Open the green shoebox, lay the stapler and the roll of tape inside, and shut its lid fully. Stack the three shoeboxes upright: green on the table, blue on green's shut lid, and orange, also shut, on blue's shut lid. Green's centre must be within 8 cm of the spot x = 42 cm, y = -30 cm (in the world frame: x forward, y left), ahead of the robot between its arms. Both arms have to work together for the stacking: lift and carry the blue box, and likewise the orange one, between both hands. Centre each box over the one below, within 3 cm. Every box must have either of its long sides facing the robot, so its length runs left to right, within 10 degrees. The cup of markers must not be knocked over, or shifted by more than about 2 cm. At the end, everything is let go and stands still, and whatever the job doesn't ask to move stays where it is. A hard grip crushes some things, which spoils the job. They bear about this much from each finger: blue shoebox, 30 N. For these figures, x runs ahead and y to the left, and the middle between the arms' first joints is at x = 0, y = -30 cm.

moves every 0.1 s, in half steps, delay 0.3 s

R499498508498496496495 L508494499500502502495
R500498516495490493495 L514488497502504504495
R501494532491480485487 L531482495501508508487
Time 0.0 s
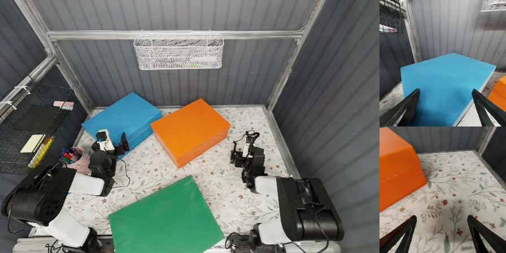C551 R564685362505553585600502492092 L409660371483504598598498517092

R500494544486470479489 L549472493501514512489
R499496552482458474480 L567472491498520518480
R497500554479448470485 L575478489496526522485
R496502558477438468476 L585496492490532523476
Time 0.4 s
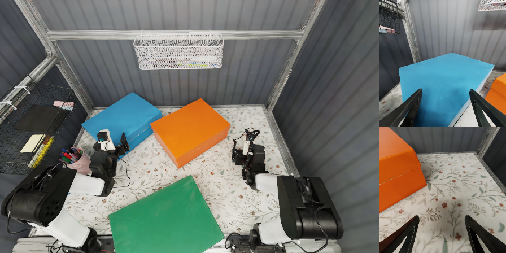C551 R565683367504553584600497497078 L412659371486504599599500514077

R496504558477430466483 L593510493485536525483
R494504560481422468474 L601520492484542522474
R492508558483418468482 L607522493484544520482
R484510557487414471474 L608526489484544517474
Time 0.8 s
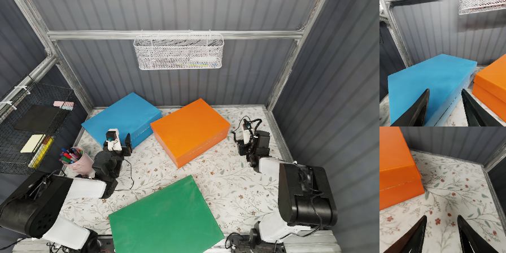C551 R567680378496558581597484517051 L422658369497505600600508503051

R477510554489412471483 L608528485485544513483
R465510547490414475485 L602532480483542510484
R458512538492418477493 L595536479483538508493
R454516519492432483492 L578534482485530507492
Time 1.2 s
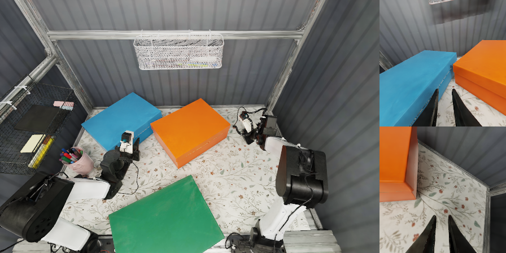C551 R570677392479563575582469549018 L438663367517515597597516481018

R455522506489444487500 L564532484487524507500
R465524488488462495500 L541518492492516503500
R470522483490476501500 L524504498496510502500
R472520479490484503500 L514498501500506500500
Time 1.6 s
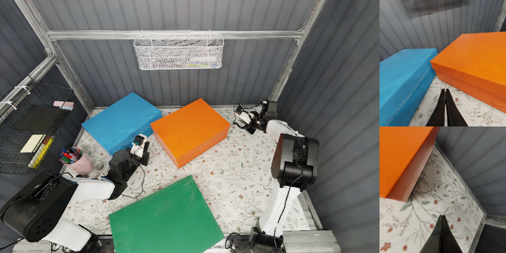C551 R568675403465566566556458572000 L451668364533524591591516463000

R476516483491488505500 L512496503
R477514486491490505500 L512494503
R477512488493490505500 L510494503
R481510492493492505500 L510492503
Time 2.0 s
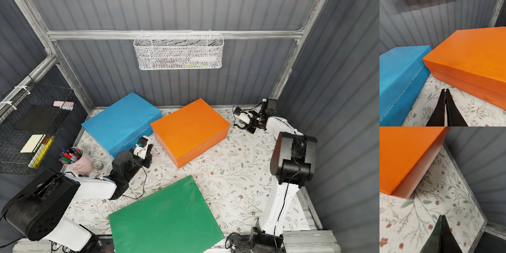C551 R567677403462569562548458577000 L454670363536527589590516459000

R486506495496496504500 L508494503
R494502499 L504498500
hold
hold
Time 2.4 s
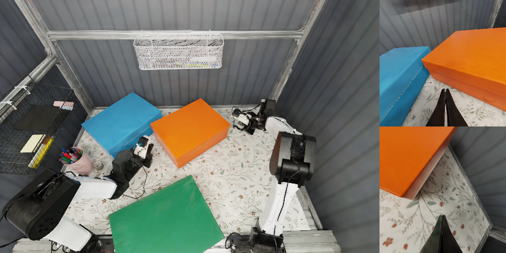C551 R565678401458570558545461580000 L455670363537527589589516458000

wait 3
R493498507500494498500 L511506495498504502500
R486496515501486494500 L523512490496508502500
R466496521501474488500 L544522480492514501500
R450502519500466484500 L559530476488518501500
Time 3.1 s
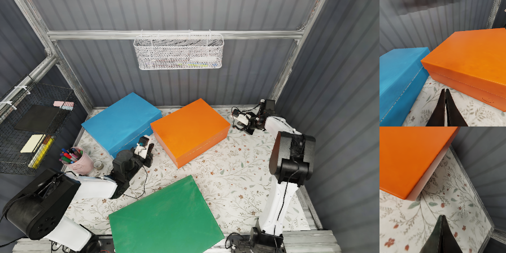C551 R564678401457570557545462581000 L455669363538526589589516457000

R437508504498464484500 L564530480486518501500
R435514489493466485500 L561526490488514499500
R445516470491474491500 L552514503492510497500
R453516463490480495500 L543504510494508495500
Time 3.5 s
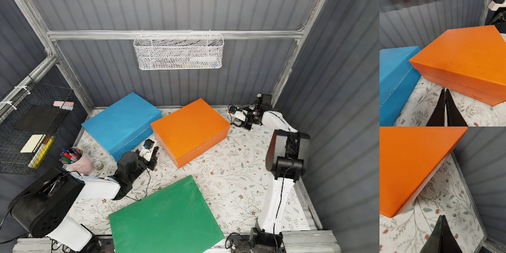C551 R559676407455570554533457584000 L462673360544530585585516450000

R467516465492488499500 L531496511497506494500
R473512467492490503500 L523490506499506494500
R481508470492494503500 L518494502499504494500
R481508470492494503500 L516494502498504496500
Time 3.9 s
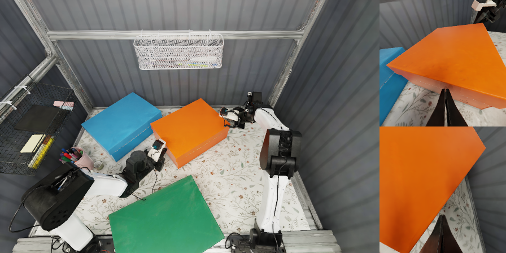C551 R550677405450573547519457588000 L471675360550532581581515444000

R481508464489494505500 L522490502501506494500
R480508460489496505500 L528488505501510494500
R495508449489500507500 L541484512503516494500
R508510439487506507500 L555482518503522494500
R529510427485516505500 L570482523504532496500
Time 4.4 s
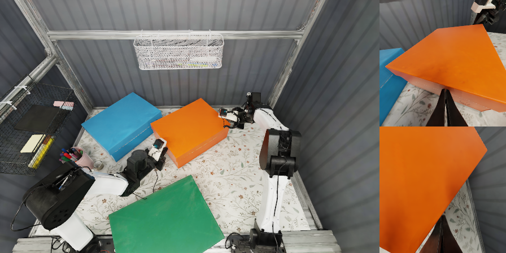C551 R549677405450573547519456588000 L471675361550532581581514444000

R540510422483522504500 L582480524504540496500
R523510432483516504500 L575480512504538496500
R522510436483518504500 L584480508504542496500
R528510437486522503500 L590480509506546497500
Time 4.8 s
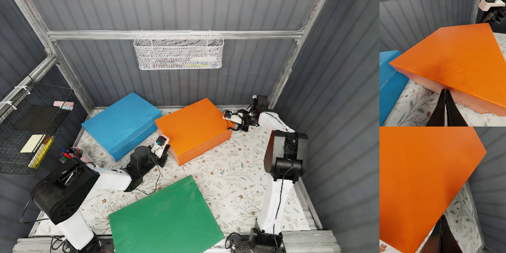C551 R557677402454572552525454585000 L474675366551532579580515442000

R522510436486520503500 L588478507507544495500
R529510433485522505500 L598480506505550494500
R531508435487524505500 L604480504504552496500
R520508440487520505500 L598478502505550494500
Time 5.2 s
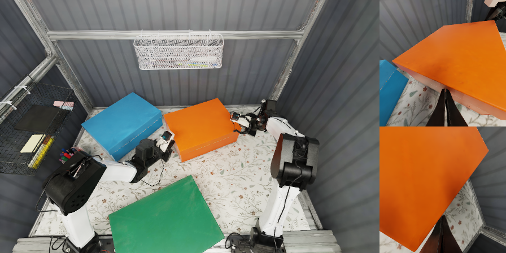C551 R569677395465574558538455581000 L481675373558533574574517435000

R524508438485522505500 L607478499505554494500
R526508438487526505500 L613480497504556496500
R514508443487520507500 L603480492505552494500
R518506441487522507500 L612480489505554494500
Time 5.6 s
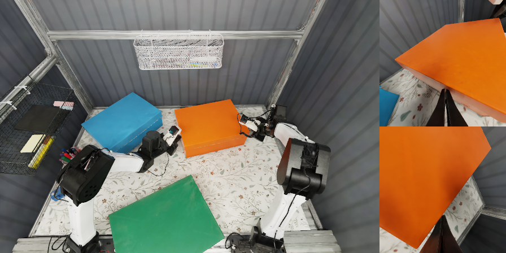C551 R578677390474575561547455576000 L488676379565533568567519428000

R521506446487524507500 L616482487502556496500
R509508449487518509500 L606482483503552494500
R507508450487518509500 L605484478502552496500
R507506452487520509500 L603486474500552496500
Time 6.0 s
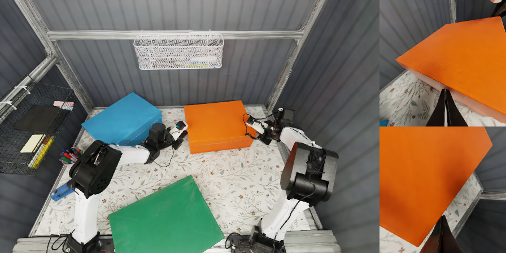C551 R587677385485577562558456569000 L497676387572534561557521421000

R507506450487520509500 L605486476500550496500
R505508452487518509500 L600486470501548494500
R492508461489512509500 L585488456499542494500
R485508466489508507500 L575488451499538494500
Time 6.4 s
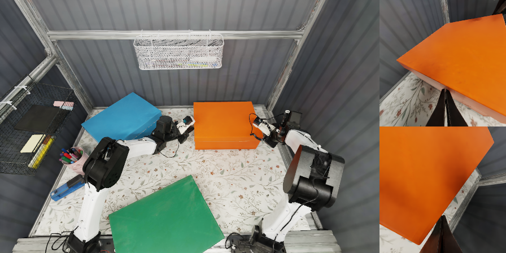C551 R596677380494578562568457560000 L507675394578534552547523415000

R489510469491506505500 L557490453498532496500
R497508470492506503500 L544492460496526496500
R511508469492510499500 L525496470496518496500
R523508468492512497500 L510496479498512496500
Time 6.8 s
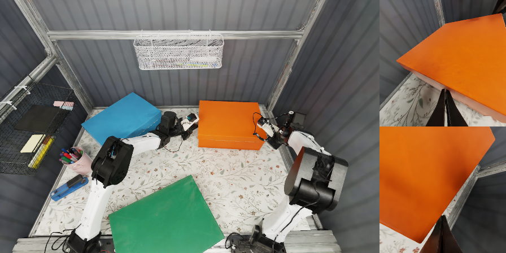C551 R599676378499579561572458556000 L510675397581535547541524412000

R525506470492512495500 L508498483498510496500
R535496469492514495500 L493488487498506498500
R543484474492516495500 L477478490
R543470476494516495500 L475468489498502498500
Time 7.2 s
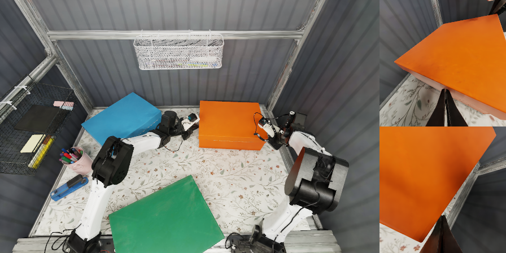C551 R600677377499580560573459555000 L511675396582535545539523411000

R538456484499514494500 L475452491
R525464488501510494500 L480444498
R517476488498508496500 L482448500
R515480487500508496500 L484460500
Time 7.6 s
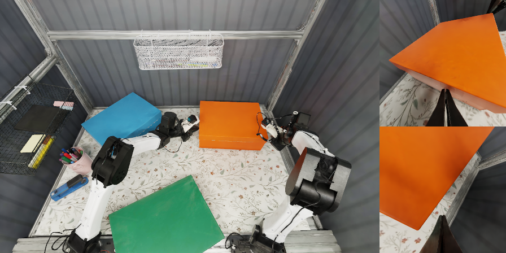C551 R604675375502582558575461553000 L511677393583536542537521409000

R517478490501508494500 L486472501
R517480492503508494500 L486474501
R517478492503508494500 L486474501
R515478493503506494500 L488474501
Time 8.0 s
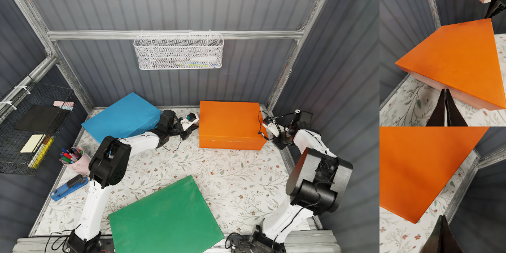C551 R604675375501583556575462554000 L510673394584535543537522410000

R511482495503504494500 L492478499
R506490499 L496492498
L500506496
L500512498
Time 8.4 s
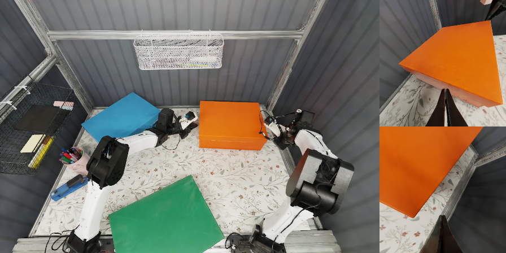C551 R606672374505582557576460552000 L508669394584534543538522410000

L500510500
L500506500
L500506500
L500506500
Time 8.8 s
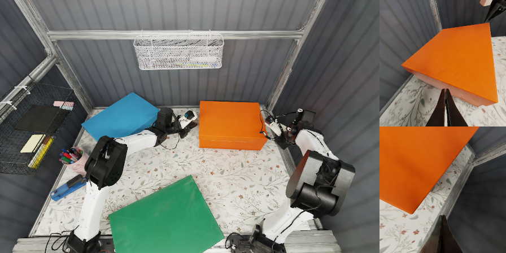C551 R606672374506582557576459551000 L508669394584534543537522410000

L502506500
L502506500
L500506500
L500506500
R497500490498502502500 L495494491504502502514
R496498480496504502500 L489484485508504505506
R486496456491506505500 L473458465517510508506
R479496434487508509500 L461420450529514511500
R459504411479508514500 L443388430543516514511
R443514402474506518500 L432376421551518515509
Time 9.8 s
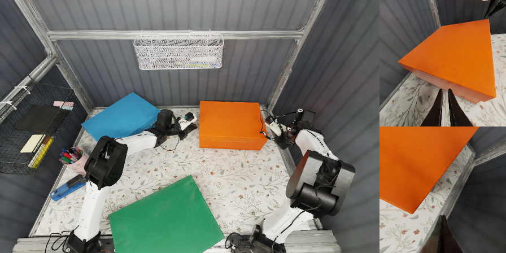C551 R606672373506582556576460551000 L507673391583537541535522409004

R426530400469502525500 L417396407552516521513
R414540399465498529500 L409420404552512525509
R401544406465494533500 L397456403547504531513
R388544412466490539500 L391476409545498533509
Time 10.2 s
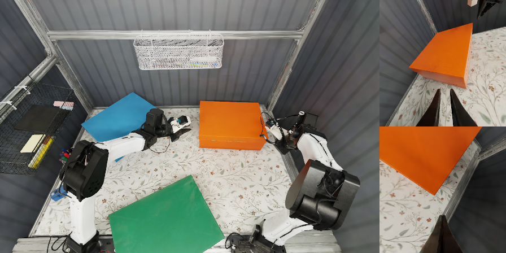C551 R601670363504586551580466551000 L498658380584535542528538412017

R380540414466486541500 L381500422543486536514
R378536415466486543500 L374516435540476540509
R374532413465484545500 L366534452534466544514
R370528411463484549500 L361546464530458543510
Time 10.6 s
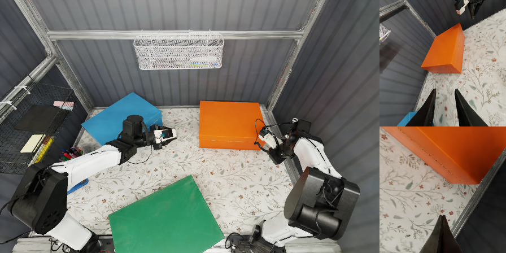C551 R590675350492592538582484556000 L481650363580536547519560422034

R371522407463484551500 L353556479524448545514
R371516405461484550500 L349562487520442544509
R371510401457484552500 L345556499518438544512
R372504397455486552500 L339552504518436546508
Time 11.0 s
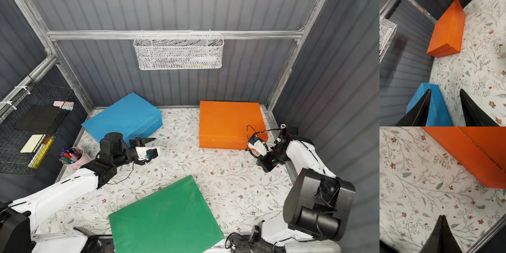C551 R572680339470593520577511563000 L458657351562542566517575436053

R374498393451486551500 L336542510516434546508
R377496387447488551500 L334534512515436548500
R387490388445488549500 L342524516515444552500
R396488391443490547500 L347516519513452554500
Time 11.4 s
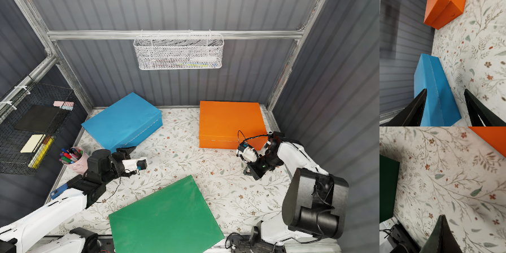C551 R555682328451587502567535566000 L435668348530549582517582445067

R414484399446492539500 L369506527511470555500
R425480406448494533500 L388504535507484555500
R438480413455494526500 L417498542505504555500
R450482421458494522500 L439492548505518553500
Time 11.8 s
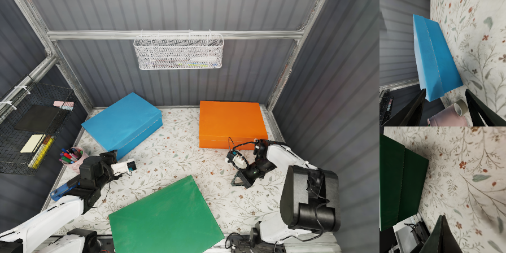C551 R541682316437576482553559561000 L412674349497550586510586450069

R461486428460492516500 L457486550505526547500
R469488433465492513500 L473480552508532541500
R476490439469494509500 L489472549511532533500
R481490444473494507500 L498470544511530527500
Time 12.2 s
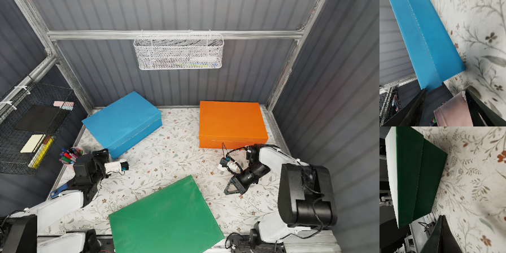C551 R534681308433568469545570555000 L399678353487551585488585448069

R486488454475496506500 L501470534510522517500
R488488461477498506500 L501472526511514511500
R490488463479500506500 L500474522509508507500
R489488465479500506500 L500478520508504505500
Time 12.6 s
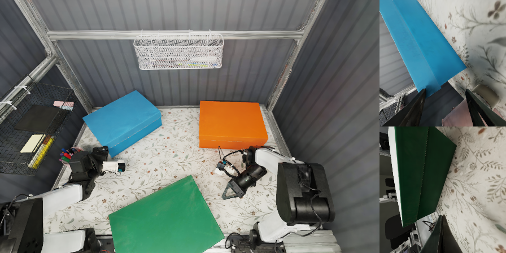C551 R532681304434566464543573553000 L398678357492549587472582451069

R489488465479500506500 L498482518508502503500
R491488467479500506500 L496482516506500503500
R491488471481500506500 L497484514
R494490479485500505500 L497486510
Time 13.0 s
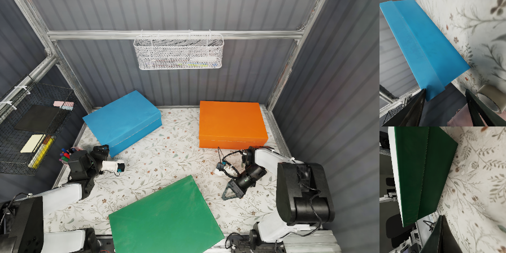C551 R532681304434565463543573553000 L398677358495548588468582453069

R495494487492500503500 L497492506
R499496494
L498506498
L498506498
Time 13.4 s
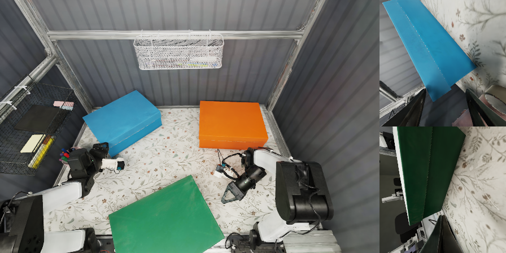C551 R531680300432560458541579546000 L398674360495545589467584456069

L498504498
L498504498
hold
hold
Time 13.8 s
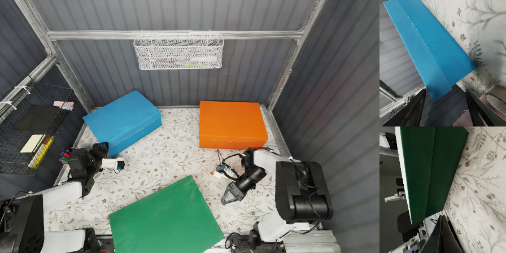C551 R530680299432559458541579545000 L398675360495545589467583456069

hold
hold
hold
L502500498500500500519
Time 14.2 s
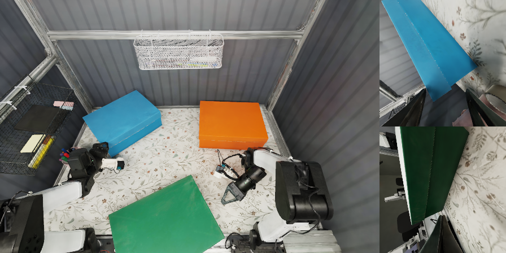C551 R530680299432559457541579546000 L398675360494545589467583456069

L500496498500500500519
L495494506502496502510
L489490513503492506500
L479488526509482513500
L474484538514476518500
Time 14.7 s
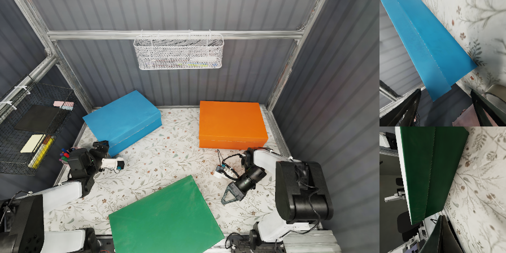C551 R530680299432559457541579546000 L398675360493545589467583455087

L479480534517478516500
L475472534520476516500
L473470529520476516500
L477472530519478514500
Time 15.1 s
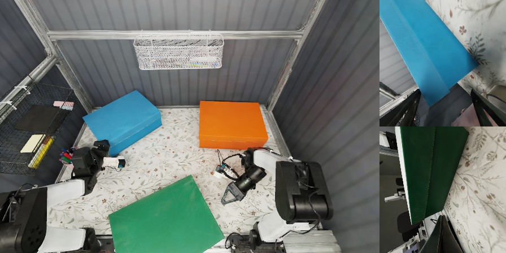C551 R530680299432559457541579546000 L395676363484543589465582454087

L487472527517484512495
L495472526515488510495
L502476524513494507500
L506482523510498505495
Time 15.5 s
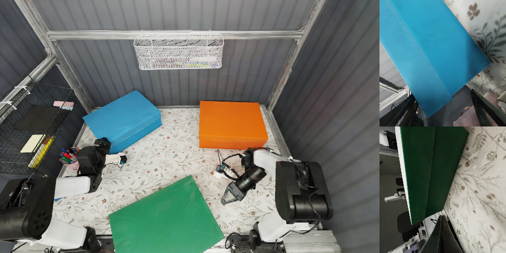C551 R530680299432559457541579546000 L393676366473538589465582455086

L508484521508500503495
L508484517506500503500
L507486511
L503488508504500500495
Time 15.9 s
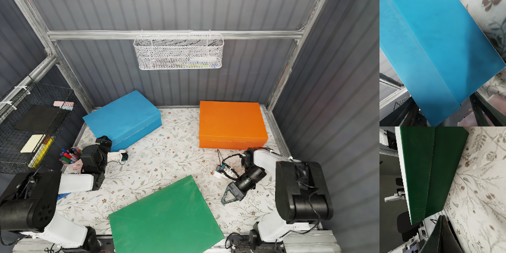C551 R530680299432560458541579546000 L393675369470534589464582456080

L501490506504500500495
L503490506504500500493
L503490506504500500493
L501490506504500500493
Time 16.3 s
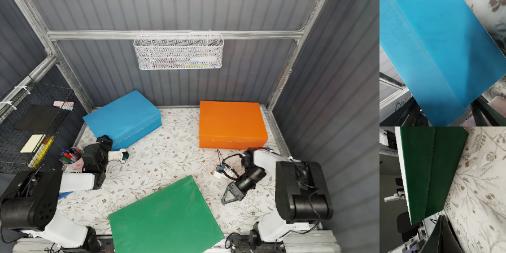C551 R530680299432560458541579546000 L393675370470533589463582457075

L502494504502500500493
L504494504502502500493
L504494504502502500493
L504496502502502500493
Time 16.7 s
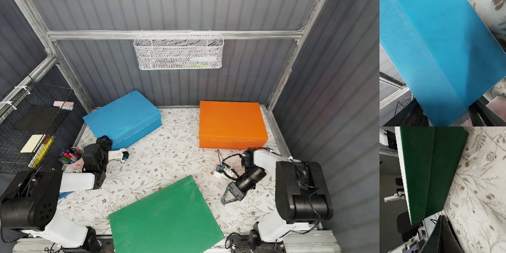C551 R530680299432560458541579546000 L393674370469532589463583457066

L504498502502502500493
L504500500500502500493
L504502500500502500493
L502502500500502500493
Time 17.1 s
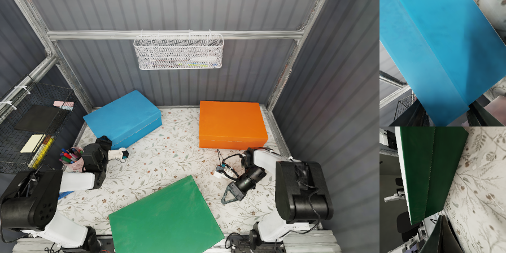C551 R530680299432560458541579546000 L393673371468531590463583458056

L504502500500502500495
L504502500500502498495
L502502500500502498506
hold
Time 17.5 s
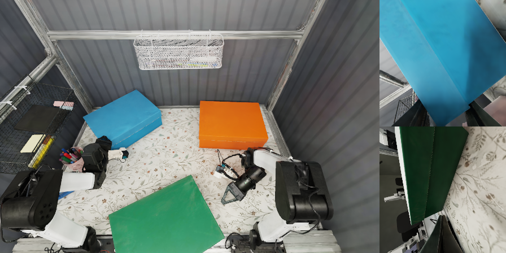C551 R531680299432560458541579546000 L393673371468531590463583458053

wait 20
L512502499
L522502498498500498500
L541504496496496496500
L561504496497492494500
L581506494495492491500
L595506493493492489500
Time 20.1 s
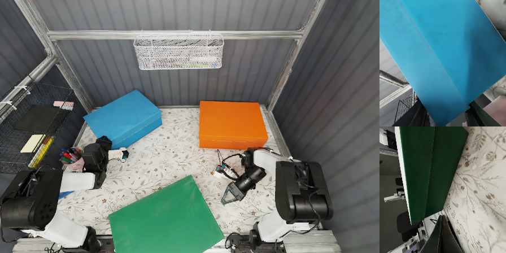C551 R531680299432560458541579546000 L394673370466531589463583458053

L601506494493492487500
L605508496491492487500
L605508496491492487500
L601508496491492487500
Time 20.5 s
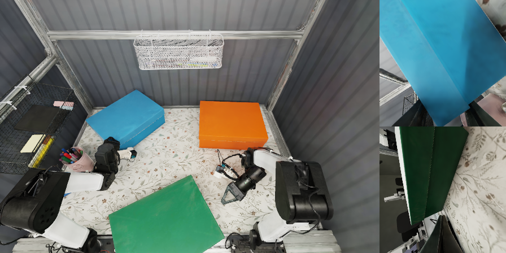C551 R531680299432560458541579546000 L403673369460531587467583455053

L595508493491488489500
L591510491491486489500
L584510486493482491500
L572512479493478493500
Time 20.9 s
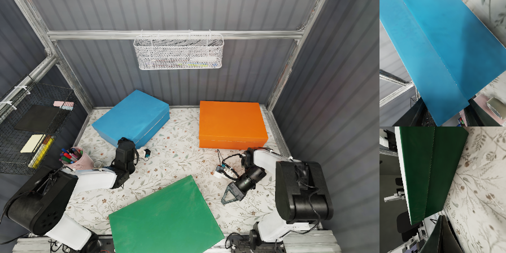C551 R531680299432560458541579546000 L420673368458534584472584453052

L559512472490474497500
L550514465490470503506
L544514460489470507500
L538514458489470509500
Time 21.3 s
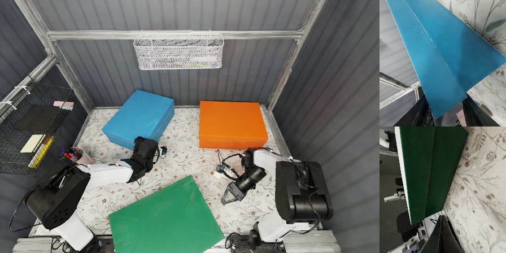C551 R531680299432560458541579546000 L441673369461539583483586452050

L535514453487470511500
L535514453487472511500
L535514451487474513500
L531514449486476515500
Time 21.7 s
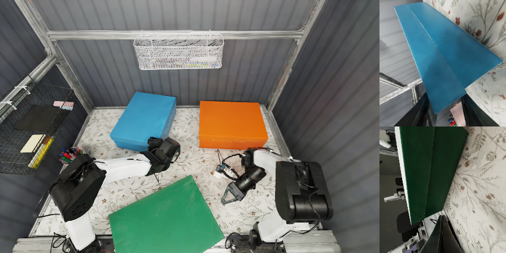C551 R531680299432560458541579546000 L454673368457542580492586450050

L527514450486480515500
L523512450486482515500
L513512453486486517500
L509512455486488517500
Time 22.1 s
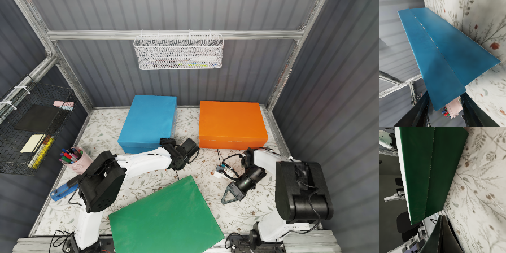C551 R531680299432560458541579546000 L467673367450544575501587450050

L498512460484492517500
L492512463484494517500
L485512466484496517500
L483512470486498517500
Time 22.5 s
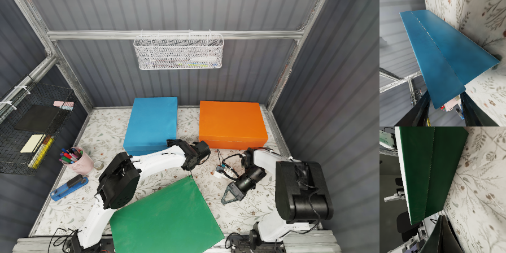C551 R531680299432560458541579546000 L474673365446544572505587451049

L483512472486500517533
L482512474486500517533
L480508480490500519519
L473498487494500521500
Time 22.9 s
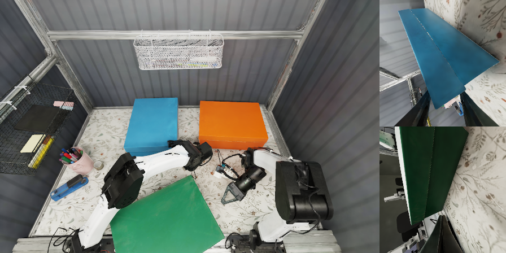C551 R531680299432560458541579546000 L475674363445546570507586449056

L473490491496500520500
L477490494496500518500
L480490496498500516500
L484492498501500512500
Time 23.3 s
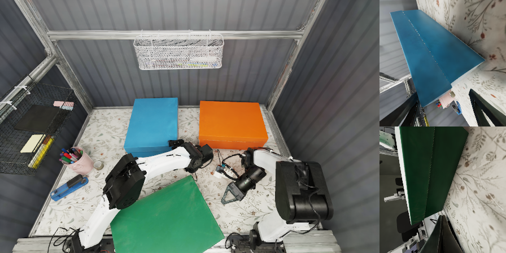C551 R531680299432560458541579546000 L475676361445549568507584445081

L486492495501502508500
L489492489
L488490483502502504500
L492486479
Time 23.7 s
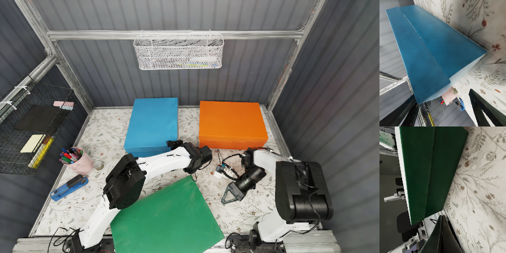C551 R531680299432560458541579546000 L473676359442546567501583444081

L494486475499500494500
L494484475497500492500
L498484478497500492500
L498484478497500490500
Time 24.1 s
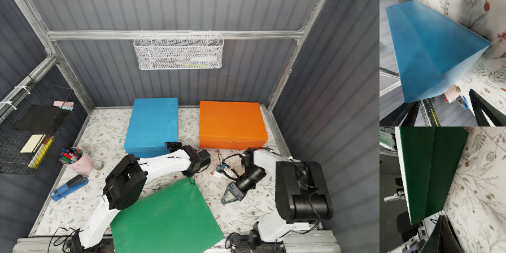C551 R531680299432560458541579546000 L470676358440541569494584445082

L498482478497500490500
L498482478497500490500
L502482482497500490500
L503482486497500488500
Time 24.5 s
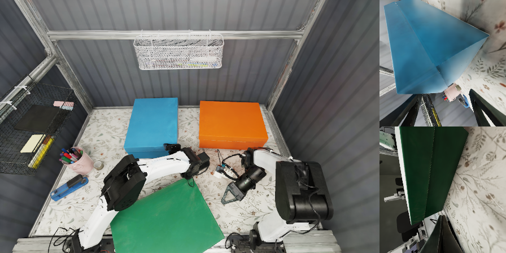C551 R531680299432560458541579546000 L469676356439540569493583445082

L505482488497500488500
L505482490497500488500
L507482491499500488500
L507482491499500488500
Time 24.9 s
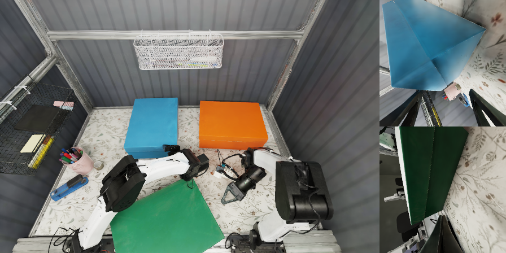C551 R531680299432560458541579546000 L468676354439540568492583445082

L507484493499500490500
L504488496499500492500
hold
hold
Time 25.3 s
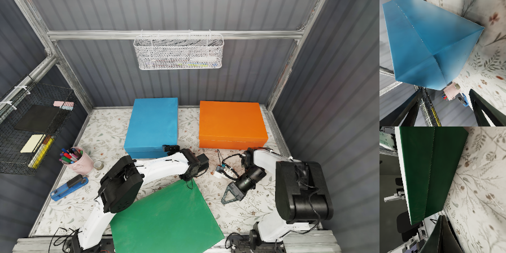C551 R531680299432560458541579546000 L469675354440542568495583444082

hold
hold
hold
hold
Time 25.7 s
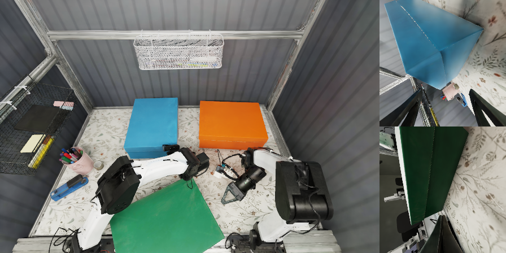C551 R531680299432560458541579546000 L469674353441544568497582443082

hold
R500500502 L494486497502502500500
R500498504502500500500 L489470491502502498500
R497498508504502502500 L481438470505506492491
R497496512506502503500 L478410456505510486491
R496494516508504503500 L485398424502520482486
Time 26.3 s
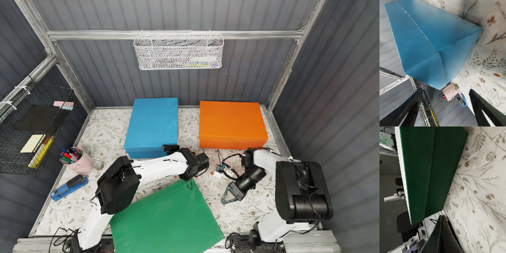C551 R531680300432560458541579546000 L468673352442544568496582443082

R496492520510504505500 L497398405498526482490
R496490522510506505500 L514422385490536483485
R498488524510508505500 L523442372481542488490
R500486524510508505500 L528468362472552495486
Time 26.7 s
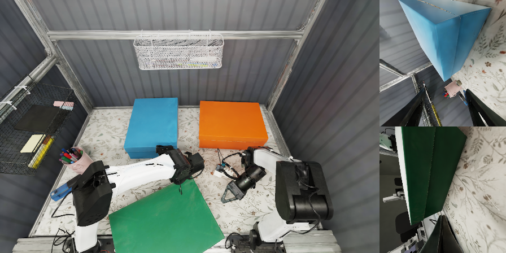C551 R531679301432561459541578548000 L465657342452547574500584446065

R502486522510510505500 L532482357468558499491
R502486516508508505500 L531496350464562502486
R503488510506508505500 L531502348463564506490
R498488502506506503500 L524510346463566510485
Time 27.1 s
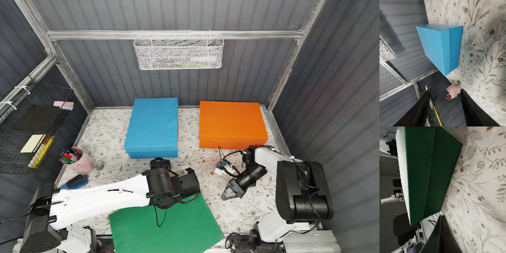C551 R531679304431562462542577549000 L470647320478557579491580440047

R494490495506504503500 L518514345462566514490
R487490489506500505500 L504518344462566518486
R483494484 L496520341464566520490
R478496482502498504500 L482524341466568523486
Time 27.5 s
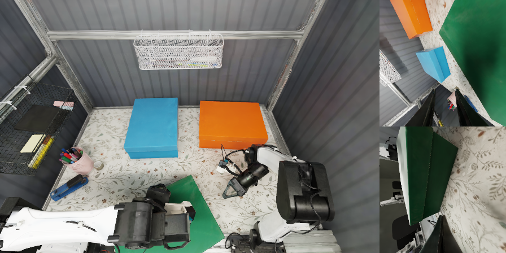C551 R532678305430562465543576548000 L476645298503568573471571436031

R474496481503498506500 L470526342467568525491
R472496483505498507500 L453530347469568529491
R471496485505498509500 L443530350469566531500
R471494487505498509500 L426538358472564535493
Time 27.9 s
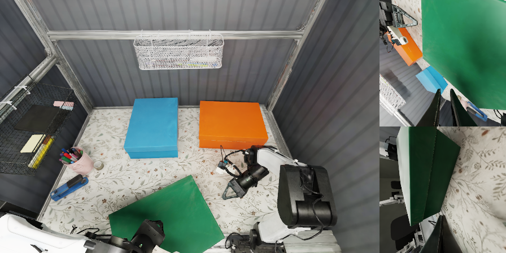C551 R531678303431563464543575550000 L476646272523580556443558442013

R471494487507498509500 L413542367474562538500
R473494487507498509500 L403550386478556538500
R473494487505498509500 L399552403482548538500
R477494490505500509500 L414548431487534533500
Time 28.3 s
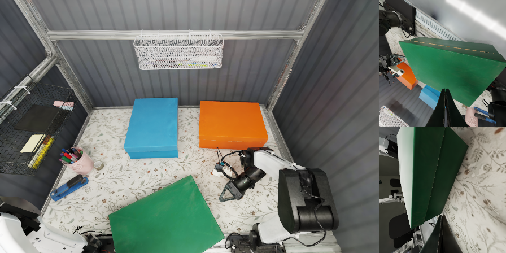C551 R528678301431562463540575552000 L466651245529591531415539464000

R481496490503500508500 L431542451491524527500
R485496492503502508500 L459528472494512518500
R488496495503502508500 L478514482495506512500
R490496495503502506500 L491504487493500505500
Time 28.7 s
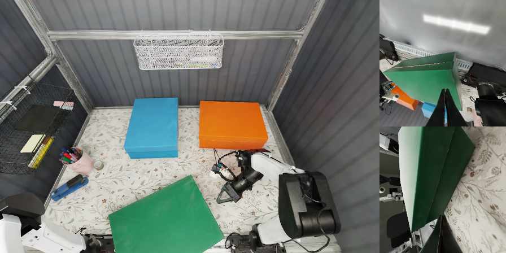C551 R525678299431562463538575554000 L452658233520596520404523484000

R490494495503502506500 L495502489
R490494497503500506500 L497502492
R492496497 L499504492
R494498499 L499504494
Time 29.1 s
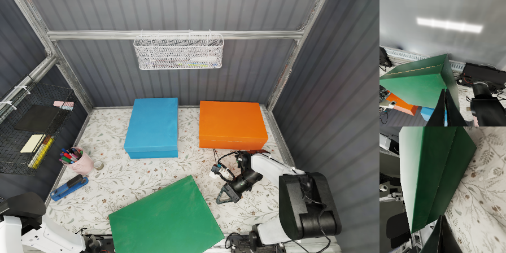C551 R525678299430562464538575554000 L450660232517597518403520486000

L498504496
hold
hold
hold
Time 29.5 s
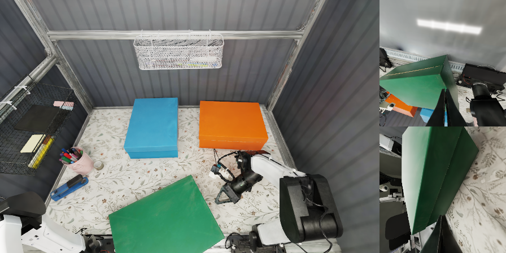C551 R524677299429560465536575555000 L450660231517597516403519485000

hold
R496500496 L492514501504500502500
R491500493502496502500 L486524503504500504500
R485498490502494502500 L475546512505496509500
R481498492502494502500 L470558517505492509500
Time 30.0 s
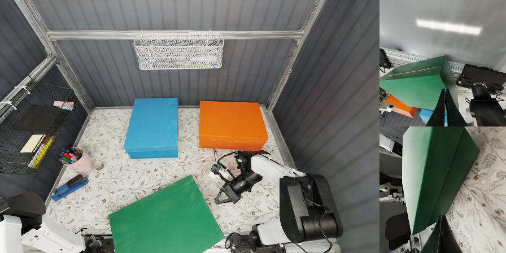C551 R524677299428560465536575555000 L449660231516597516403519485000

R477496490502492502500 L473566529505484507500
R475496489500492502500 L480562534506478501500
R477496490498494502500 L503546534502470496500
R479496490498494502500 L521532532501466494500
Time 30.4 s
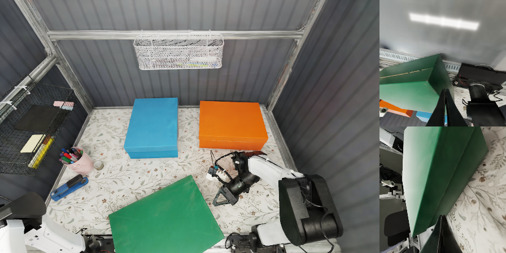C551 R521677297430560462533575558000 L445669234510597522402514484000

R481494492496496502500 L539512528499468488500
R483492492496498504500 L548502527503476486500
R486492495494500503500 L544496522508486485500
R488492495494502503500 L540492520510492485500
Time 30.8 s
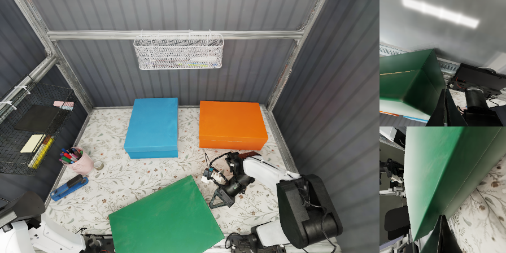C551 R517677294432559457528576559000 L444677240505597526406513469000

R490492497494502503500 L531490515508496485500
R490492497496502504500 L531488513508498485500
R493492505 L536488520510498483500
R495492514 L542488526512498481500
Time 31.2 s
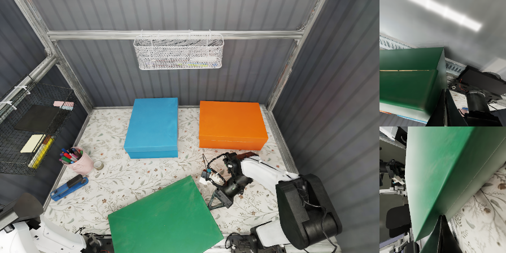C551 R516676293432558456527576559000 L447678242505596527408515464000

R500490536496504502500 L552486543518496478500
R504490557496504500500 L564486561525494472500
R511490571496506498500 L573484578533496469500
R519492574494504495500 L574484588539498470500
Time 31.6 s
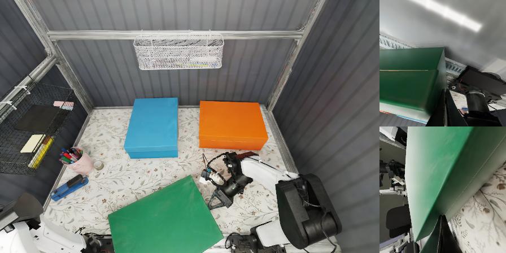C551 R516676294431558456527576559000 L447678242505596527409515462000

R519494550492502495500 L561486574535500475500
R521494550492500495500 L561484576536502478500
R523496553495500493500 L562482579536502478500
R521496546493500493500 L559480574534500477500
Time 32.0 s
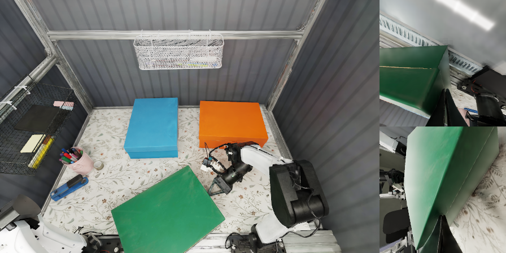C551 R517676308429559461530575560000 L454678250511593535413526458000

R523498551493500493500 L558478578536500478500
R525498553493500491500 L562478583536500478500
R520498542493498493500 L555478574534500479500
R520500542493498493500 L555476574534502479500
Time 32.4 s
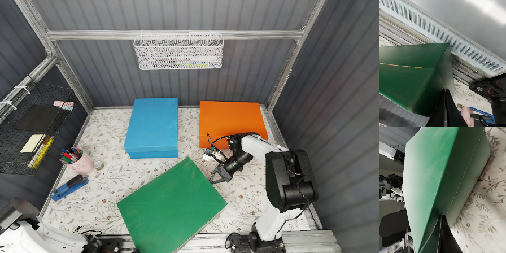C551 R520675320429561464531573561000 L460678259515588544415535460000

R522500540493498493500 L557474574534502479500
R522502542493500493500 L557474576532500481500
R520502536493500493500 L553472572532500481500
R516502518489498493500 L545474555528502485500
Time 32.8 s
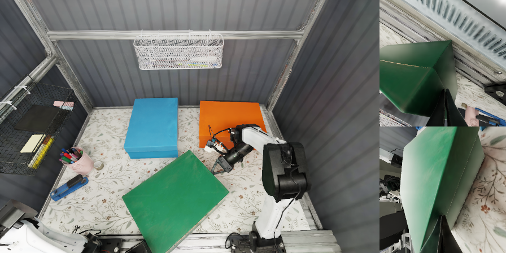C551 R522675331429563467533570563000 L465678268518583552418542461000

R514502505487498493500 L538474546526502484500
R516504500489498493500 L525478533521502490500
R520508500493500493500 L514484523517502494500
R529510511497502492500 L497486512512502499500
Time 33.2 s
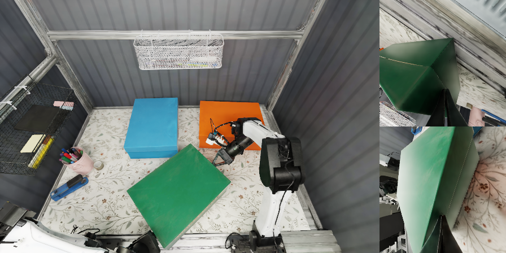C551 R524675338430565470534567566000 L469678274520580557419546464000

R534510520499506492500 L486490503510504501500
R532510521501506492500 L484490502508504503500
R536500524499508492500 L476480498506504501500
R538490524499508492500 L474466495506504499500
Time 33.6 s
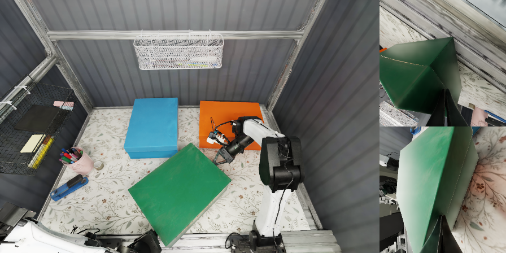C551 R525675340430565471535567566000 L469677274521578558419547466000

R532482519497506492500 L476458496506504499500
R529482511495506493500 L480458502506502499500
R522490500493502493500 L489464507506500499500
R518498498493502493500 L497470508504498496500
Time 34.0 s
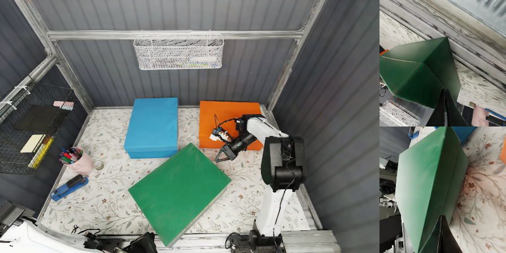C551 R528673343429566475538565566000 L466676272523579558417547469000

R514502497493500493500 L503474506504498496500
R514504499495500493500 L505478507505500494500
R514504501495500493500 L508478505505500494500
R514506501497500494500 L508478505505500494500
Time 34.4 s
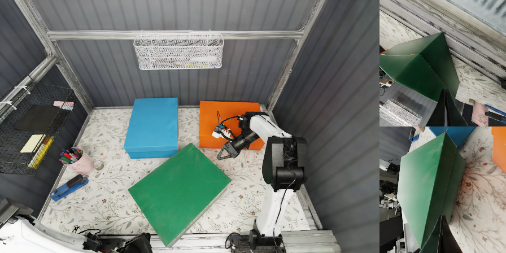C551 R530671344429566476539565565000 L464674272521579558416545470000

R512506501497500494500 L506480505505500494500
R510508499494500495500 L504486504
R506506499 L500494504
R502504500 L500498502
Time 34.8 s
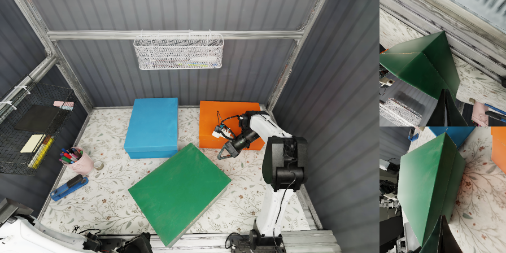C551 R530670344430567476540565565000 L464673272522578559416546470000

hold
hold
hold
R498500504502502500500 L498496502498494498500
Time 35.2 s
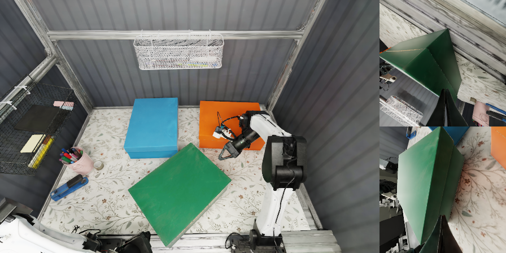C551 R531671344431568474541566563000 L464671273523577560417548471000

R495502506 L495492506499490494500
R493504511504506502500 L491484511501480488500
R490508515506508503500 L486478517502472484500
R486510521508510505500 L480474522502462478500
R482512522510512505500 L475474526505458472500
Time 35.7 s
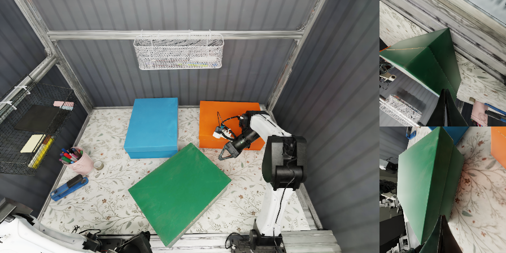C551 R531672344431568474541566563000 L464671273523576560419549469000

R477510526509514509500 L471476531505454468500
R473506527511514509500 L469478533507452467500
R469500529513514511500 L469486533508450465500
R467498527515514514500 L466492535508448461500
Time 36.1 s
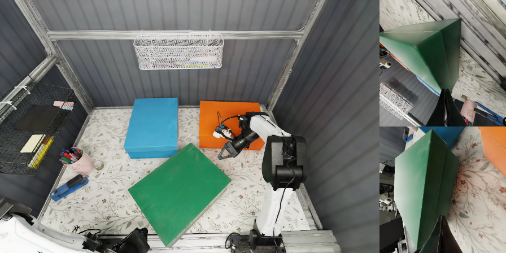C551 R531674346431569479545565562000 L461667276520573566433559455000

R465492527515514514500 L464502537510448459500
R463488526517514514500 L462510538510448459500
R463480528519512516500 L462520536512450459500
R463478526519512516500 L466524535512452457500
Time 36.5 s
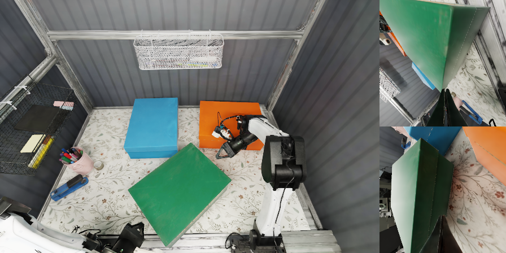C551 R529677349429568483548565559000 L458664279518568571455570445000

R463476526519512516500 L467530533512456457500
R464476522519510516500 L471536533513458455500
R464474522519508516500 L475538530512464457500
R466472521517508516500 L481540526512466457500
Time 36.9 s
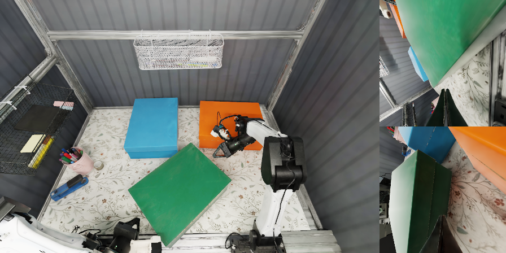C551 R525679351425566491550565558000 L453667284514561578487579441000

R470472517517506516500 L486532523510474465500
R475472514515504514500 L488528519507478471500
R479472512515502512500 L492516515506486479500
R481472508513500511500 L495510512505490488500
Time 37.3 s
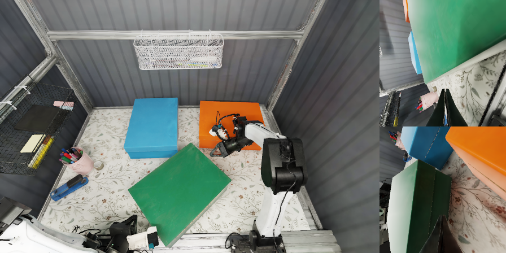C551 R522679353423563495550565557000 L449673287512555583511582444000

R483472506513500509500 L493508509505494494500
R484474502511500509500 L491506509506496501500
R484474502511498509500 L491506509506498503500
R488476503511498507500 L491506509506498505500
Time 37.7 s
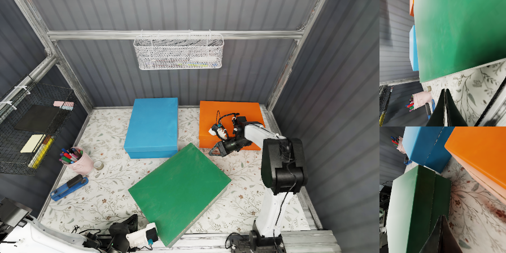C551 R521679354422562497550565557000 L449674288513553584521581445000

R492484503508498505500 L491506507
R498494502 L495502506
L498500504
L498500502
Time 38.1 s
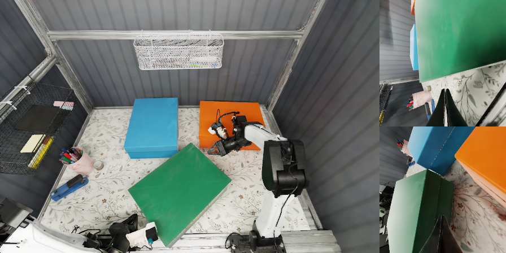C551 R520676355420560500548564560000 L448675289512552585522582447000

R500504498
R500504498
hold
hold
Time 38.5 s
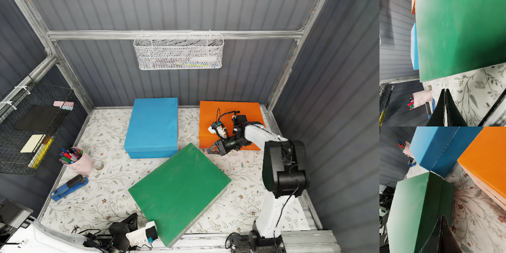C551 R519675355419559500547564561000 L448675289511551585522582448000

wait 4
R496502496 L506500503
R493502491500498500500 L509500507
R484500482500494500500 L519500512500500498500
R478496480500492502500 L527498515
R474492475500490504500 L533494515501500494500
R475488473498490504500 L535490516503502492500
R480486476495494506500 L537486512503502488500
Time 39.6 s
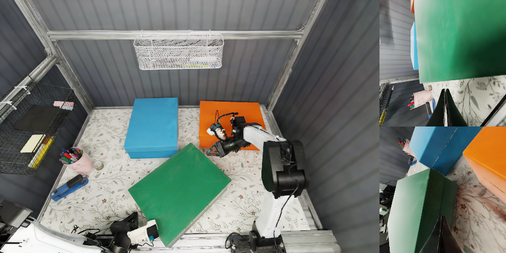C551 R518676353420559497546565561000 L449675291510552585522582448000

R484484478495496506500 L535482508505502486500
R490484481493498505500 L532484505503502488500
R490484481493498505500 L532484503503502486500
R488482477491498507500 L532480503504502482500
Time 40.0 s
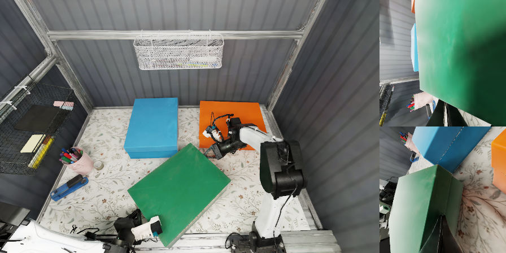C551 R514677350419559494543565563000 L451675293509551586522583448000

R488478475491496507500 L534474501506502480500
R487466471491496509500 L536464500508504479500
R487458467491496509500 L538454498512508479500
R490442461491496509500 L543438494516512478500
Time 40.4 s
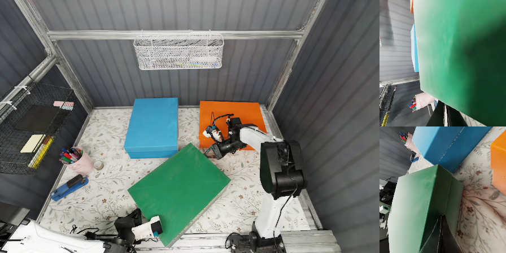C551 R514676350419559494543564563000 L450675293508551586519583448000

R492432457491496509500 L543424492520516480500
R497424453493496511500 L545414488522518480500
R499418452493496511500 L548408485524520482500
R503414448495496512500 L548404481526522484500
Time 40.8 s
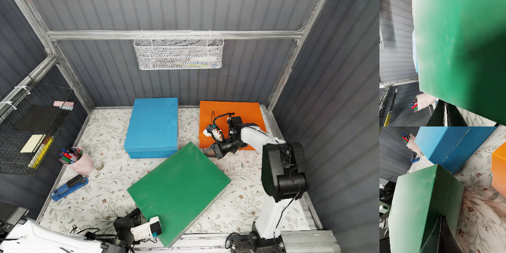C551 R515673350419559496542563565000 L451673293511550586518584449000

R506410444495498514500 L548402479526524484500
R508412439495498514500 L549404475523524486500
R511414433494498516500 L549408473523524488500
R513420429494498516500 L550412467521524492500
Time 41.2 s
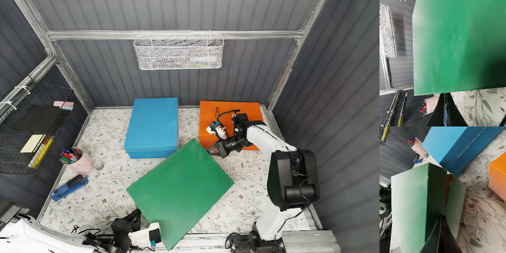C551 R518664347419559499542559569000 L454664290520544588511588454000

R514424425492498517500 L550418465520526496500
R516430421492500519500 L550426461518526500500
R518436417492500521500 L550432459518524504500
R521442416490502521500 L555438457518524506500
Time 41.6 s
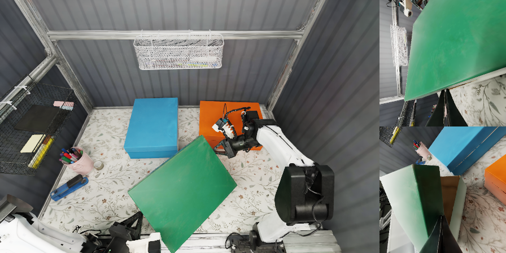C551 R523653342419558506544553573000 L460652284532536587505592460000

R523446414490502521500 L555442455517524508500
R523454412490502521500 L555448453513524509500
R521460414490502521500 L555452453513522509500
R509470427486500519500 L544464466509516507500
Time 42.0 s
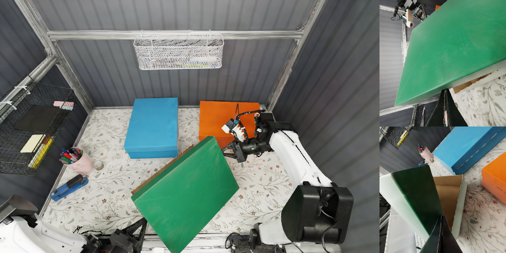C551 R529646336418556511544550574000 L466646279540534585496593465000

R505478432484498517500 L541472468507512507500
R504482436484498517500 L539476470506512505500
R507482434482500516500 L539476468504510504500
R500484442482500514500 L530480477502508500500
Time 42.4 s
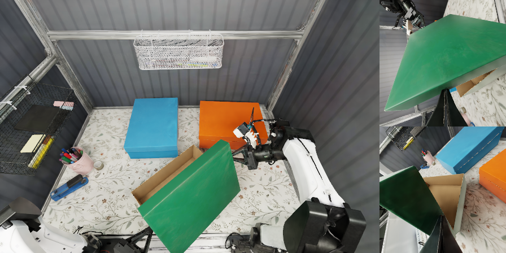C551 R535642329416552517545547576000 L472641272546534582485594470000

R499490450485498511500 L528484479500506498500
R498492458487498509500 L526486482498506498500
R502494460489500507500 L528486479498504498500
R506496462491500505500 L528488479496504498500
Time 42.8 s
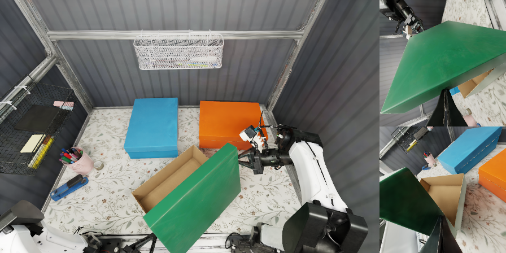C551 R538641326415549519544546577000 L476639268548534581478594473000

R501498466489500505500 L524490480
R503500470489500505500 L520492484496504498500
R505502474492500503500 L520492482496504500500
R503500474490500503500 L520492484
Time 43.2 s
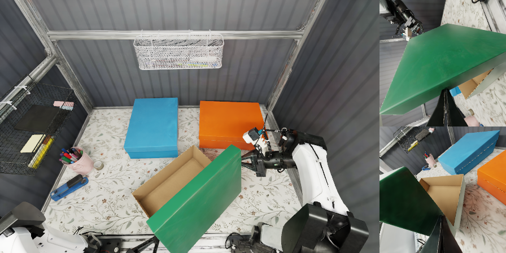C551 R540640324415548522544543579000 L478639266549534580475594475000

R500498478490500503500 L518494486494502497500
R498498480488500503500 L513494489494500495500
R498498480487502505500 L513494489494500495500
R496498480485502505500 L511494489494500495500
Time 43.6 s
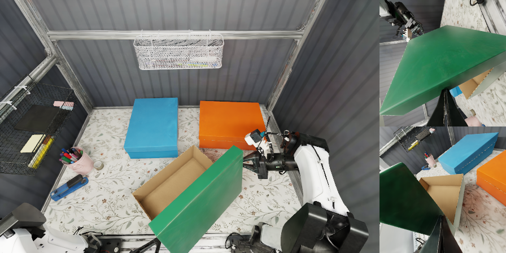C551 R541641323415547523544541580000 L479639265550535580473593476000

R496498480485502505500 L511494491492500495500
R496496481485500505500 L509496493494500495500
R494496481485500505500 L507496495496500496500
R494496481485500505500 L504498496
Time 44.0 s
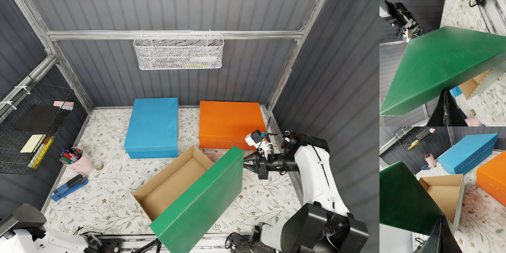C551 R541641323415547523544540580000 L480638265550535579473593476000

R494496481485500505500
R494496481485500505500
R494496481485500505500
R494496481485500505500
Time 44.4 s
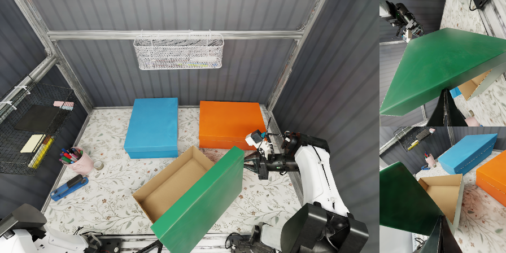C551 R542641323415547523544540580000 L480638264550536579474593474000

R494496481485500505500
R497498490490500503500 L498500498
R502498496494500501500 L494500495
R510498505496502502500 L489502491
R513498511498502500500 L483502488500502500500
R516498518 L481502488
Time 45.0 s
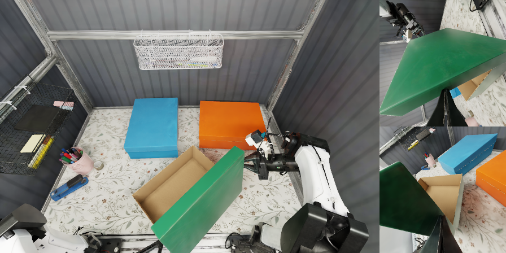C551 R542641323415547523544540580000 L481638264550536578475593473000

R518496522504500498500 L479500492
R516496520506500497500 L480502496
R514496518 L480502496
R516496518504502496500 L478502496500500504500
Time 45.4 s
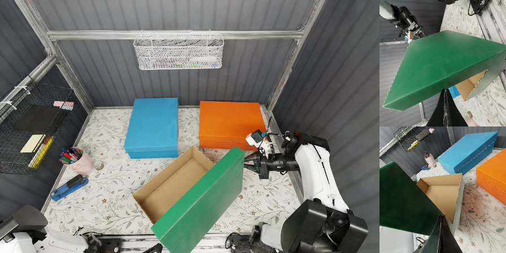C551 R542641324415547523544542580000 L480638261552536577476593473000

R520496520 L477502494
R516498518 L478502498
R511498513 L482504502499498506500
R507498509 L483506504499498508500
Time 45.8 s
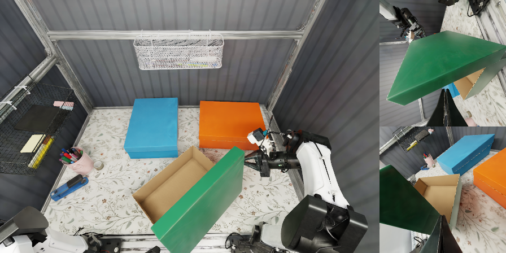C551 R544641326415547524545540580000 L478638260553535577477594473000

R507496509 L485506505501498508500
R507496509 L486506503501498508500
R505496509 L488506503499498508500
R505498507 L490506503499498508500
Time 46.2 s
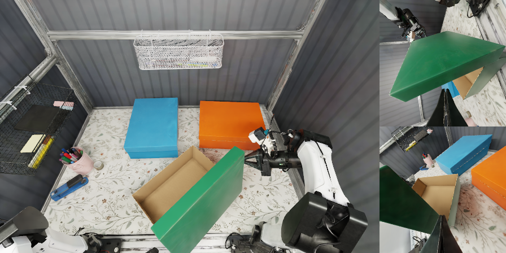C551 R545641326415547524545540580000 L478637259554535577478594473000

R504500504 L492504503
L496502502
hold
hold
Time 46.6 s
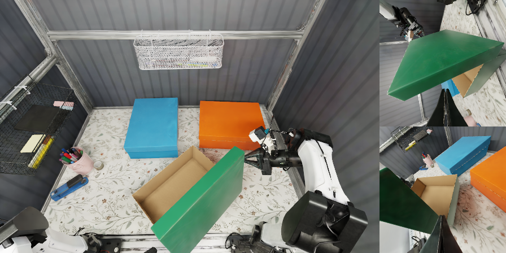C551 R546641327416548525545539580000 L476638260552537577475593473000

hold
hold
L494494503496500496514
L489488505489498493506
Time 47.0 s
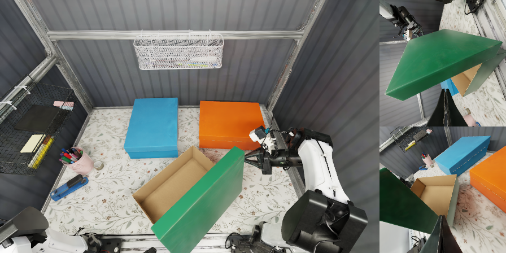C551 R546641328416548525545539580000 L476638260551537577475593472000

L479476512476496483500
L470464519464492476500
L463456530453486467507
L460456536447482465507
L459464546447474465508
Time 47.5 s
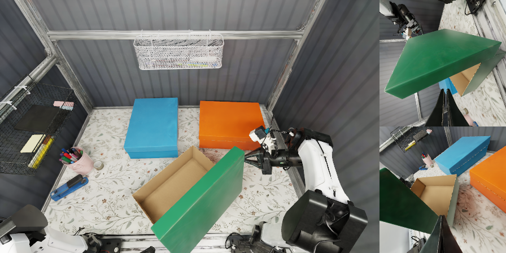C551 R546641328416548525545539580000 L475637260552540576478592466002

L460468554445466462500
L464476563450458461507
L465480567452452461505
L467486569458446462508
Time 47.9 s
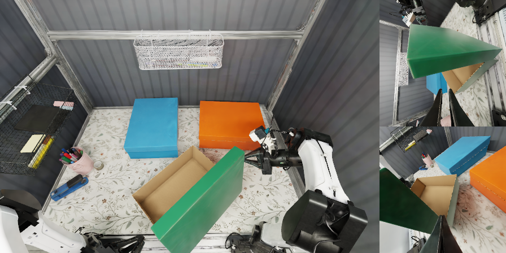C551 R546641328416548525545539580000 L467629267553550568502580440012

L471490569462440460506
L473496572468436461508
L475502574474434461505
L475504574480430462508
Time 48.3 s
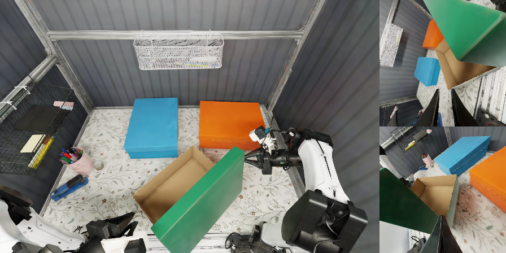C551 R546641328416548525545539580000 L461626280542556571534563430022

L477506572484430460506
L478512574488428463509
L480516574492428463506
L476520576497426466509
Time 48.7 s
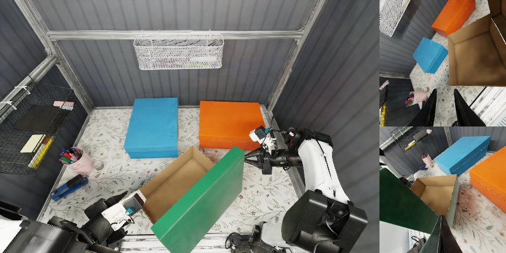C551 R546641328416548525545539580000 L454627293521559578566551444031

L474524578499426466506
L466532579503426470509
L462538579505426470506
L454546576509426475510
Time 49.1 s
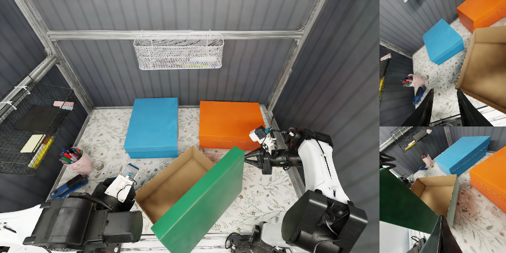C551 R546641328416548525545539580000 L448629304498560580586542471041

L448550575510426477507
L438556572512426477510
L433558570514424477507
L425564565516424480510
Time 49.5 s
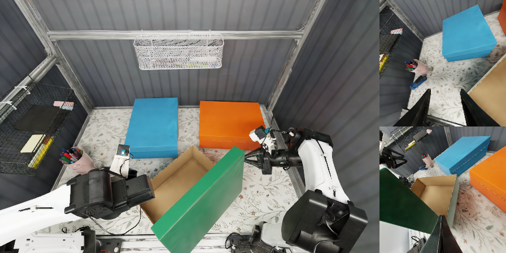C551 R546641328416548525545539580000 L439635316470560574593535509053

L422570560516426481507
L415576550518426482508
L411580543520426482505
L408584533524426482500
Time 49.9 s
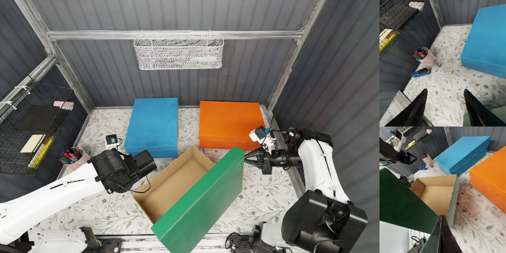C551 R546641328416548525545539580000 L424645327442560555580529553067

L407590527526426482500
L406596515528426483500
L409598507530426483500
L416604496532426483500
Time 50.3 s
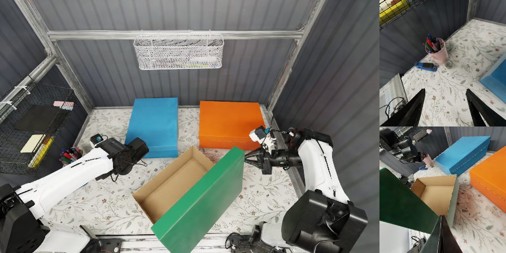C551 R546641328416548525545539580000 L407657332427561531553521582071

L421606488536428483500
L434602481538434484500
L444596480538438484500
L463578486536452485500
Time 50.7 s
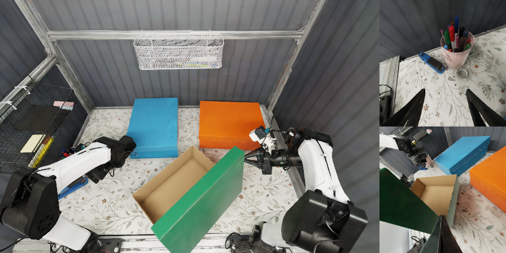C551 R546641328416548525545539580000 L393670331423563510522511597071

L477564492529462489500
L488542497521478492500
L494526501515488495500
L496518500508494499500
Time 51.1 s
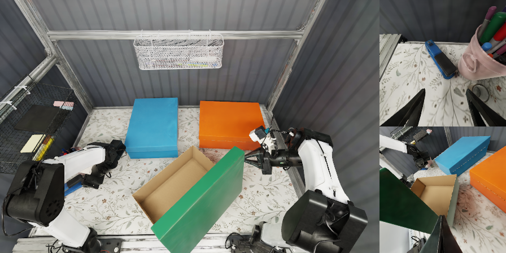C551 R546641328416548525545539580000 L384683326427568495489496599071

L496514498
L494512495
L494512495
L496510496
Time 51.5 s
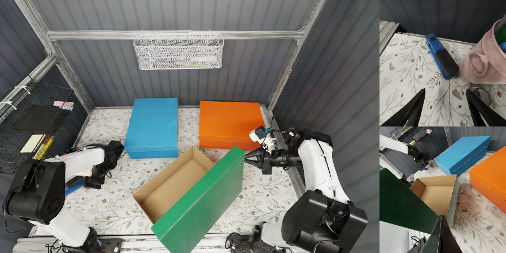C551 R546641328416548525545539580000 L384685327428569496485490598071

L496506498
L498504500
hold
hold
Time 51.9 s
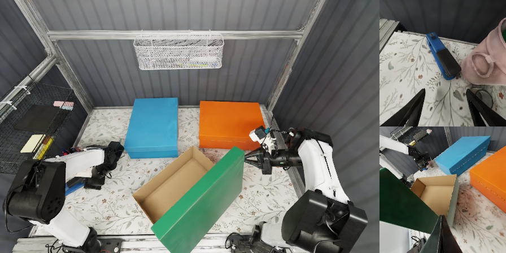C551 R546641328416548525545539580000 L384686326428569495484490598071

hold
hold
L490508499498498500500
L482516498
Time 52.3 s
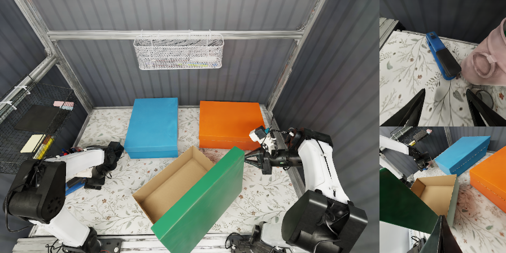C551 R546641328416548525545539580000 L384687326428569496484489598071

L470526499498496500500
L466532501
L467532505
L471530507
L475528512
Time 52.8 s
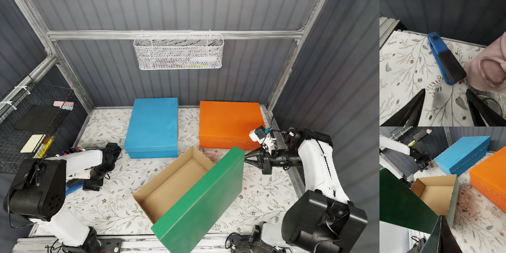C551 R546641328416548525545539580000 L380690325428569492480491598071

L477526514504504502500
L482516514504504502500
L484512515504504502500
L487514509
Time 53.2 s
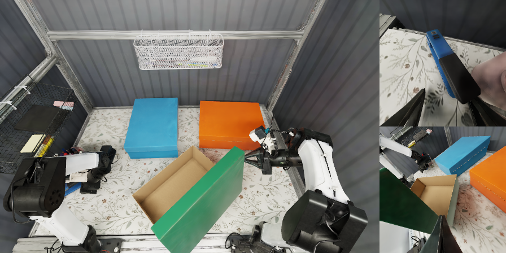C551 R546641328416548525545539580000 L376695323429570491479492597071

L489514505500504502460
L495512506500502500460
L500512500498502498460
L502512500498502498460
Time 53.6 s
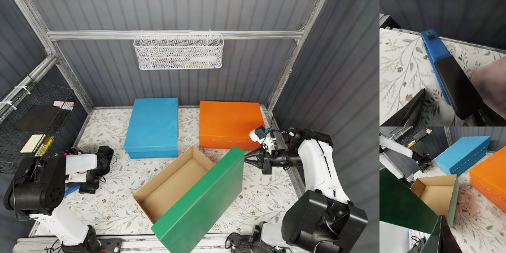C551 R546641328416548525545539580000 L373697325428569493480490597062

L502512500498502498460
L502512500498502498460
L502512500
L504512500
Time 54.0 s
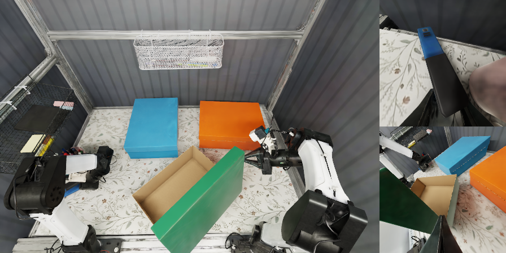C551 R546641328416548525545539580000 L372697325427568493481489598041

L504506500
L504500498
L504494498
L504488498
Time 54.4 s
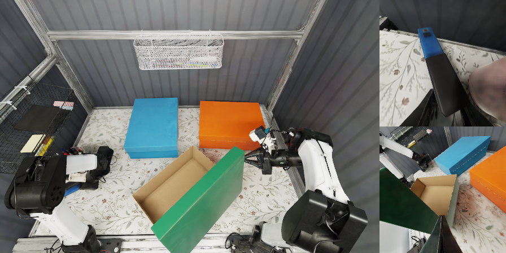C551 R546641328416548525545539580000 L372697325426567493482489598041

L504488498
L504488498
L504488498
L504488498
L504488498
L502490502
L499490506
L499490510
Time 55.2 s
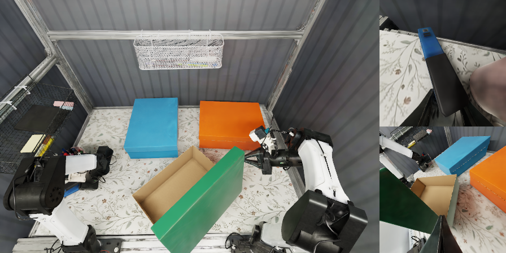C551 R546641328416548525545539580000 L373697324428569492481491598041

L497492510
L497492510506500503490
L497492508506500505490
L495494506
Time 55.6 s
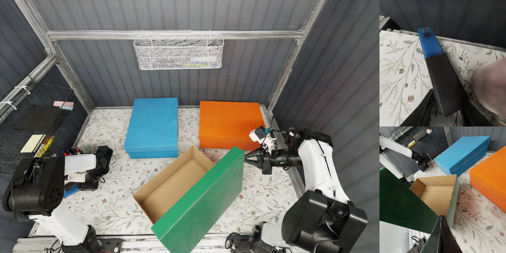C551 R546641328416548525545539580000 L373696324429570492481493598041

L495496506
L496496504
L496496504
L496496502
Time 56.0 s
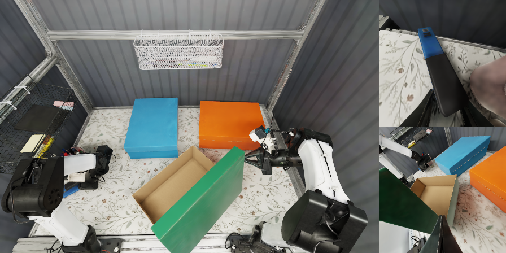C551 R546641328416548525545539580000 L373696325429570493481491598041

L496496500
L496496500
L496498498
hold
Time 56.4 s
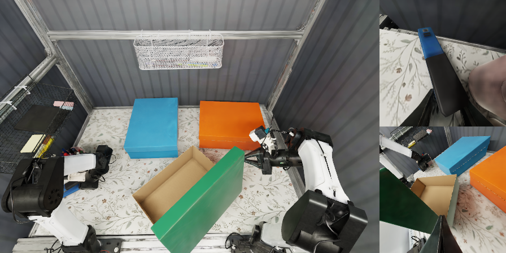C551 R546641328416548525545539580000 L373696325429570493481490598041

hold
hold
hold
hold
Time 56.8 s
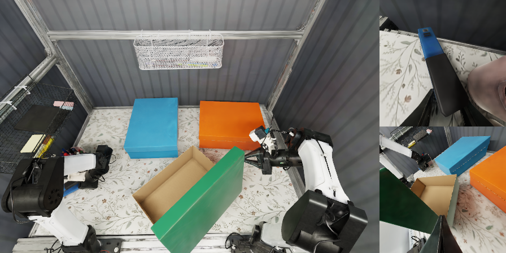C551 R546641328416548525545539580000 L373696325428569494481490598041

hold
L506492499
L512482499
L525466494496500498490
L535452491494502497490
L549446477489508493490
L557448457483510490490
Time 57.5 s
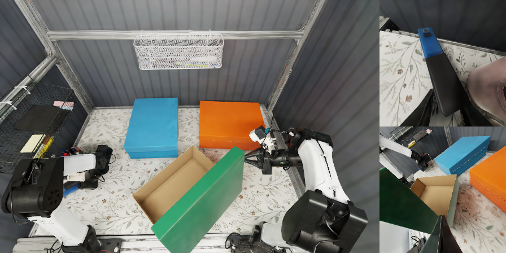C551 R546641328416548525545539580000 L373694325428569493481489598041

L569450437476520481490
L580452426470526475490
L588456424469536469490
L592462421467546465490
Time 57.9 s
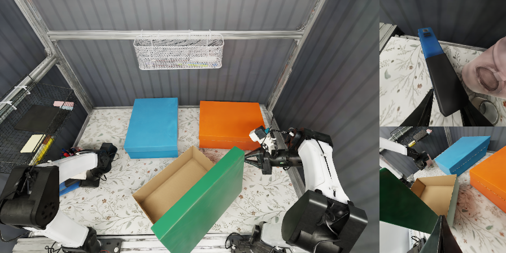C551 R546641328416548525545539580000 L380686324428569497487490599041

L585474432467550465490
L580482444471554465490
L576488461477558468490
L581488476481564468490
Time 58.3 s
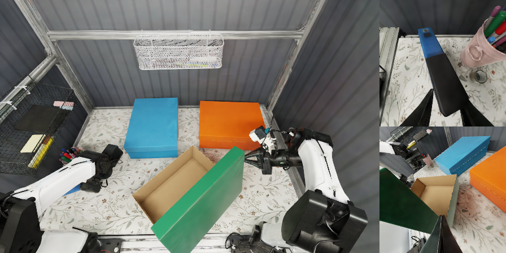C551 R546641328416548525545539580000 L394674317438578511510493599041

L586484488487570469490
L591482499493576471490
L596476508499580474490
L601470516505582474490
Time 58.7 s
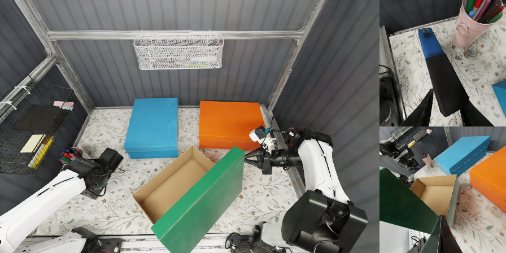C551 R546641328416548525545539580000 L403670314452585524534493594041

L604466523510584477490
L608460527514584477490
L614456527520586480490
L616452528522588482490
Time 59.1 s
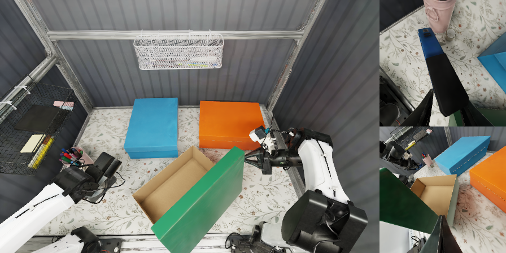C551 R546641328416548525545539580000 L415665314474588541568486572041

L620452526523588486490
L622450524527588489490
L627452521529590491490
L629452517531590489490
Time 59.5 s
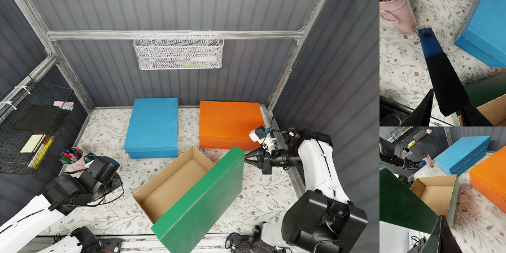C551 R546641328416548525545539580000 L427660316497585553589478540041

L632460511531590491490
L634464505529592493490
L641470498529592495490
L643476494529594495490
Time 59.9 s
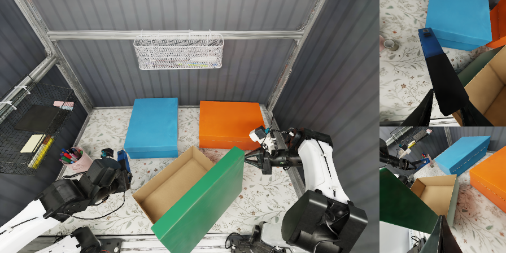C551 R546641328416548525545539580000 L439656318515580559597477505041

L648486485529594493490
L651492479527596493490
L656494469525596488490
L661494462521598486490
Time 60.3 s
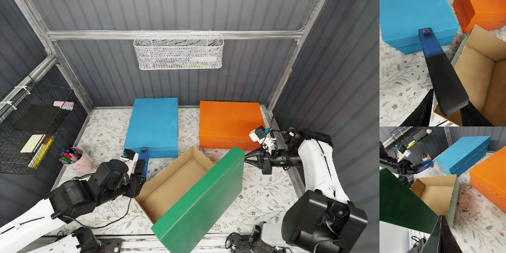C551 R546641328416548525545539580000 L455657316536576554591485460041

L659504462518590482490
L655510461516582478490
L639528476513564475490
L624542488511548473490
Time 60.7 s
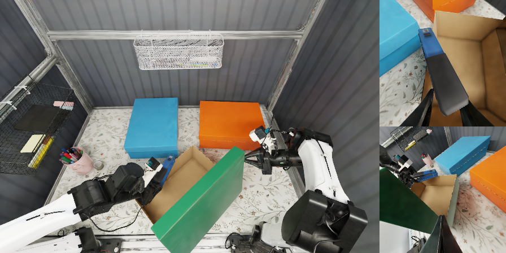C551 R546641328416548525545539580000 L470663312549577541571492430041

L612552503509532471490
L607556511509524469490
L607548515509520467490
L605540517510518465490
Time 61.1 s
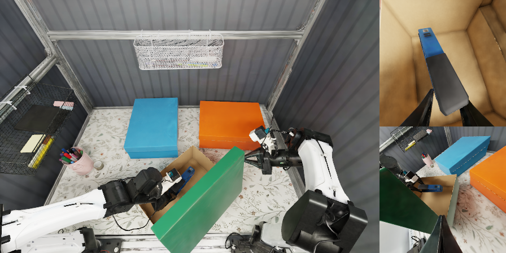C551 R546641328416548525545539580000 L483676309555579529553494415041

L599520516510516465490
L589510511510516465490
L570504501505516470490
L559502496502514476490
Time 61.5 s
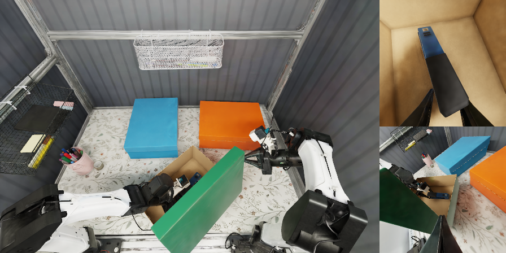C551 R546641328416548525545539580000 L490692311556578528550495414041

L547494489500514480520
L542492486500514482520
L536492483498514484518
L532492483497514486500
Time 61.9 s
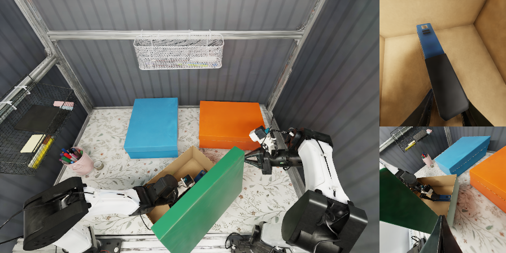C551 R546641328416548525545539580000 L496695314561574530550495413041

L530494483495514485500
L528496483495514487500
L526496482495514489500
L520494484497512492500
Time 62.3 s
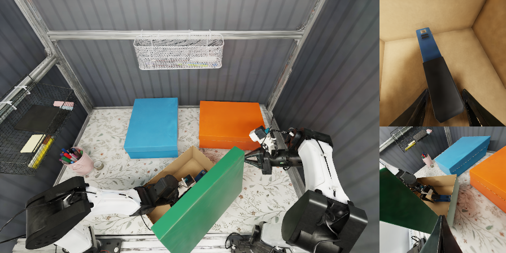C551 R546641328416548525545539580000 L498695314562572531549495413059

L511482487499508492500
L503474488498506496500
L487450489
L475426485
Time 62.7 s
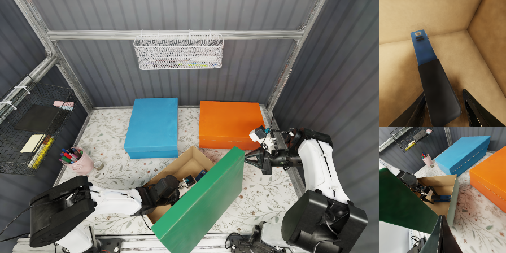C551 R546641328416548525545539580000 L500695313566570527545492411059

L461400484
L451396483
L449418483497500506500
L455436487497500508500
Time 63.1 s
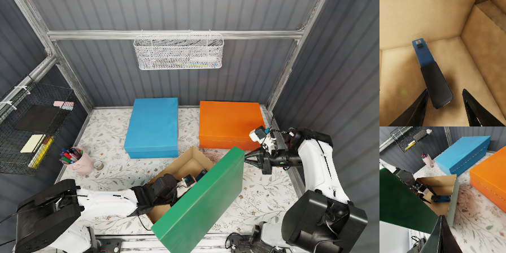C551 R546641328416548525545539580000 L499687311569568526544491410059

L465470490495500510500
L474490497495498510500
L482496502497496508500
L487492507500496504500
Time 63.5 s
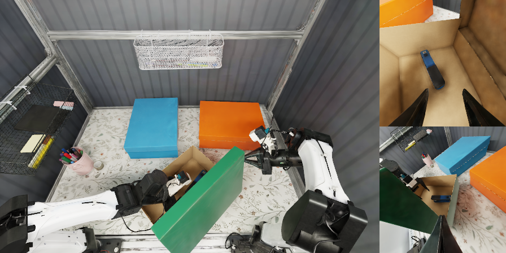C551 R546641328416548525545539580000 L495673308571566526542491410059

L491488509
L493486509
L495484510
L497484510
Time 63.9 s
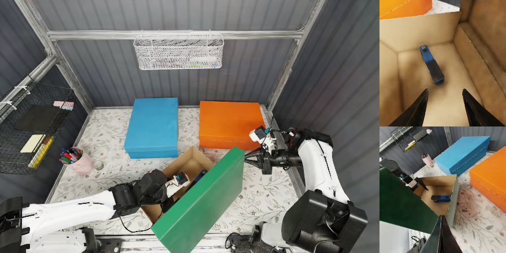C551 R546641328416548525545539580000 L493674307568569524542490410059

L497490508
L498498504
hold
hold
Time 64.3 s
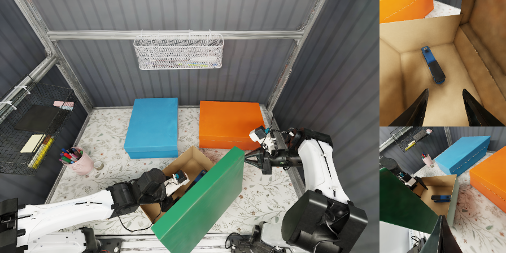C551 R546641328416548525545539580000 L492672307569568525542490410059

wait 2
L496490516506500505500
L491478531511500507500
L474460558523498514500
L456452576530498521500
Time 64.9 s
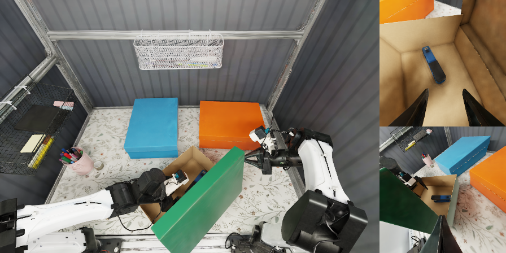C551 R546641328416548525545539580000 L492672308568569525543491410059

L429450585535498536505
L411450590538500544500
L389462581535502556500
L374476572528502565500
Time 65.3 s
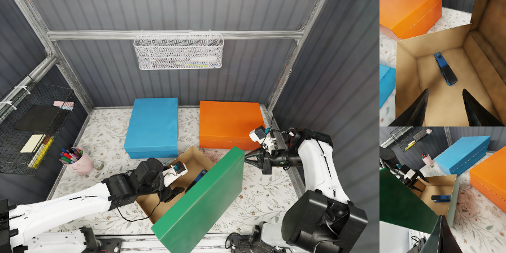C551 R546641328416548525545539580000 L489664318564569535545503411060

L360496556519504574500
L351506545510506579500
L344524531498510582505
L341536522488512583505
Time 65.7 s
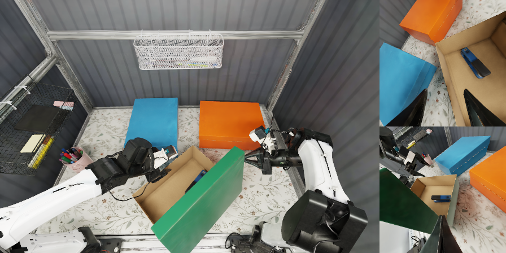C551 R546641328416548525545539580000 L471653335544573552543533416063

L340552510476514584505
L341558502468516581500
L344564492458518576500
L346566489453520572500
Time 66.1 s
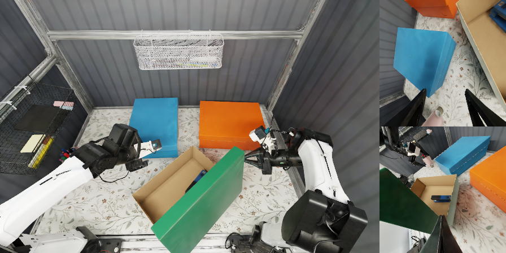C551 R546641328416548525545539580000 L450652343519582554530547417068

L352570489445522563500
L356576490440524556500
L364582494439524546500
L372586497440524538500
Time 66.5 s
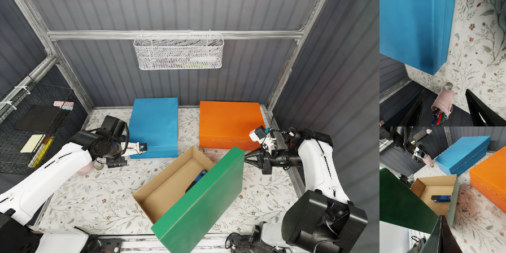C551 R546641328416548525545539580000 L425660345489591539511540409069

L387586501447522527500
L401582504454520518500
L427568503465518511500
L447556507473514505500
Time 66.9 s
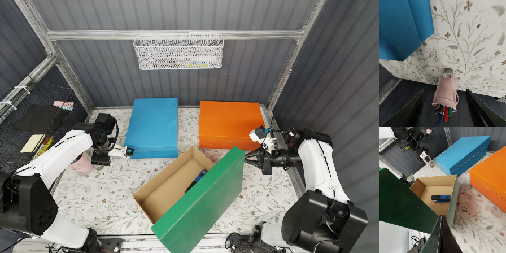C551 R546641328416548525545539580000 L403671348470594516498516401069

L472536501481512504500
L488524497488508501500
L497516490490504501500
L499516486490502501500
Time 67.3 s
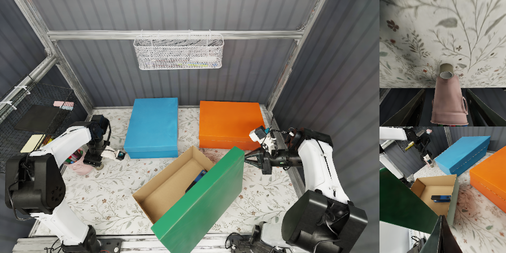C551 R546641328416548525545539580000 L391681350466594504491501400069

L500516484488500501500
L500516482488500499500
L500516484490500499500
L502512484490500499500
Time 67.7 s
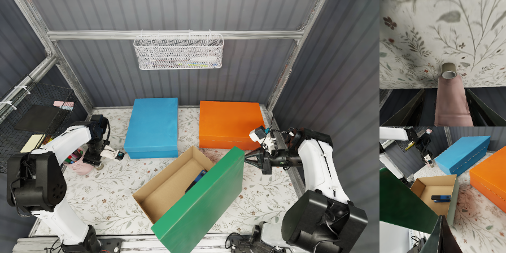C551 R546641328416548525545539580000 L390681351465594505489501401069

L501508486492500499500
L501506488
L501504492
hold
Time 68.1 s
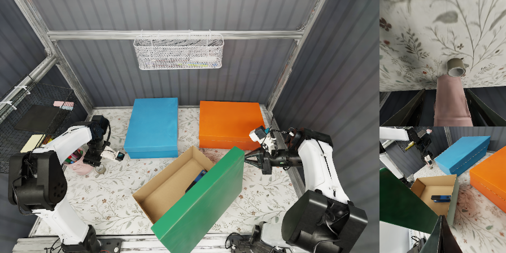C551 R546641328416548525545539580000 L390683350465594502488498401069

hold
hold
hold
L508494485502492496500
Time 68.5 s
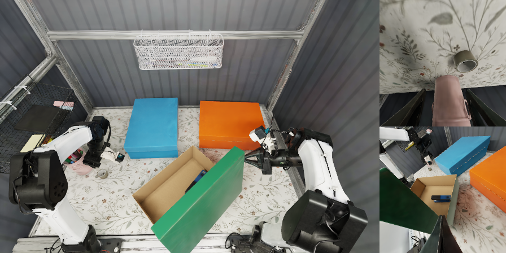C551 R546641328416548525545539580000 L390683349465594500488496401069

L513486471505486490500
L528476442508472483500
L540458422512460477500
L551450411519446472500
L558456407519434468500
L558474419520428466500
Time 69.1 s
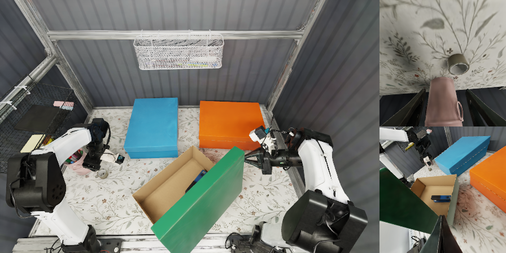C551 R546641328416548525545539580000 L392682342469595498497497400069

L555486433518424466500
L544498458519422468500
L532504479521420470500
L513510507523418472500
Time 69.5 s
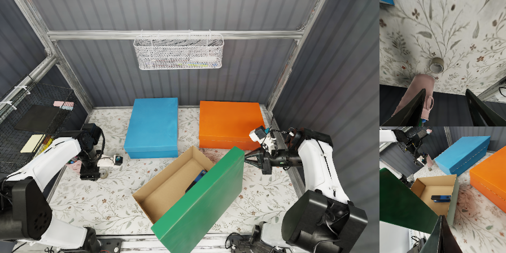C551 R546641328416548525545539580000 L398676329482598499528505404069

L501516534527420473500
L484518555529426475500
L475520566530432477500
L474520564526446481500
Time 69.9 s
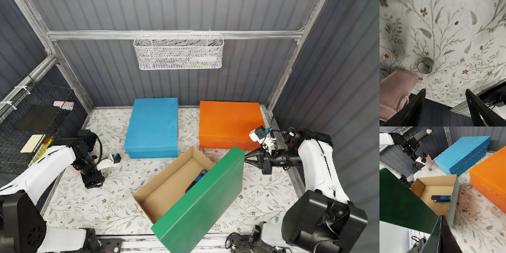C551 R546641328416548525545539580000 L399678325493600501562505422069

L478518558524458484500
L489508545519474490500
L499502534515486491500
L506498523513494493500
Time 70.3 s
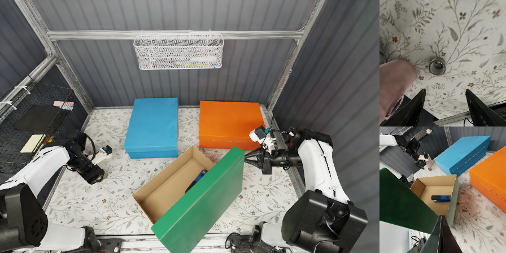C551 R546641328416548525545539580000 L394682332499600509583506444069

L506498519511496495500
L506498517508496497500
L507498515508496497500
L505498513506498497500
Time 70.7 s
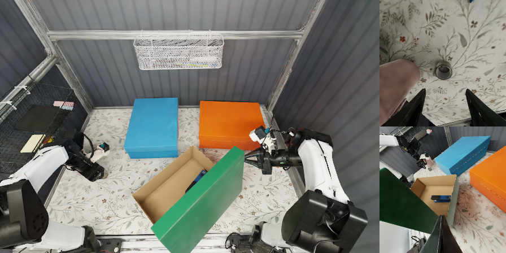C551 R546641328416548525545539580000 L393682333500599511585506448069

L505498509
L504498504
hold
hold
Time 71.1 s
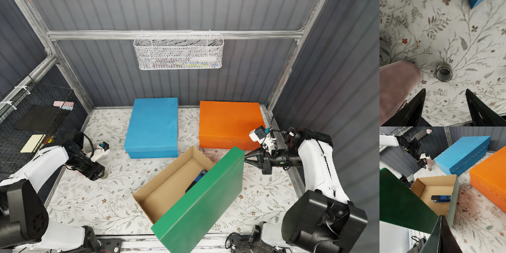C551 R546641328416548525545539580000 L393683335502599514586506450070

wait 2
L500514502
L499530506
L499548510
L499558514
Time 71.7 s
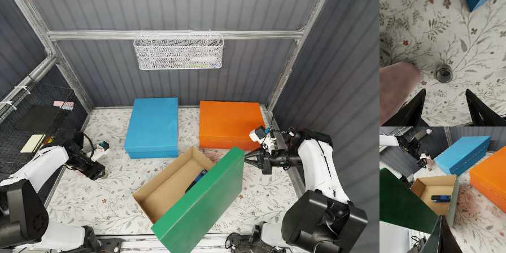C551 R546641328416548525545539580000 L394683335502599515587506450070

L498558516
L498552520
L498540520
L500534520
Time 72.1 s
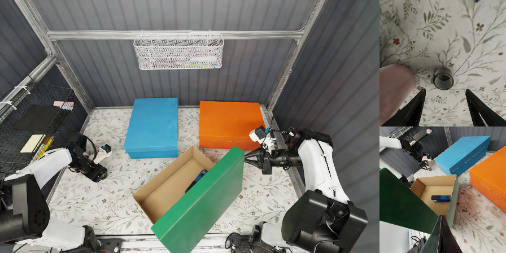C551 R546641328416548525545539580000 L394691335502599513587504450070

L501522514504500502460
L501514510502500502460
L501508506502500502460
L499508506500500502460
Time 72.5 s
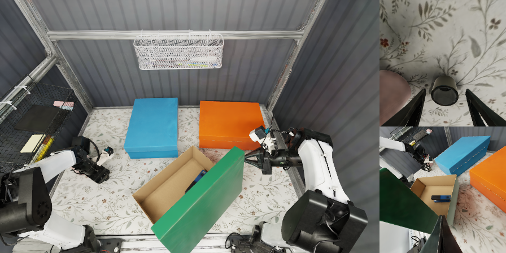C551 R546641328416548525545539580000 L393696337502599514587505451061

L500508504500502502460
L500508504500502502460
L500500502
L500492500
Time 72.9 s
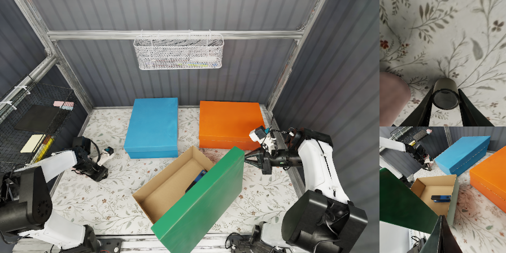C551 R546641328416548525545539580000 L393696337502599515587506451041

L498476498
L498462496
L498454498
L498448500
L498454500
L498464500
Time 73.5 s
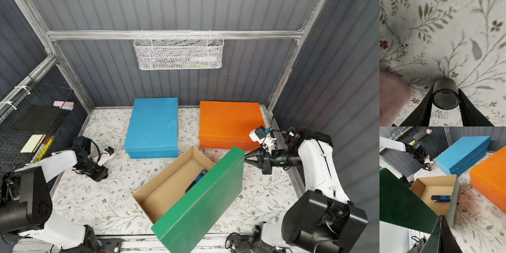C551 R546641328416548525545539580000 L394695337502599514587505451041

L498474498
L496476502
L496474504
L496474504
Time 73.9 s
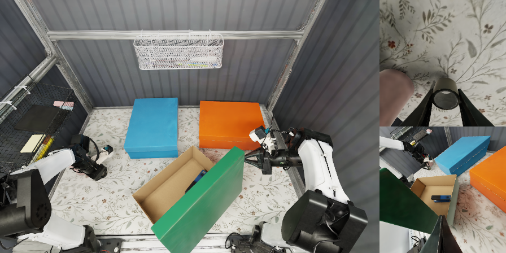C551 R546641328416548525545539580000 L394693337502599514587505451041

L496478504
L496486504
L498496500
hold
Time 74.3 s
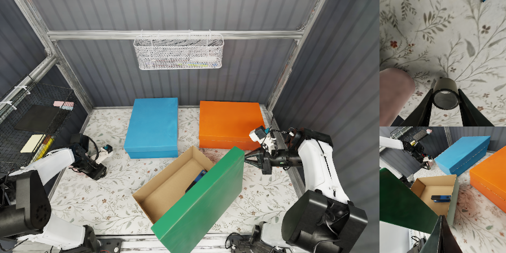C551 R546641328416548525545539580000 L394691337502599515587506451041

hold
hold
hold
L506490497500498498490
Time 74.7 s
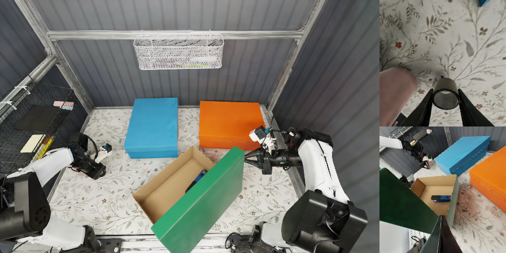C551 R546641328416548525545539580000 L394690337502599515587506451041

L517480492
L540454480501496494490
L561432470501494492490
L585416458499496492490
L600410450497498492490
L610416441495504493490
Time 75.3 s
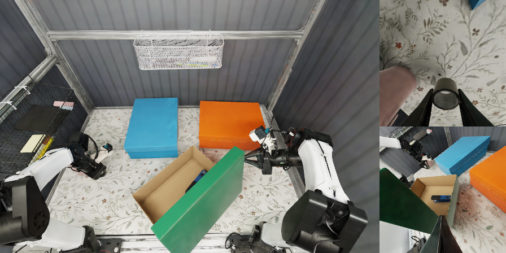C551 R546641328416548525545539580000 L398684336502599516586507450041

L611420437492508495490
L613430435494514499490
L613434437496518502490
L615446437498524504490
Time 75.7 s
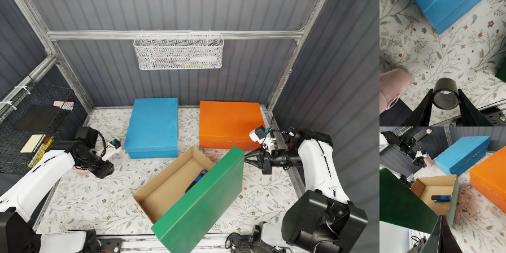C551 R546641328416548525545539580000 L416668330506598520582506442041

L615452439500528504490
L616468441502532504490
L618478443502536504490
L620502446497540508490
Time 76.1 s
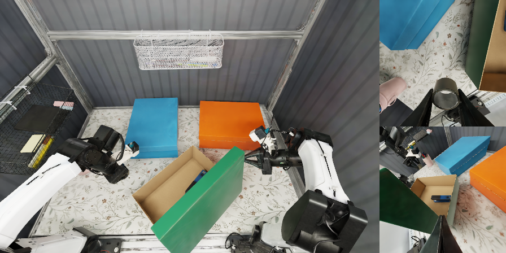C551 R546641328416548525545539580000 L435658322510598519570507429041

L622518448495542508490
L616542449493540509490
L607558452493538507490
L585580472496526504490
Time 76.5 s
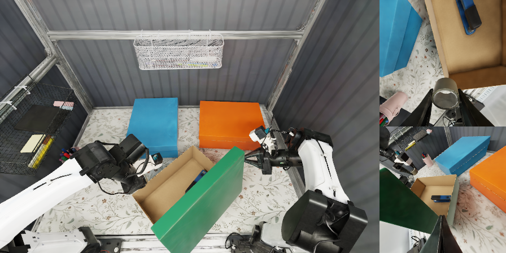C551 R546641328416548525545539580000 L459654310514598516544508411041

L567594489496516500490
L544614500498506500490
L531626507
L527624509
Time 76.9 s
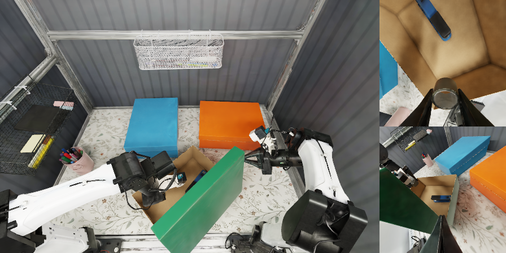C551 R546641328416548525545539580000 L472662303511599510528507404041

L529616513503502494490
L529596513503500492490
L527582513503500492490
L521562510503500492490
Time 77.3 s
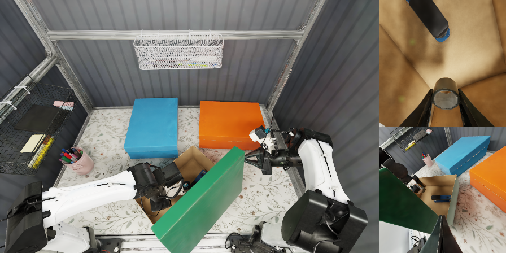C551 R546641328416548525545539580000 L474683303508599508526506404041

L515548508
L508534503500500498523
L504526500500500500523
L498522498498500502521
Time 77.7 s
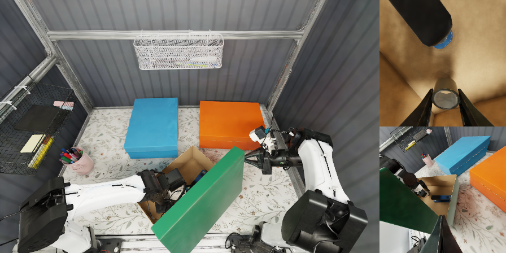C551 R546641328416548525545539580000 L477691305511599510526507404041

L494522497
L492524495
L492522495
L493520493
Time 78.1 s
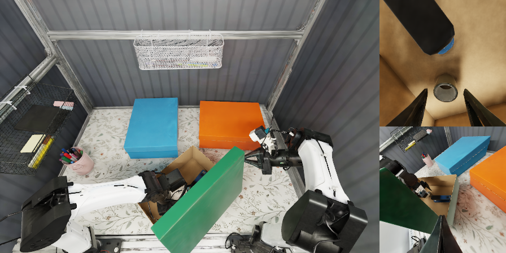C551 R546641328416548525545539580000 L479692306513599511526507404062

L494512495
L498496498
L500482498
L498454496
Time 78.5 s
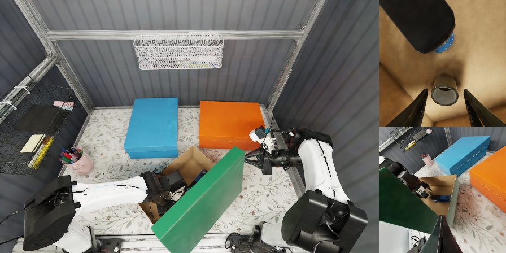C551 R546641328416548525545539580000 L478695305511599510525507404063

L496428496
L496396496
L494374495
L489388491
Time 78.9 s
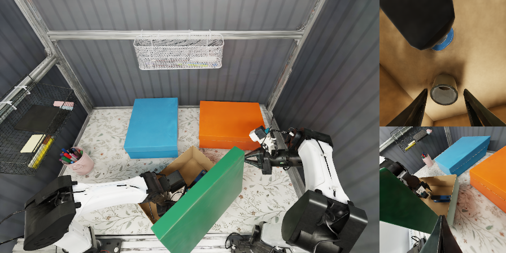C551 R546641328416548525545539580000 L477694305510599509525506403063

L481410486
L478446484
L481468486
L489476489
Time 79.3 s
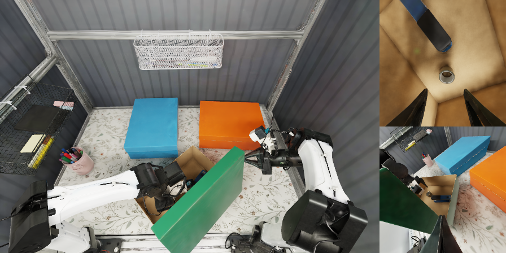C551 R546641328416548525545539580000 L478678306514598511526508404063

L497476494
L502476496
L504474498
L504476498503500494500
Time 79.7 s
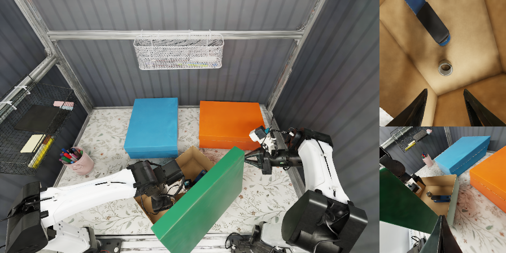C551 R546641328416548525545539580000 L475676304510599509525506403063

L504484498
L500494498
hold
hold
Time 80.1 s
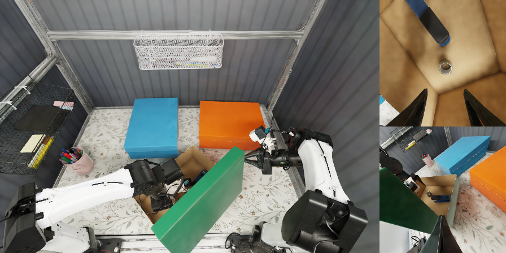C551 R546641328416548525545539580000 L476672304512599510525507403063

hold
R504498502 L500484504506496499500
R508498505500504500500 L497466510513492495500
R515498508502508500500 L488428515525484490488
R523496512504510498500 L478398520535478487488
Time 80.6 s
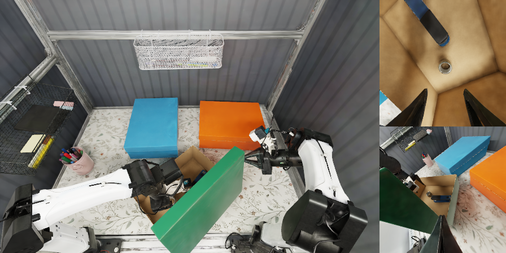C551 R546641328416548525545539580000 L476672304512599510525507403063

R528494517504512498500 L462374514544474486482
R532494519506512499500 L449368507549472489489
R536492522506512497500 L435374491553472489484
R536494522508514497500 L424382480555472491489
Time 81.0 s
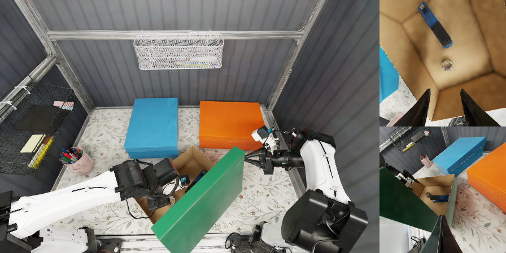C551 R549641328417548528549539578000 L475658304519595523532516407046

R532494517509512495500 L421398470557478494484
R531494515509510495500 L421406468559484494490
R523494512509508493500 L435426465561498496486
R515494510509504493500 L447438465563506496491
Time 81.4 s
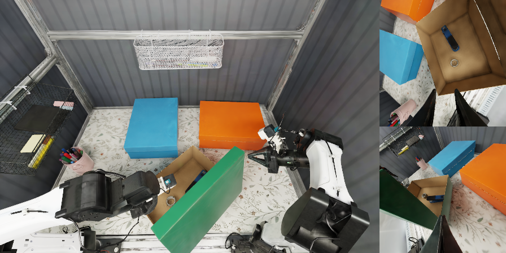C551 R553640330419548534554538575000 L468640298526586544539532414028

R502496504507500493500 L472456461563518496490
R492496499505498490500 L492470457562526498495
R484498494505494490500 L516490445558530500500
R479500492505492488500 L533500435556532500500
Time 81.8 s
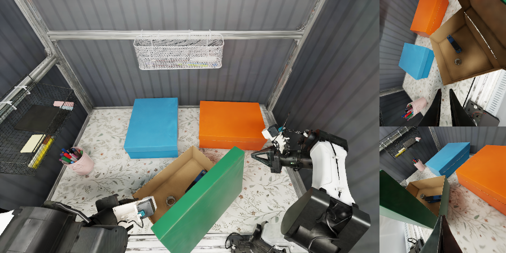C551 R556640331421548537557538573000 L461627284538569561531553421009

R473504489503490488500 L550518427544528498494
R471508489501490490500 L560536422536522500494
R475510489503492490500 L565546434522510500500
R479512492503492490500 L566552444510502497500
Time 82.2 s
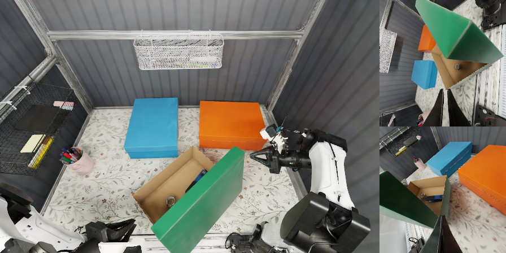C551 R553639329420550535556537575000 L465628270553556564512569429000

R486512497505494490500 L557544470501494494500
R490510501507494489500 L550538483497490494500
R497510506509496491500 L533526495498492496500
R501508510509498491500 L518518502500494498500
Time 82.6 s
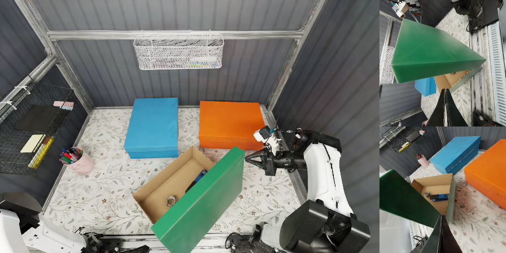C551 R548639326420551530553539576000 L473635260554554564505574433000

R503508510511498491500 L510510503
R503508512511498491500 L505508507
R503508512511498491500 L505508507506498501500
R505508513511498491500 L503506508506498501500
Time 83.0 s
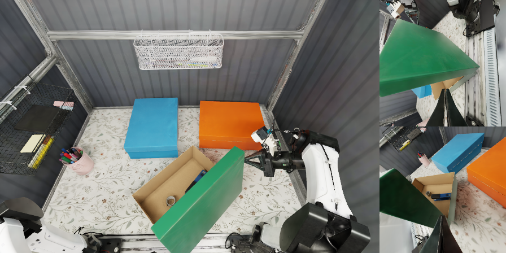C551 R547639325419552528552540576000 L478638257554555564508572431000

R507508513513500491500 L503506508508498501500
R509506515513500493500 L501506506508498501500
R508504517513500493500 L502504504506500501500
R508504521513500493500 L502498504
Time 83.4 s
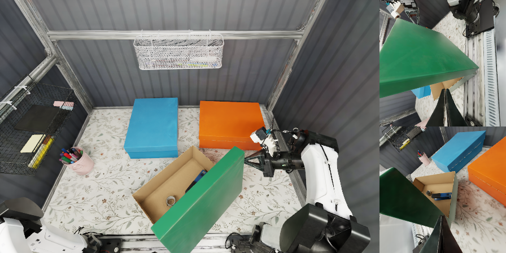C551 R547639325420553527552540576000 L478639257554555564509571430000

R508502519513500495500 L502494504
R507502515508500497500 L502494504
R503500508506500499500 L500494502
R502500504 L500496502
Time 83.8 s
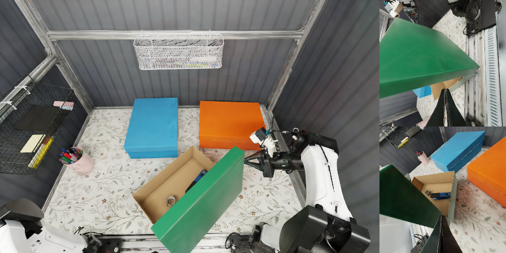C551 R547640325421554529553537577000 L478640258553555565508573432000

hold
hold
hold
hold
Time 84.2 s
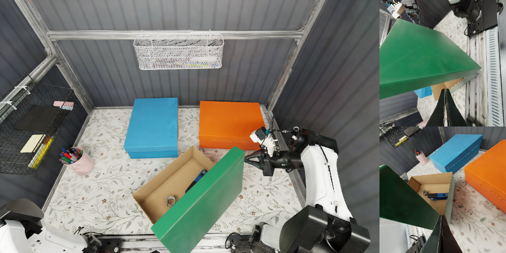C551 R548640327422554531553533578000 L478640258553554566509573433000

hold
hold
hold
hold
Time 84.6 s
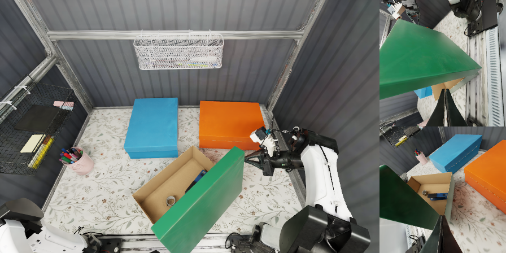C551 R548640327422554531553533578000 L478639258553554565509573433000

R493498493500496500500 L506500505500496500500
R485498488498492500500 L511500509500494500500
R474498475496486502500 L520498516500490498500
R466496462494482503500 L530496521502490498500
R468496461491486505500 L532492517502490496500
R474494463489490505500 L531486511503494492500
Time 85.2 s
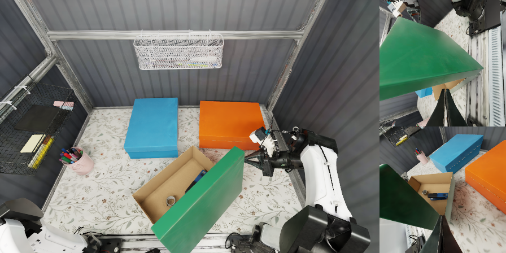C551 R547640326421554529552533579000 L478639260552554567511573433000

R482494474492494503500 L524486500503498492500
R488494481494496503500 L518488498503500494500
R483496488490494503500 L508490505503498494500
R477496494488490503500 L501492512503496492500
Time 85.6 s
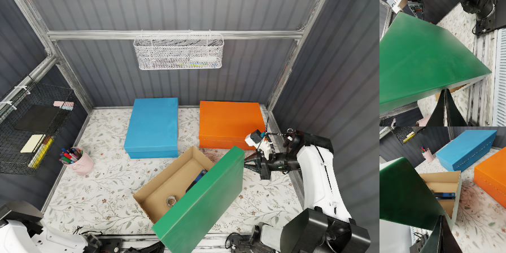C551 R543640322419553523546535581000 L481640263548553570514574434000

R463502508482486500500 L487498525505492490500
R454506519476482500500 L474502540505490488500
R445514531470480497500 L463512553506486484500
R440522536466480497500 L458518558506484482500
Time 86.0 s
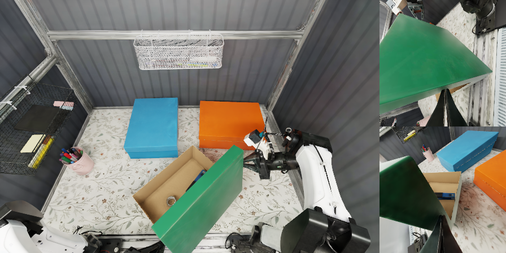C551 R541641324418554520543534584000 L480640264548553570514574435000

R438532538464482494500 L456528558506480480500
R438538538464484494500 L458534556506478482500
R442546534466488495500 L465540553506478482500
R444552533468490495500 L467544549506478482500
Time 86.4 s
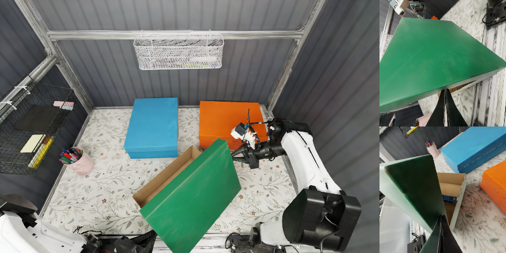C551 R534644331418556507534539585000 L473643272546550573519575436000

R447558529470492495500 L471550545504478482500
R449564525470494495500 L478552542504476482500
R454570521472496495500 L484556535502476482500
R458572516474498495500 L489556529502478482500
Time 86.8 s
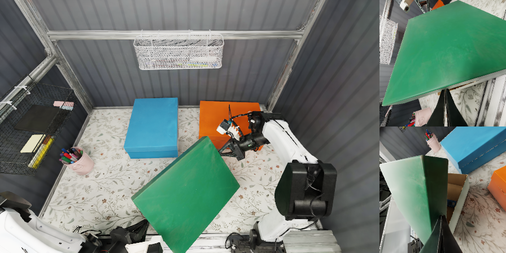C551 R525653340419558493529549582000 L464654281538548579528576441000

R463570510477500494500 L498554522500480482500
R467568507479500494500 L502552518500482484500
R472560501482502494500 L509542513500484484500
R474554495484502496500 L511536509499486486500
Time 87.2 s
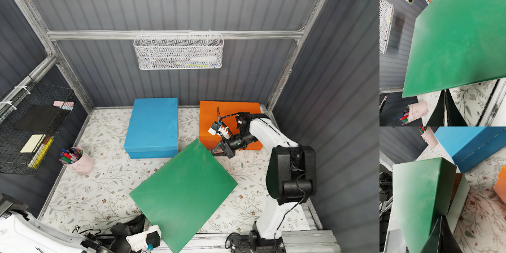C551 R521663344420559488529555578000 L459664286530548582534576444000

R477542492486500497500 L514524503497490486500
R479534490486500499500 L516514502498492484500
R488528499492500497500 L511510495497496488500
R497524508496502496500 L501508490497498494500
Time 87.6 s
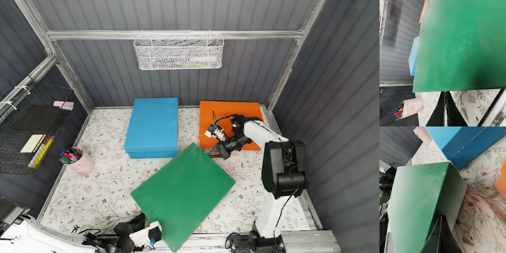C551 R519672347422561487532557575000 L456673289523548585538576447000

R506514517498504496500 L492502483
R514508521498506496500 L484496480498502500500
R518502526500508496500 L478492480
R519498530500508496500 L478492484
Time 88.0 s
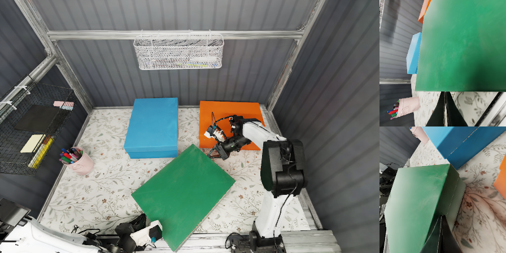C551 R519673347422561487533558575000 L457674288524548584542573446000

R519486528500508496500 L477480486498500504500
R518476524498508496500 L481468488
R513484515496506496500 L485474490
R509492509496504496500 L486484495495498506500
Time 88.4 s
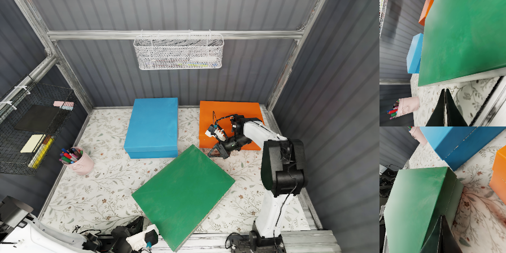C551 R520672350422562490535556575000 L455673286526547584541573446000

R506498505496504496500 L488496497497498508500
R505500507 L490500495497498508500
R505500507 L493500493497498506500
R505500507 L495500493495498506500
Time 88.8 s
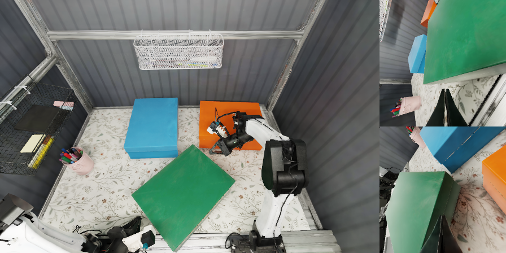C551 R521670351422562491536557574000 L454669285527547584542573446000

R505500507 L497500494
R503498506 L496502498
R504500504
hold
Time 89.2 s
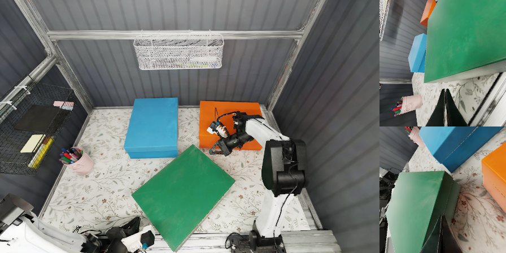C551 R521670351422562491537557573000 L453669285526549583541573445000

hold
hold
hold
hold
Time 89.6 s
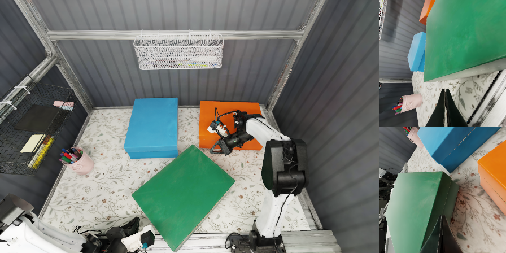C551 R522670352423563492538556573000 L453669285525550583540573445000

R497496506502498500500 L498490504498496504500
R497492510504498498500 L491482509493492507500
R492486519510498497500 L482464522486480519500
R489482525513498495500 L469450533481472528500
R486478535519498494500 L459438550476464540500
R480472542523498492500 L450434559473462550500
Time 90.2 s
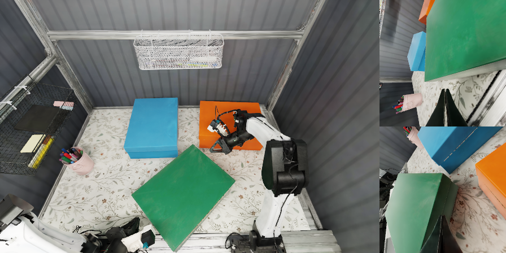C551 R522669353423563493538555574000 L453668285522552583540572444000

R475472548527496491500 L446440573469462553500
R473474552527496489500 L448450579464464555500
R472476556529498489500 L451468588457470548500
R472482558527498489500 L457482592452474541500
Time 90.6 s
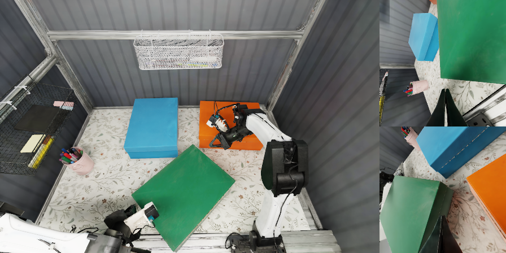C551 R521665358425566498540548578000 L449657294495563578546571446000

R470490559527498489500 L460496599447480525500
R467492565527498489500 L463504605444484513500
R465494567529498489500 L461514613446492497500
R463494569529498491500 L464518621451498483500
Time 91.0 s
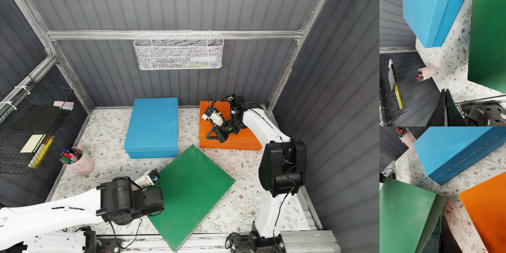C551 R517660365429570506541534585000 L441650310463572559546569444000

R461498570531498491500 L461524625459510470500
R459498572531500491500 L463526631468518463500
R455502572531500491500 L462528637478528456500
R452502574531500491500 L466530643489536451500
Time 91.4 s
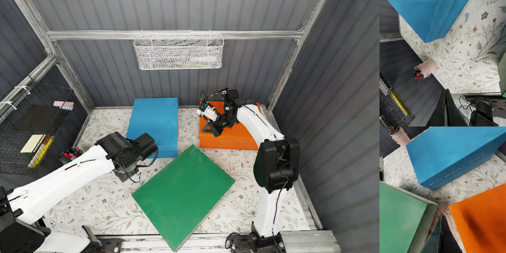C551 R513658374432572513541522589000 L430651329455584531556553436000

R452504576531500491500 L467532647501546448500
R452508576531500491500 L469534652509552447500
R450512573531500491500 L476538656521556446500
R448516573531500491500 L482542663531560447500
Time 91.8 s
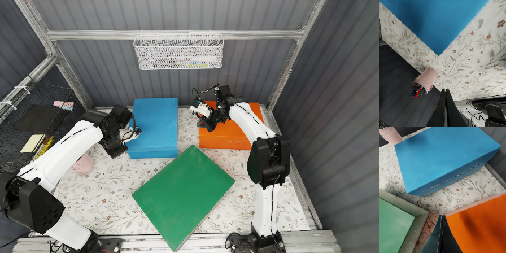C551 R506659384436574522541508591000 L417657350476596518563529428000

R447522571531500491500 L492552664542560446500
R445526569531500491500 L500554665550558445500
R447530563531498491500 L514558660556552441500
R450534561529498491500 L525554655561546438500
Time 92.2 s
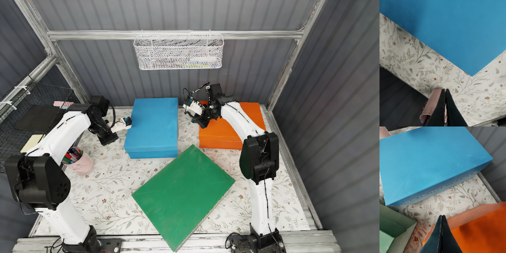C551 R500662393440574530540496592000 L409667370504597523555517418000

R456534554527496493500 L534540638563538434500
R461532548527496493500 L540526623561530432500
R470528539523496494500 L536502600557520435500
R473522533520494496500 L534490578550516439500
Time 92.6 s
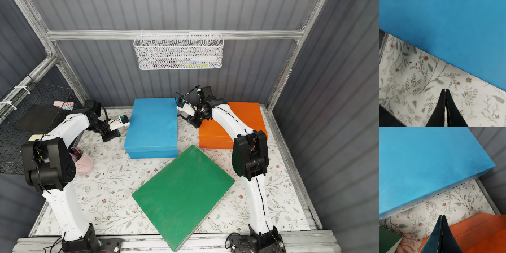C551 R494669398443575534539487591000 L408681386531589533546516413000

R477514526518494498500 L527480553539512448500
R480510522516494498500 L520478538530510457500
R480500518514496499500 L512478525523508470500
R480500516512496501500 L507484515518506480500
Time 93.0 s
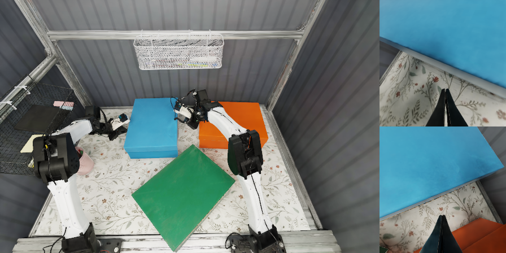C551 R492675402446575537537482591000 L412687398556569546546520414000

R480500514512496501500 L503490508514504485500
R480500514512496501500 L502496504511504489500
R480498514512498501500 L499496506511504491500
R481498512510498501500 L497494506511504493500
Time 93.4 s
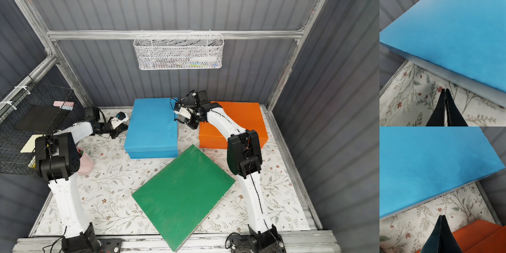C551 R492676402446575538536480591000 L415685402564558550547521414000

R483500510508498501500 L498496504509504493500
R491502507 L498500502504502496500
R497500506
R502496504 L502504500
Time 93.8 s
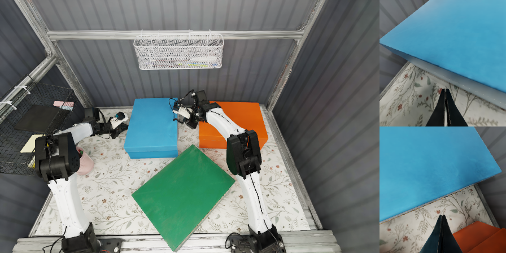C551 R489675403445574540535477591000 L415684402566554551547523415000

R502496502
R502496500
hold
hold
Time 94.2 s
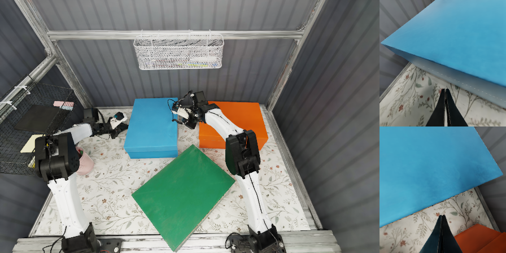C551 R489676404445573541535475590000 L414684403567553552547523415000

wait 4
R498498498 L502502498
R492496497500498500500 L506500499
R484496496 L512500497500502500500
R476494496500494500500 L516498498
R469500493500494500500 L524496498502504500500
R467510491498492500500 L528494501502506500500
R473520487496494500500 L524488504504506500500
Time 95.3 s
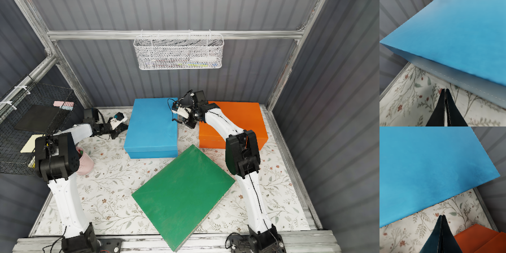C551 R488675405445572542535475590000 L415685402567553551547523415000

R477520490494494499500 L520488504504504500500
R479516490494494499500 L518486504504504498500
R479512490496494502500 L520486504504506498500
R477510486496494502500 L520484504504506498500
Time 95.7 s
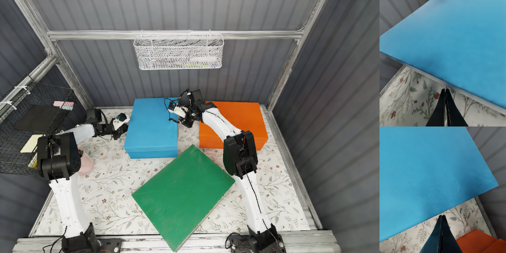C551 R484674404444572541532474591000 L418685401569553549545522413000

R474512483496492504500 L522482504504506496500
R476510483496492504500 L518484504504506496500
R476510483496492504500 L518484504504506496500
R476510483496492504500 L518484504504506496500
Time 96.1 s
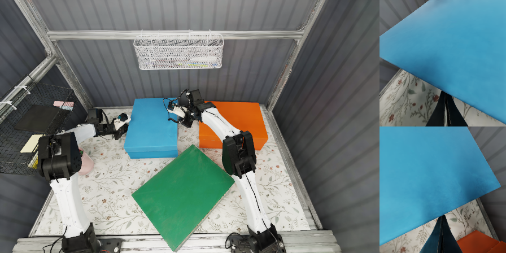C551 R484674405444572541532474591000 L419685401569553548544522413000

R476510483496492504500 L518484504504506496500
R476510483496492504500 L518482504504506496500
R476510483496494502500 L518484504504506496500
R477510486496494502500 L516484504504506496500
R477510486496494502500 L516484504504504496500
R479510486498494504500 L516484502504504498500
R479510486498494504500 L516484502504504498500
R481510486498494502500 L516484502504504498500
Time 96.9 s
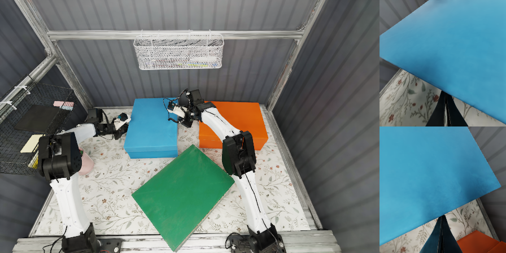C551 R484674405444572540532474591000 L419685402569554548544521413000

R481508486498494502500 L514486501504504498500
R481508486498494502500 L514486501504504498500
R481510486498494502500 L514486501504504498500
R483510486498494502500 L514486501504504498500
R483508486498494502500 L512486501504504498500
R483508486498494502500 L512486501504504498500
R483508486498494502500 L514486501504504498500
R483508486498494502500 L514486501504504498500
R483508486498494502500 L514486501504504498500
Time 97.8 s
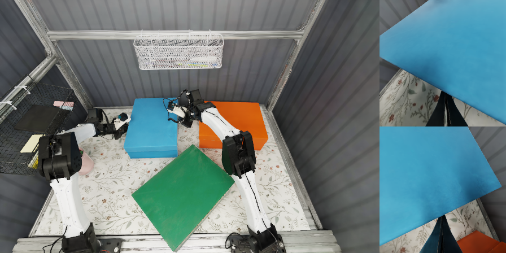C551 R484674405444572541532474591000 L419685402569554548544521413000

R483508486498494502500 L514486501504504498500
R483508486498494502500 L512486501504504498500
R483508486498494502500 L512486501504504498500
R479502486498494504500 L516480500504506496500
R475496485498492504500 L520476500504506496500
R470486483495490508500 L526464497507508495500
R464474480495488510500 L533454493505510492500
R462456478497486512500 L535436491505510492500
R460438476499484514500 L537418490505510490500
R462418474500484518500 L539400488505512490500
R462396474502484520500 L540384484505512488500
R463384468504484524500 L544372480505514488500
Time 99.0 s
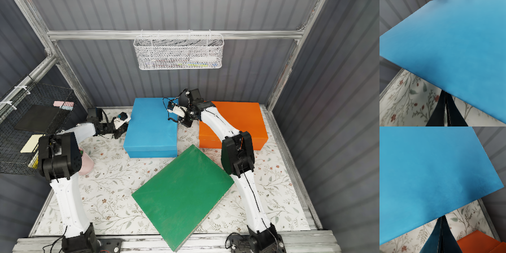C551 R484674404445574539532476592000 L419684402569554548544522413000

R465376466503486526500 L547372475505516488500
R470376461503486526500 L552376467501518486500
R472352459507488531500 L558382462499520486500
R469352471513488531500 L557414457495520485500
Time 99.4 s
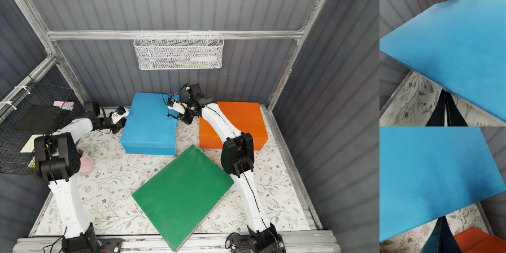C551 R484668403444574537531478592000 L419674404569553550544524413000

R468352483519490530500 L555446455493520485500
R467358493523490528500 L553472455489518485500
R473340491525494531500 L555458453490520483500
R470340495527494531500 L555456455492520483500
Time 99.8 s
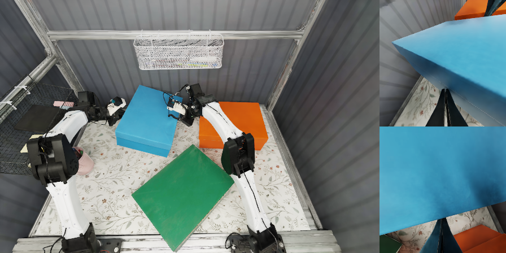C551 R485666397443577529530487594000 L419659405569551552543528414000

R470344499529494531500 L555456457494520483500
R470352501529492529500 L553466457493520485500
R472336495529494531500 L557448453492522483500
R472340495529492531500 L555446455494522483500
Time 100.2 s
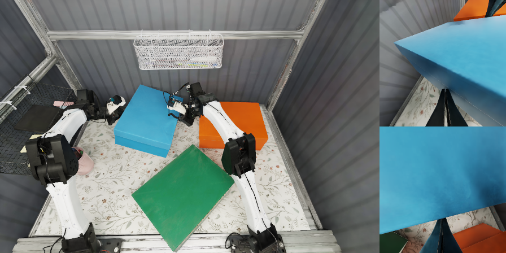C551 R485664396443577528531489594000 L420658405569551551543527414000

R472342499531492531500 L555452457494520483500
R472346501531492529500 L553472455492520483500
R471354505531494529500 L553482455489518485500
R471358507531494529500 L551480457489518485500
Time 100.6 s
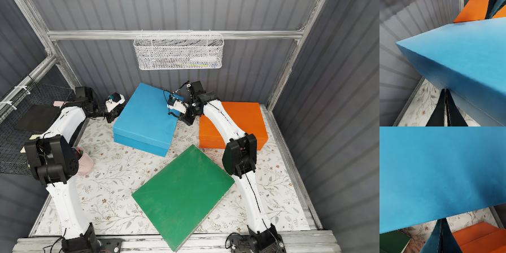C551 R485662395442577528532490594000 L420653405570550551542528414000

R474338497531494531500 L555456451491520485500
R474338497533494531500 L555456451491520485500
R474340499533494529500 L555458453492520483500
R474346501533494529500 L553468453492520483500
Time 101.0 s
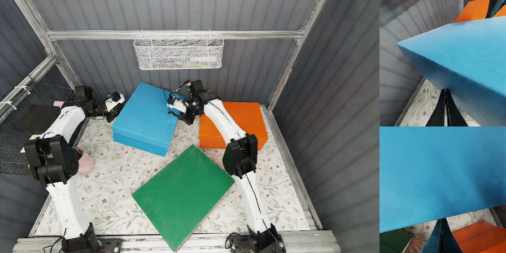C551 R485661394442577528532490594000 L421653404570551550542527413000

R474360503531494529500 L551474453490520483500
R476340496531494531500 L555450449490522483500
R474340495533494531500 L555450451492522483500
R474342497533494529500 L553458453492520483500
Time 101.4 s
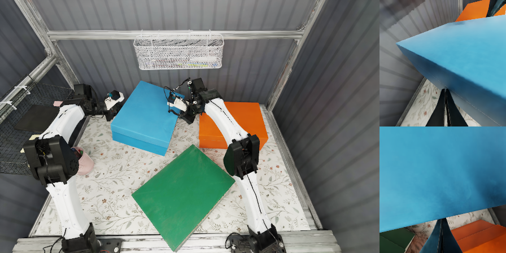C551 R486657393442576528533490594000 L421651404571551549541527413000

R476350500533494529500 L553482453488520483500
R480342484531494529500 L556468439486520482500
R479346486531494529500 L554468441487520485500
R477348490531494529500 L554468443487520485500
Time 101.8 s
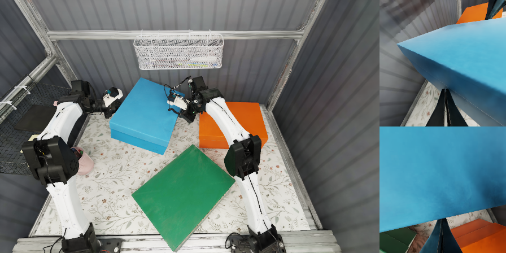C551 R486654393441575529533490594000 L421645404572550549540529413000

R474356497533494529500 L551466451491520485500
R478352484531494531500 L556448439492522483500
R483350464531496531500 L562438426492524483500
R481350468531496531500 L560444428492522483500
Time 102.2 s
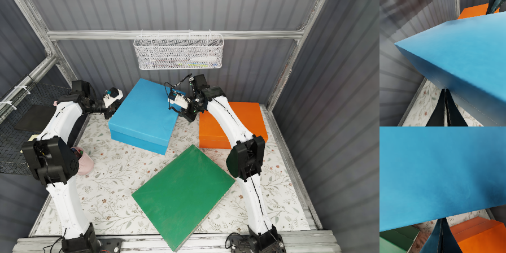C551 R487649391441575530534489593000 L422645402572551547539527412000

R475350485535494532500 L551450437494520483500
R469360507537494532500 L543460448494516483500
R475370491535494532500 L549462435490518483500
R483368468535496534500 L555458417488522483500
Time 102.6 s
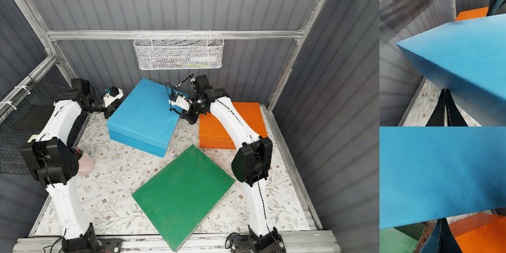C551 R488646385441575529535492593000 L425641399574550545536526411000

R491358445535498536500 L562452400488524481500
R487350465539498536500 L557460409490522483500
R480348498543498536500 L545474428488518483500
R484356496545500537500 L548484426485520484500
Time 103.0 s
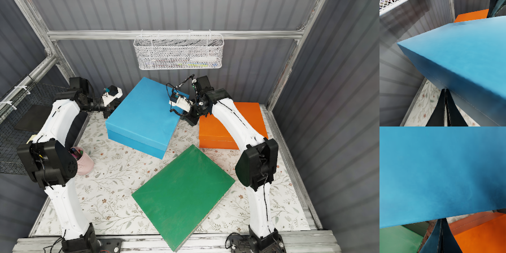C551 R490646377440575528536494593000 L427637395576549543534527410000

R492372475541502534500 L555490411482524482500
R493372473539500534500 L555488409482524482500
R497356468543504534500 L558476403484524482500
R503354470547508535500 L560470400486526482500
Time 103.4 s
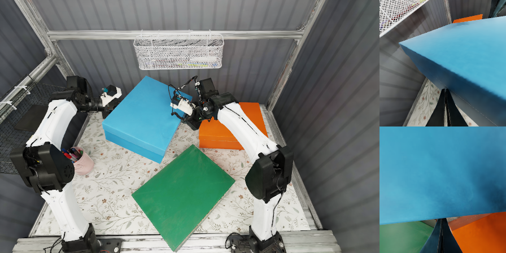C551 R491642371439573530538494592000 L429634391577548542532529410000

R505370472543508532500 L562476400484526482500
R511376471543512530500 L565478396482528482500
R516380478545516529500 L565482394481528484500
R518390486544518526500 L563482396480526484500
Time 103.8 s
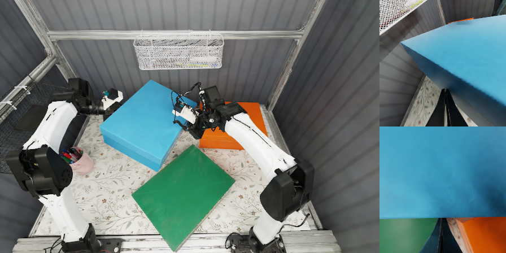C551 R493638359437571531539495592000 L433633385580548537526528408000

R523388488546522525500 L563482394480528484500
R527390491546526525500 L563480390480528482500
R528396501546528523500 L559482393480526482500
R532398501544532521500 L559484391478528484500
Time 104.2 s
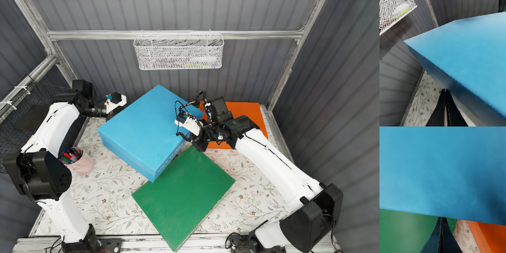C551 R495635345435569531540497592000 L439632378582548531519528406000

R536402502544536521500 L561482390478528484500
R537410510542536518500 L557484393478526484500
R542414506540540518500 L557484389475526485500
R544416506538544518500 L558484387475528485500
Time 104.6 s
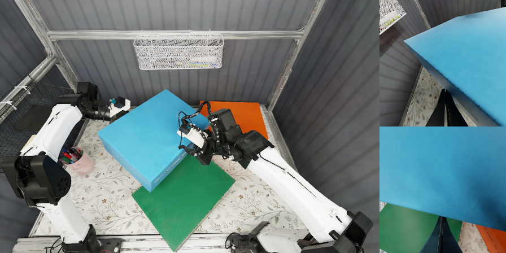C551 R498632330435567535543494590000 L446632371585548522508529405000

R540422518536542518500 L549486396475524485500
R542426518534546518500 L547490394473524487500
R544430519535550516500 L545492394473524489500
R547436513533552515500 L547492392475524489500
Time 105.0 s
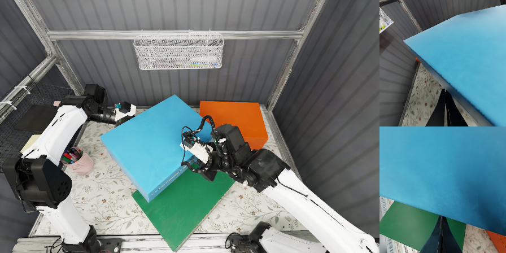C551 R501631318436566539546492588000 L454632363587548513498529404000

R551436513533554515500 L547496390475524491500
R552436525530558517500 L541498396475522491500
R551440531530562517500 L534496403475520493500
R551446537528564517500 L529498410475518493500
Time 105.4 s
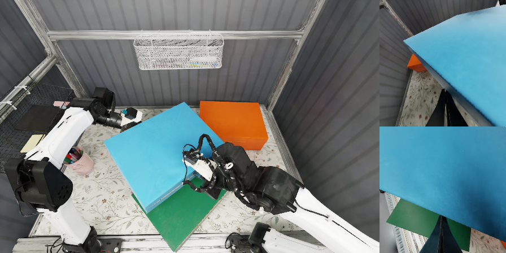C551 R504632306439568542548490587000 L461633356588548504489529405000

R550450541528566517500 L525498414474516495500
R554450544528568517500 L522500416474516495500
R556450546528570517500 L520500420476516496500
R558456548528572517500 L518506423478516498500
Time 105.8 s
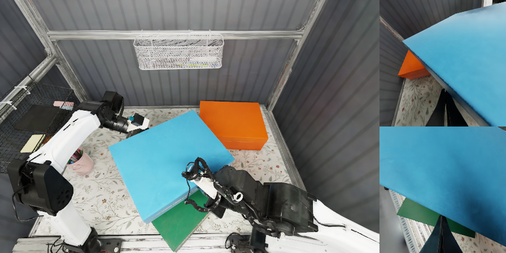C551 R506632297442568544551489585000 L467634350588548496481528406000

R558460548529574515500 L513512427478516500500
R555470550531572515500 L509528435480514502500
R553476554533570515500 L504544442480512504500
R550484561534566520500 L497562453481510506500
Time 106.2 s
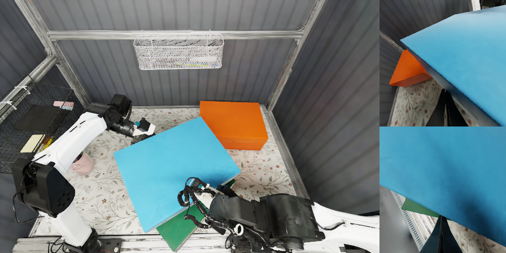C551 R509636288449572547557487581000 L473636344587547488472528408000

R548494567534560520500 L491570465485506507500
R541496574534552520500 L486572477487502507500
R531492573534544520500 L482574482487500507500
R527484571532536519500 L477566490489498509500
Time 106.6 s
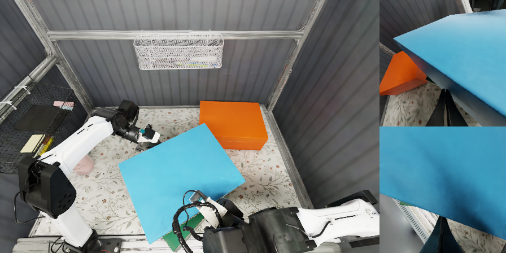C551 R512643284460576552566484574000 L477642339586548481465527410000

R528482565531530515500 L473562493487496511500
R524470561529528515500 L473552493487494513500
R529464553529524515500 L466548499485492513500
R533462550527522513500 L461544504484490515500
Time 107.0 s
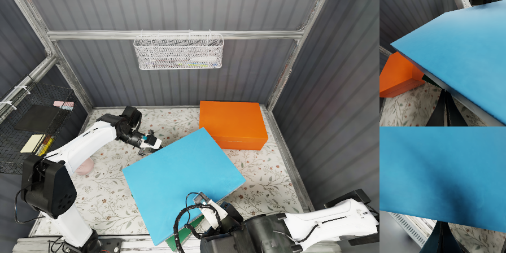C551 R514649285465575557571481568000 L477648339586547481464529411000

R536464546527522511500 L457542508486488515500
R540466546525522511500 L452544513486486517500
R542466544525520509500 L448544517486484517500
R544466545525520509500 L446544521486484517500
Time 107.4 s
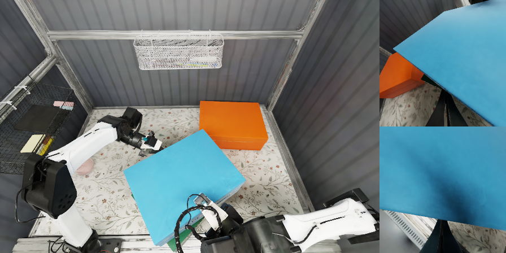C551 R514650285464573558572482567000 L477649339586546481464530412000

R544466545525520509500 L445544523486482517500
R539466548525520509500 L446544521486484517500
R535464554525522509500 L450544517486486517500
R531464555525522511500 L452544515486486517500
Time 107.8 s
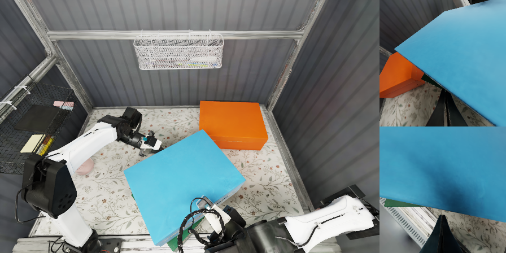C551 R516650283463573558571482568000 L477649339587546481465530411000

R529464555525520511500 L454544514488486517500
R527464555525518511500 L452540513488486517500
R527464553525518509500 L452540513488486517500
R521468548523516508500 L459540510488488517500
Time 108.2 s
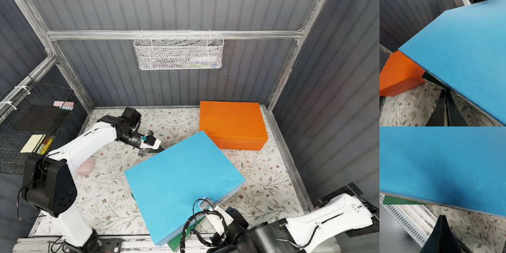C551 R517650283464573558572482567000 L476650340587546482466529411000

R514474540522514504500 L472536501490494515500
R507478529518510504500 L486528497495498512500
R502482518514504503500 L492516497499498508500
R499486512510502503500 L496506502
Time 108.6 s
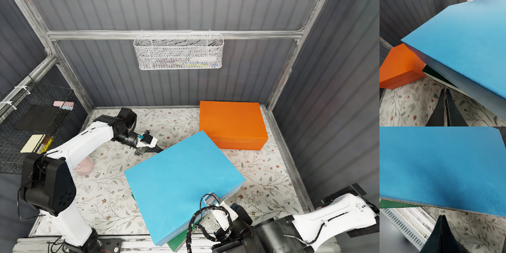C551 R520648286464570562575482563000 L472652342586548484469525408000

R497492506506502503500
R498494504 L500492504
R498498500 L502492504
L502492504
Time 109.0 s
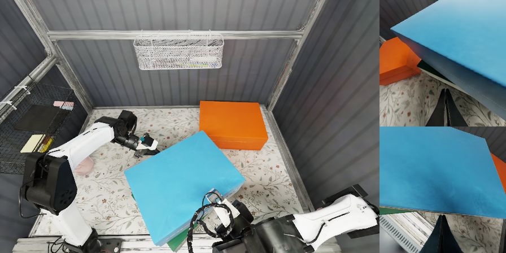C551 R521646289466565567577479560000 L470656341584552483469521407000

R496500498 L502492502
L502492502
L502492500
L500492500
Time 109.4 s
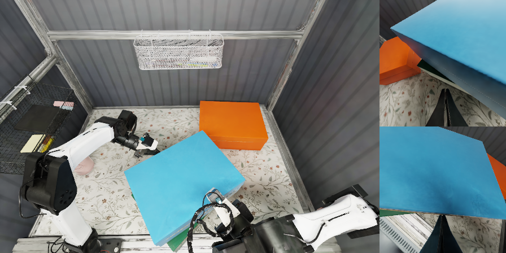C551 R521645290466564569578478559000 L470656341584552484469522407000

L500492498
L500492498
L500494498
hold
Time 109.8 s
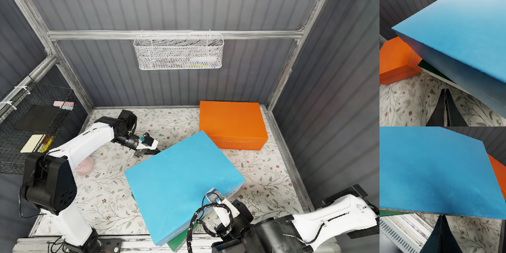C551 R521645290466564569578478559000 L470656342584552484469522407000

hold
hold
hold
hold
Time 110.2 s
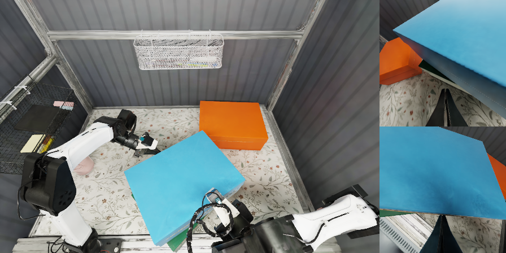C551 R520645290465564568578479559000 L470655342584552485469523408000

hold
R499504490498496496500 L502490498492500495500
R496506481497494490500 L502482498487500493500
R492508475498492482500 L502464496475498487500
R491510469496492476500 L504450496466498482500
R490510481498496478500 L509456489462500482500
R490508495498502482500 L516466478459502486500
R489502511501506492500 L522482462467508491500
R486496523502508500500 L528488457473510493500
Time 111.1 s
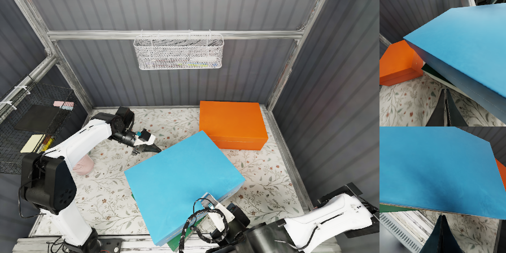C551 R517646286469568567573472562000 L470647342588545482472517405000

R484490520505506507500 L528494459479512494500
R482488514507502509500 L528496463482510494500
R485488509507500507500 L519500476484508496500
R487488509507500507500 L519500476484508496500
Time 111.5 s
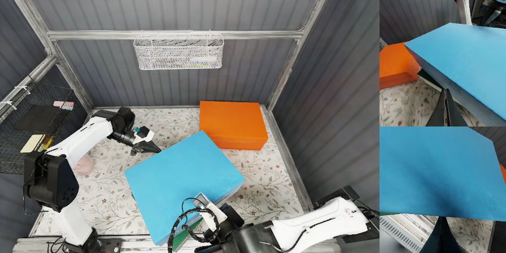C551 R515646288475569568575470559000 L472645337589539475470507405000

R491488513508502505500 L515500473484506496500
R494488520510502505500 L513500473484504498500
R499490528512504503500 L507500471484502498500
R502490536514504501500 L501500468484500498500
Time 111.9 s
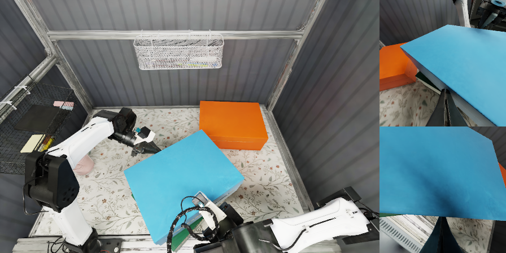C551 R515646288475569568574469560000 L472645337589539475470507405000

R506490541516504502500 L497498466486498499500
R504490541518502502500 L498498464488498501500
R498490536516502502500 L501498466488500501500
R495490532516502502500 L505498470490500501500
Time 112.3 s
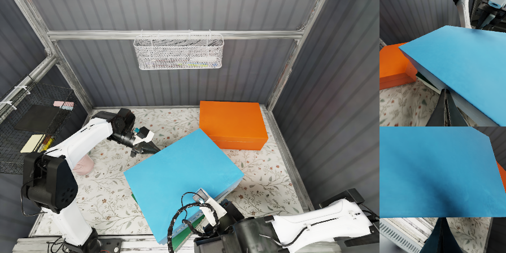C551 R517646291478570568574467558000 L471645337590538477473506404000

R500494518512500499500 L502502484494500501500
R507500507510498497500 L495504493496498504500
R516496498508498497500 L487500505496496504500
R525492492508498497500 L483496510498492504500
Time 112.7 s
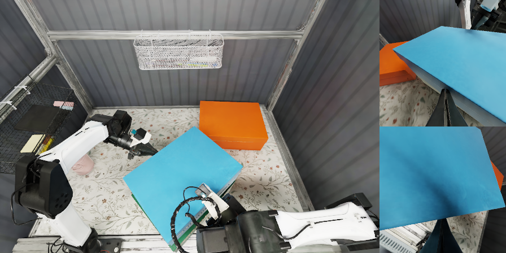C551 R520646294482570569573463557000 L469645335590538479476505403000

R529490489508498497500 L480492514498492504500
R533488493506500497500 L482490514500492504500
R530476497506502497500 L487478513500494504500
R526462499506502499500 L491466511
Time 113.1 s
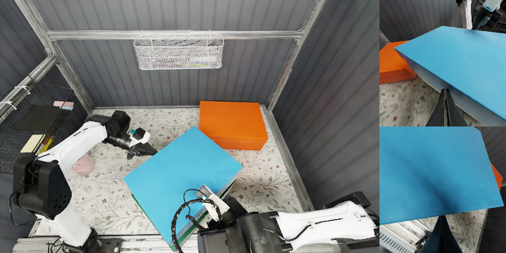C551 R521646292480569569571462559000 L467644336591538481478504402000

R520468500506502499500 L493468507
R518482506508502497500 L496482502
R517494508509502495500 L496500498
R513496507508500497500 L498502498
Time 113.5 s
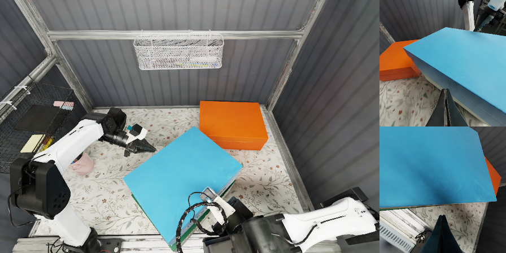C551 R523642290479569569572463559000 L466640339591538484481505402000

R511496507506500497500
R509496507506500497500
R508498505506500497500
R508500505504500496500 L498504502
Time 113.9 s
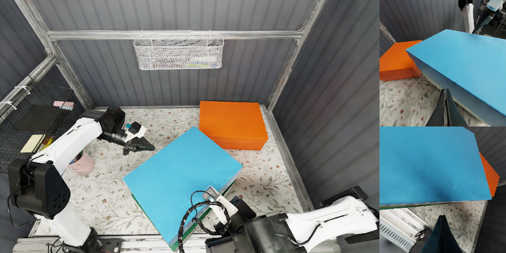C551 R524641291480569570572462558000 L466639338591538484481503402000

R508502503 L500506502
R508502503503500494500 L500506502
R508504503503500494500 L500504502
R510504503501500494500
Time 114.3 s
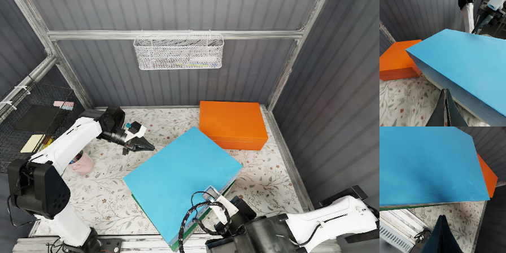C551 R524641291479567571572462557000 L465639338591539484481503402000

R510504501
R508502501
R506502501
R508502501
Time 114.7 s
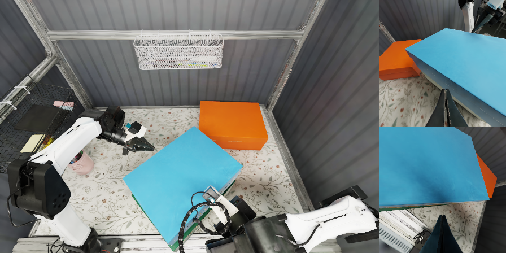C551 R524641291480567571572461557000 L465639338590539484481503402000

R508502501
R508502501
R506502501
R506502501
R504490504501498494500 L499504506500498500500
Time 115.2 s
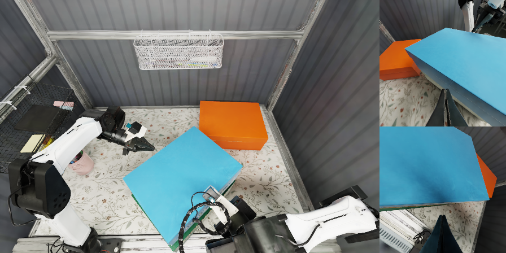C551 R524641291480567571572461557000 L465640338590539484481503402000

R499480508503496492500 L499506512498496500500
R492456517503492488500 L496514524498492502500
R485434525505490486500 L493522533496490502500
R484416541506490479500 L489530545494486503500
R485410551507488471500 L487536553493484505500
R497410570504490462500 L484542561491482505500
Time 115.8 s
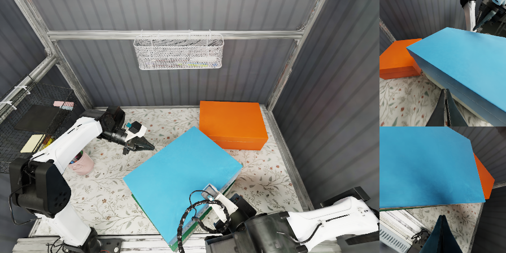C551 R523638293481567572571459557000 L465641340591540485482503402000

R508416581502492456500 L483544567491480505500
R525432595495494453500 L481546572491478505500
R536442600489496453500 L480546576493476505500
R552460608478500456500 L478544580493474505500
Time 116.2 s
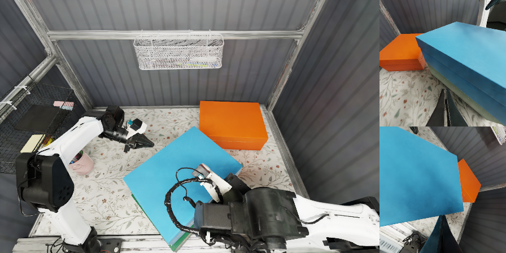C551 R521623303490566575567449554000 L462646347591541490490498401000

R553474610474500459500 L478546584493474505500
R563494611469500467500 L478546584494472503500
R568506607466498475500 L477546586494472503500
R572518604465498484500 L478544584494472501500
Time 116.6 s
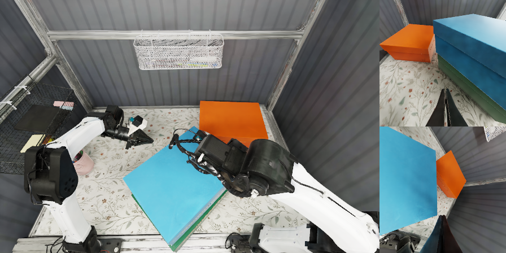C551 R532613325517570569558436550000 L458655359590543499503491400000

R572522604469498493500 L478544582494474501500
R574532600472496501500 L478542582496474500500
R574536600475494506500 L478536582498474500500
R576540602483492512500 L480532578498474498500
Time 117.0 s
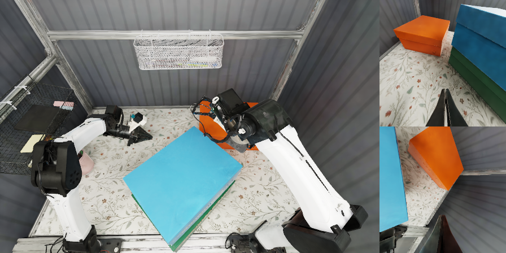C551 R547616340533577554554438556000 L455662368589545507514486402000

R576540608488492515500 L480532578498474498500
R577546612496490518500 L480530576498474496500
R576548622502490520500 L480530576500474496500
R578554628510486521500 L480526574500476496500
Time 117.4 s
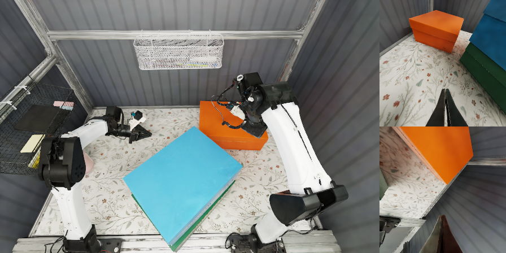C551 R567625352537587532558452565000 L451671380588545516527480406000

R579554637518484520500 L480524574503476494500
R582566641522482520500 L483522573503476494500
R586570649526478519500 L483522569503476494500
R581578655530474517500 L483518567503478494500
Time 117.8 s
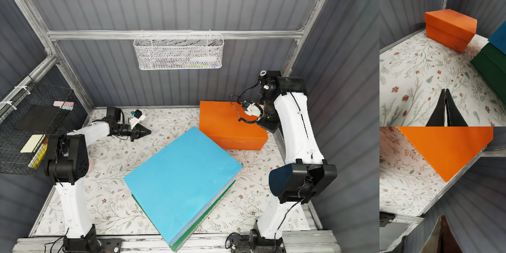C551 R584637361531593518563466570000 L448677388586544524537476410000

R575582656533472515500 L483516567505478494500
R559580653537468514500 L484512563505480494500
R551574650539468510500 L484512559505480494500
R537556636542470506500 L485508549504482496500
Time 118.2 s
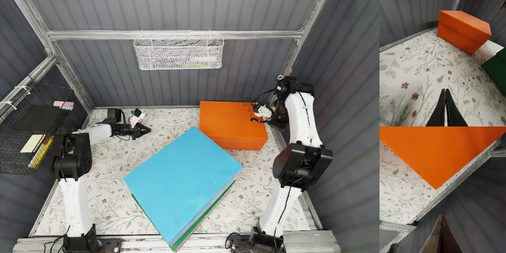C551 R597652370522596515562475574000 L446682395585543530544472415000

R527538627542474504500 L488504543506484497500
R517510608540480502500 L491496531508490497500
R513492592538486500500 L495492526508492499500
R510482579534490499500 L496492520508494499500
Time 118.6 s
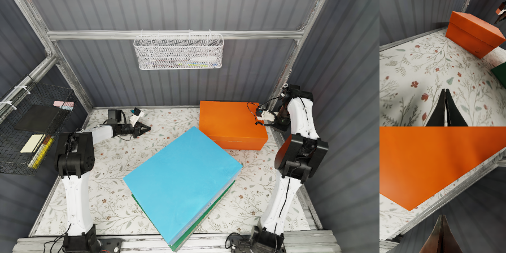C551 R605668380513598517556479580000 L444686401583542536550469419000

R509480573532494499500 L496492518508496501500
R509480571532496499500 L496492516508496501500
R507486567530496499500 L496494516508496501500
R510490561526496499500 L499494514508498501500
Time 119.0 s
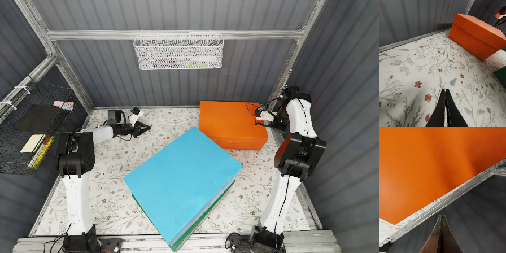C551 R605670385511597521552477582000 L444686402583541538552469421000

R511490553522498496500 L499498510
R510490543519498496500 L499500506
R509488531515500495500
R508488521512500497500
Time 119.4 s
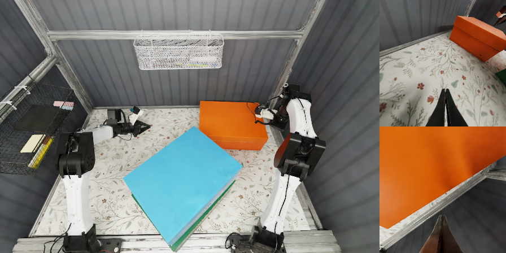C551 R605669389509596527551472582000 L443685404582540540553471420000

R507492513508500497500
R503494506
hold
R501500494
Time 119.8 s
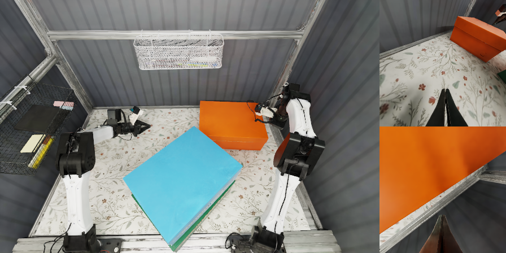C551 R606669393510594533550466580000 L443685405582540541553472420000

R499500492
R499498492
R501496494
R500492496
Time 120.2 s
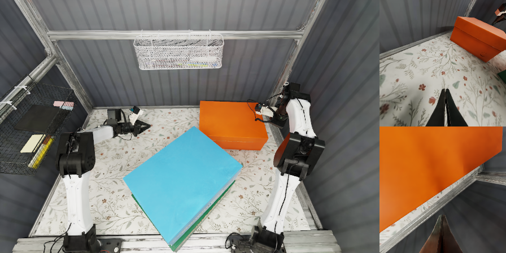C551 R606669394510593534550466580000 L443685405582540541553472420000

R500490496
R500490498
R502488498
R502488498
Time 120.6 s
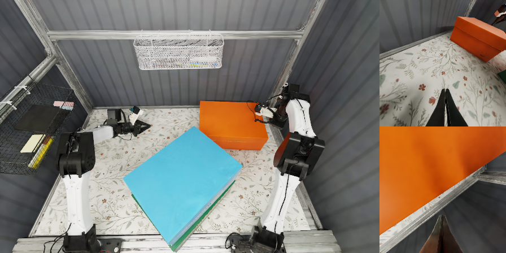C551 R606670393510594533550467580000 L443685405582540541553472420000

R502488498
R502492498
R502496500
hold
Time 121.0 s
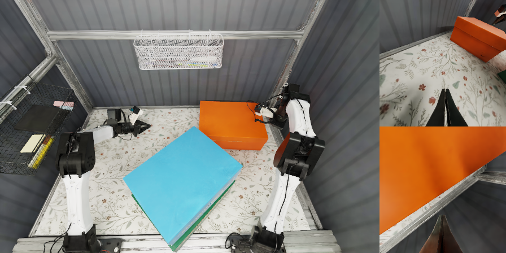C551 R606669393510594533550466580000 L443685405582540541553472420000

hold
hold
R501514508500498500500
R502526516500496500500
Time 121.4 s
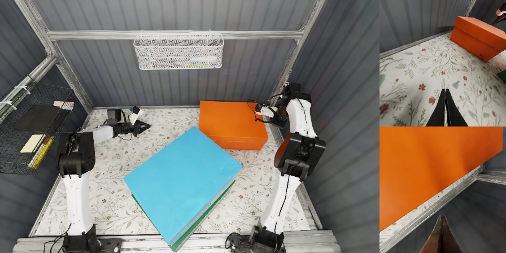C551 R606668393510593534550465580000 L443685405582540541553472420000

R499544528502490502500
R494562540502484502500
R482568540502482504500
R466570537499482506500
R463554526499486506500
R458544520499486506500
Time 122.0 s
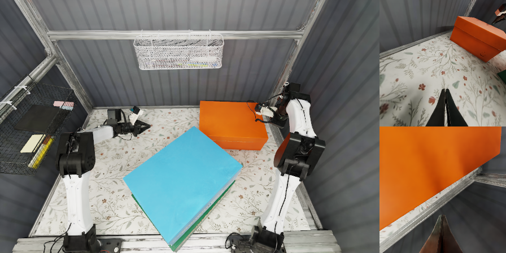C551 R606669395510593536546463581000 L443685405582540541553472420000

R452542517499490510500
R454536516499492514500
R444528520502494520500
R433524523503496528500
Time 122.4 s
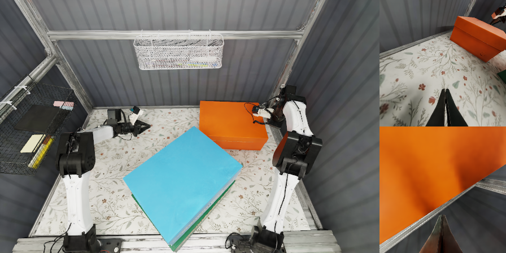C551 R603674398508593537542463583000 L443685405582540541553472420000

R417524530502498536500
R400526532504498543500
R382528536503498549500
R370534535501496554500
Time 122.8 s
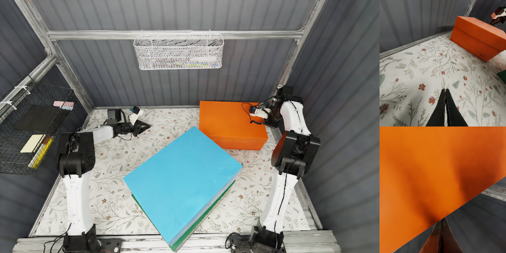C551 R599674399502592539544464582000 L443685405582540541553472420000

R368536535500496556500
R370536533500498558500
R372534531498498558500
R370536529498498560500
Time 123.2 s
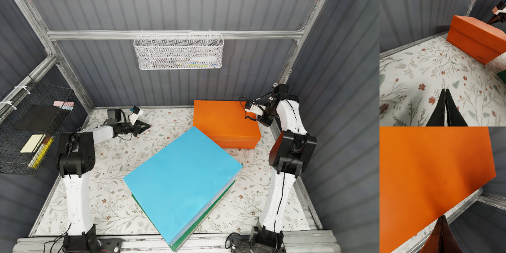C551 R589673403489590543549467581000 L443685405582540541553472420000

R368540529496498560500
R371538527496498560500
R371538525494498560500
R371538523494498560500
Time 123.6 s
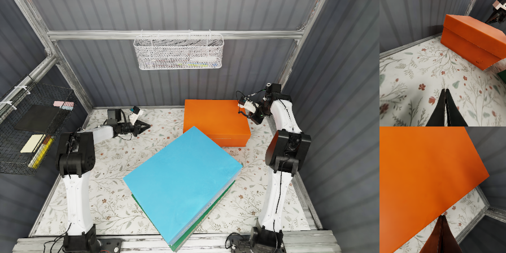C551 R576672407472584546556475579000 L443685405582540541553472420000

R373534523492500560500
R375530524492500558500
R381528522492498556500
R388528519493498552500
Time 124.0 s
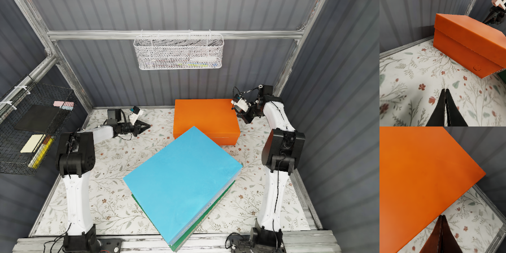C551 R560673411454574548563489577000 L443685405582540541553472420000

R400528514493498546500
R412528511494498542500
R427524509495496534500
R437520506495494528500
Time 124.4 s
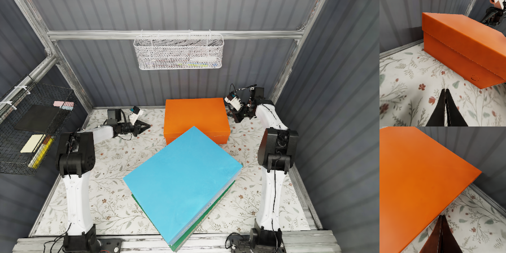C551 R548674414441564549566502575000 L443685405582540541553472420000

R457518504496494522500
R474522501494496518500
R490516499495498514500
R502506500495498512500
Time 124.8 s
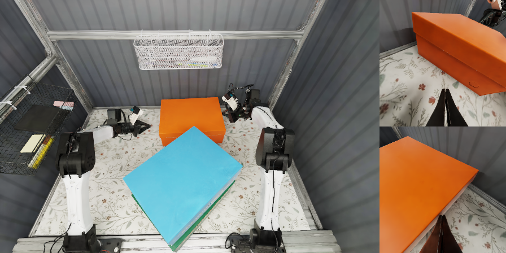C551 R543673416437559550567508574000 L443685405582540541553472420000

R504498498495498512500
R500488498495498510500
R498492500497498510500
R494498501497498510500
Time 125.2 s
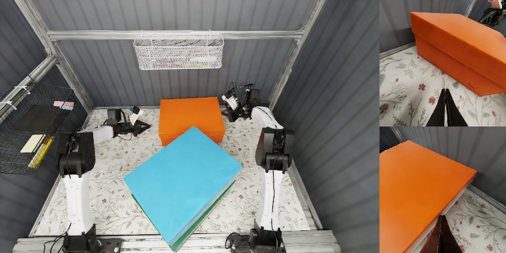C551 R543672416436558550567511574000 L443685405582540541553472420000

R490502499497496508500
R490502501497496508500
R490502501499496508500
R490504503499496508500
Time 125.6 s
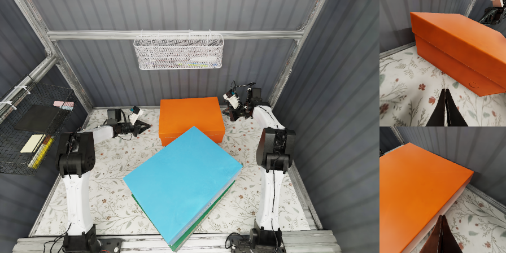C551 R544671416436558550567512573000 L443685405582540541553472420000

R492508501499496506500
R494510503
R496512504
R498514502
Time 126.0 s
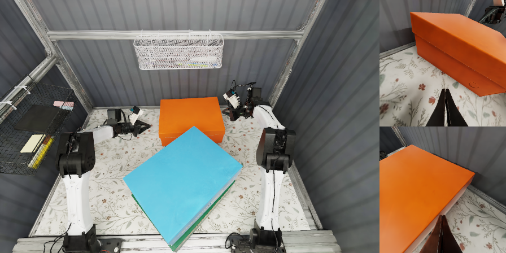C551 R543670415434557549566513574000 L443685405582540541553472420000

R500512502
R502506502
hold
hold
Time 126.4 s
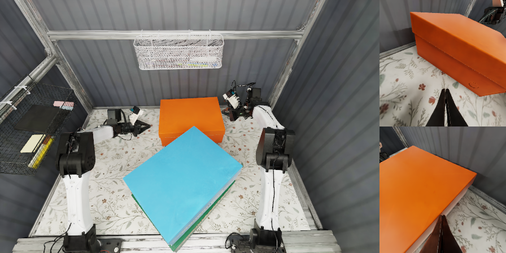C551 R543671416433556549565514574000 L443685405582540541553472420000

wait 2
R502502502496506504500 L504500502
R502504504493510509500 L506498505504500500500
R503508508486520517500 L509498507506502501500
R505512509479526524500 L513500509508502499500
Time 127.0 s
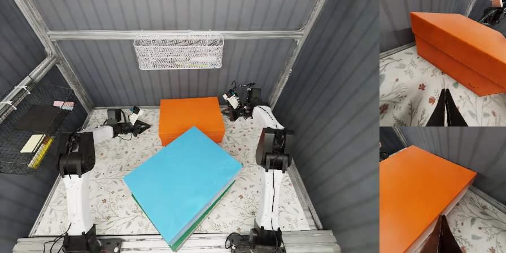C551 R543671416433556549566514574000 L443685405582540541553472420000

R505514509475530530500 L515500510510502499500
R507506513477532534500 L517498510512502499500
R509502513476532536500 L521494512514504499500
R509498513476534536500 L527494513514504499500
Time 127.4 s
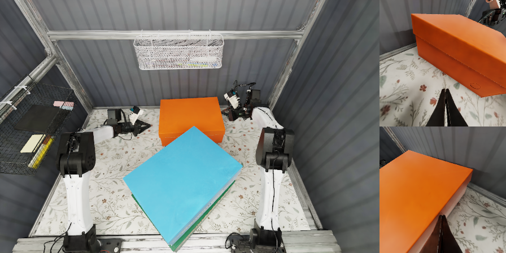C551 R543673417433554551571526565000 L443686406582539542553474420000

R509492513476532538500 L533496511516506500500
R507490511476532538500 L535494512518506500500
R507486511478532538500 L535490512518506500500
R507486509478530538500 L533488513518506500500
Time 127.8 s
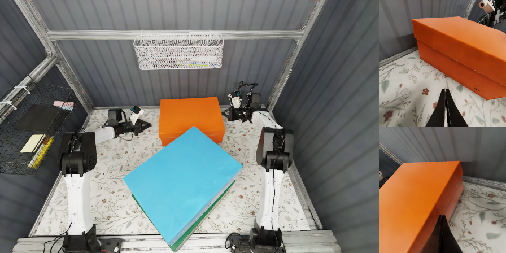C551 R544676419433550555574544551000 L444686407582537543553478418000

R507482507480530540500 L531488513516506500500
R507476509480530540500 L531488511516506500500
R509474507480528540500 L531490507514506499500
R507466507482528540500 L532492505514506499500
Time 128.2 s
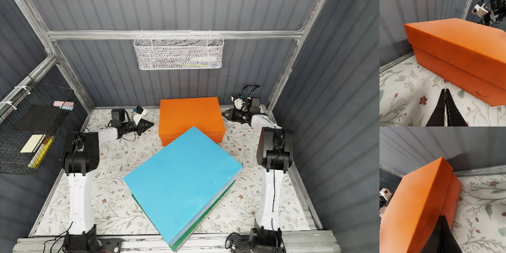C551 R545678420433545559570566529000 L448685409583534543551484415000

R508464505484526541500 L532492505512506499500
R508466503482526540500 L530492505512504499500
R508458503484526541500 L528492505510504499500
R510454503486524541500 L526492503508504499500
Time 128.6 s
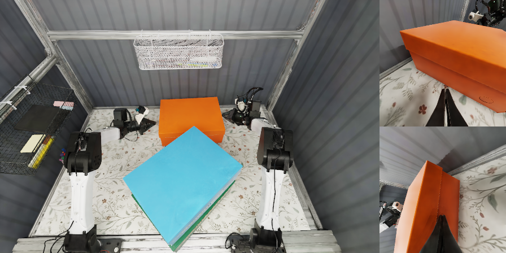C551 R545680420433541561559580512000 L451685410584532543549488414000

R510452499486524543500 L526494503504504498500
R510446499486522543500 L526494501
R508444499486522543500 L526494501
R508438499488522543500 L526494499502504498500
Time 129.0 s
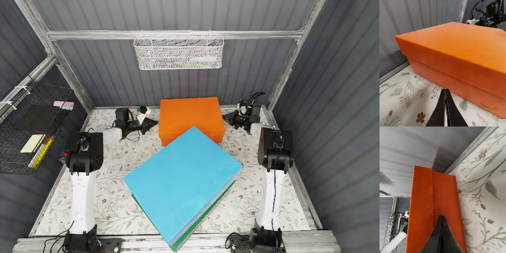C551 R546683419432537564542590493000 L453684411585530543548491413000

R506438497488520541500 L524494498
R507436495490518541500 L524496498
R500432496494514536500 L524496498502504498500
R494432497497512530500 L524496498
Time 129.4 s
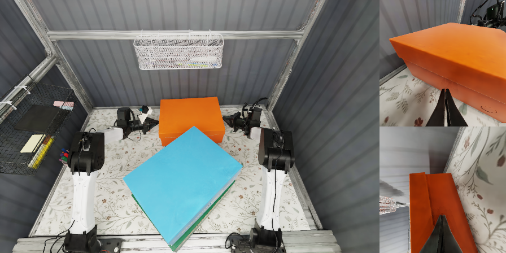C551 R546684418432531566520595476000 L455684411586530542546492412000

R484434498504506519500 L522496498
R480436500509502509500 L520496496500504498500
R482440500512500503500 L518494498
R476444500512498499500 L518494498
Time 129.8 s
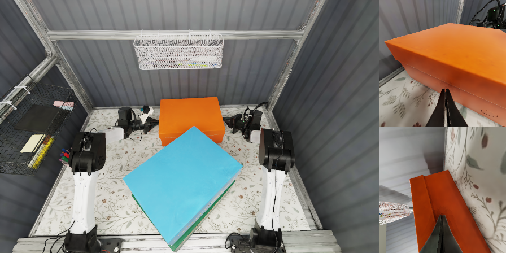C551 R546683416432526568500594465000 L457684411586529542545492411000

R474446497512496499500 L519496496
R472448497512496499500 L519498494
R476448498512496497500 L519498494
R478448496512496497500 L519498494500504498500
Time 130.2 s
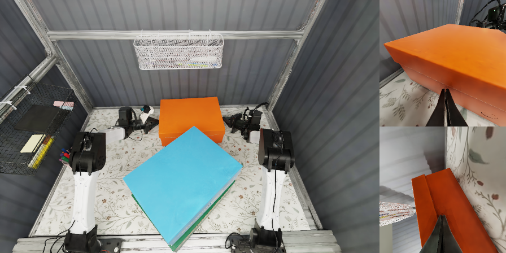C551 R545682416431524568498593464000 L458683411586529541545493411000

R478450496512496497500 L519498494
R482450496512498497500 L517498496
R484450496512498497500 L517498496
R484450496512498497500 L517498496
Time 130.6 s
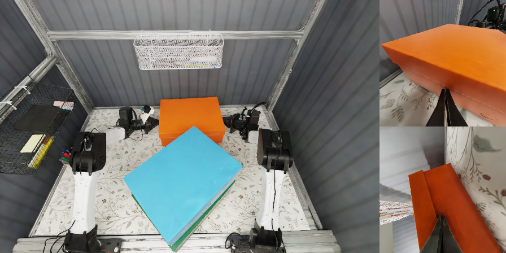C551 R542682416429524566498593464000 L458683411586529541545493411000

R484450496512498497500 L517498496
R484450496512498497500 L515498495
R484450496512498497500 L515498495
R484452498512498497500 L513498495
R484460500510498497500 L513498495
R484478500506496499500 L513498495
R486496499 L511498495
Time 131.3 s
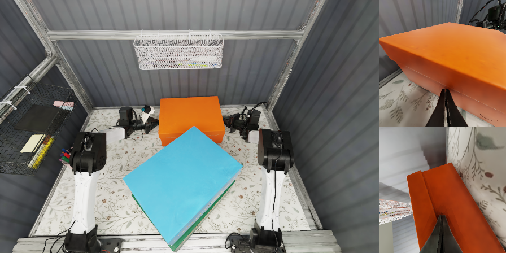C551 R542680415429524567498594465000 L458683411587529541545492411000

R486508497 L510498497
R488510497 L510498497
R488508497 L510498497
R488508497 L510498497
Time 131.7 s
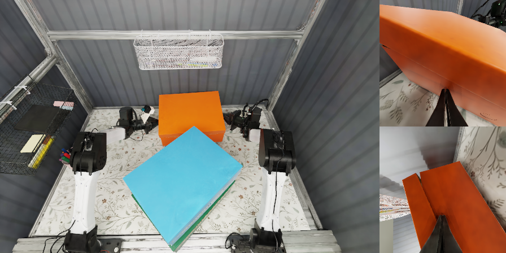C551 R542674416430521568499595469000 L459683411587529541545492411000

R488508497 L508498497
R488508497 L508498497
R490508497 L508498497
R490508499 L508498497
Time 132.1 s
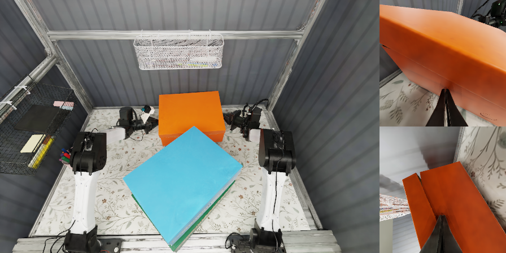C551 R542674416430521568499595469000 L459683411587529541545492411000

R490508499 L508498497
R490506499 L508498497
R490508497 L506498497
R492510497 L506498497
R492510497 L509498495
R492510497 L508498497
R487504493 L513490493
R481498490 L517482492500506498500
R472484481496494502500 L523466486500508498500
R464470474496492504500 L530448483502510498500
R461448466496492504500 L532426477502510498500
R460426458496492504500 L533404473502512498500
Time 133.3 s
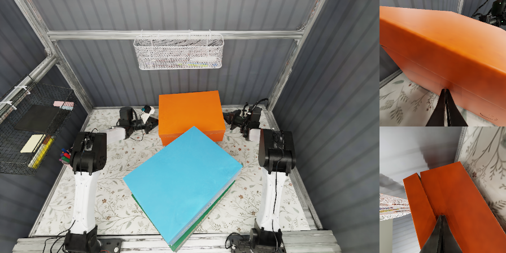C551 R542674416430521568499595470000 L459683411586529541545493411000

R460408454498492504500 L533380469502514496500
R465402452498492504500 L535356467509516495500
R470436461495494506500 L535360471515516493500
R474452459489494505500 L533346473519516494500
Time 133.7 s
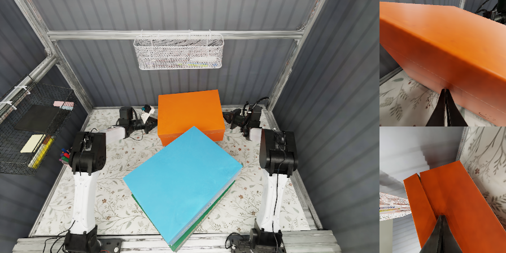C551 R541666414431522569500595470000 L458683410585532541546488412000

R477490466485496505500 L530360479521516492500
R480486460481496504500 L530346477523516492500
R480494464483496504500 L530354481525516492500
R479500468483496504500 L530360483527516491500
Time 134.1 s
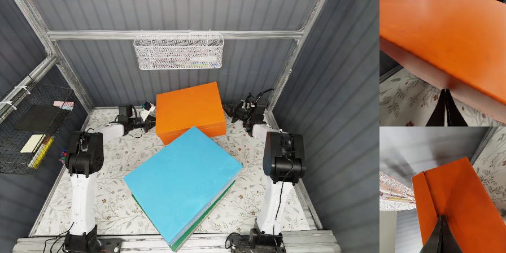C551 R540653412431518570500597475000 L459678408585535538546484413000

R479484466485496505500 L530344481529518491500
R479494468483496506500 L530354481527518491500
R479500470483494506500 L530360481529518491500
R479482466485496505500 L531342475529518491500
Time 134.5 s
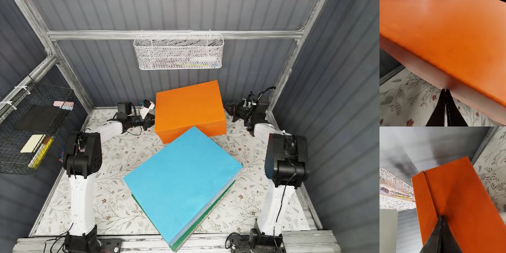C551 R540649410432518571500597475000 L459674407585536538546483413000

R481492468485496505500 L531352475529518491500
R481496470485496505500 L530356477529518491500
R481480468487496505500 L533340473531518491500
R481492470485496505500 L533352473529518491500
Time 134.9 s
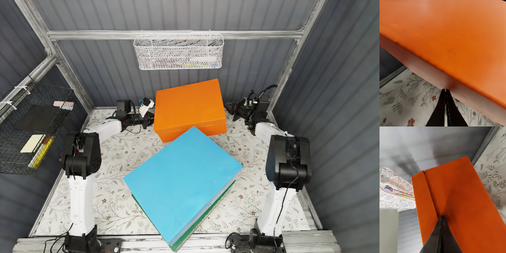C551 R540645409432519571499596474000 L459670407585536538546482413000

R481498472485494505500 L533358473529518491500
R481480470485494505500 L533342471529520489500
R481488472485494505500 L533350471529520489500
R481490474487494505500 L533354471529520489500
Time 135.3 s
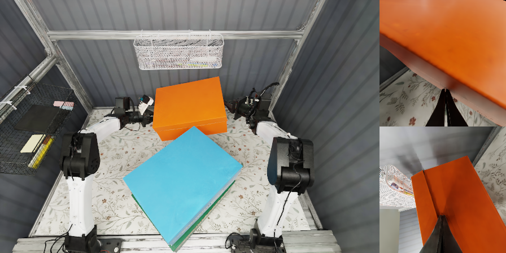C551 R540642408433519571499597474000 L459666407585536538546482413000

R480494476489494505500 L533362469531520489500
R481478472487494505500 L536346465529520489500
R481480474487494505500 L534348465529520489500
R481480474489494505500 L535350467531520489500
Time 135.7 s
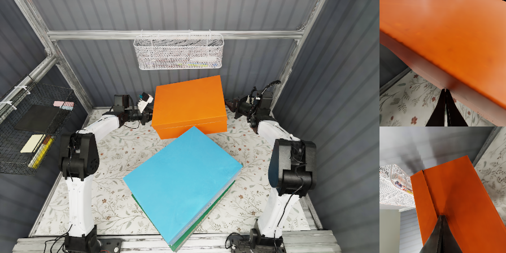C551 R540639406433519572499596473000 L459663407585537538546482413000

R480488478491494505500 L535358467531520489500
R481474474489494505500 L536346463529520489500
R481480474489494505500 L536352463529522489500
R480482476489494505500 L536354463529522489500
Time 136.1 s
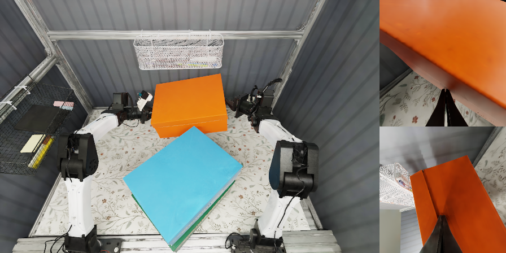C551 R540636406433520572499596473000 L459659407585537538547483413000

R480488478491494505500 L536362463529522489500
R480472476489494505500 L534348457529522489500
R480478476489494505500 L536354457527522489500
R480478476491492505500 L536356459529522489500
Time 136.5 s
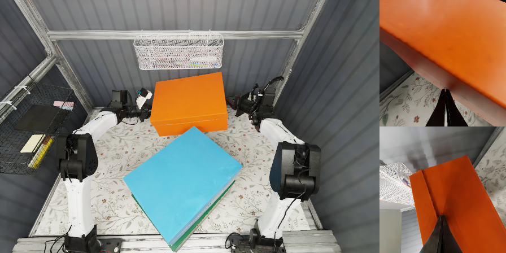C551 R540634405433520572499596472000 L459657407585537538547483413000

R480486476491494505500 L536364459529522489500
R479472474491494505500 L535350455527522489500
R481476474489494505500 L535354455527520489500
R480476476491492505500 L537356455529520487500
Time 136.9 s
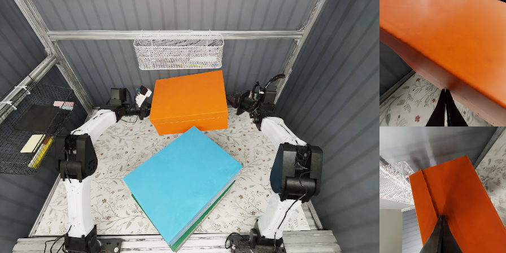C551 R540631405434520572499596472000 L459653407585537538547483413000

R478484476491492505500 L537368455529522487500
R477472474491492505500 L535356453527520489500
R477474474491492505500 L535362453525522488500
R477476474491492505500 L535362453525522488500
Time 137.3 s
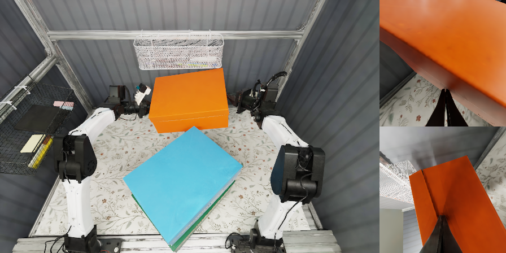C551 R540628404434520572499596472000 L459649407584537539547485413000

R476482476493492505500 L537370455527522489500
R477462474493492505500 L535354449527522489500
R475464473495490506500 L535356451527522489500
R476466476495492506500 L535358451527522487500
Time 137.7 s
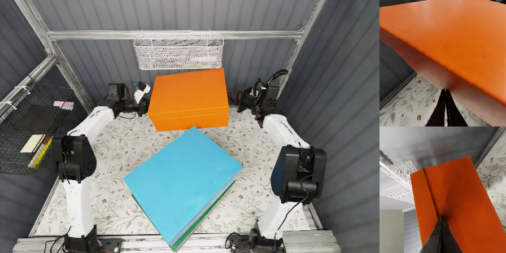C551 R540626404434521572499596471000 L459647407584537539547484413000

R476476476495490506500 L535370451527522487500
R475460473495490506500 L533354447525520488500
R474462475495490506500 L533358447525520488500
R474466475497490506500 L533360447525520488500
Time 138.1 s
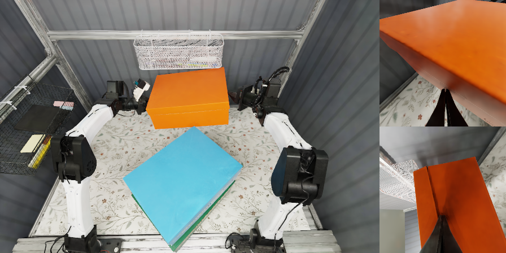C551 R540623403434522572498595470000 L459644407584537539547484413000

R473452473497490506500 L532348445525520488500
R473460473495490506500 L531358447525520488500
R473464473496490504500 L533364449525522486500
R471452471496488504500 L532358443523520486500
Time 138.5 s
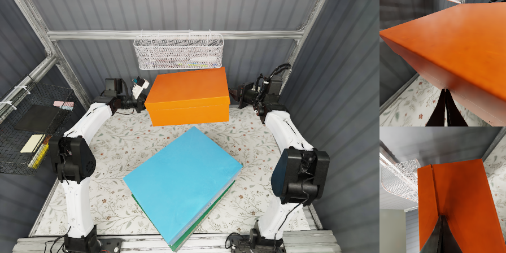C551 R540620403434522572498595470000 L458640406584537540548485413000

R471462471496488504500 L532368443521522488500
R473468473498490504500 L532370443521522488500
R471460473498488504500 L532356441523520488500
R471470473493488505500 L532370443521520488500
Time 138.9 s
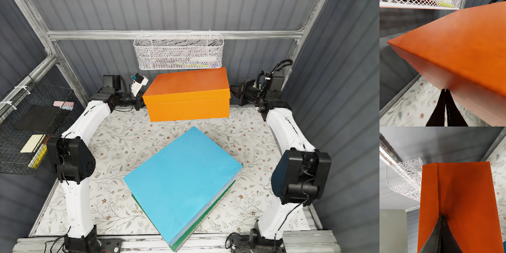C551 R540615403434522572498595469000 L458635406584537541548486413000

R473448465495486506500 L535354433521520488500
R473464467495486506500 L535368433521520488500
R476452461493486505500 L536356423519518488500
R476464463493486505500 L535368427519518488500
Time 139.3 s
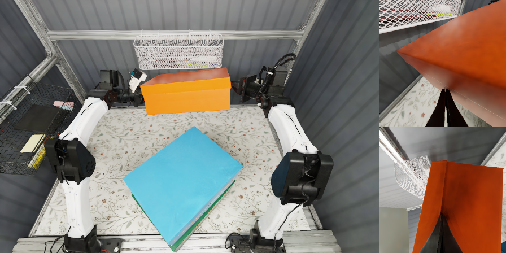C551 R540610403434521572498596471000 L458629405583536541549487414000

R475470465495486506500 L537374431521518488500
R485468444495482506500 L543362408523516488500
R485476446493482505500 L543370410523518488500
R485476448493482505500 L545378414523520488500
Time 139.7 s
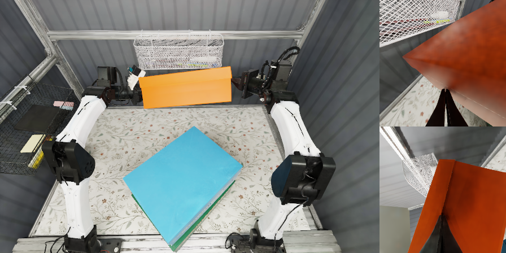C551 R540604401434521572498596471000 L458625404583537542549486414000

R491458431495480506500 L552368403523520488500
R482466434495478506500 L549394414519520490500
R484464414495476508500 L553400395517518490500
R484458400499472508500 L550404380517516490500
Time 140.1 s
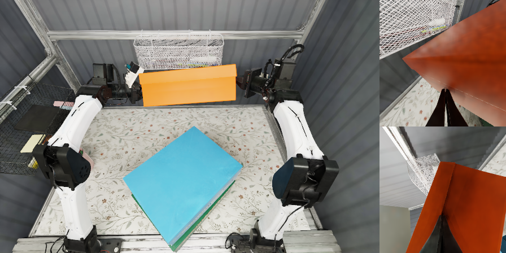C551 R542602400435522573499595470000 L459618399582536544551488415000

R475464409499472510500 L545414394517516490500
R478470403497470510500 L545404396521514488500
R472484421495472510500 L536408423523514486500
R469494412491468509500 L533416409521512488500
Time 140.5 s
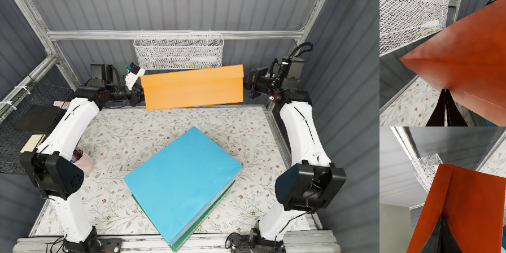C551 R545598394436523573499595470000 L462614389582538543551487415000

R468492402489466511500 L530408397523512488500
R467488388489464511500 L528404380525510488500
R466486400491468511500 L526398402528512485500
R464490418491470511500 L523402430530514485500
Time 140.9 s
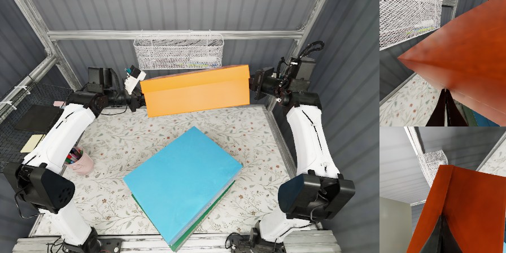C551 R546595387434522572501596472000 L464613379580540545553486417000

R458494415491466513500 L519412434528510485500
R455498405488462515500 L516428417525508486500
R453492389488460515500 L515424393523506488500
R454482395493462513500 L513410411527508487500
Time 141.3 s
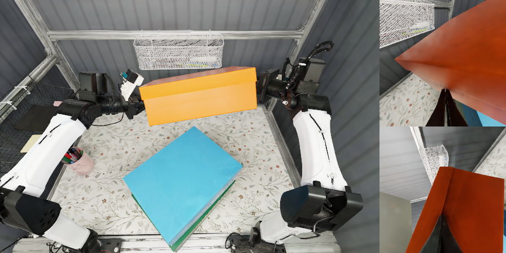C551 R547592381433522571502596473000 L465608369579539547555488417000

R448480392493460513500 L507408414530504485500
R443486390490456515500 L505428414525500486500
R439490385488452517500 L501448408521496488500
R444486394490456517500 L502446436521498488500
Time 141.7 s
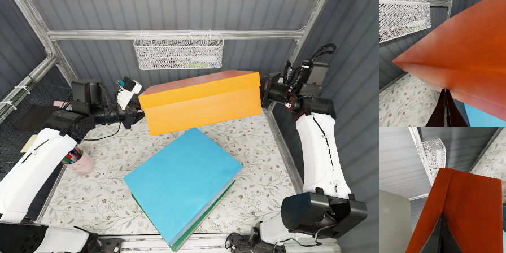C551 R546592374431522568504596472000 L465604355578539550557490419000

R441484390492454519500 L496448441521494488500
R437484385492452519500 L493458445519488490500
R436484381492450519500 L490474441515484491500
R432480379494448520500 L486476438515478489500
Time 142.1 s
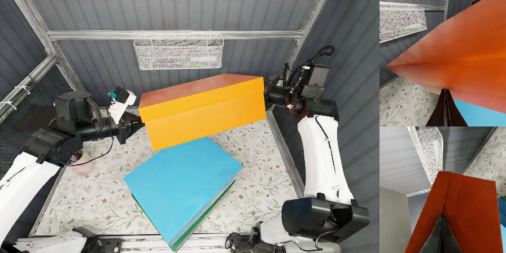C551 R544593370427524564506595471000 L465603341577538552559491419000

R430480376496446522500 L479478446513472489500
R439478387496452522500 L478482478511470491500
R446478392494456521500 L475482491511466491500
R452476397496458520500 L475494506507458493500
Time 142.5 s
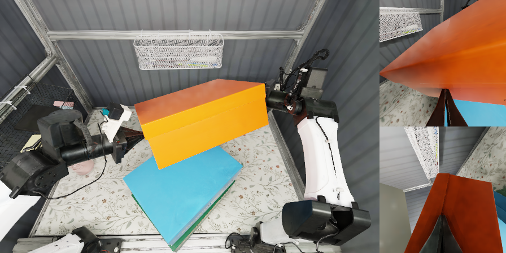C551 R539595364420525554510595470000 L466602322577535554559493420000

R450476397496458520500 L476502498505458492500
R448474396494458521500 L472496499505454492500
R452472401494460523500 L469490509505450490500
R457470403492462523500 L468488517505448488500
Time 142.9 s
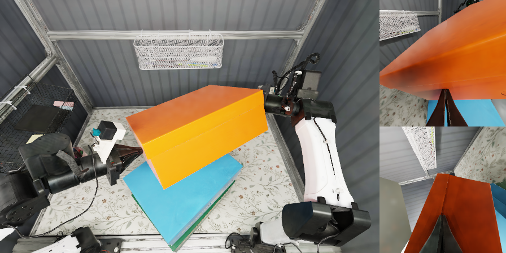C551 R536597360415525547512595471000 L466602312576535555561493421000

R461470408492464523500 L468490523503444488500
R463472410490466523500 L465490527503440488500
R464480416488468523500 L463492528505438486500
R468488420486470523500 L461492532505434486500
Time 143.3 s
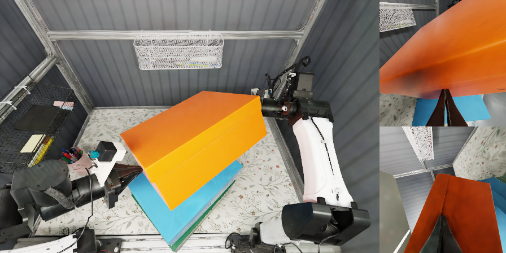C551 R532598355411526539516595474000 L467605300574538555562493422000

R473504427484472520500 L461504532507432487500
R479518432484476519500 L459518532507430489500
R484542438482480516500 L456540538511434491500
R489558447480486516500 L453552548513436495500
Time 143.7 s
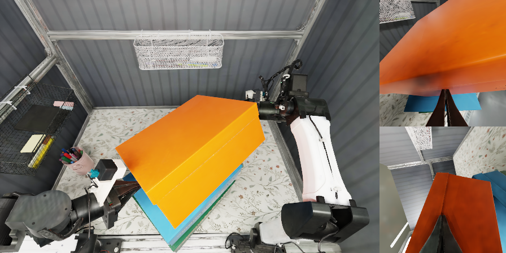C551 R528600350407525529519596478000 L467609291570542558567491426000

R493544451480490514500 L450540559517442496500
R500530460487496511500 L447526565519448496500
R507514467495500510500 L451510565519454490500
R509512469493502509500 L453500564519458490500
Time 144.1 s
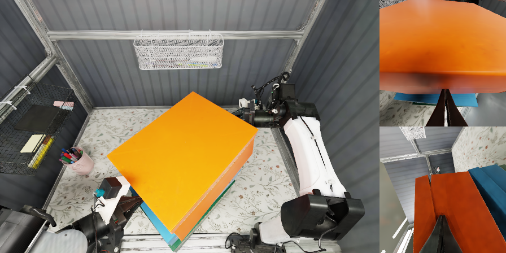C551 R526609347405524521519595476000 L468618286564545562572491432000

R517504474493504507500 L448500559519460496500
R522492478495508508500 L444504555520462502500
R526488481495510508500 L440506552520464506500
R529492487493512505500 L439508550519466508500
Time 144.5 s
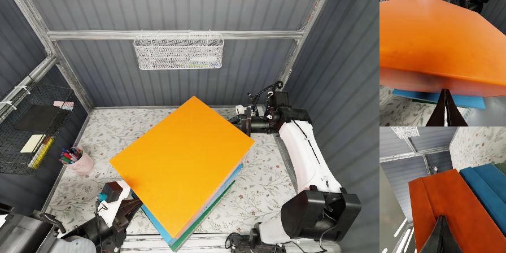C551 R525616347405524520519595476000 L466623287562543565576488436000

R531492489493512505500 L441506550519470510500
R537494496492514503500 L441506548519472510500
R542498500492516501500 L439504542517474510500
R546500507492520499500 L440502538517476508500
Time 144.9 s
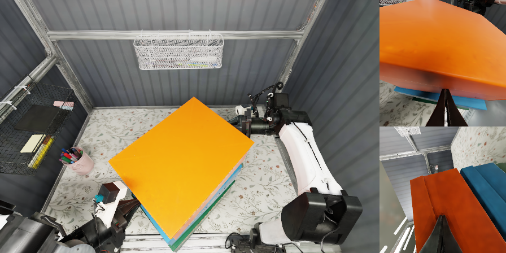C551 R525614346404521519517596478000 L464623287560542568578488439000

R546500507494520499500 L444500541515476508500
R544500506494518497500 L447496545516474506500
R540502504494516497500 L451494547516474506500
R540502504494516497500 L455492546516476506500
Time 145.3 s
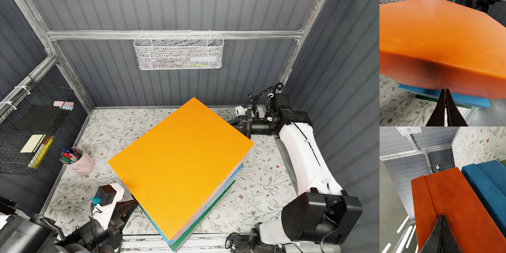C551 R525614346404520519515596477000 L462624286559542569578490439000

R540502504494516497500 L457490544518476504500
R540504506494518495500 L459490544518478504500
R534504503496516496500 L464490539516480504500
R522504502496510496500 L473492529512484503500
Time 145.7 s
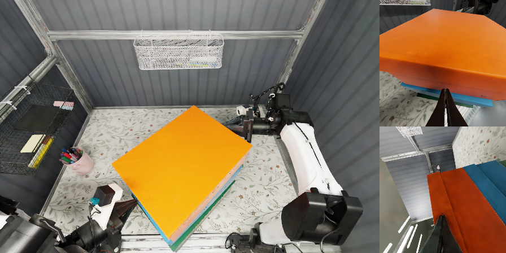C551 R526614346404519519514596476000 L461625287558543570580490440000

R512510503494506495500 L484498519510490505500
R505516507494504495500 L493500507506496503500
R503514506496502496500
R503512506
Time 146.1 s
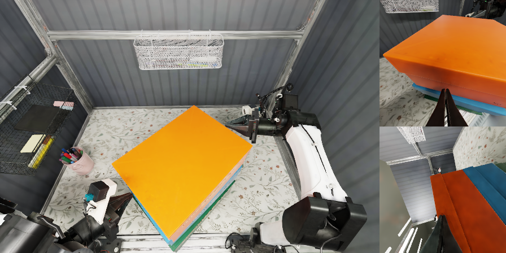C551 R530612345405519524513596475000 L457623291552539576584494446000

R501510506 L502504498
R501508506 L502504498
R502504504
hold
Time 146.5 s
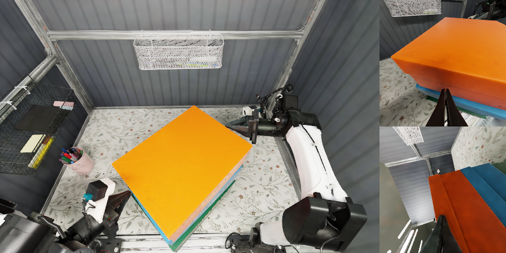C551 R530613345405521525514595474000 L456623292550538578585496447000

hold
hold
hold
hold
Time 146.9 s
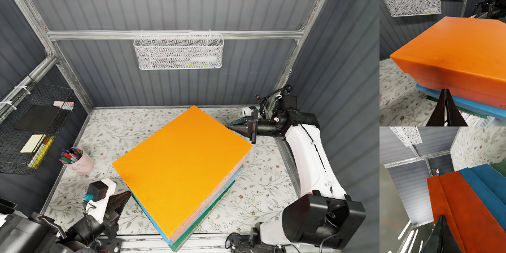C551 R530614346406521525514595473000 L456623292550538578585496447000

hold
hold
R504506504496502502500 L509502489502504504500
R507512507494502501500 L516504478503508506500
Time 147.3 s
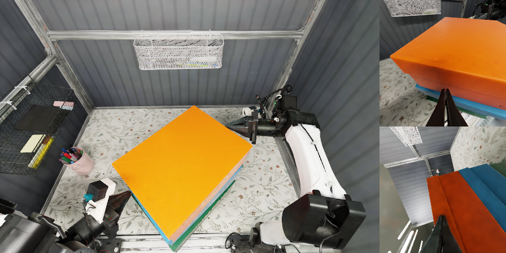C551 R530614346406521525514595473000 L456623292550538578585496447000

R513532511486504501500 L528508457511518513500
R519548514482504500500 L538510441515524516500
R525568513480502496500 L544516426518530518500
R527584509483502492500 L544522418518534518500
R528598503487498485500 L544536406520542520500
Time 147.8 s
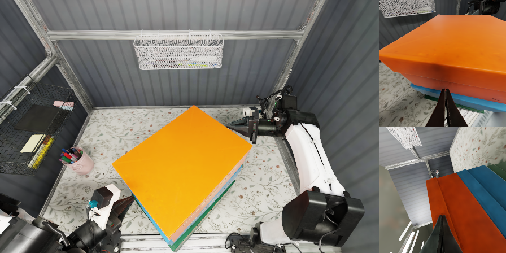C551 R532616348406522526514594470000 L460625287554539574581501441000

R527606495496494480500 L542550400520548524500
R525614486503488474500 L539568391521554528500
R524622480507482473500 L540578383519558532500
R519622476509476473500 L536592383520562536500
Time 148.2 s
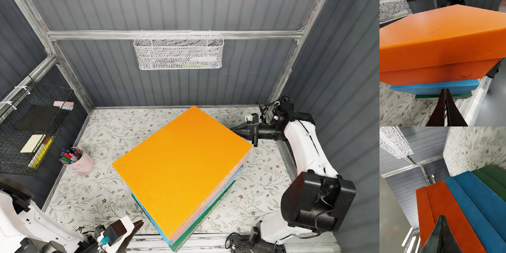C551 R537630351407528525518591463000 L468632270567540563562517423000

R515620471511470475500 L532600385522564536500
R510614465508468479500 L526608402528564537500
R508610461506466480500 L522610416533562535500
R503608452501464486500 L521612450539554534500
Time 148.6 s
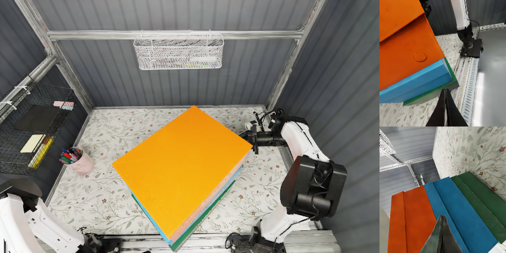C551 R541646350410538520531590468000 L473644256574546549536535414000

R501606450497462490500 L519614476545548535500
R498600443492462495500 L513604511547534531500
R496592439490464497500 L510590537547522529500
R494572441490470501500 L508562543538514520500
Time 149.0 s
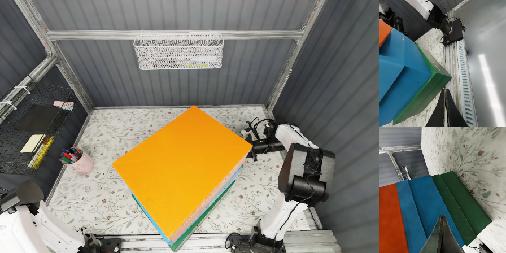C551 R542663347411546507543587477000 L475664248575554538501557418000

R491554445490474503500 L504542539531508515500
R492528457490482503500 L506518517518506506500
R491512465490488503500 L508506503508504501500
R491500471488492503500 L508498497
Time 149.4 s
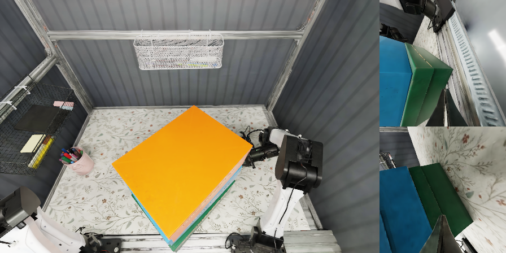C551 R543677341412547493548586483000 L474680255569556545482574435000

R491498473486496503500 L506496499
R491498473486496503500 L504498500
R489498473486496503500
R490498477488498503500
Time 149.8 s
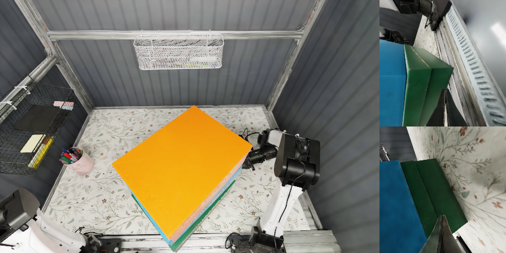C551 R543680340413548490549586487000 L474681256569555546478577440000

R492498483490498501500
R497498492
hold
hold
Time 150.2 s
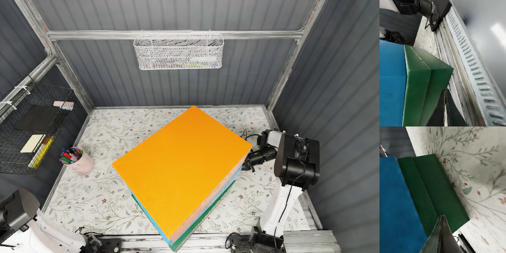C551 R542680337412546487548586484000 L475682256570555546479577440000

hold
hold
R498510496498496502500 L497504512504496502500
R497520490496492504500 L494510523510494505500
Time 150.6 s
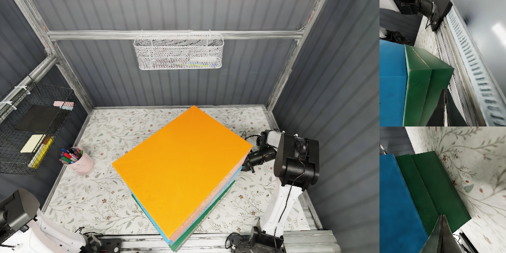C551 R542680336412546485548586483000 L475681257570555547479577440000

R490534477493486505500 L487520545517490510500
R487540467493480505500 L482526560523488512500
R480532460495478506500 L490524563523486514500
R476522455497476506500 L500516556521488512500
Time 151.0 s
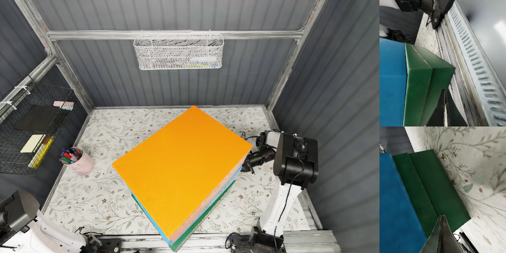C551 R542681335412545483547586481000 L474682259568554550480578441000

R476508457496478504500 L518500542514488503500
R476498459494480503500 L527490533508490497500
R483494466492486503500 L526482519507494493500
R489492469490490503500 L525478511505496488500
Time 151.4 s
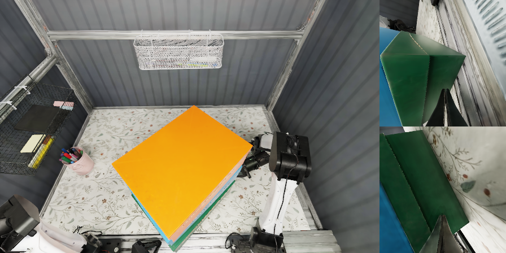C551 R538686329414541472547586483000 L473686269559553561480583448000

R491492471488492503500 L524478504503498488500
R491492471488492503500 L522478504501496488500
R491490471486494503500 L524476504499496486500
R491490469484494502500 L526474505500494484500
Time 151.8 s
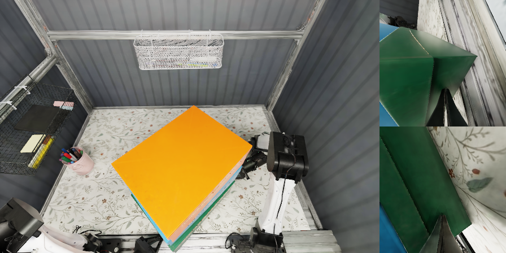C551 R537686327415541468547587485000 L474686272556551565480584450000

R495488469482494502500 L531472509500494482500
R497486468482496502500 L535468512500494480500
R501484470480496504500 L541466514500494478500
R503482468478496504500 L542464518500492476500
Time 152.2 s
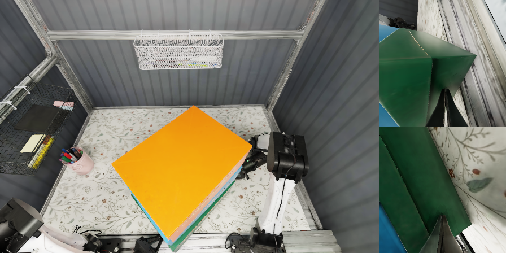C551 R537686327415541468547587485000 L474686272556551565479585451000

R505480468478498504500 L546460521501492474500
R507478467473498505500 L546456523503492472500
R509474467471498505500 L550452525503492470500
R509472467471498505500 L552450527503492468500
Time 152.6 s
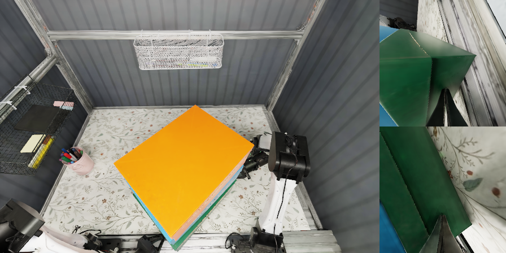C551 R539687329414541471547587485000 L476686274557552564479584451000

R509470467469498507500 L554446527503492468500
R510468465467498507500 L556442528503492466500
R510466465467500509500 L559438530503494466500
R514466465467500509500 L561436532504494464500
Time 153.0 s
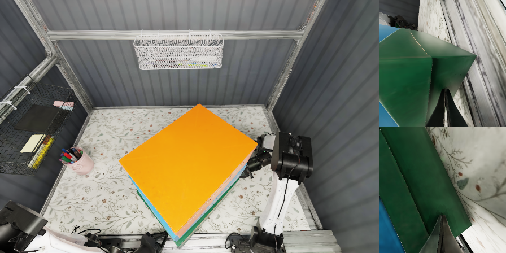C551 R542687330413542475547587484000 L479686276557550565480585451000

R515468467467500509500 L563434534502496462500
R515470469467500509500 L565432535502498462500
R513472469467500509500 L567430537502500460500
R513472469467500507500 L567428537504504460500
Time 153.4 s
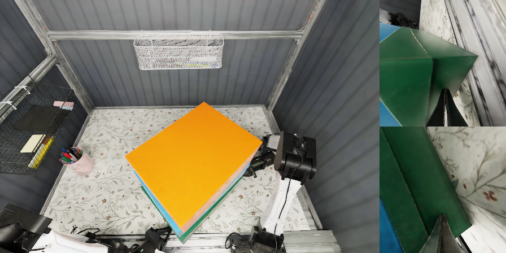C551 R547687333412542480546587483000 L482686281558549565480586453000

R511472469467500509500 L565426537504506460500
R507474469467500509500 L565424537504508460500
R503474470467500509500 L563422536504508460500
R501472470467500511500 L561420536506510458500
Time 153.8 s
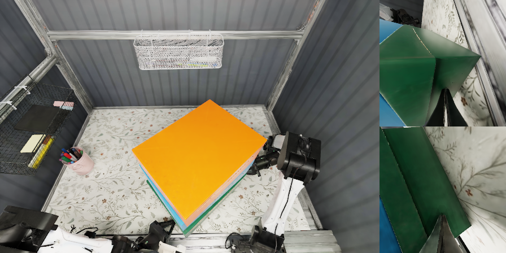C551 R552687336411543485546587482000 L485685286559547566481587455000

R497472470465502511500 L557420538506510458500
R493470471463504512500 L555418538508512459500
R489468471463504512500 L552416539508514459500
R485466472462504514500 L550414539510514461500
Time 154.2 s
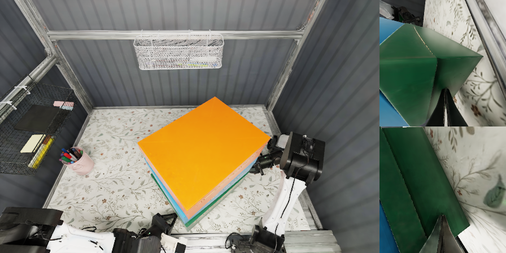C551 R556687338411544489546587481000 L486685292561545565481588456000

R479464472460504516500 L546414539512516461500
R475462471460506518500 L545414537514518461500
R471462473460506518500 L543412534514518461500
R468464475462508518500 L543412532514518461500
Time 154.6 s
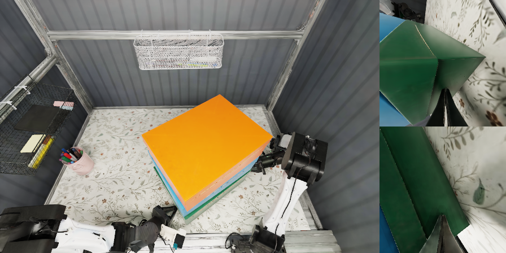C551 R558688340411545492545587479000 L486685298562544564481588458000

R466466477464506517500 L541414530516520463500
R464468478468506517500 L539418528516520465500
R462472480470506515500 L536424524515520467500
R461476484475506514500 L534430520513522471500
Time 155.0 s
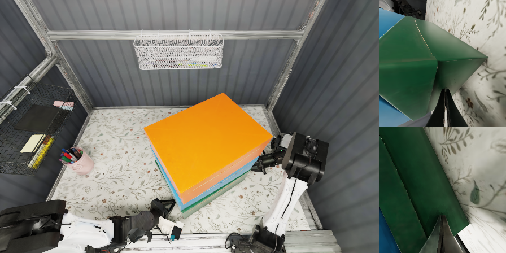C551 R558687341411545494545586475000 L483685304563543564480589459000

R463480486479504512500 L535440512511522475500
R467484489483502510500 L533448507510520479500
R471486489487500509500 L534456497508518481500
R475488491491498507500 L531464493506514484500
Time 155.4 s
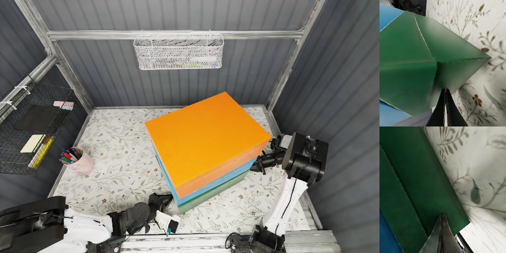C551 R558687341410543496542585469000 L480685310565543563479590461000

R477490492493498507500 L529468493505512486500
R479490492493498505500 L527472491503510488500
R480492494495498506500 L525478488503510490500
R482494494 L523484486501510492500
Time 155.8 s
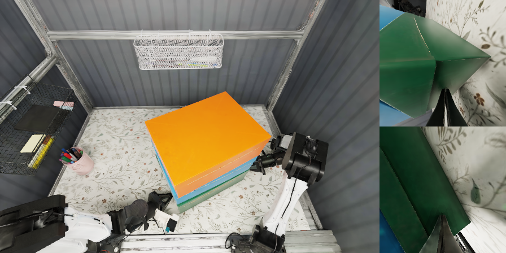C551 R558687341410543496542585468000 L480686310566543562478590461000

R482494494498498504500 L521484488501508492500
R484494494 L520490484501508494500
R486496497 L518494482498508496500
R488496497 L518492484498508496500
R488496497 L518492486499508494500
R488496497 L517492488499508494500
R486496497 L517490488499508494500
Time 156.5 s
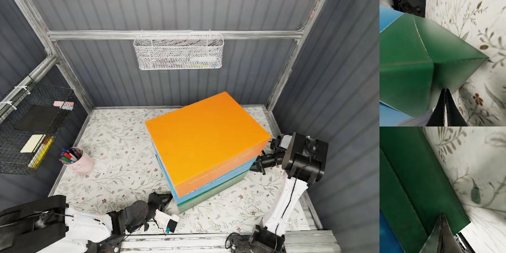C551 R558687341410543496542585468000 L480686309566543562478590462000

R488496497 L517490488499508494500
R488496497 L517488488499508494500
R488496497 L517488490499508494500
R490496497 L517488492499508494500
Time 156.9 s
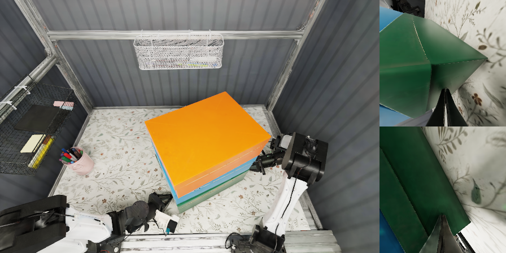C551 R558687341410543496542585468000 L480686309565543562477590462000

R490496497 L515488491499508494500
R490496497 L515488491499508494500
R490496497 L515488491499508494500
R490496497 L515488491499506494500
R490496497 L515488493501506494500
R490496497 L513488495501506494500
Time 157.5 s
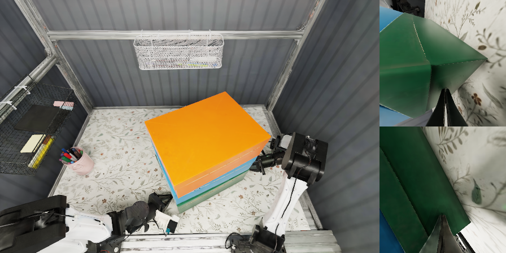C551 R557687341410543496542585468000 L480686309565543562477589461000

R490496497 L512488497501504494500
R490496497 L512488497501504494500
R490496497 L512488497501504494500
R490496497 L512488497501504494500
R490496497 L512488497501504494500
R490496497 L512488497501504494500
R490496497 L512488497501504494500
R490496497 L512488497501504494500
R490496497 L512488497501504494500
R490496495 L512486499503504494500
R488496495 L514484501503504492500
R484494494496500504500 L516478506503506490500
R481492492493500505500 L517472510505508488500
R477492492491500505500 L519464514506508484500
R471490489489500507500 L520458518508508483500
R469488489487500507500 L520452522512508481500
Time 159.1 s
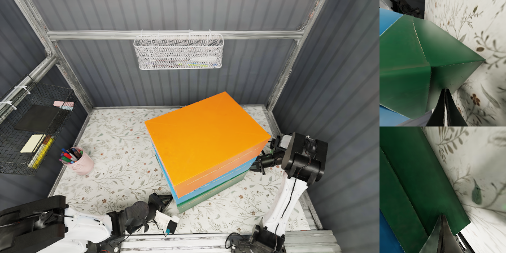C551 R557687341410543496542585468000 L481686308566544561477589461000

R465486488487500509500 L517446528514506479500
R463484490487502509500 L515442534516506478500
R459482492487502509500 L512436539519504476500
R454480493487502509500 L507432547521502474500
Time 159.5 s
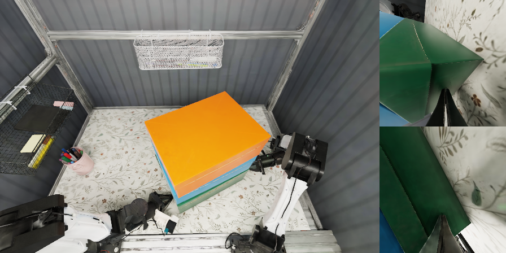C551 R557687342410543497541585468000 L481686309569544557476589461000

R452478493487502509500 L505426553525500474500
R448476493487502509500 L502422560529498475500
R447474491485502511500 L500416562531496473500
R447470489483502510500 L499412566535496471500
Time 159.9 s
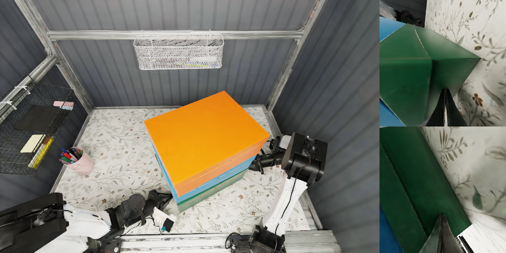C551 R557688344409542500539586467000 L480686310573544552475588460000

R445468486483502512500 L499406566537496472500
R443466486483502512500 L499404566539498472500
R441466486483502512500 L499402566539498472500
R441464488483502512500 L502402560541502472500
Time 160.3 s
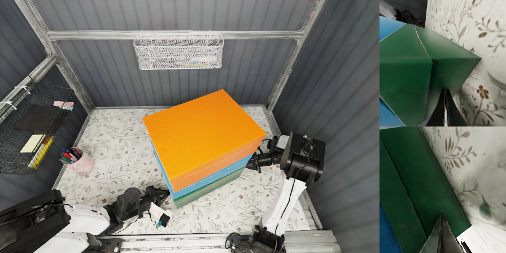C551 R554688346409541504538586467000 L477686314574543551475589461000

R443464490485502513500 L506402557541508474500
R440464492484502515500 L507404553541510474500
R440464494486502515500 L511406549541514476500
R444464498490504515500 L516408544539518476500
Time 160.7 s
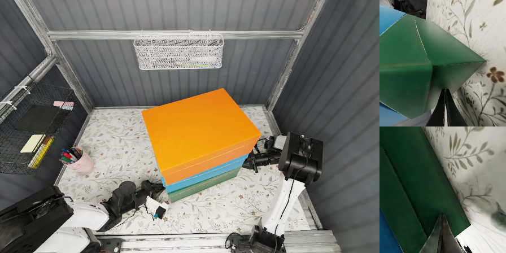C551 R551688346409541505537586465000 L472686321572542555477589462000

R443464502493504513500 L518412542538520478500
R445462507497506514500 L520414540536522480500
R447462511499506514500 L520416538536524481500
R446462513500506516500 L520420536536526481500
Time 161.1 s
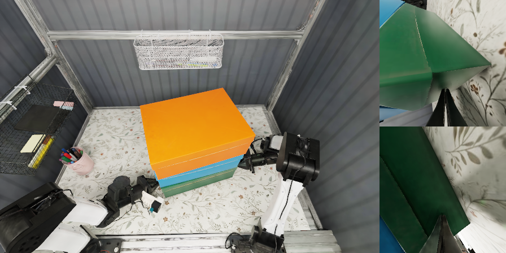C551 R546688346409540504536585462000 L465686327571540558478590463000

R450462517502506516500 L525424533534530483500
R452460521506508519500 L527428527532532483500
R451460523508508517500 L528430523532534483500
R451458527510506517500 L528434519528536485500
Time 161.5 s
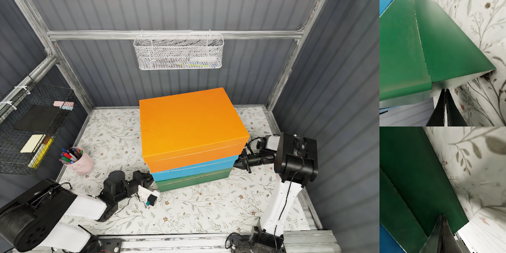C551 R542688346409541504536584459000 L460686334569539561479591465000

R451458529512506517500 L529442515525538486500
R453456531514504520500 L531446511523538486500
R455456532516504520500 L532458503519540488500
R452454533518504520500 L530468499515540489500
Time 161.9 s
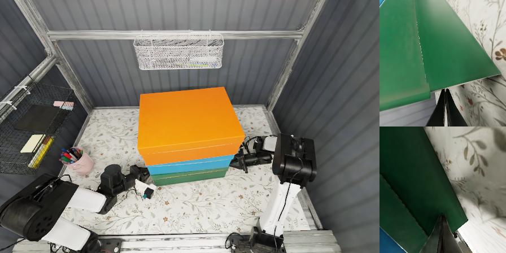C551 R539688347409541505535584458000 L456684340569536563480593468000

R452452533520504520500 L530474497513540491500
R454452536522502518500 L531478495511540491500
R456452540522502518500 L531488491507540493500
R458454540524502519500 L532498485501540492500
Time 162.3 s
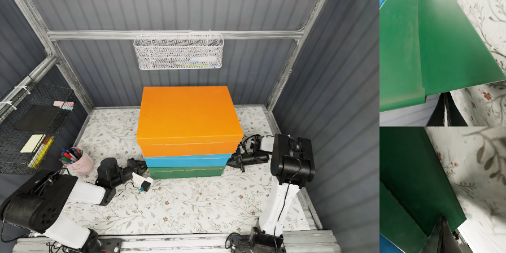C551 R536688348409540506534584457000 L452681348570532564481595474000

R460454538524502519500 L532506481497540494500
R462458538524500517500 L534514477493538493500
R466460539525498515500 L535520473489536493500
R470462537527498513500 L537520468487534493500
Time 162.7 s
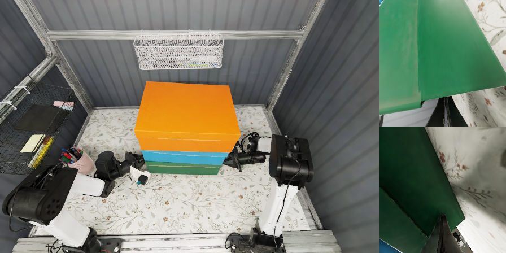C551 R533688349408540507533584456000 L450679354572529563481596478000

R472464535525498513500 L540520462487534493500
R484468537525500509500 L534520459488528495500
R492472537528502505500 L526522462488524495500
R508478541528504501500 L510526465488516497500
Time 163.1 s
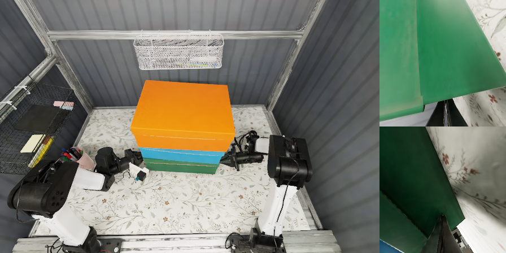C551 R531689351408539508532584456000 L448681358572531562480595476000

R520482542528506497500 L497528470486508499500
R524480543528508497500 L495526473488506499500
R536470542526510497500 L484516476490500501500
R548460543526514497500 L470506475488496501500
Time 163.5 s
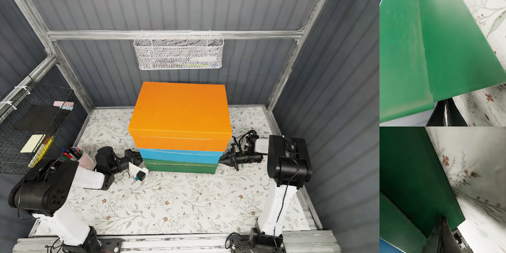C551 R531689351408539508532584456000 L447682357574532560480595474000

R550450541524516496500 L466498477488494503500
R548440541524514496500 L466500479485490505500
R538446538524512496500 L472514483485490505500
R531458535522508496500 L471538487481488506500
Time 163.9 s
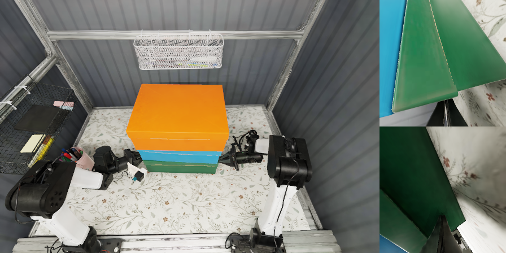C551 R532688352408539510531584456000 L447678356576530558481595476000

R528466537522508496500 L471554489477486508500
R528470539524508496500 L471554491479486508500
R530470541525508494500 L471554491479484508500
R530470541525508494500 L471552493481484508500
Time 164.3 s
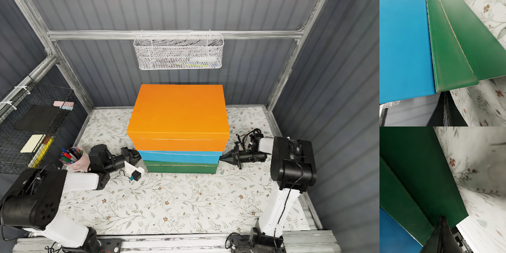C551 R534685352409539512530584455000 L447673355578527557482596479000

R524472537524506496500 L475550493481486508500
R517482528519504496500 L480540496485488507500
R509494515510502497500 L488526499491492505500
R501500506 L492516499494496503500
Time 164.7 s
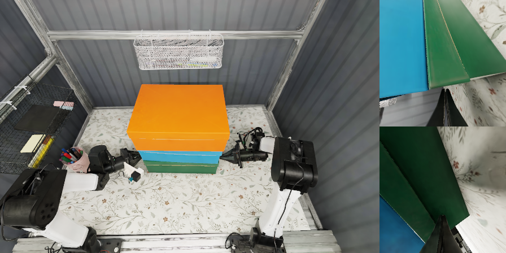C551 R536682355409539516530586460000 L445677354576531558481595474000

L496510500
hold
hold
L502496502
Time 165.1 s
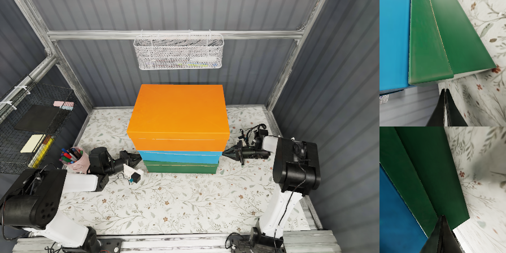C551 R537681357410539519531588464000 L443680353573535559480593469000

L502494502
L502494502
L502494502
L502494502
L502494502
L502494502
L502494502
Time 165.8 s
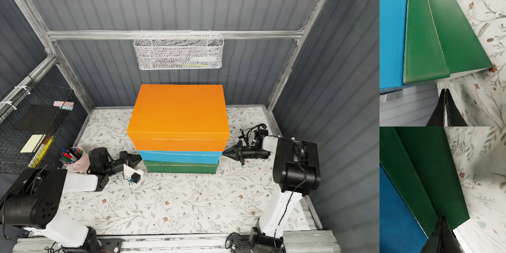C551 R537681357410539519531588464000 L443680353572536559480593469000

R502498496500500500514 L500494502502500498514
R507496495500500500506 L498494502502500498506
R511490491500500500506 L494492501504500498506
R515484487 L492488501
R522476484500500498516 L488484501506498497516
R526470481500498498514 L488482501508498497514
R526464477500498498524 L484478500508498497524
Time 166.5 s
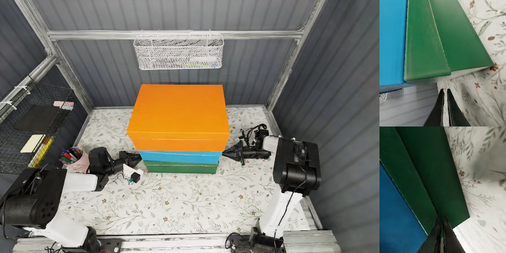C551 R538680356410539519530588463006 L443680354572535559480593469006

R527464473500496498517 L484476498508498497517
R525462466500496500528 L482474496509498495528
R523460466498496500520 L485474492511498495520
R513470471498496500510 L491480491508500497511
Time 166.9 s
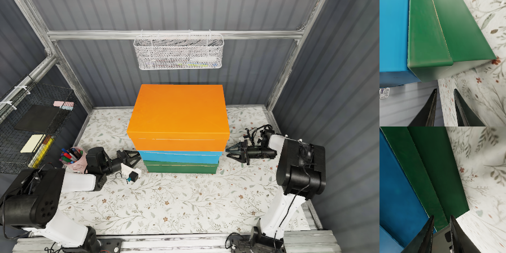C551 R542676354410539520530588463033 L440679355571534562481594470032

R509474473498496500520 L493484489506500497521
R509476475498496500520 L495484491504500496520
R510476477498496500511 L493486491504500496511
R510478481 L495488489
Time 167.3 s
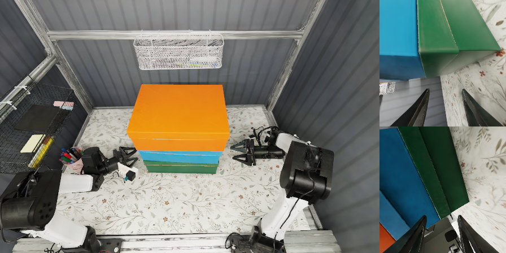C551 R547670351411539521530588464065 L437676355571531564483595473065

R508482483498496502513 L495488489504500498513
R506484482498496502512 L495488489504500498512
R506484484498498502506 L495490489504500498507
R506484484 L497492488
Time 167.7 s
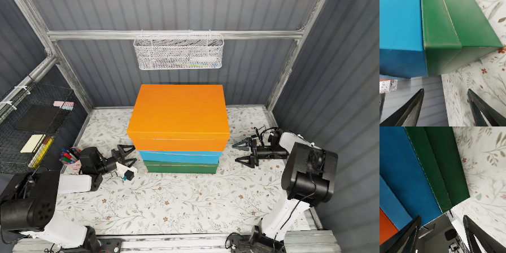C551 R548667349410539520531588464079 L436675355570529565484595474079

R503486486 L499494488
R501486488 L501492488
R501492492 L501494490
R501494494 L501496490
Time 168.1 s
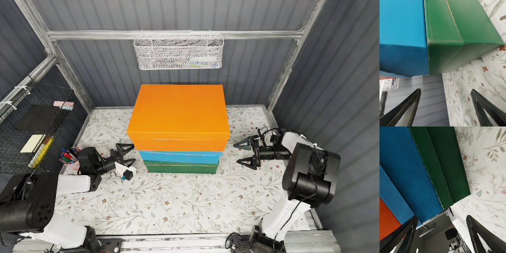C551 R549665347410539520530588464088 L435674355570529565484596475088

R500496496 L501496490
R500498496 L501496490
R500498496 L501496492
R500498496 L501498494
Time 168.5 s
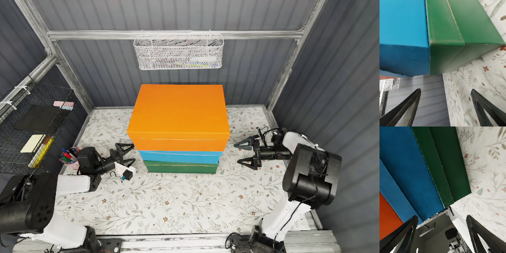C551 R549664346410539520530588464088 L434674355570528565484596476088

hold
hold
hold
hold
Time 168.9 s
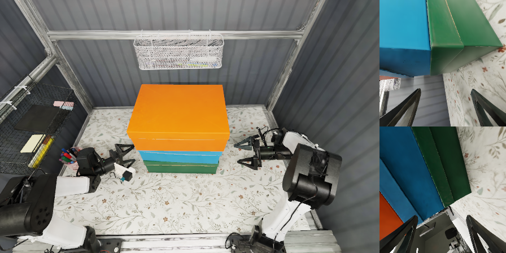C551 R549664346410539519530588464088 L435674354571528565485596476088

hold
hold
hold
hold
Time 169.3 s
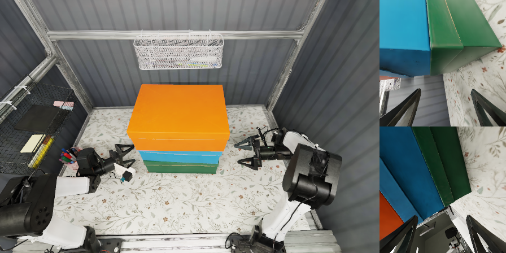C551 R549664346410539519530588464088 L435673354571528565485596476088

hold
hold
hold
hold
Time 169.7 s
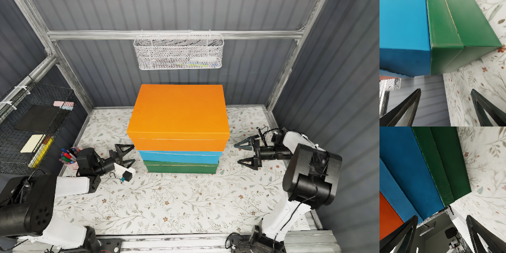C551 R549664346410539519530588464088 L435673354571528565484596476088

hold
hold
hold
hold
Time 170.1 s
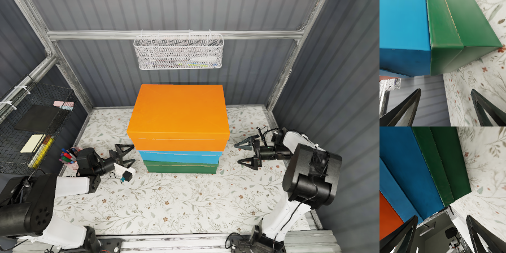C551 R549664346410539519530588464088 L435673354571528565484596476088

hold
hold
hold
hold
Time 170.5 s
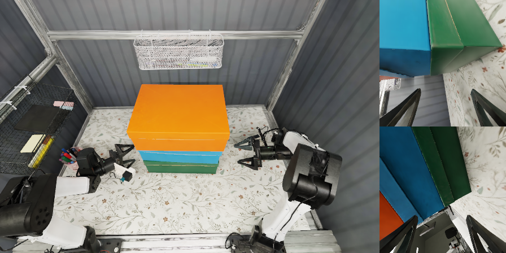C551 R549664346410539519530588464088 L435673354571528565484596476088

done
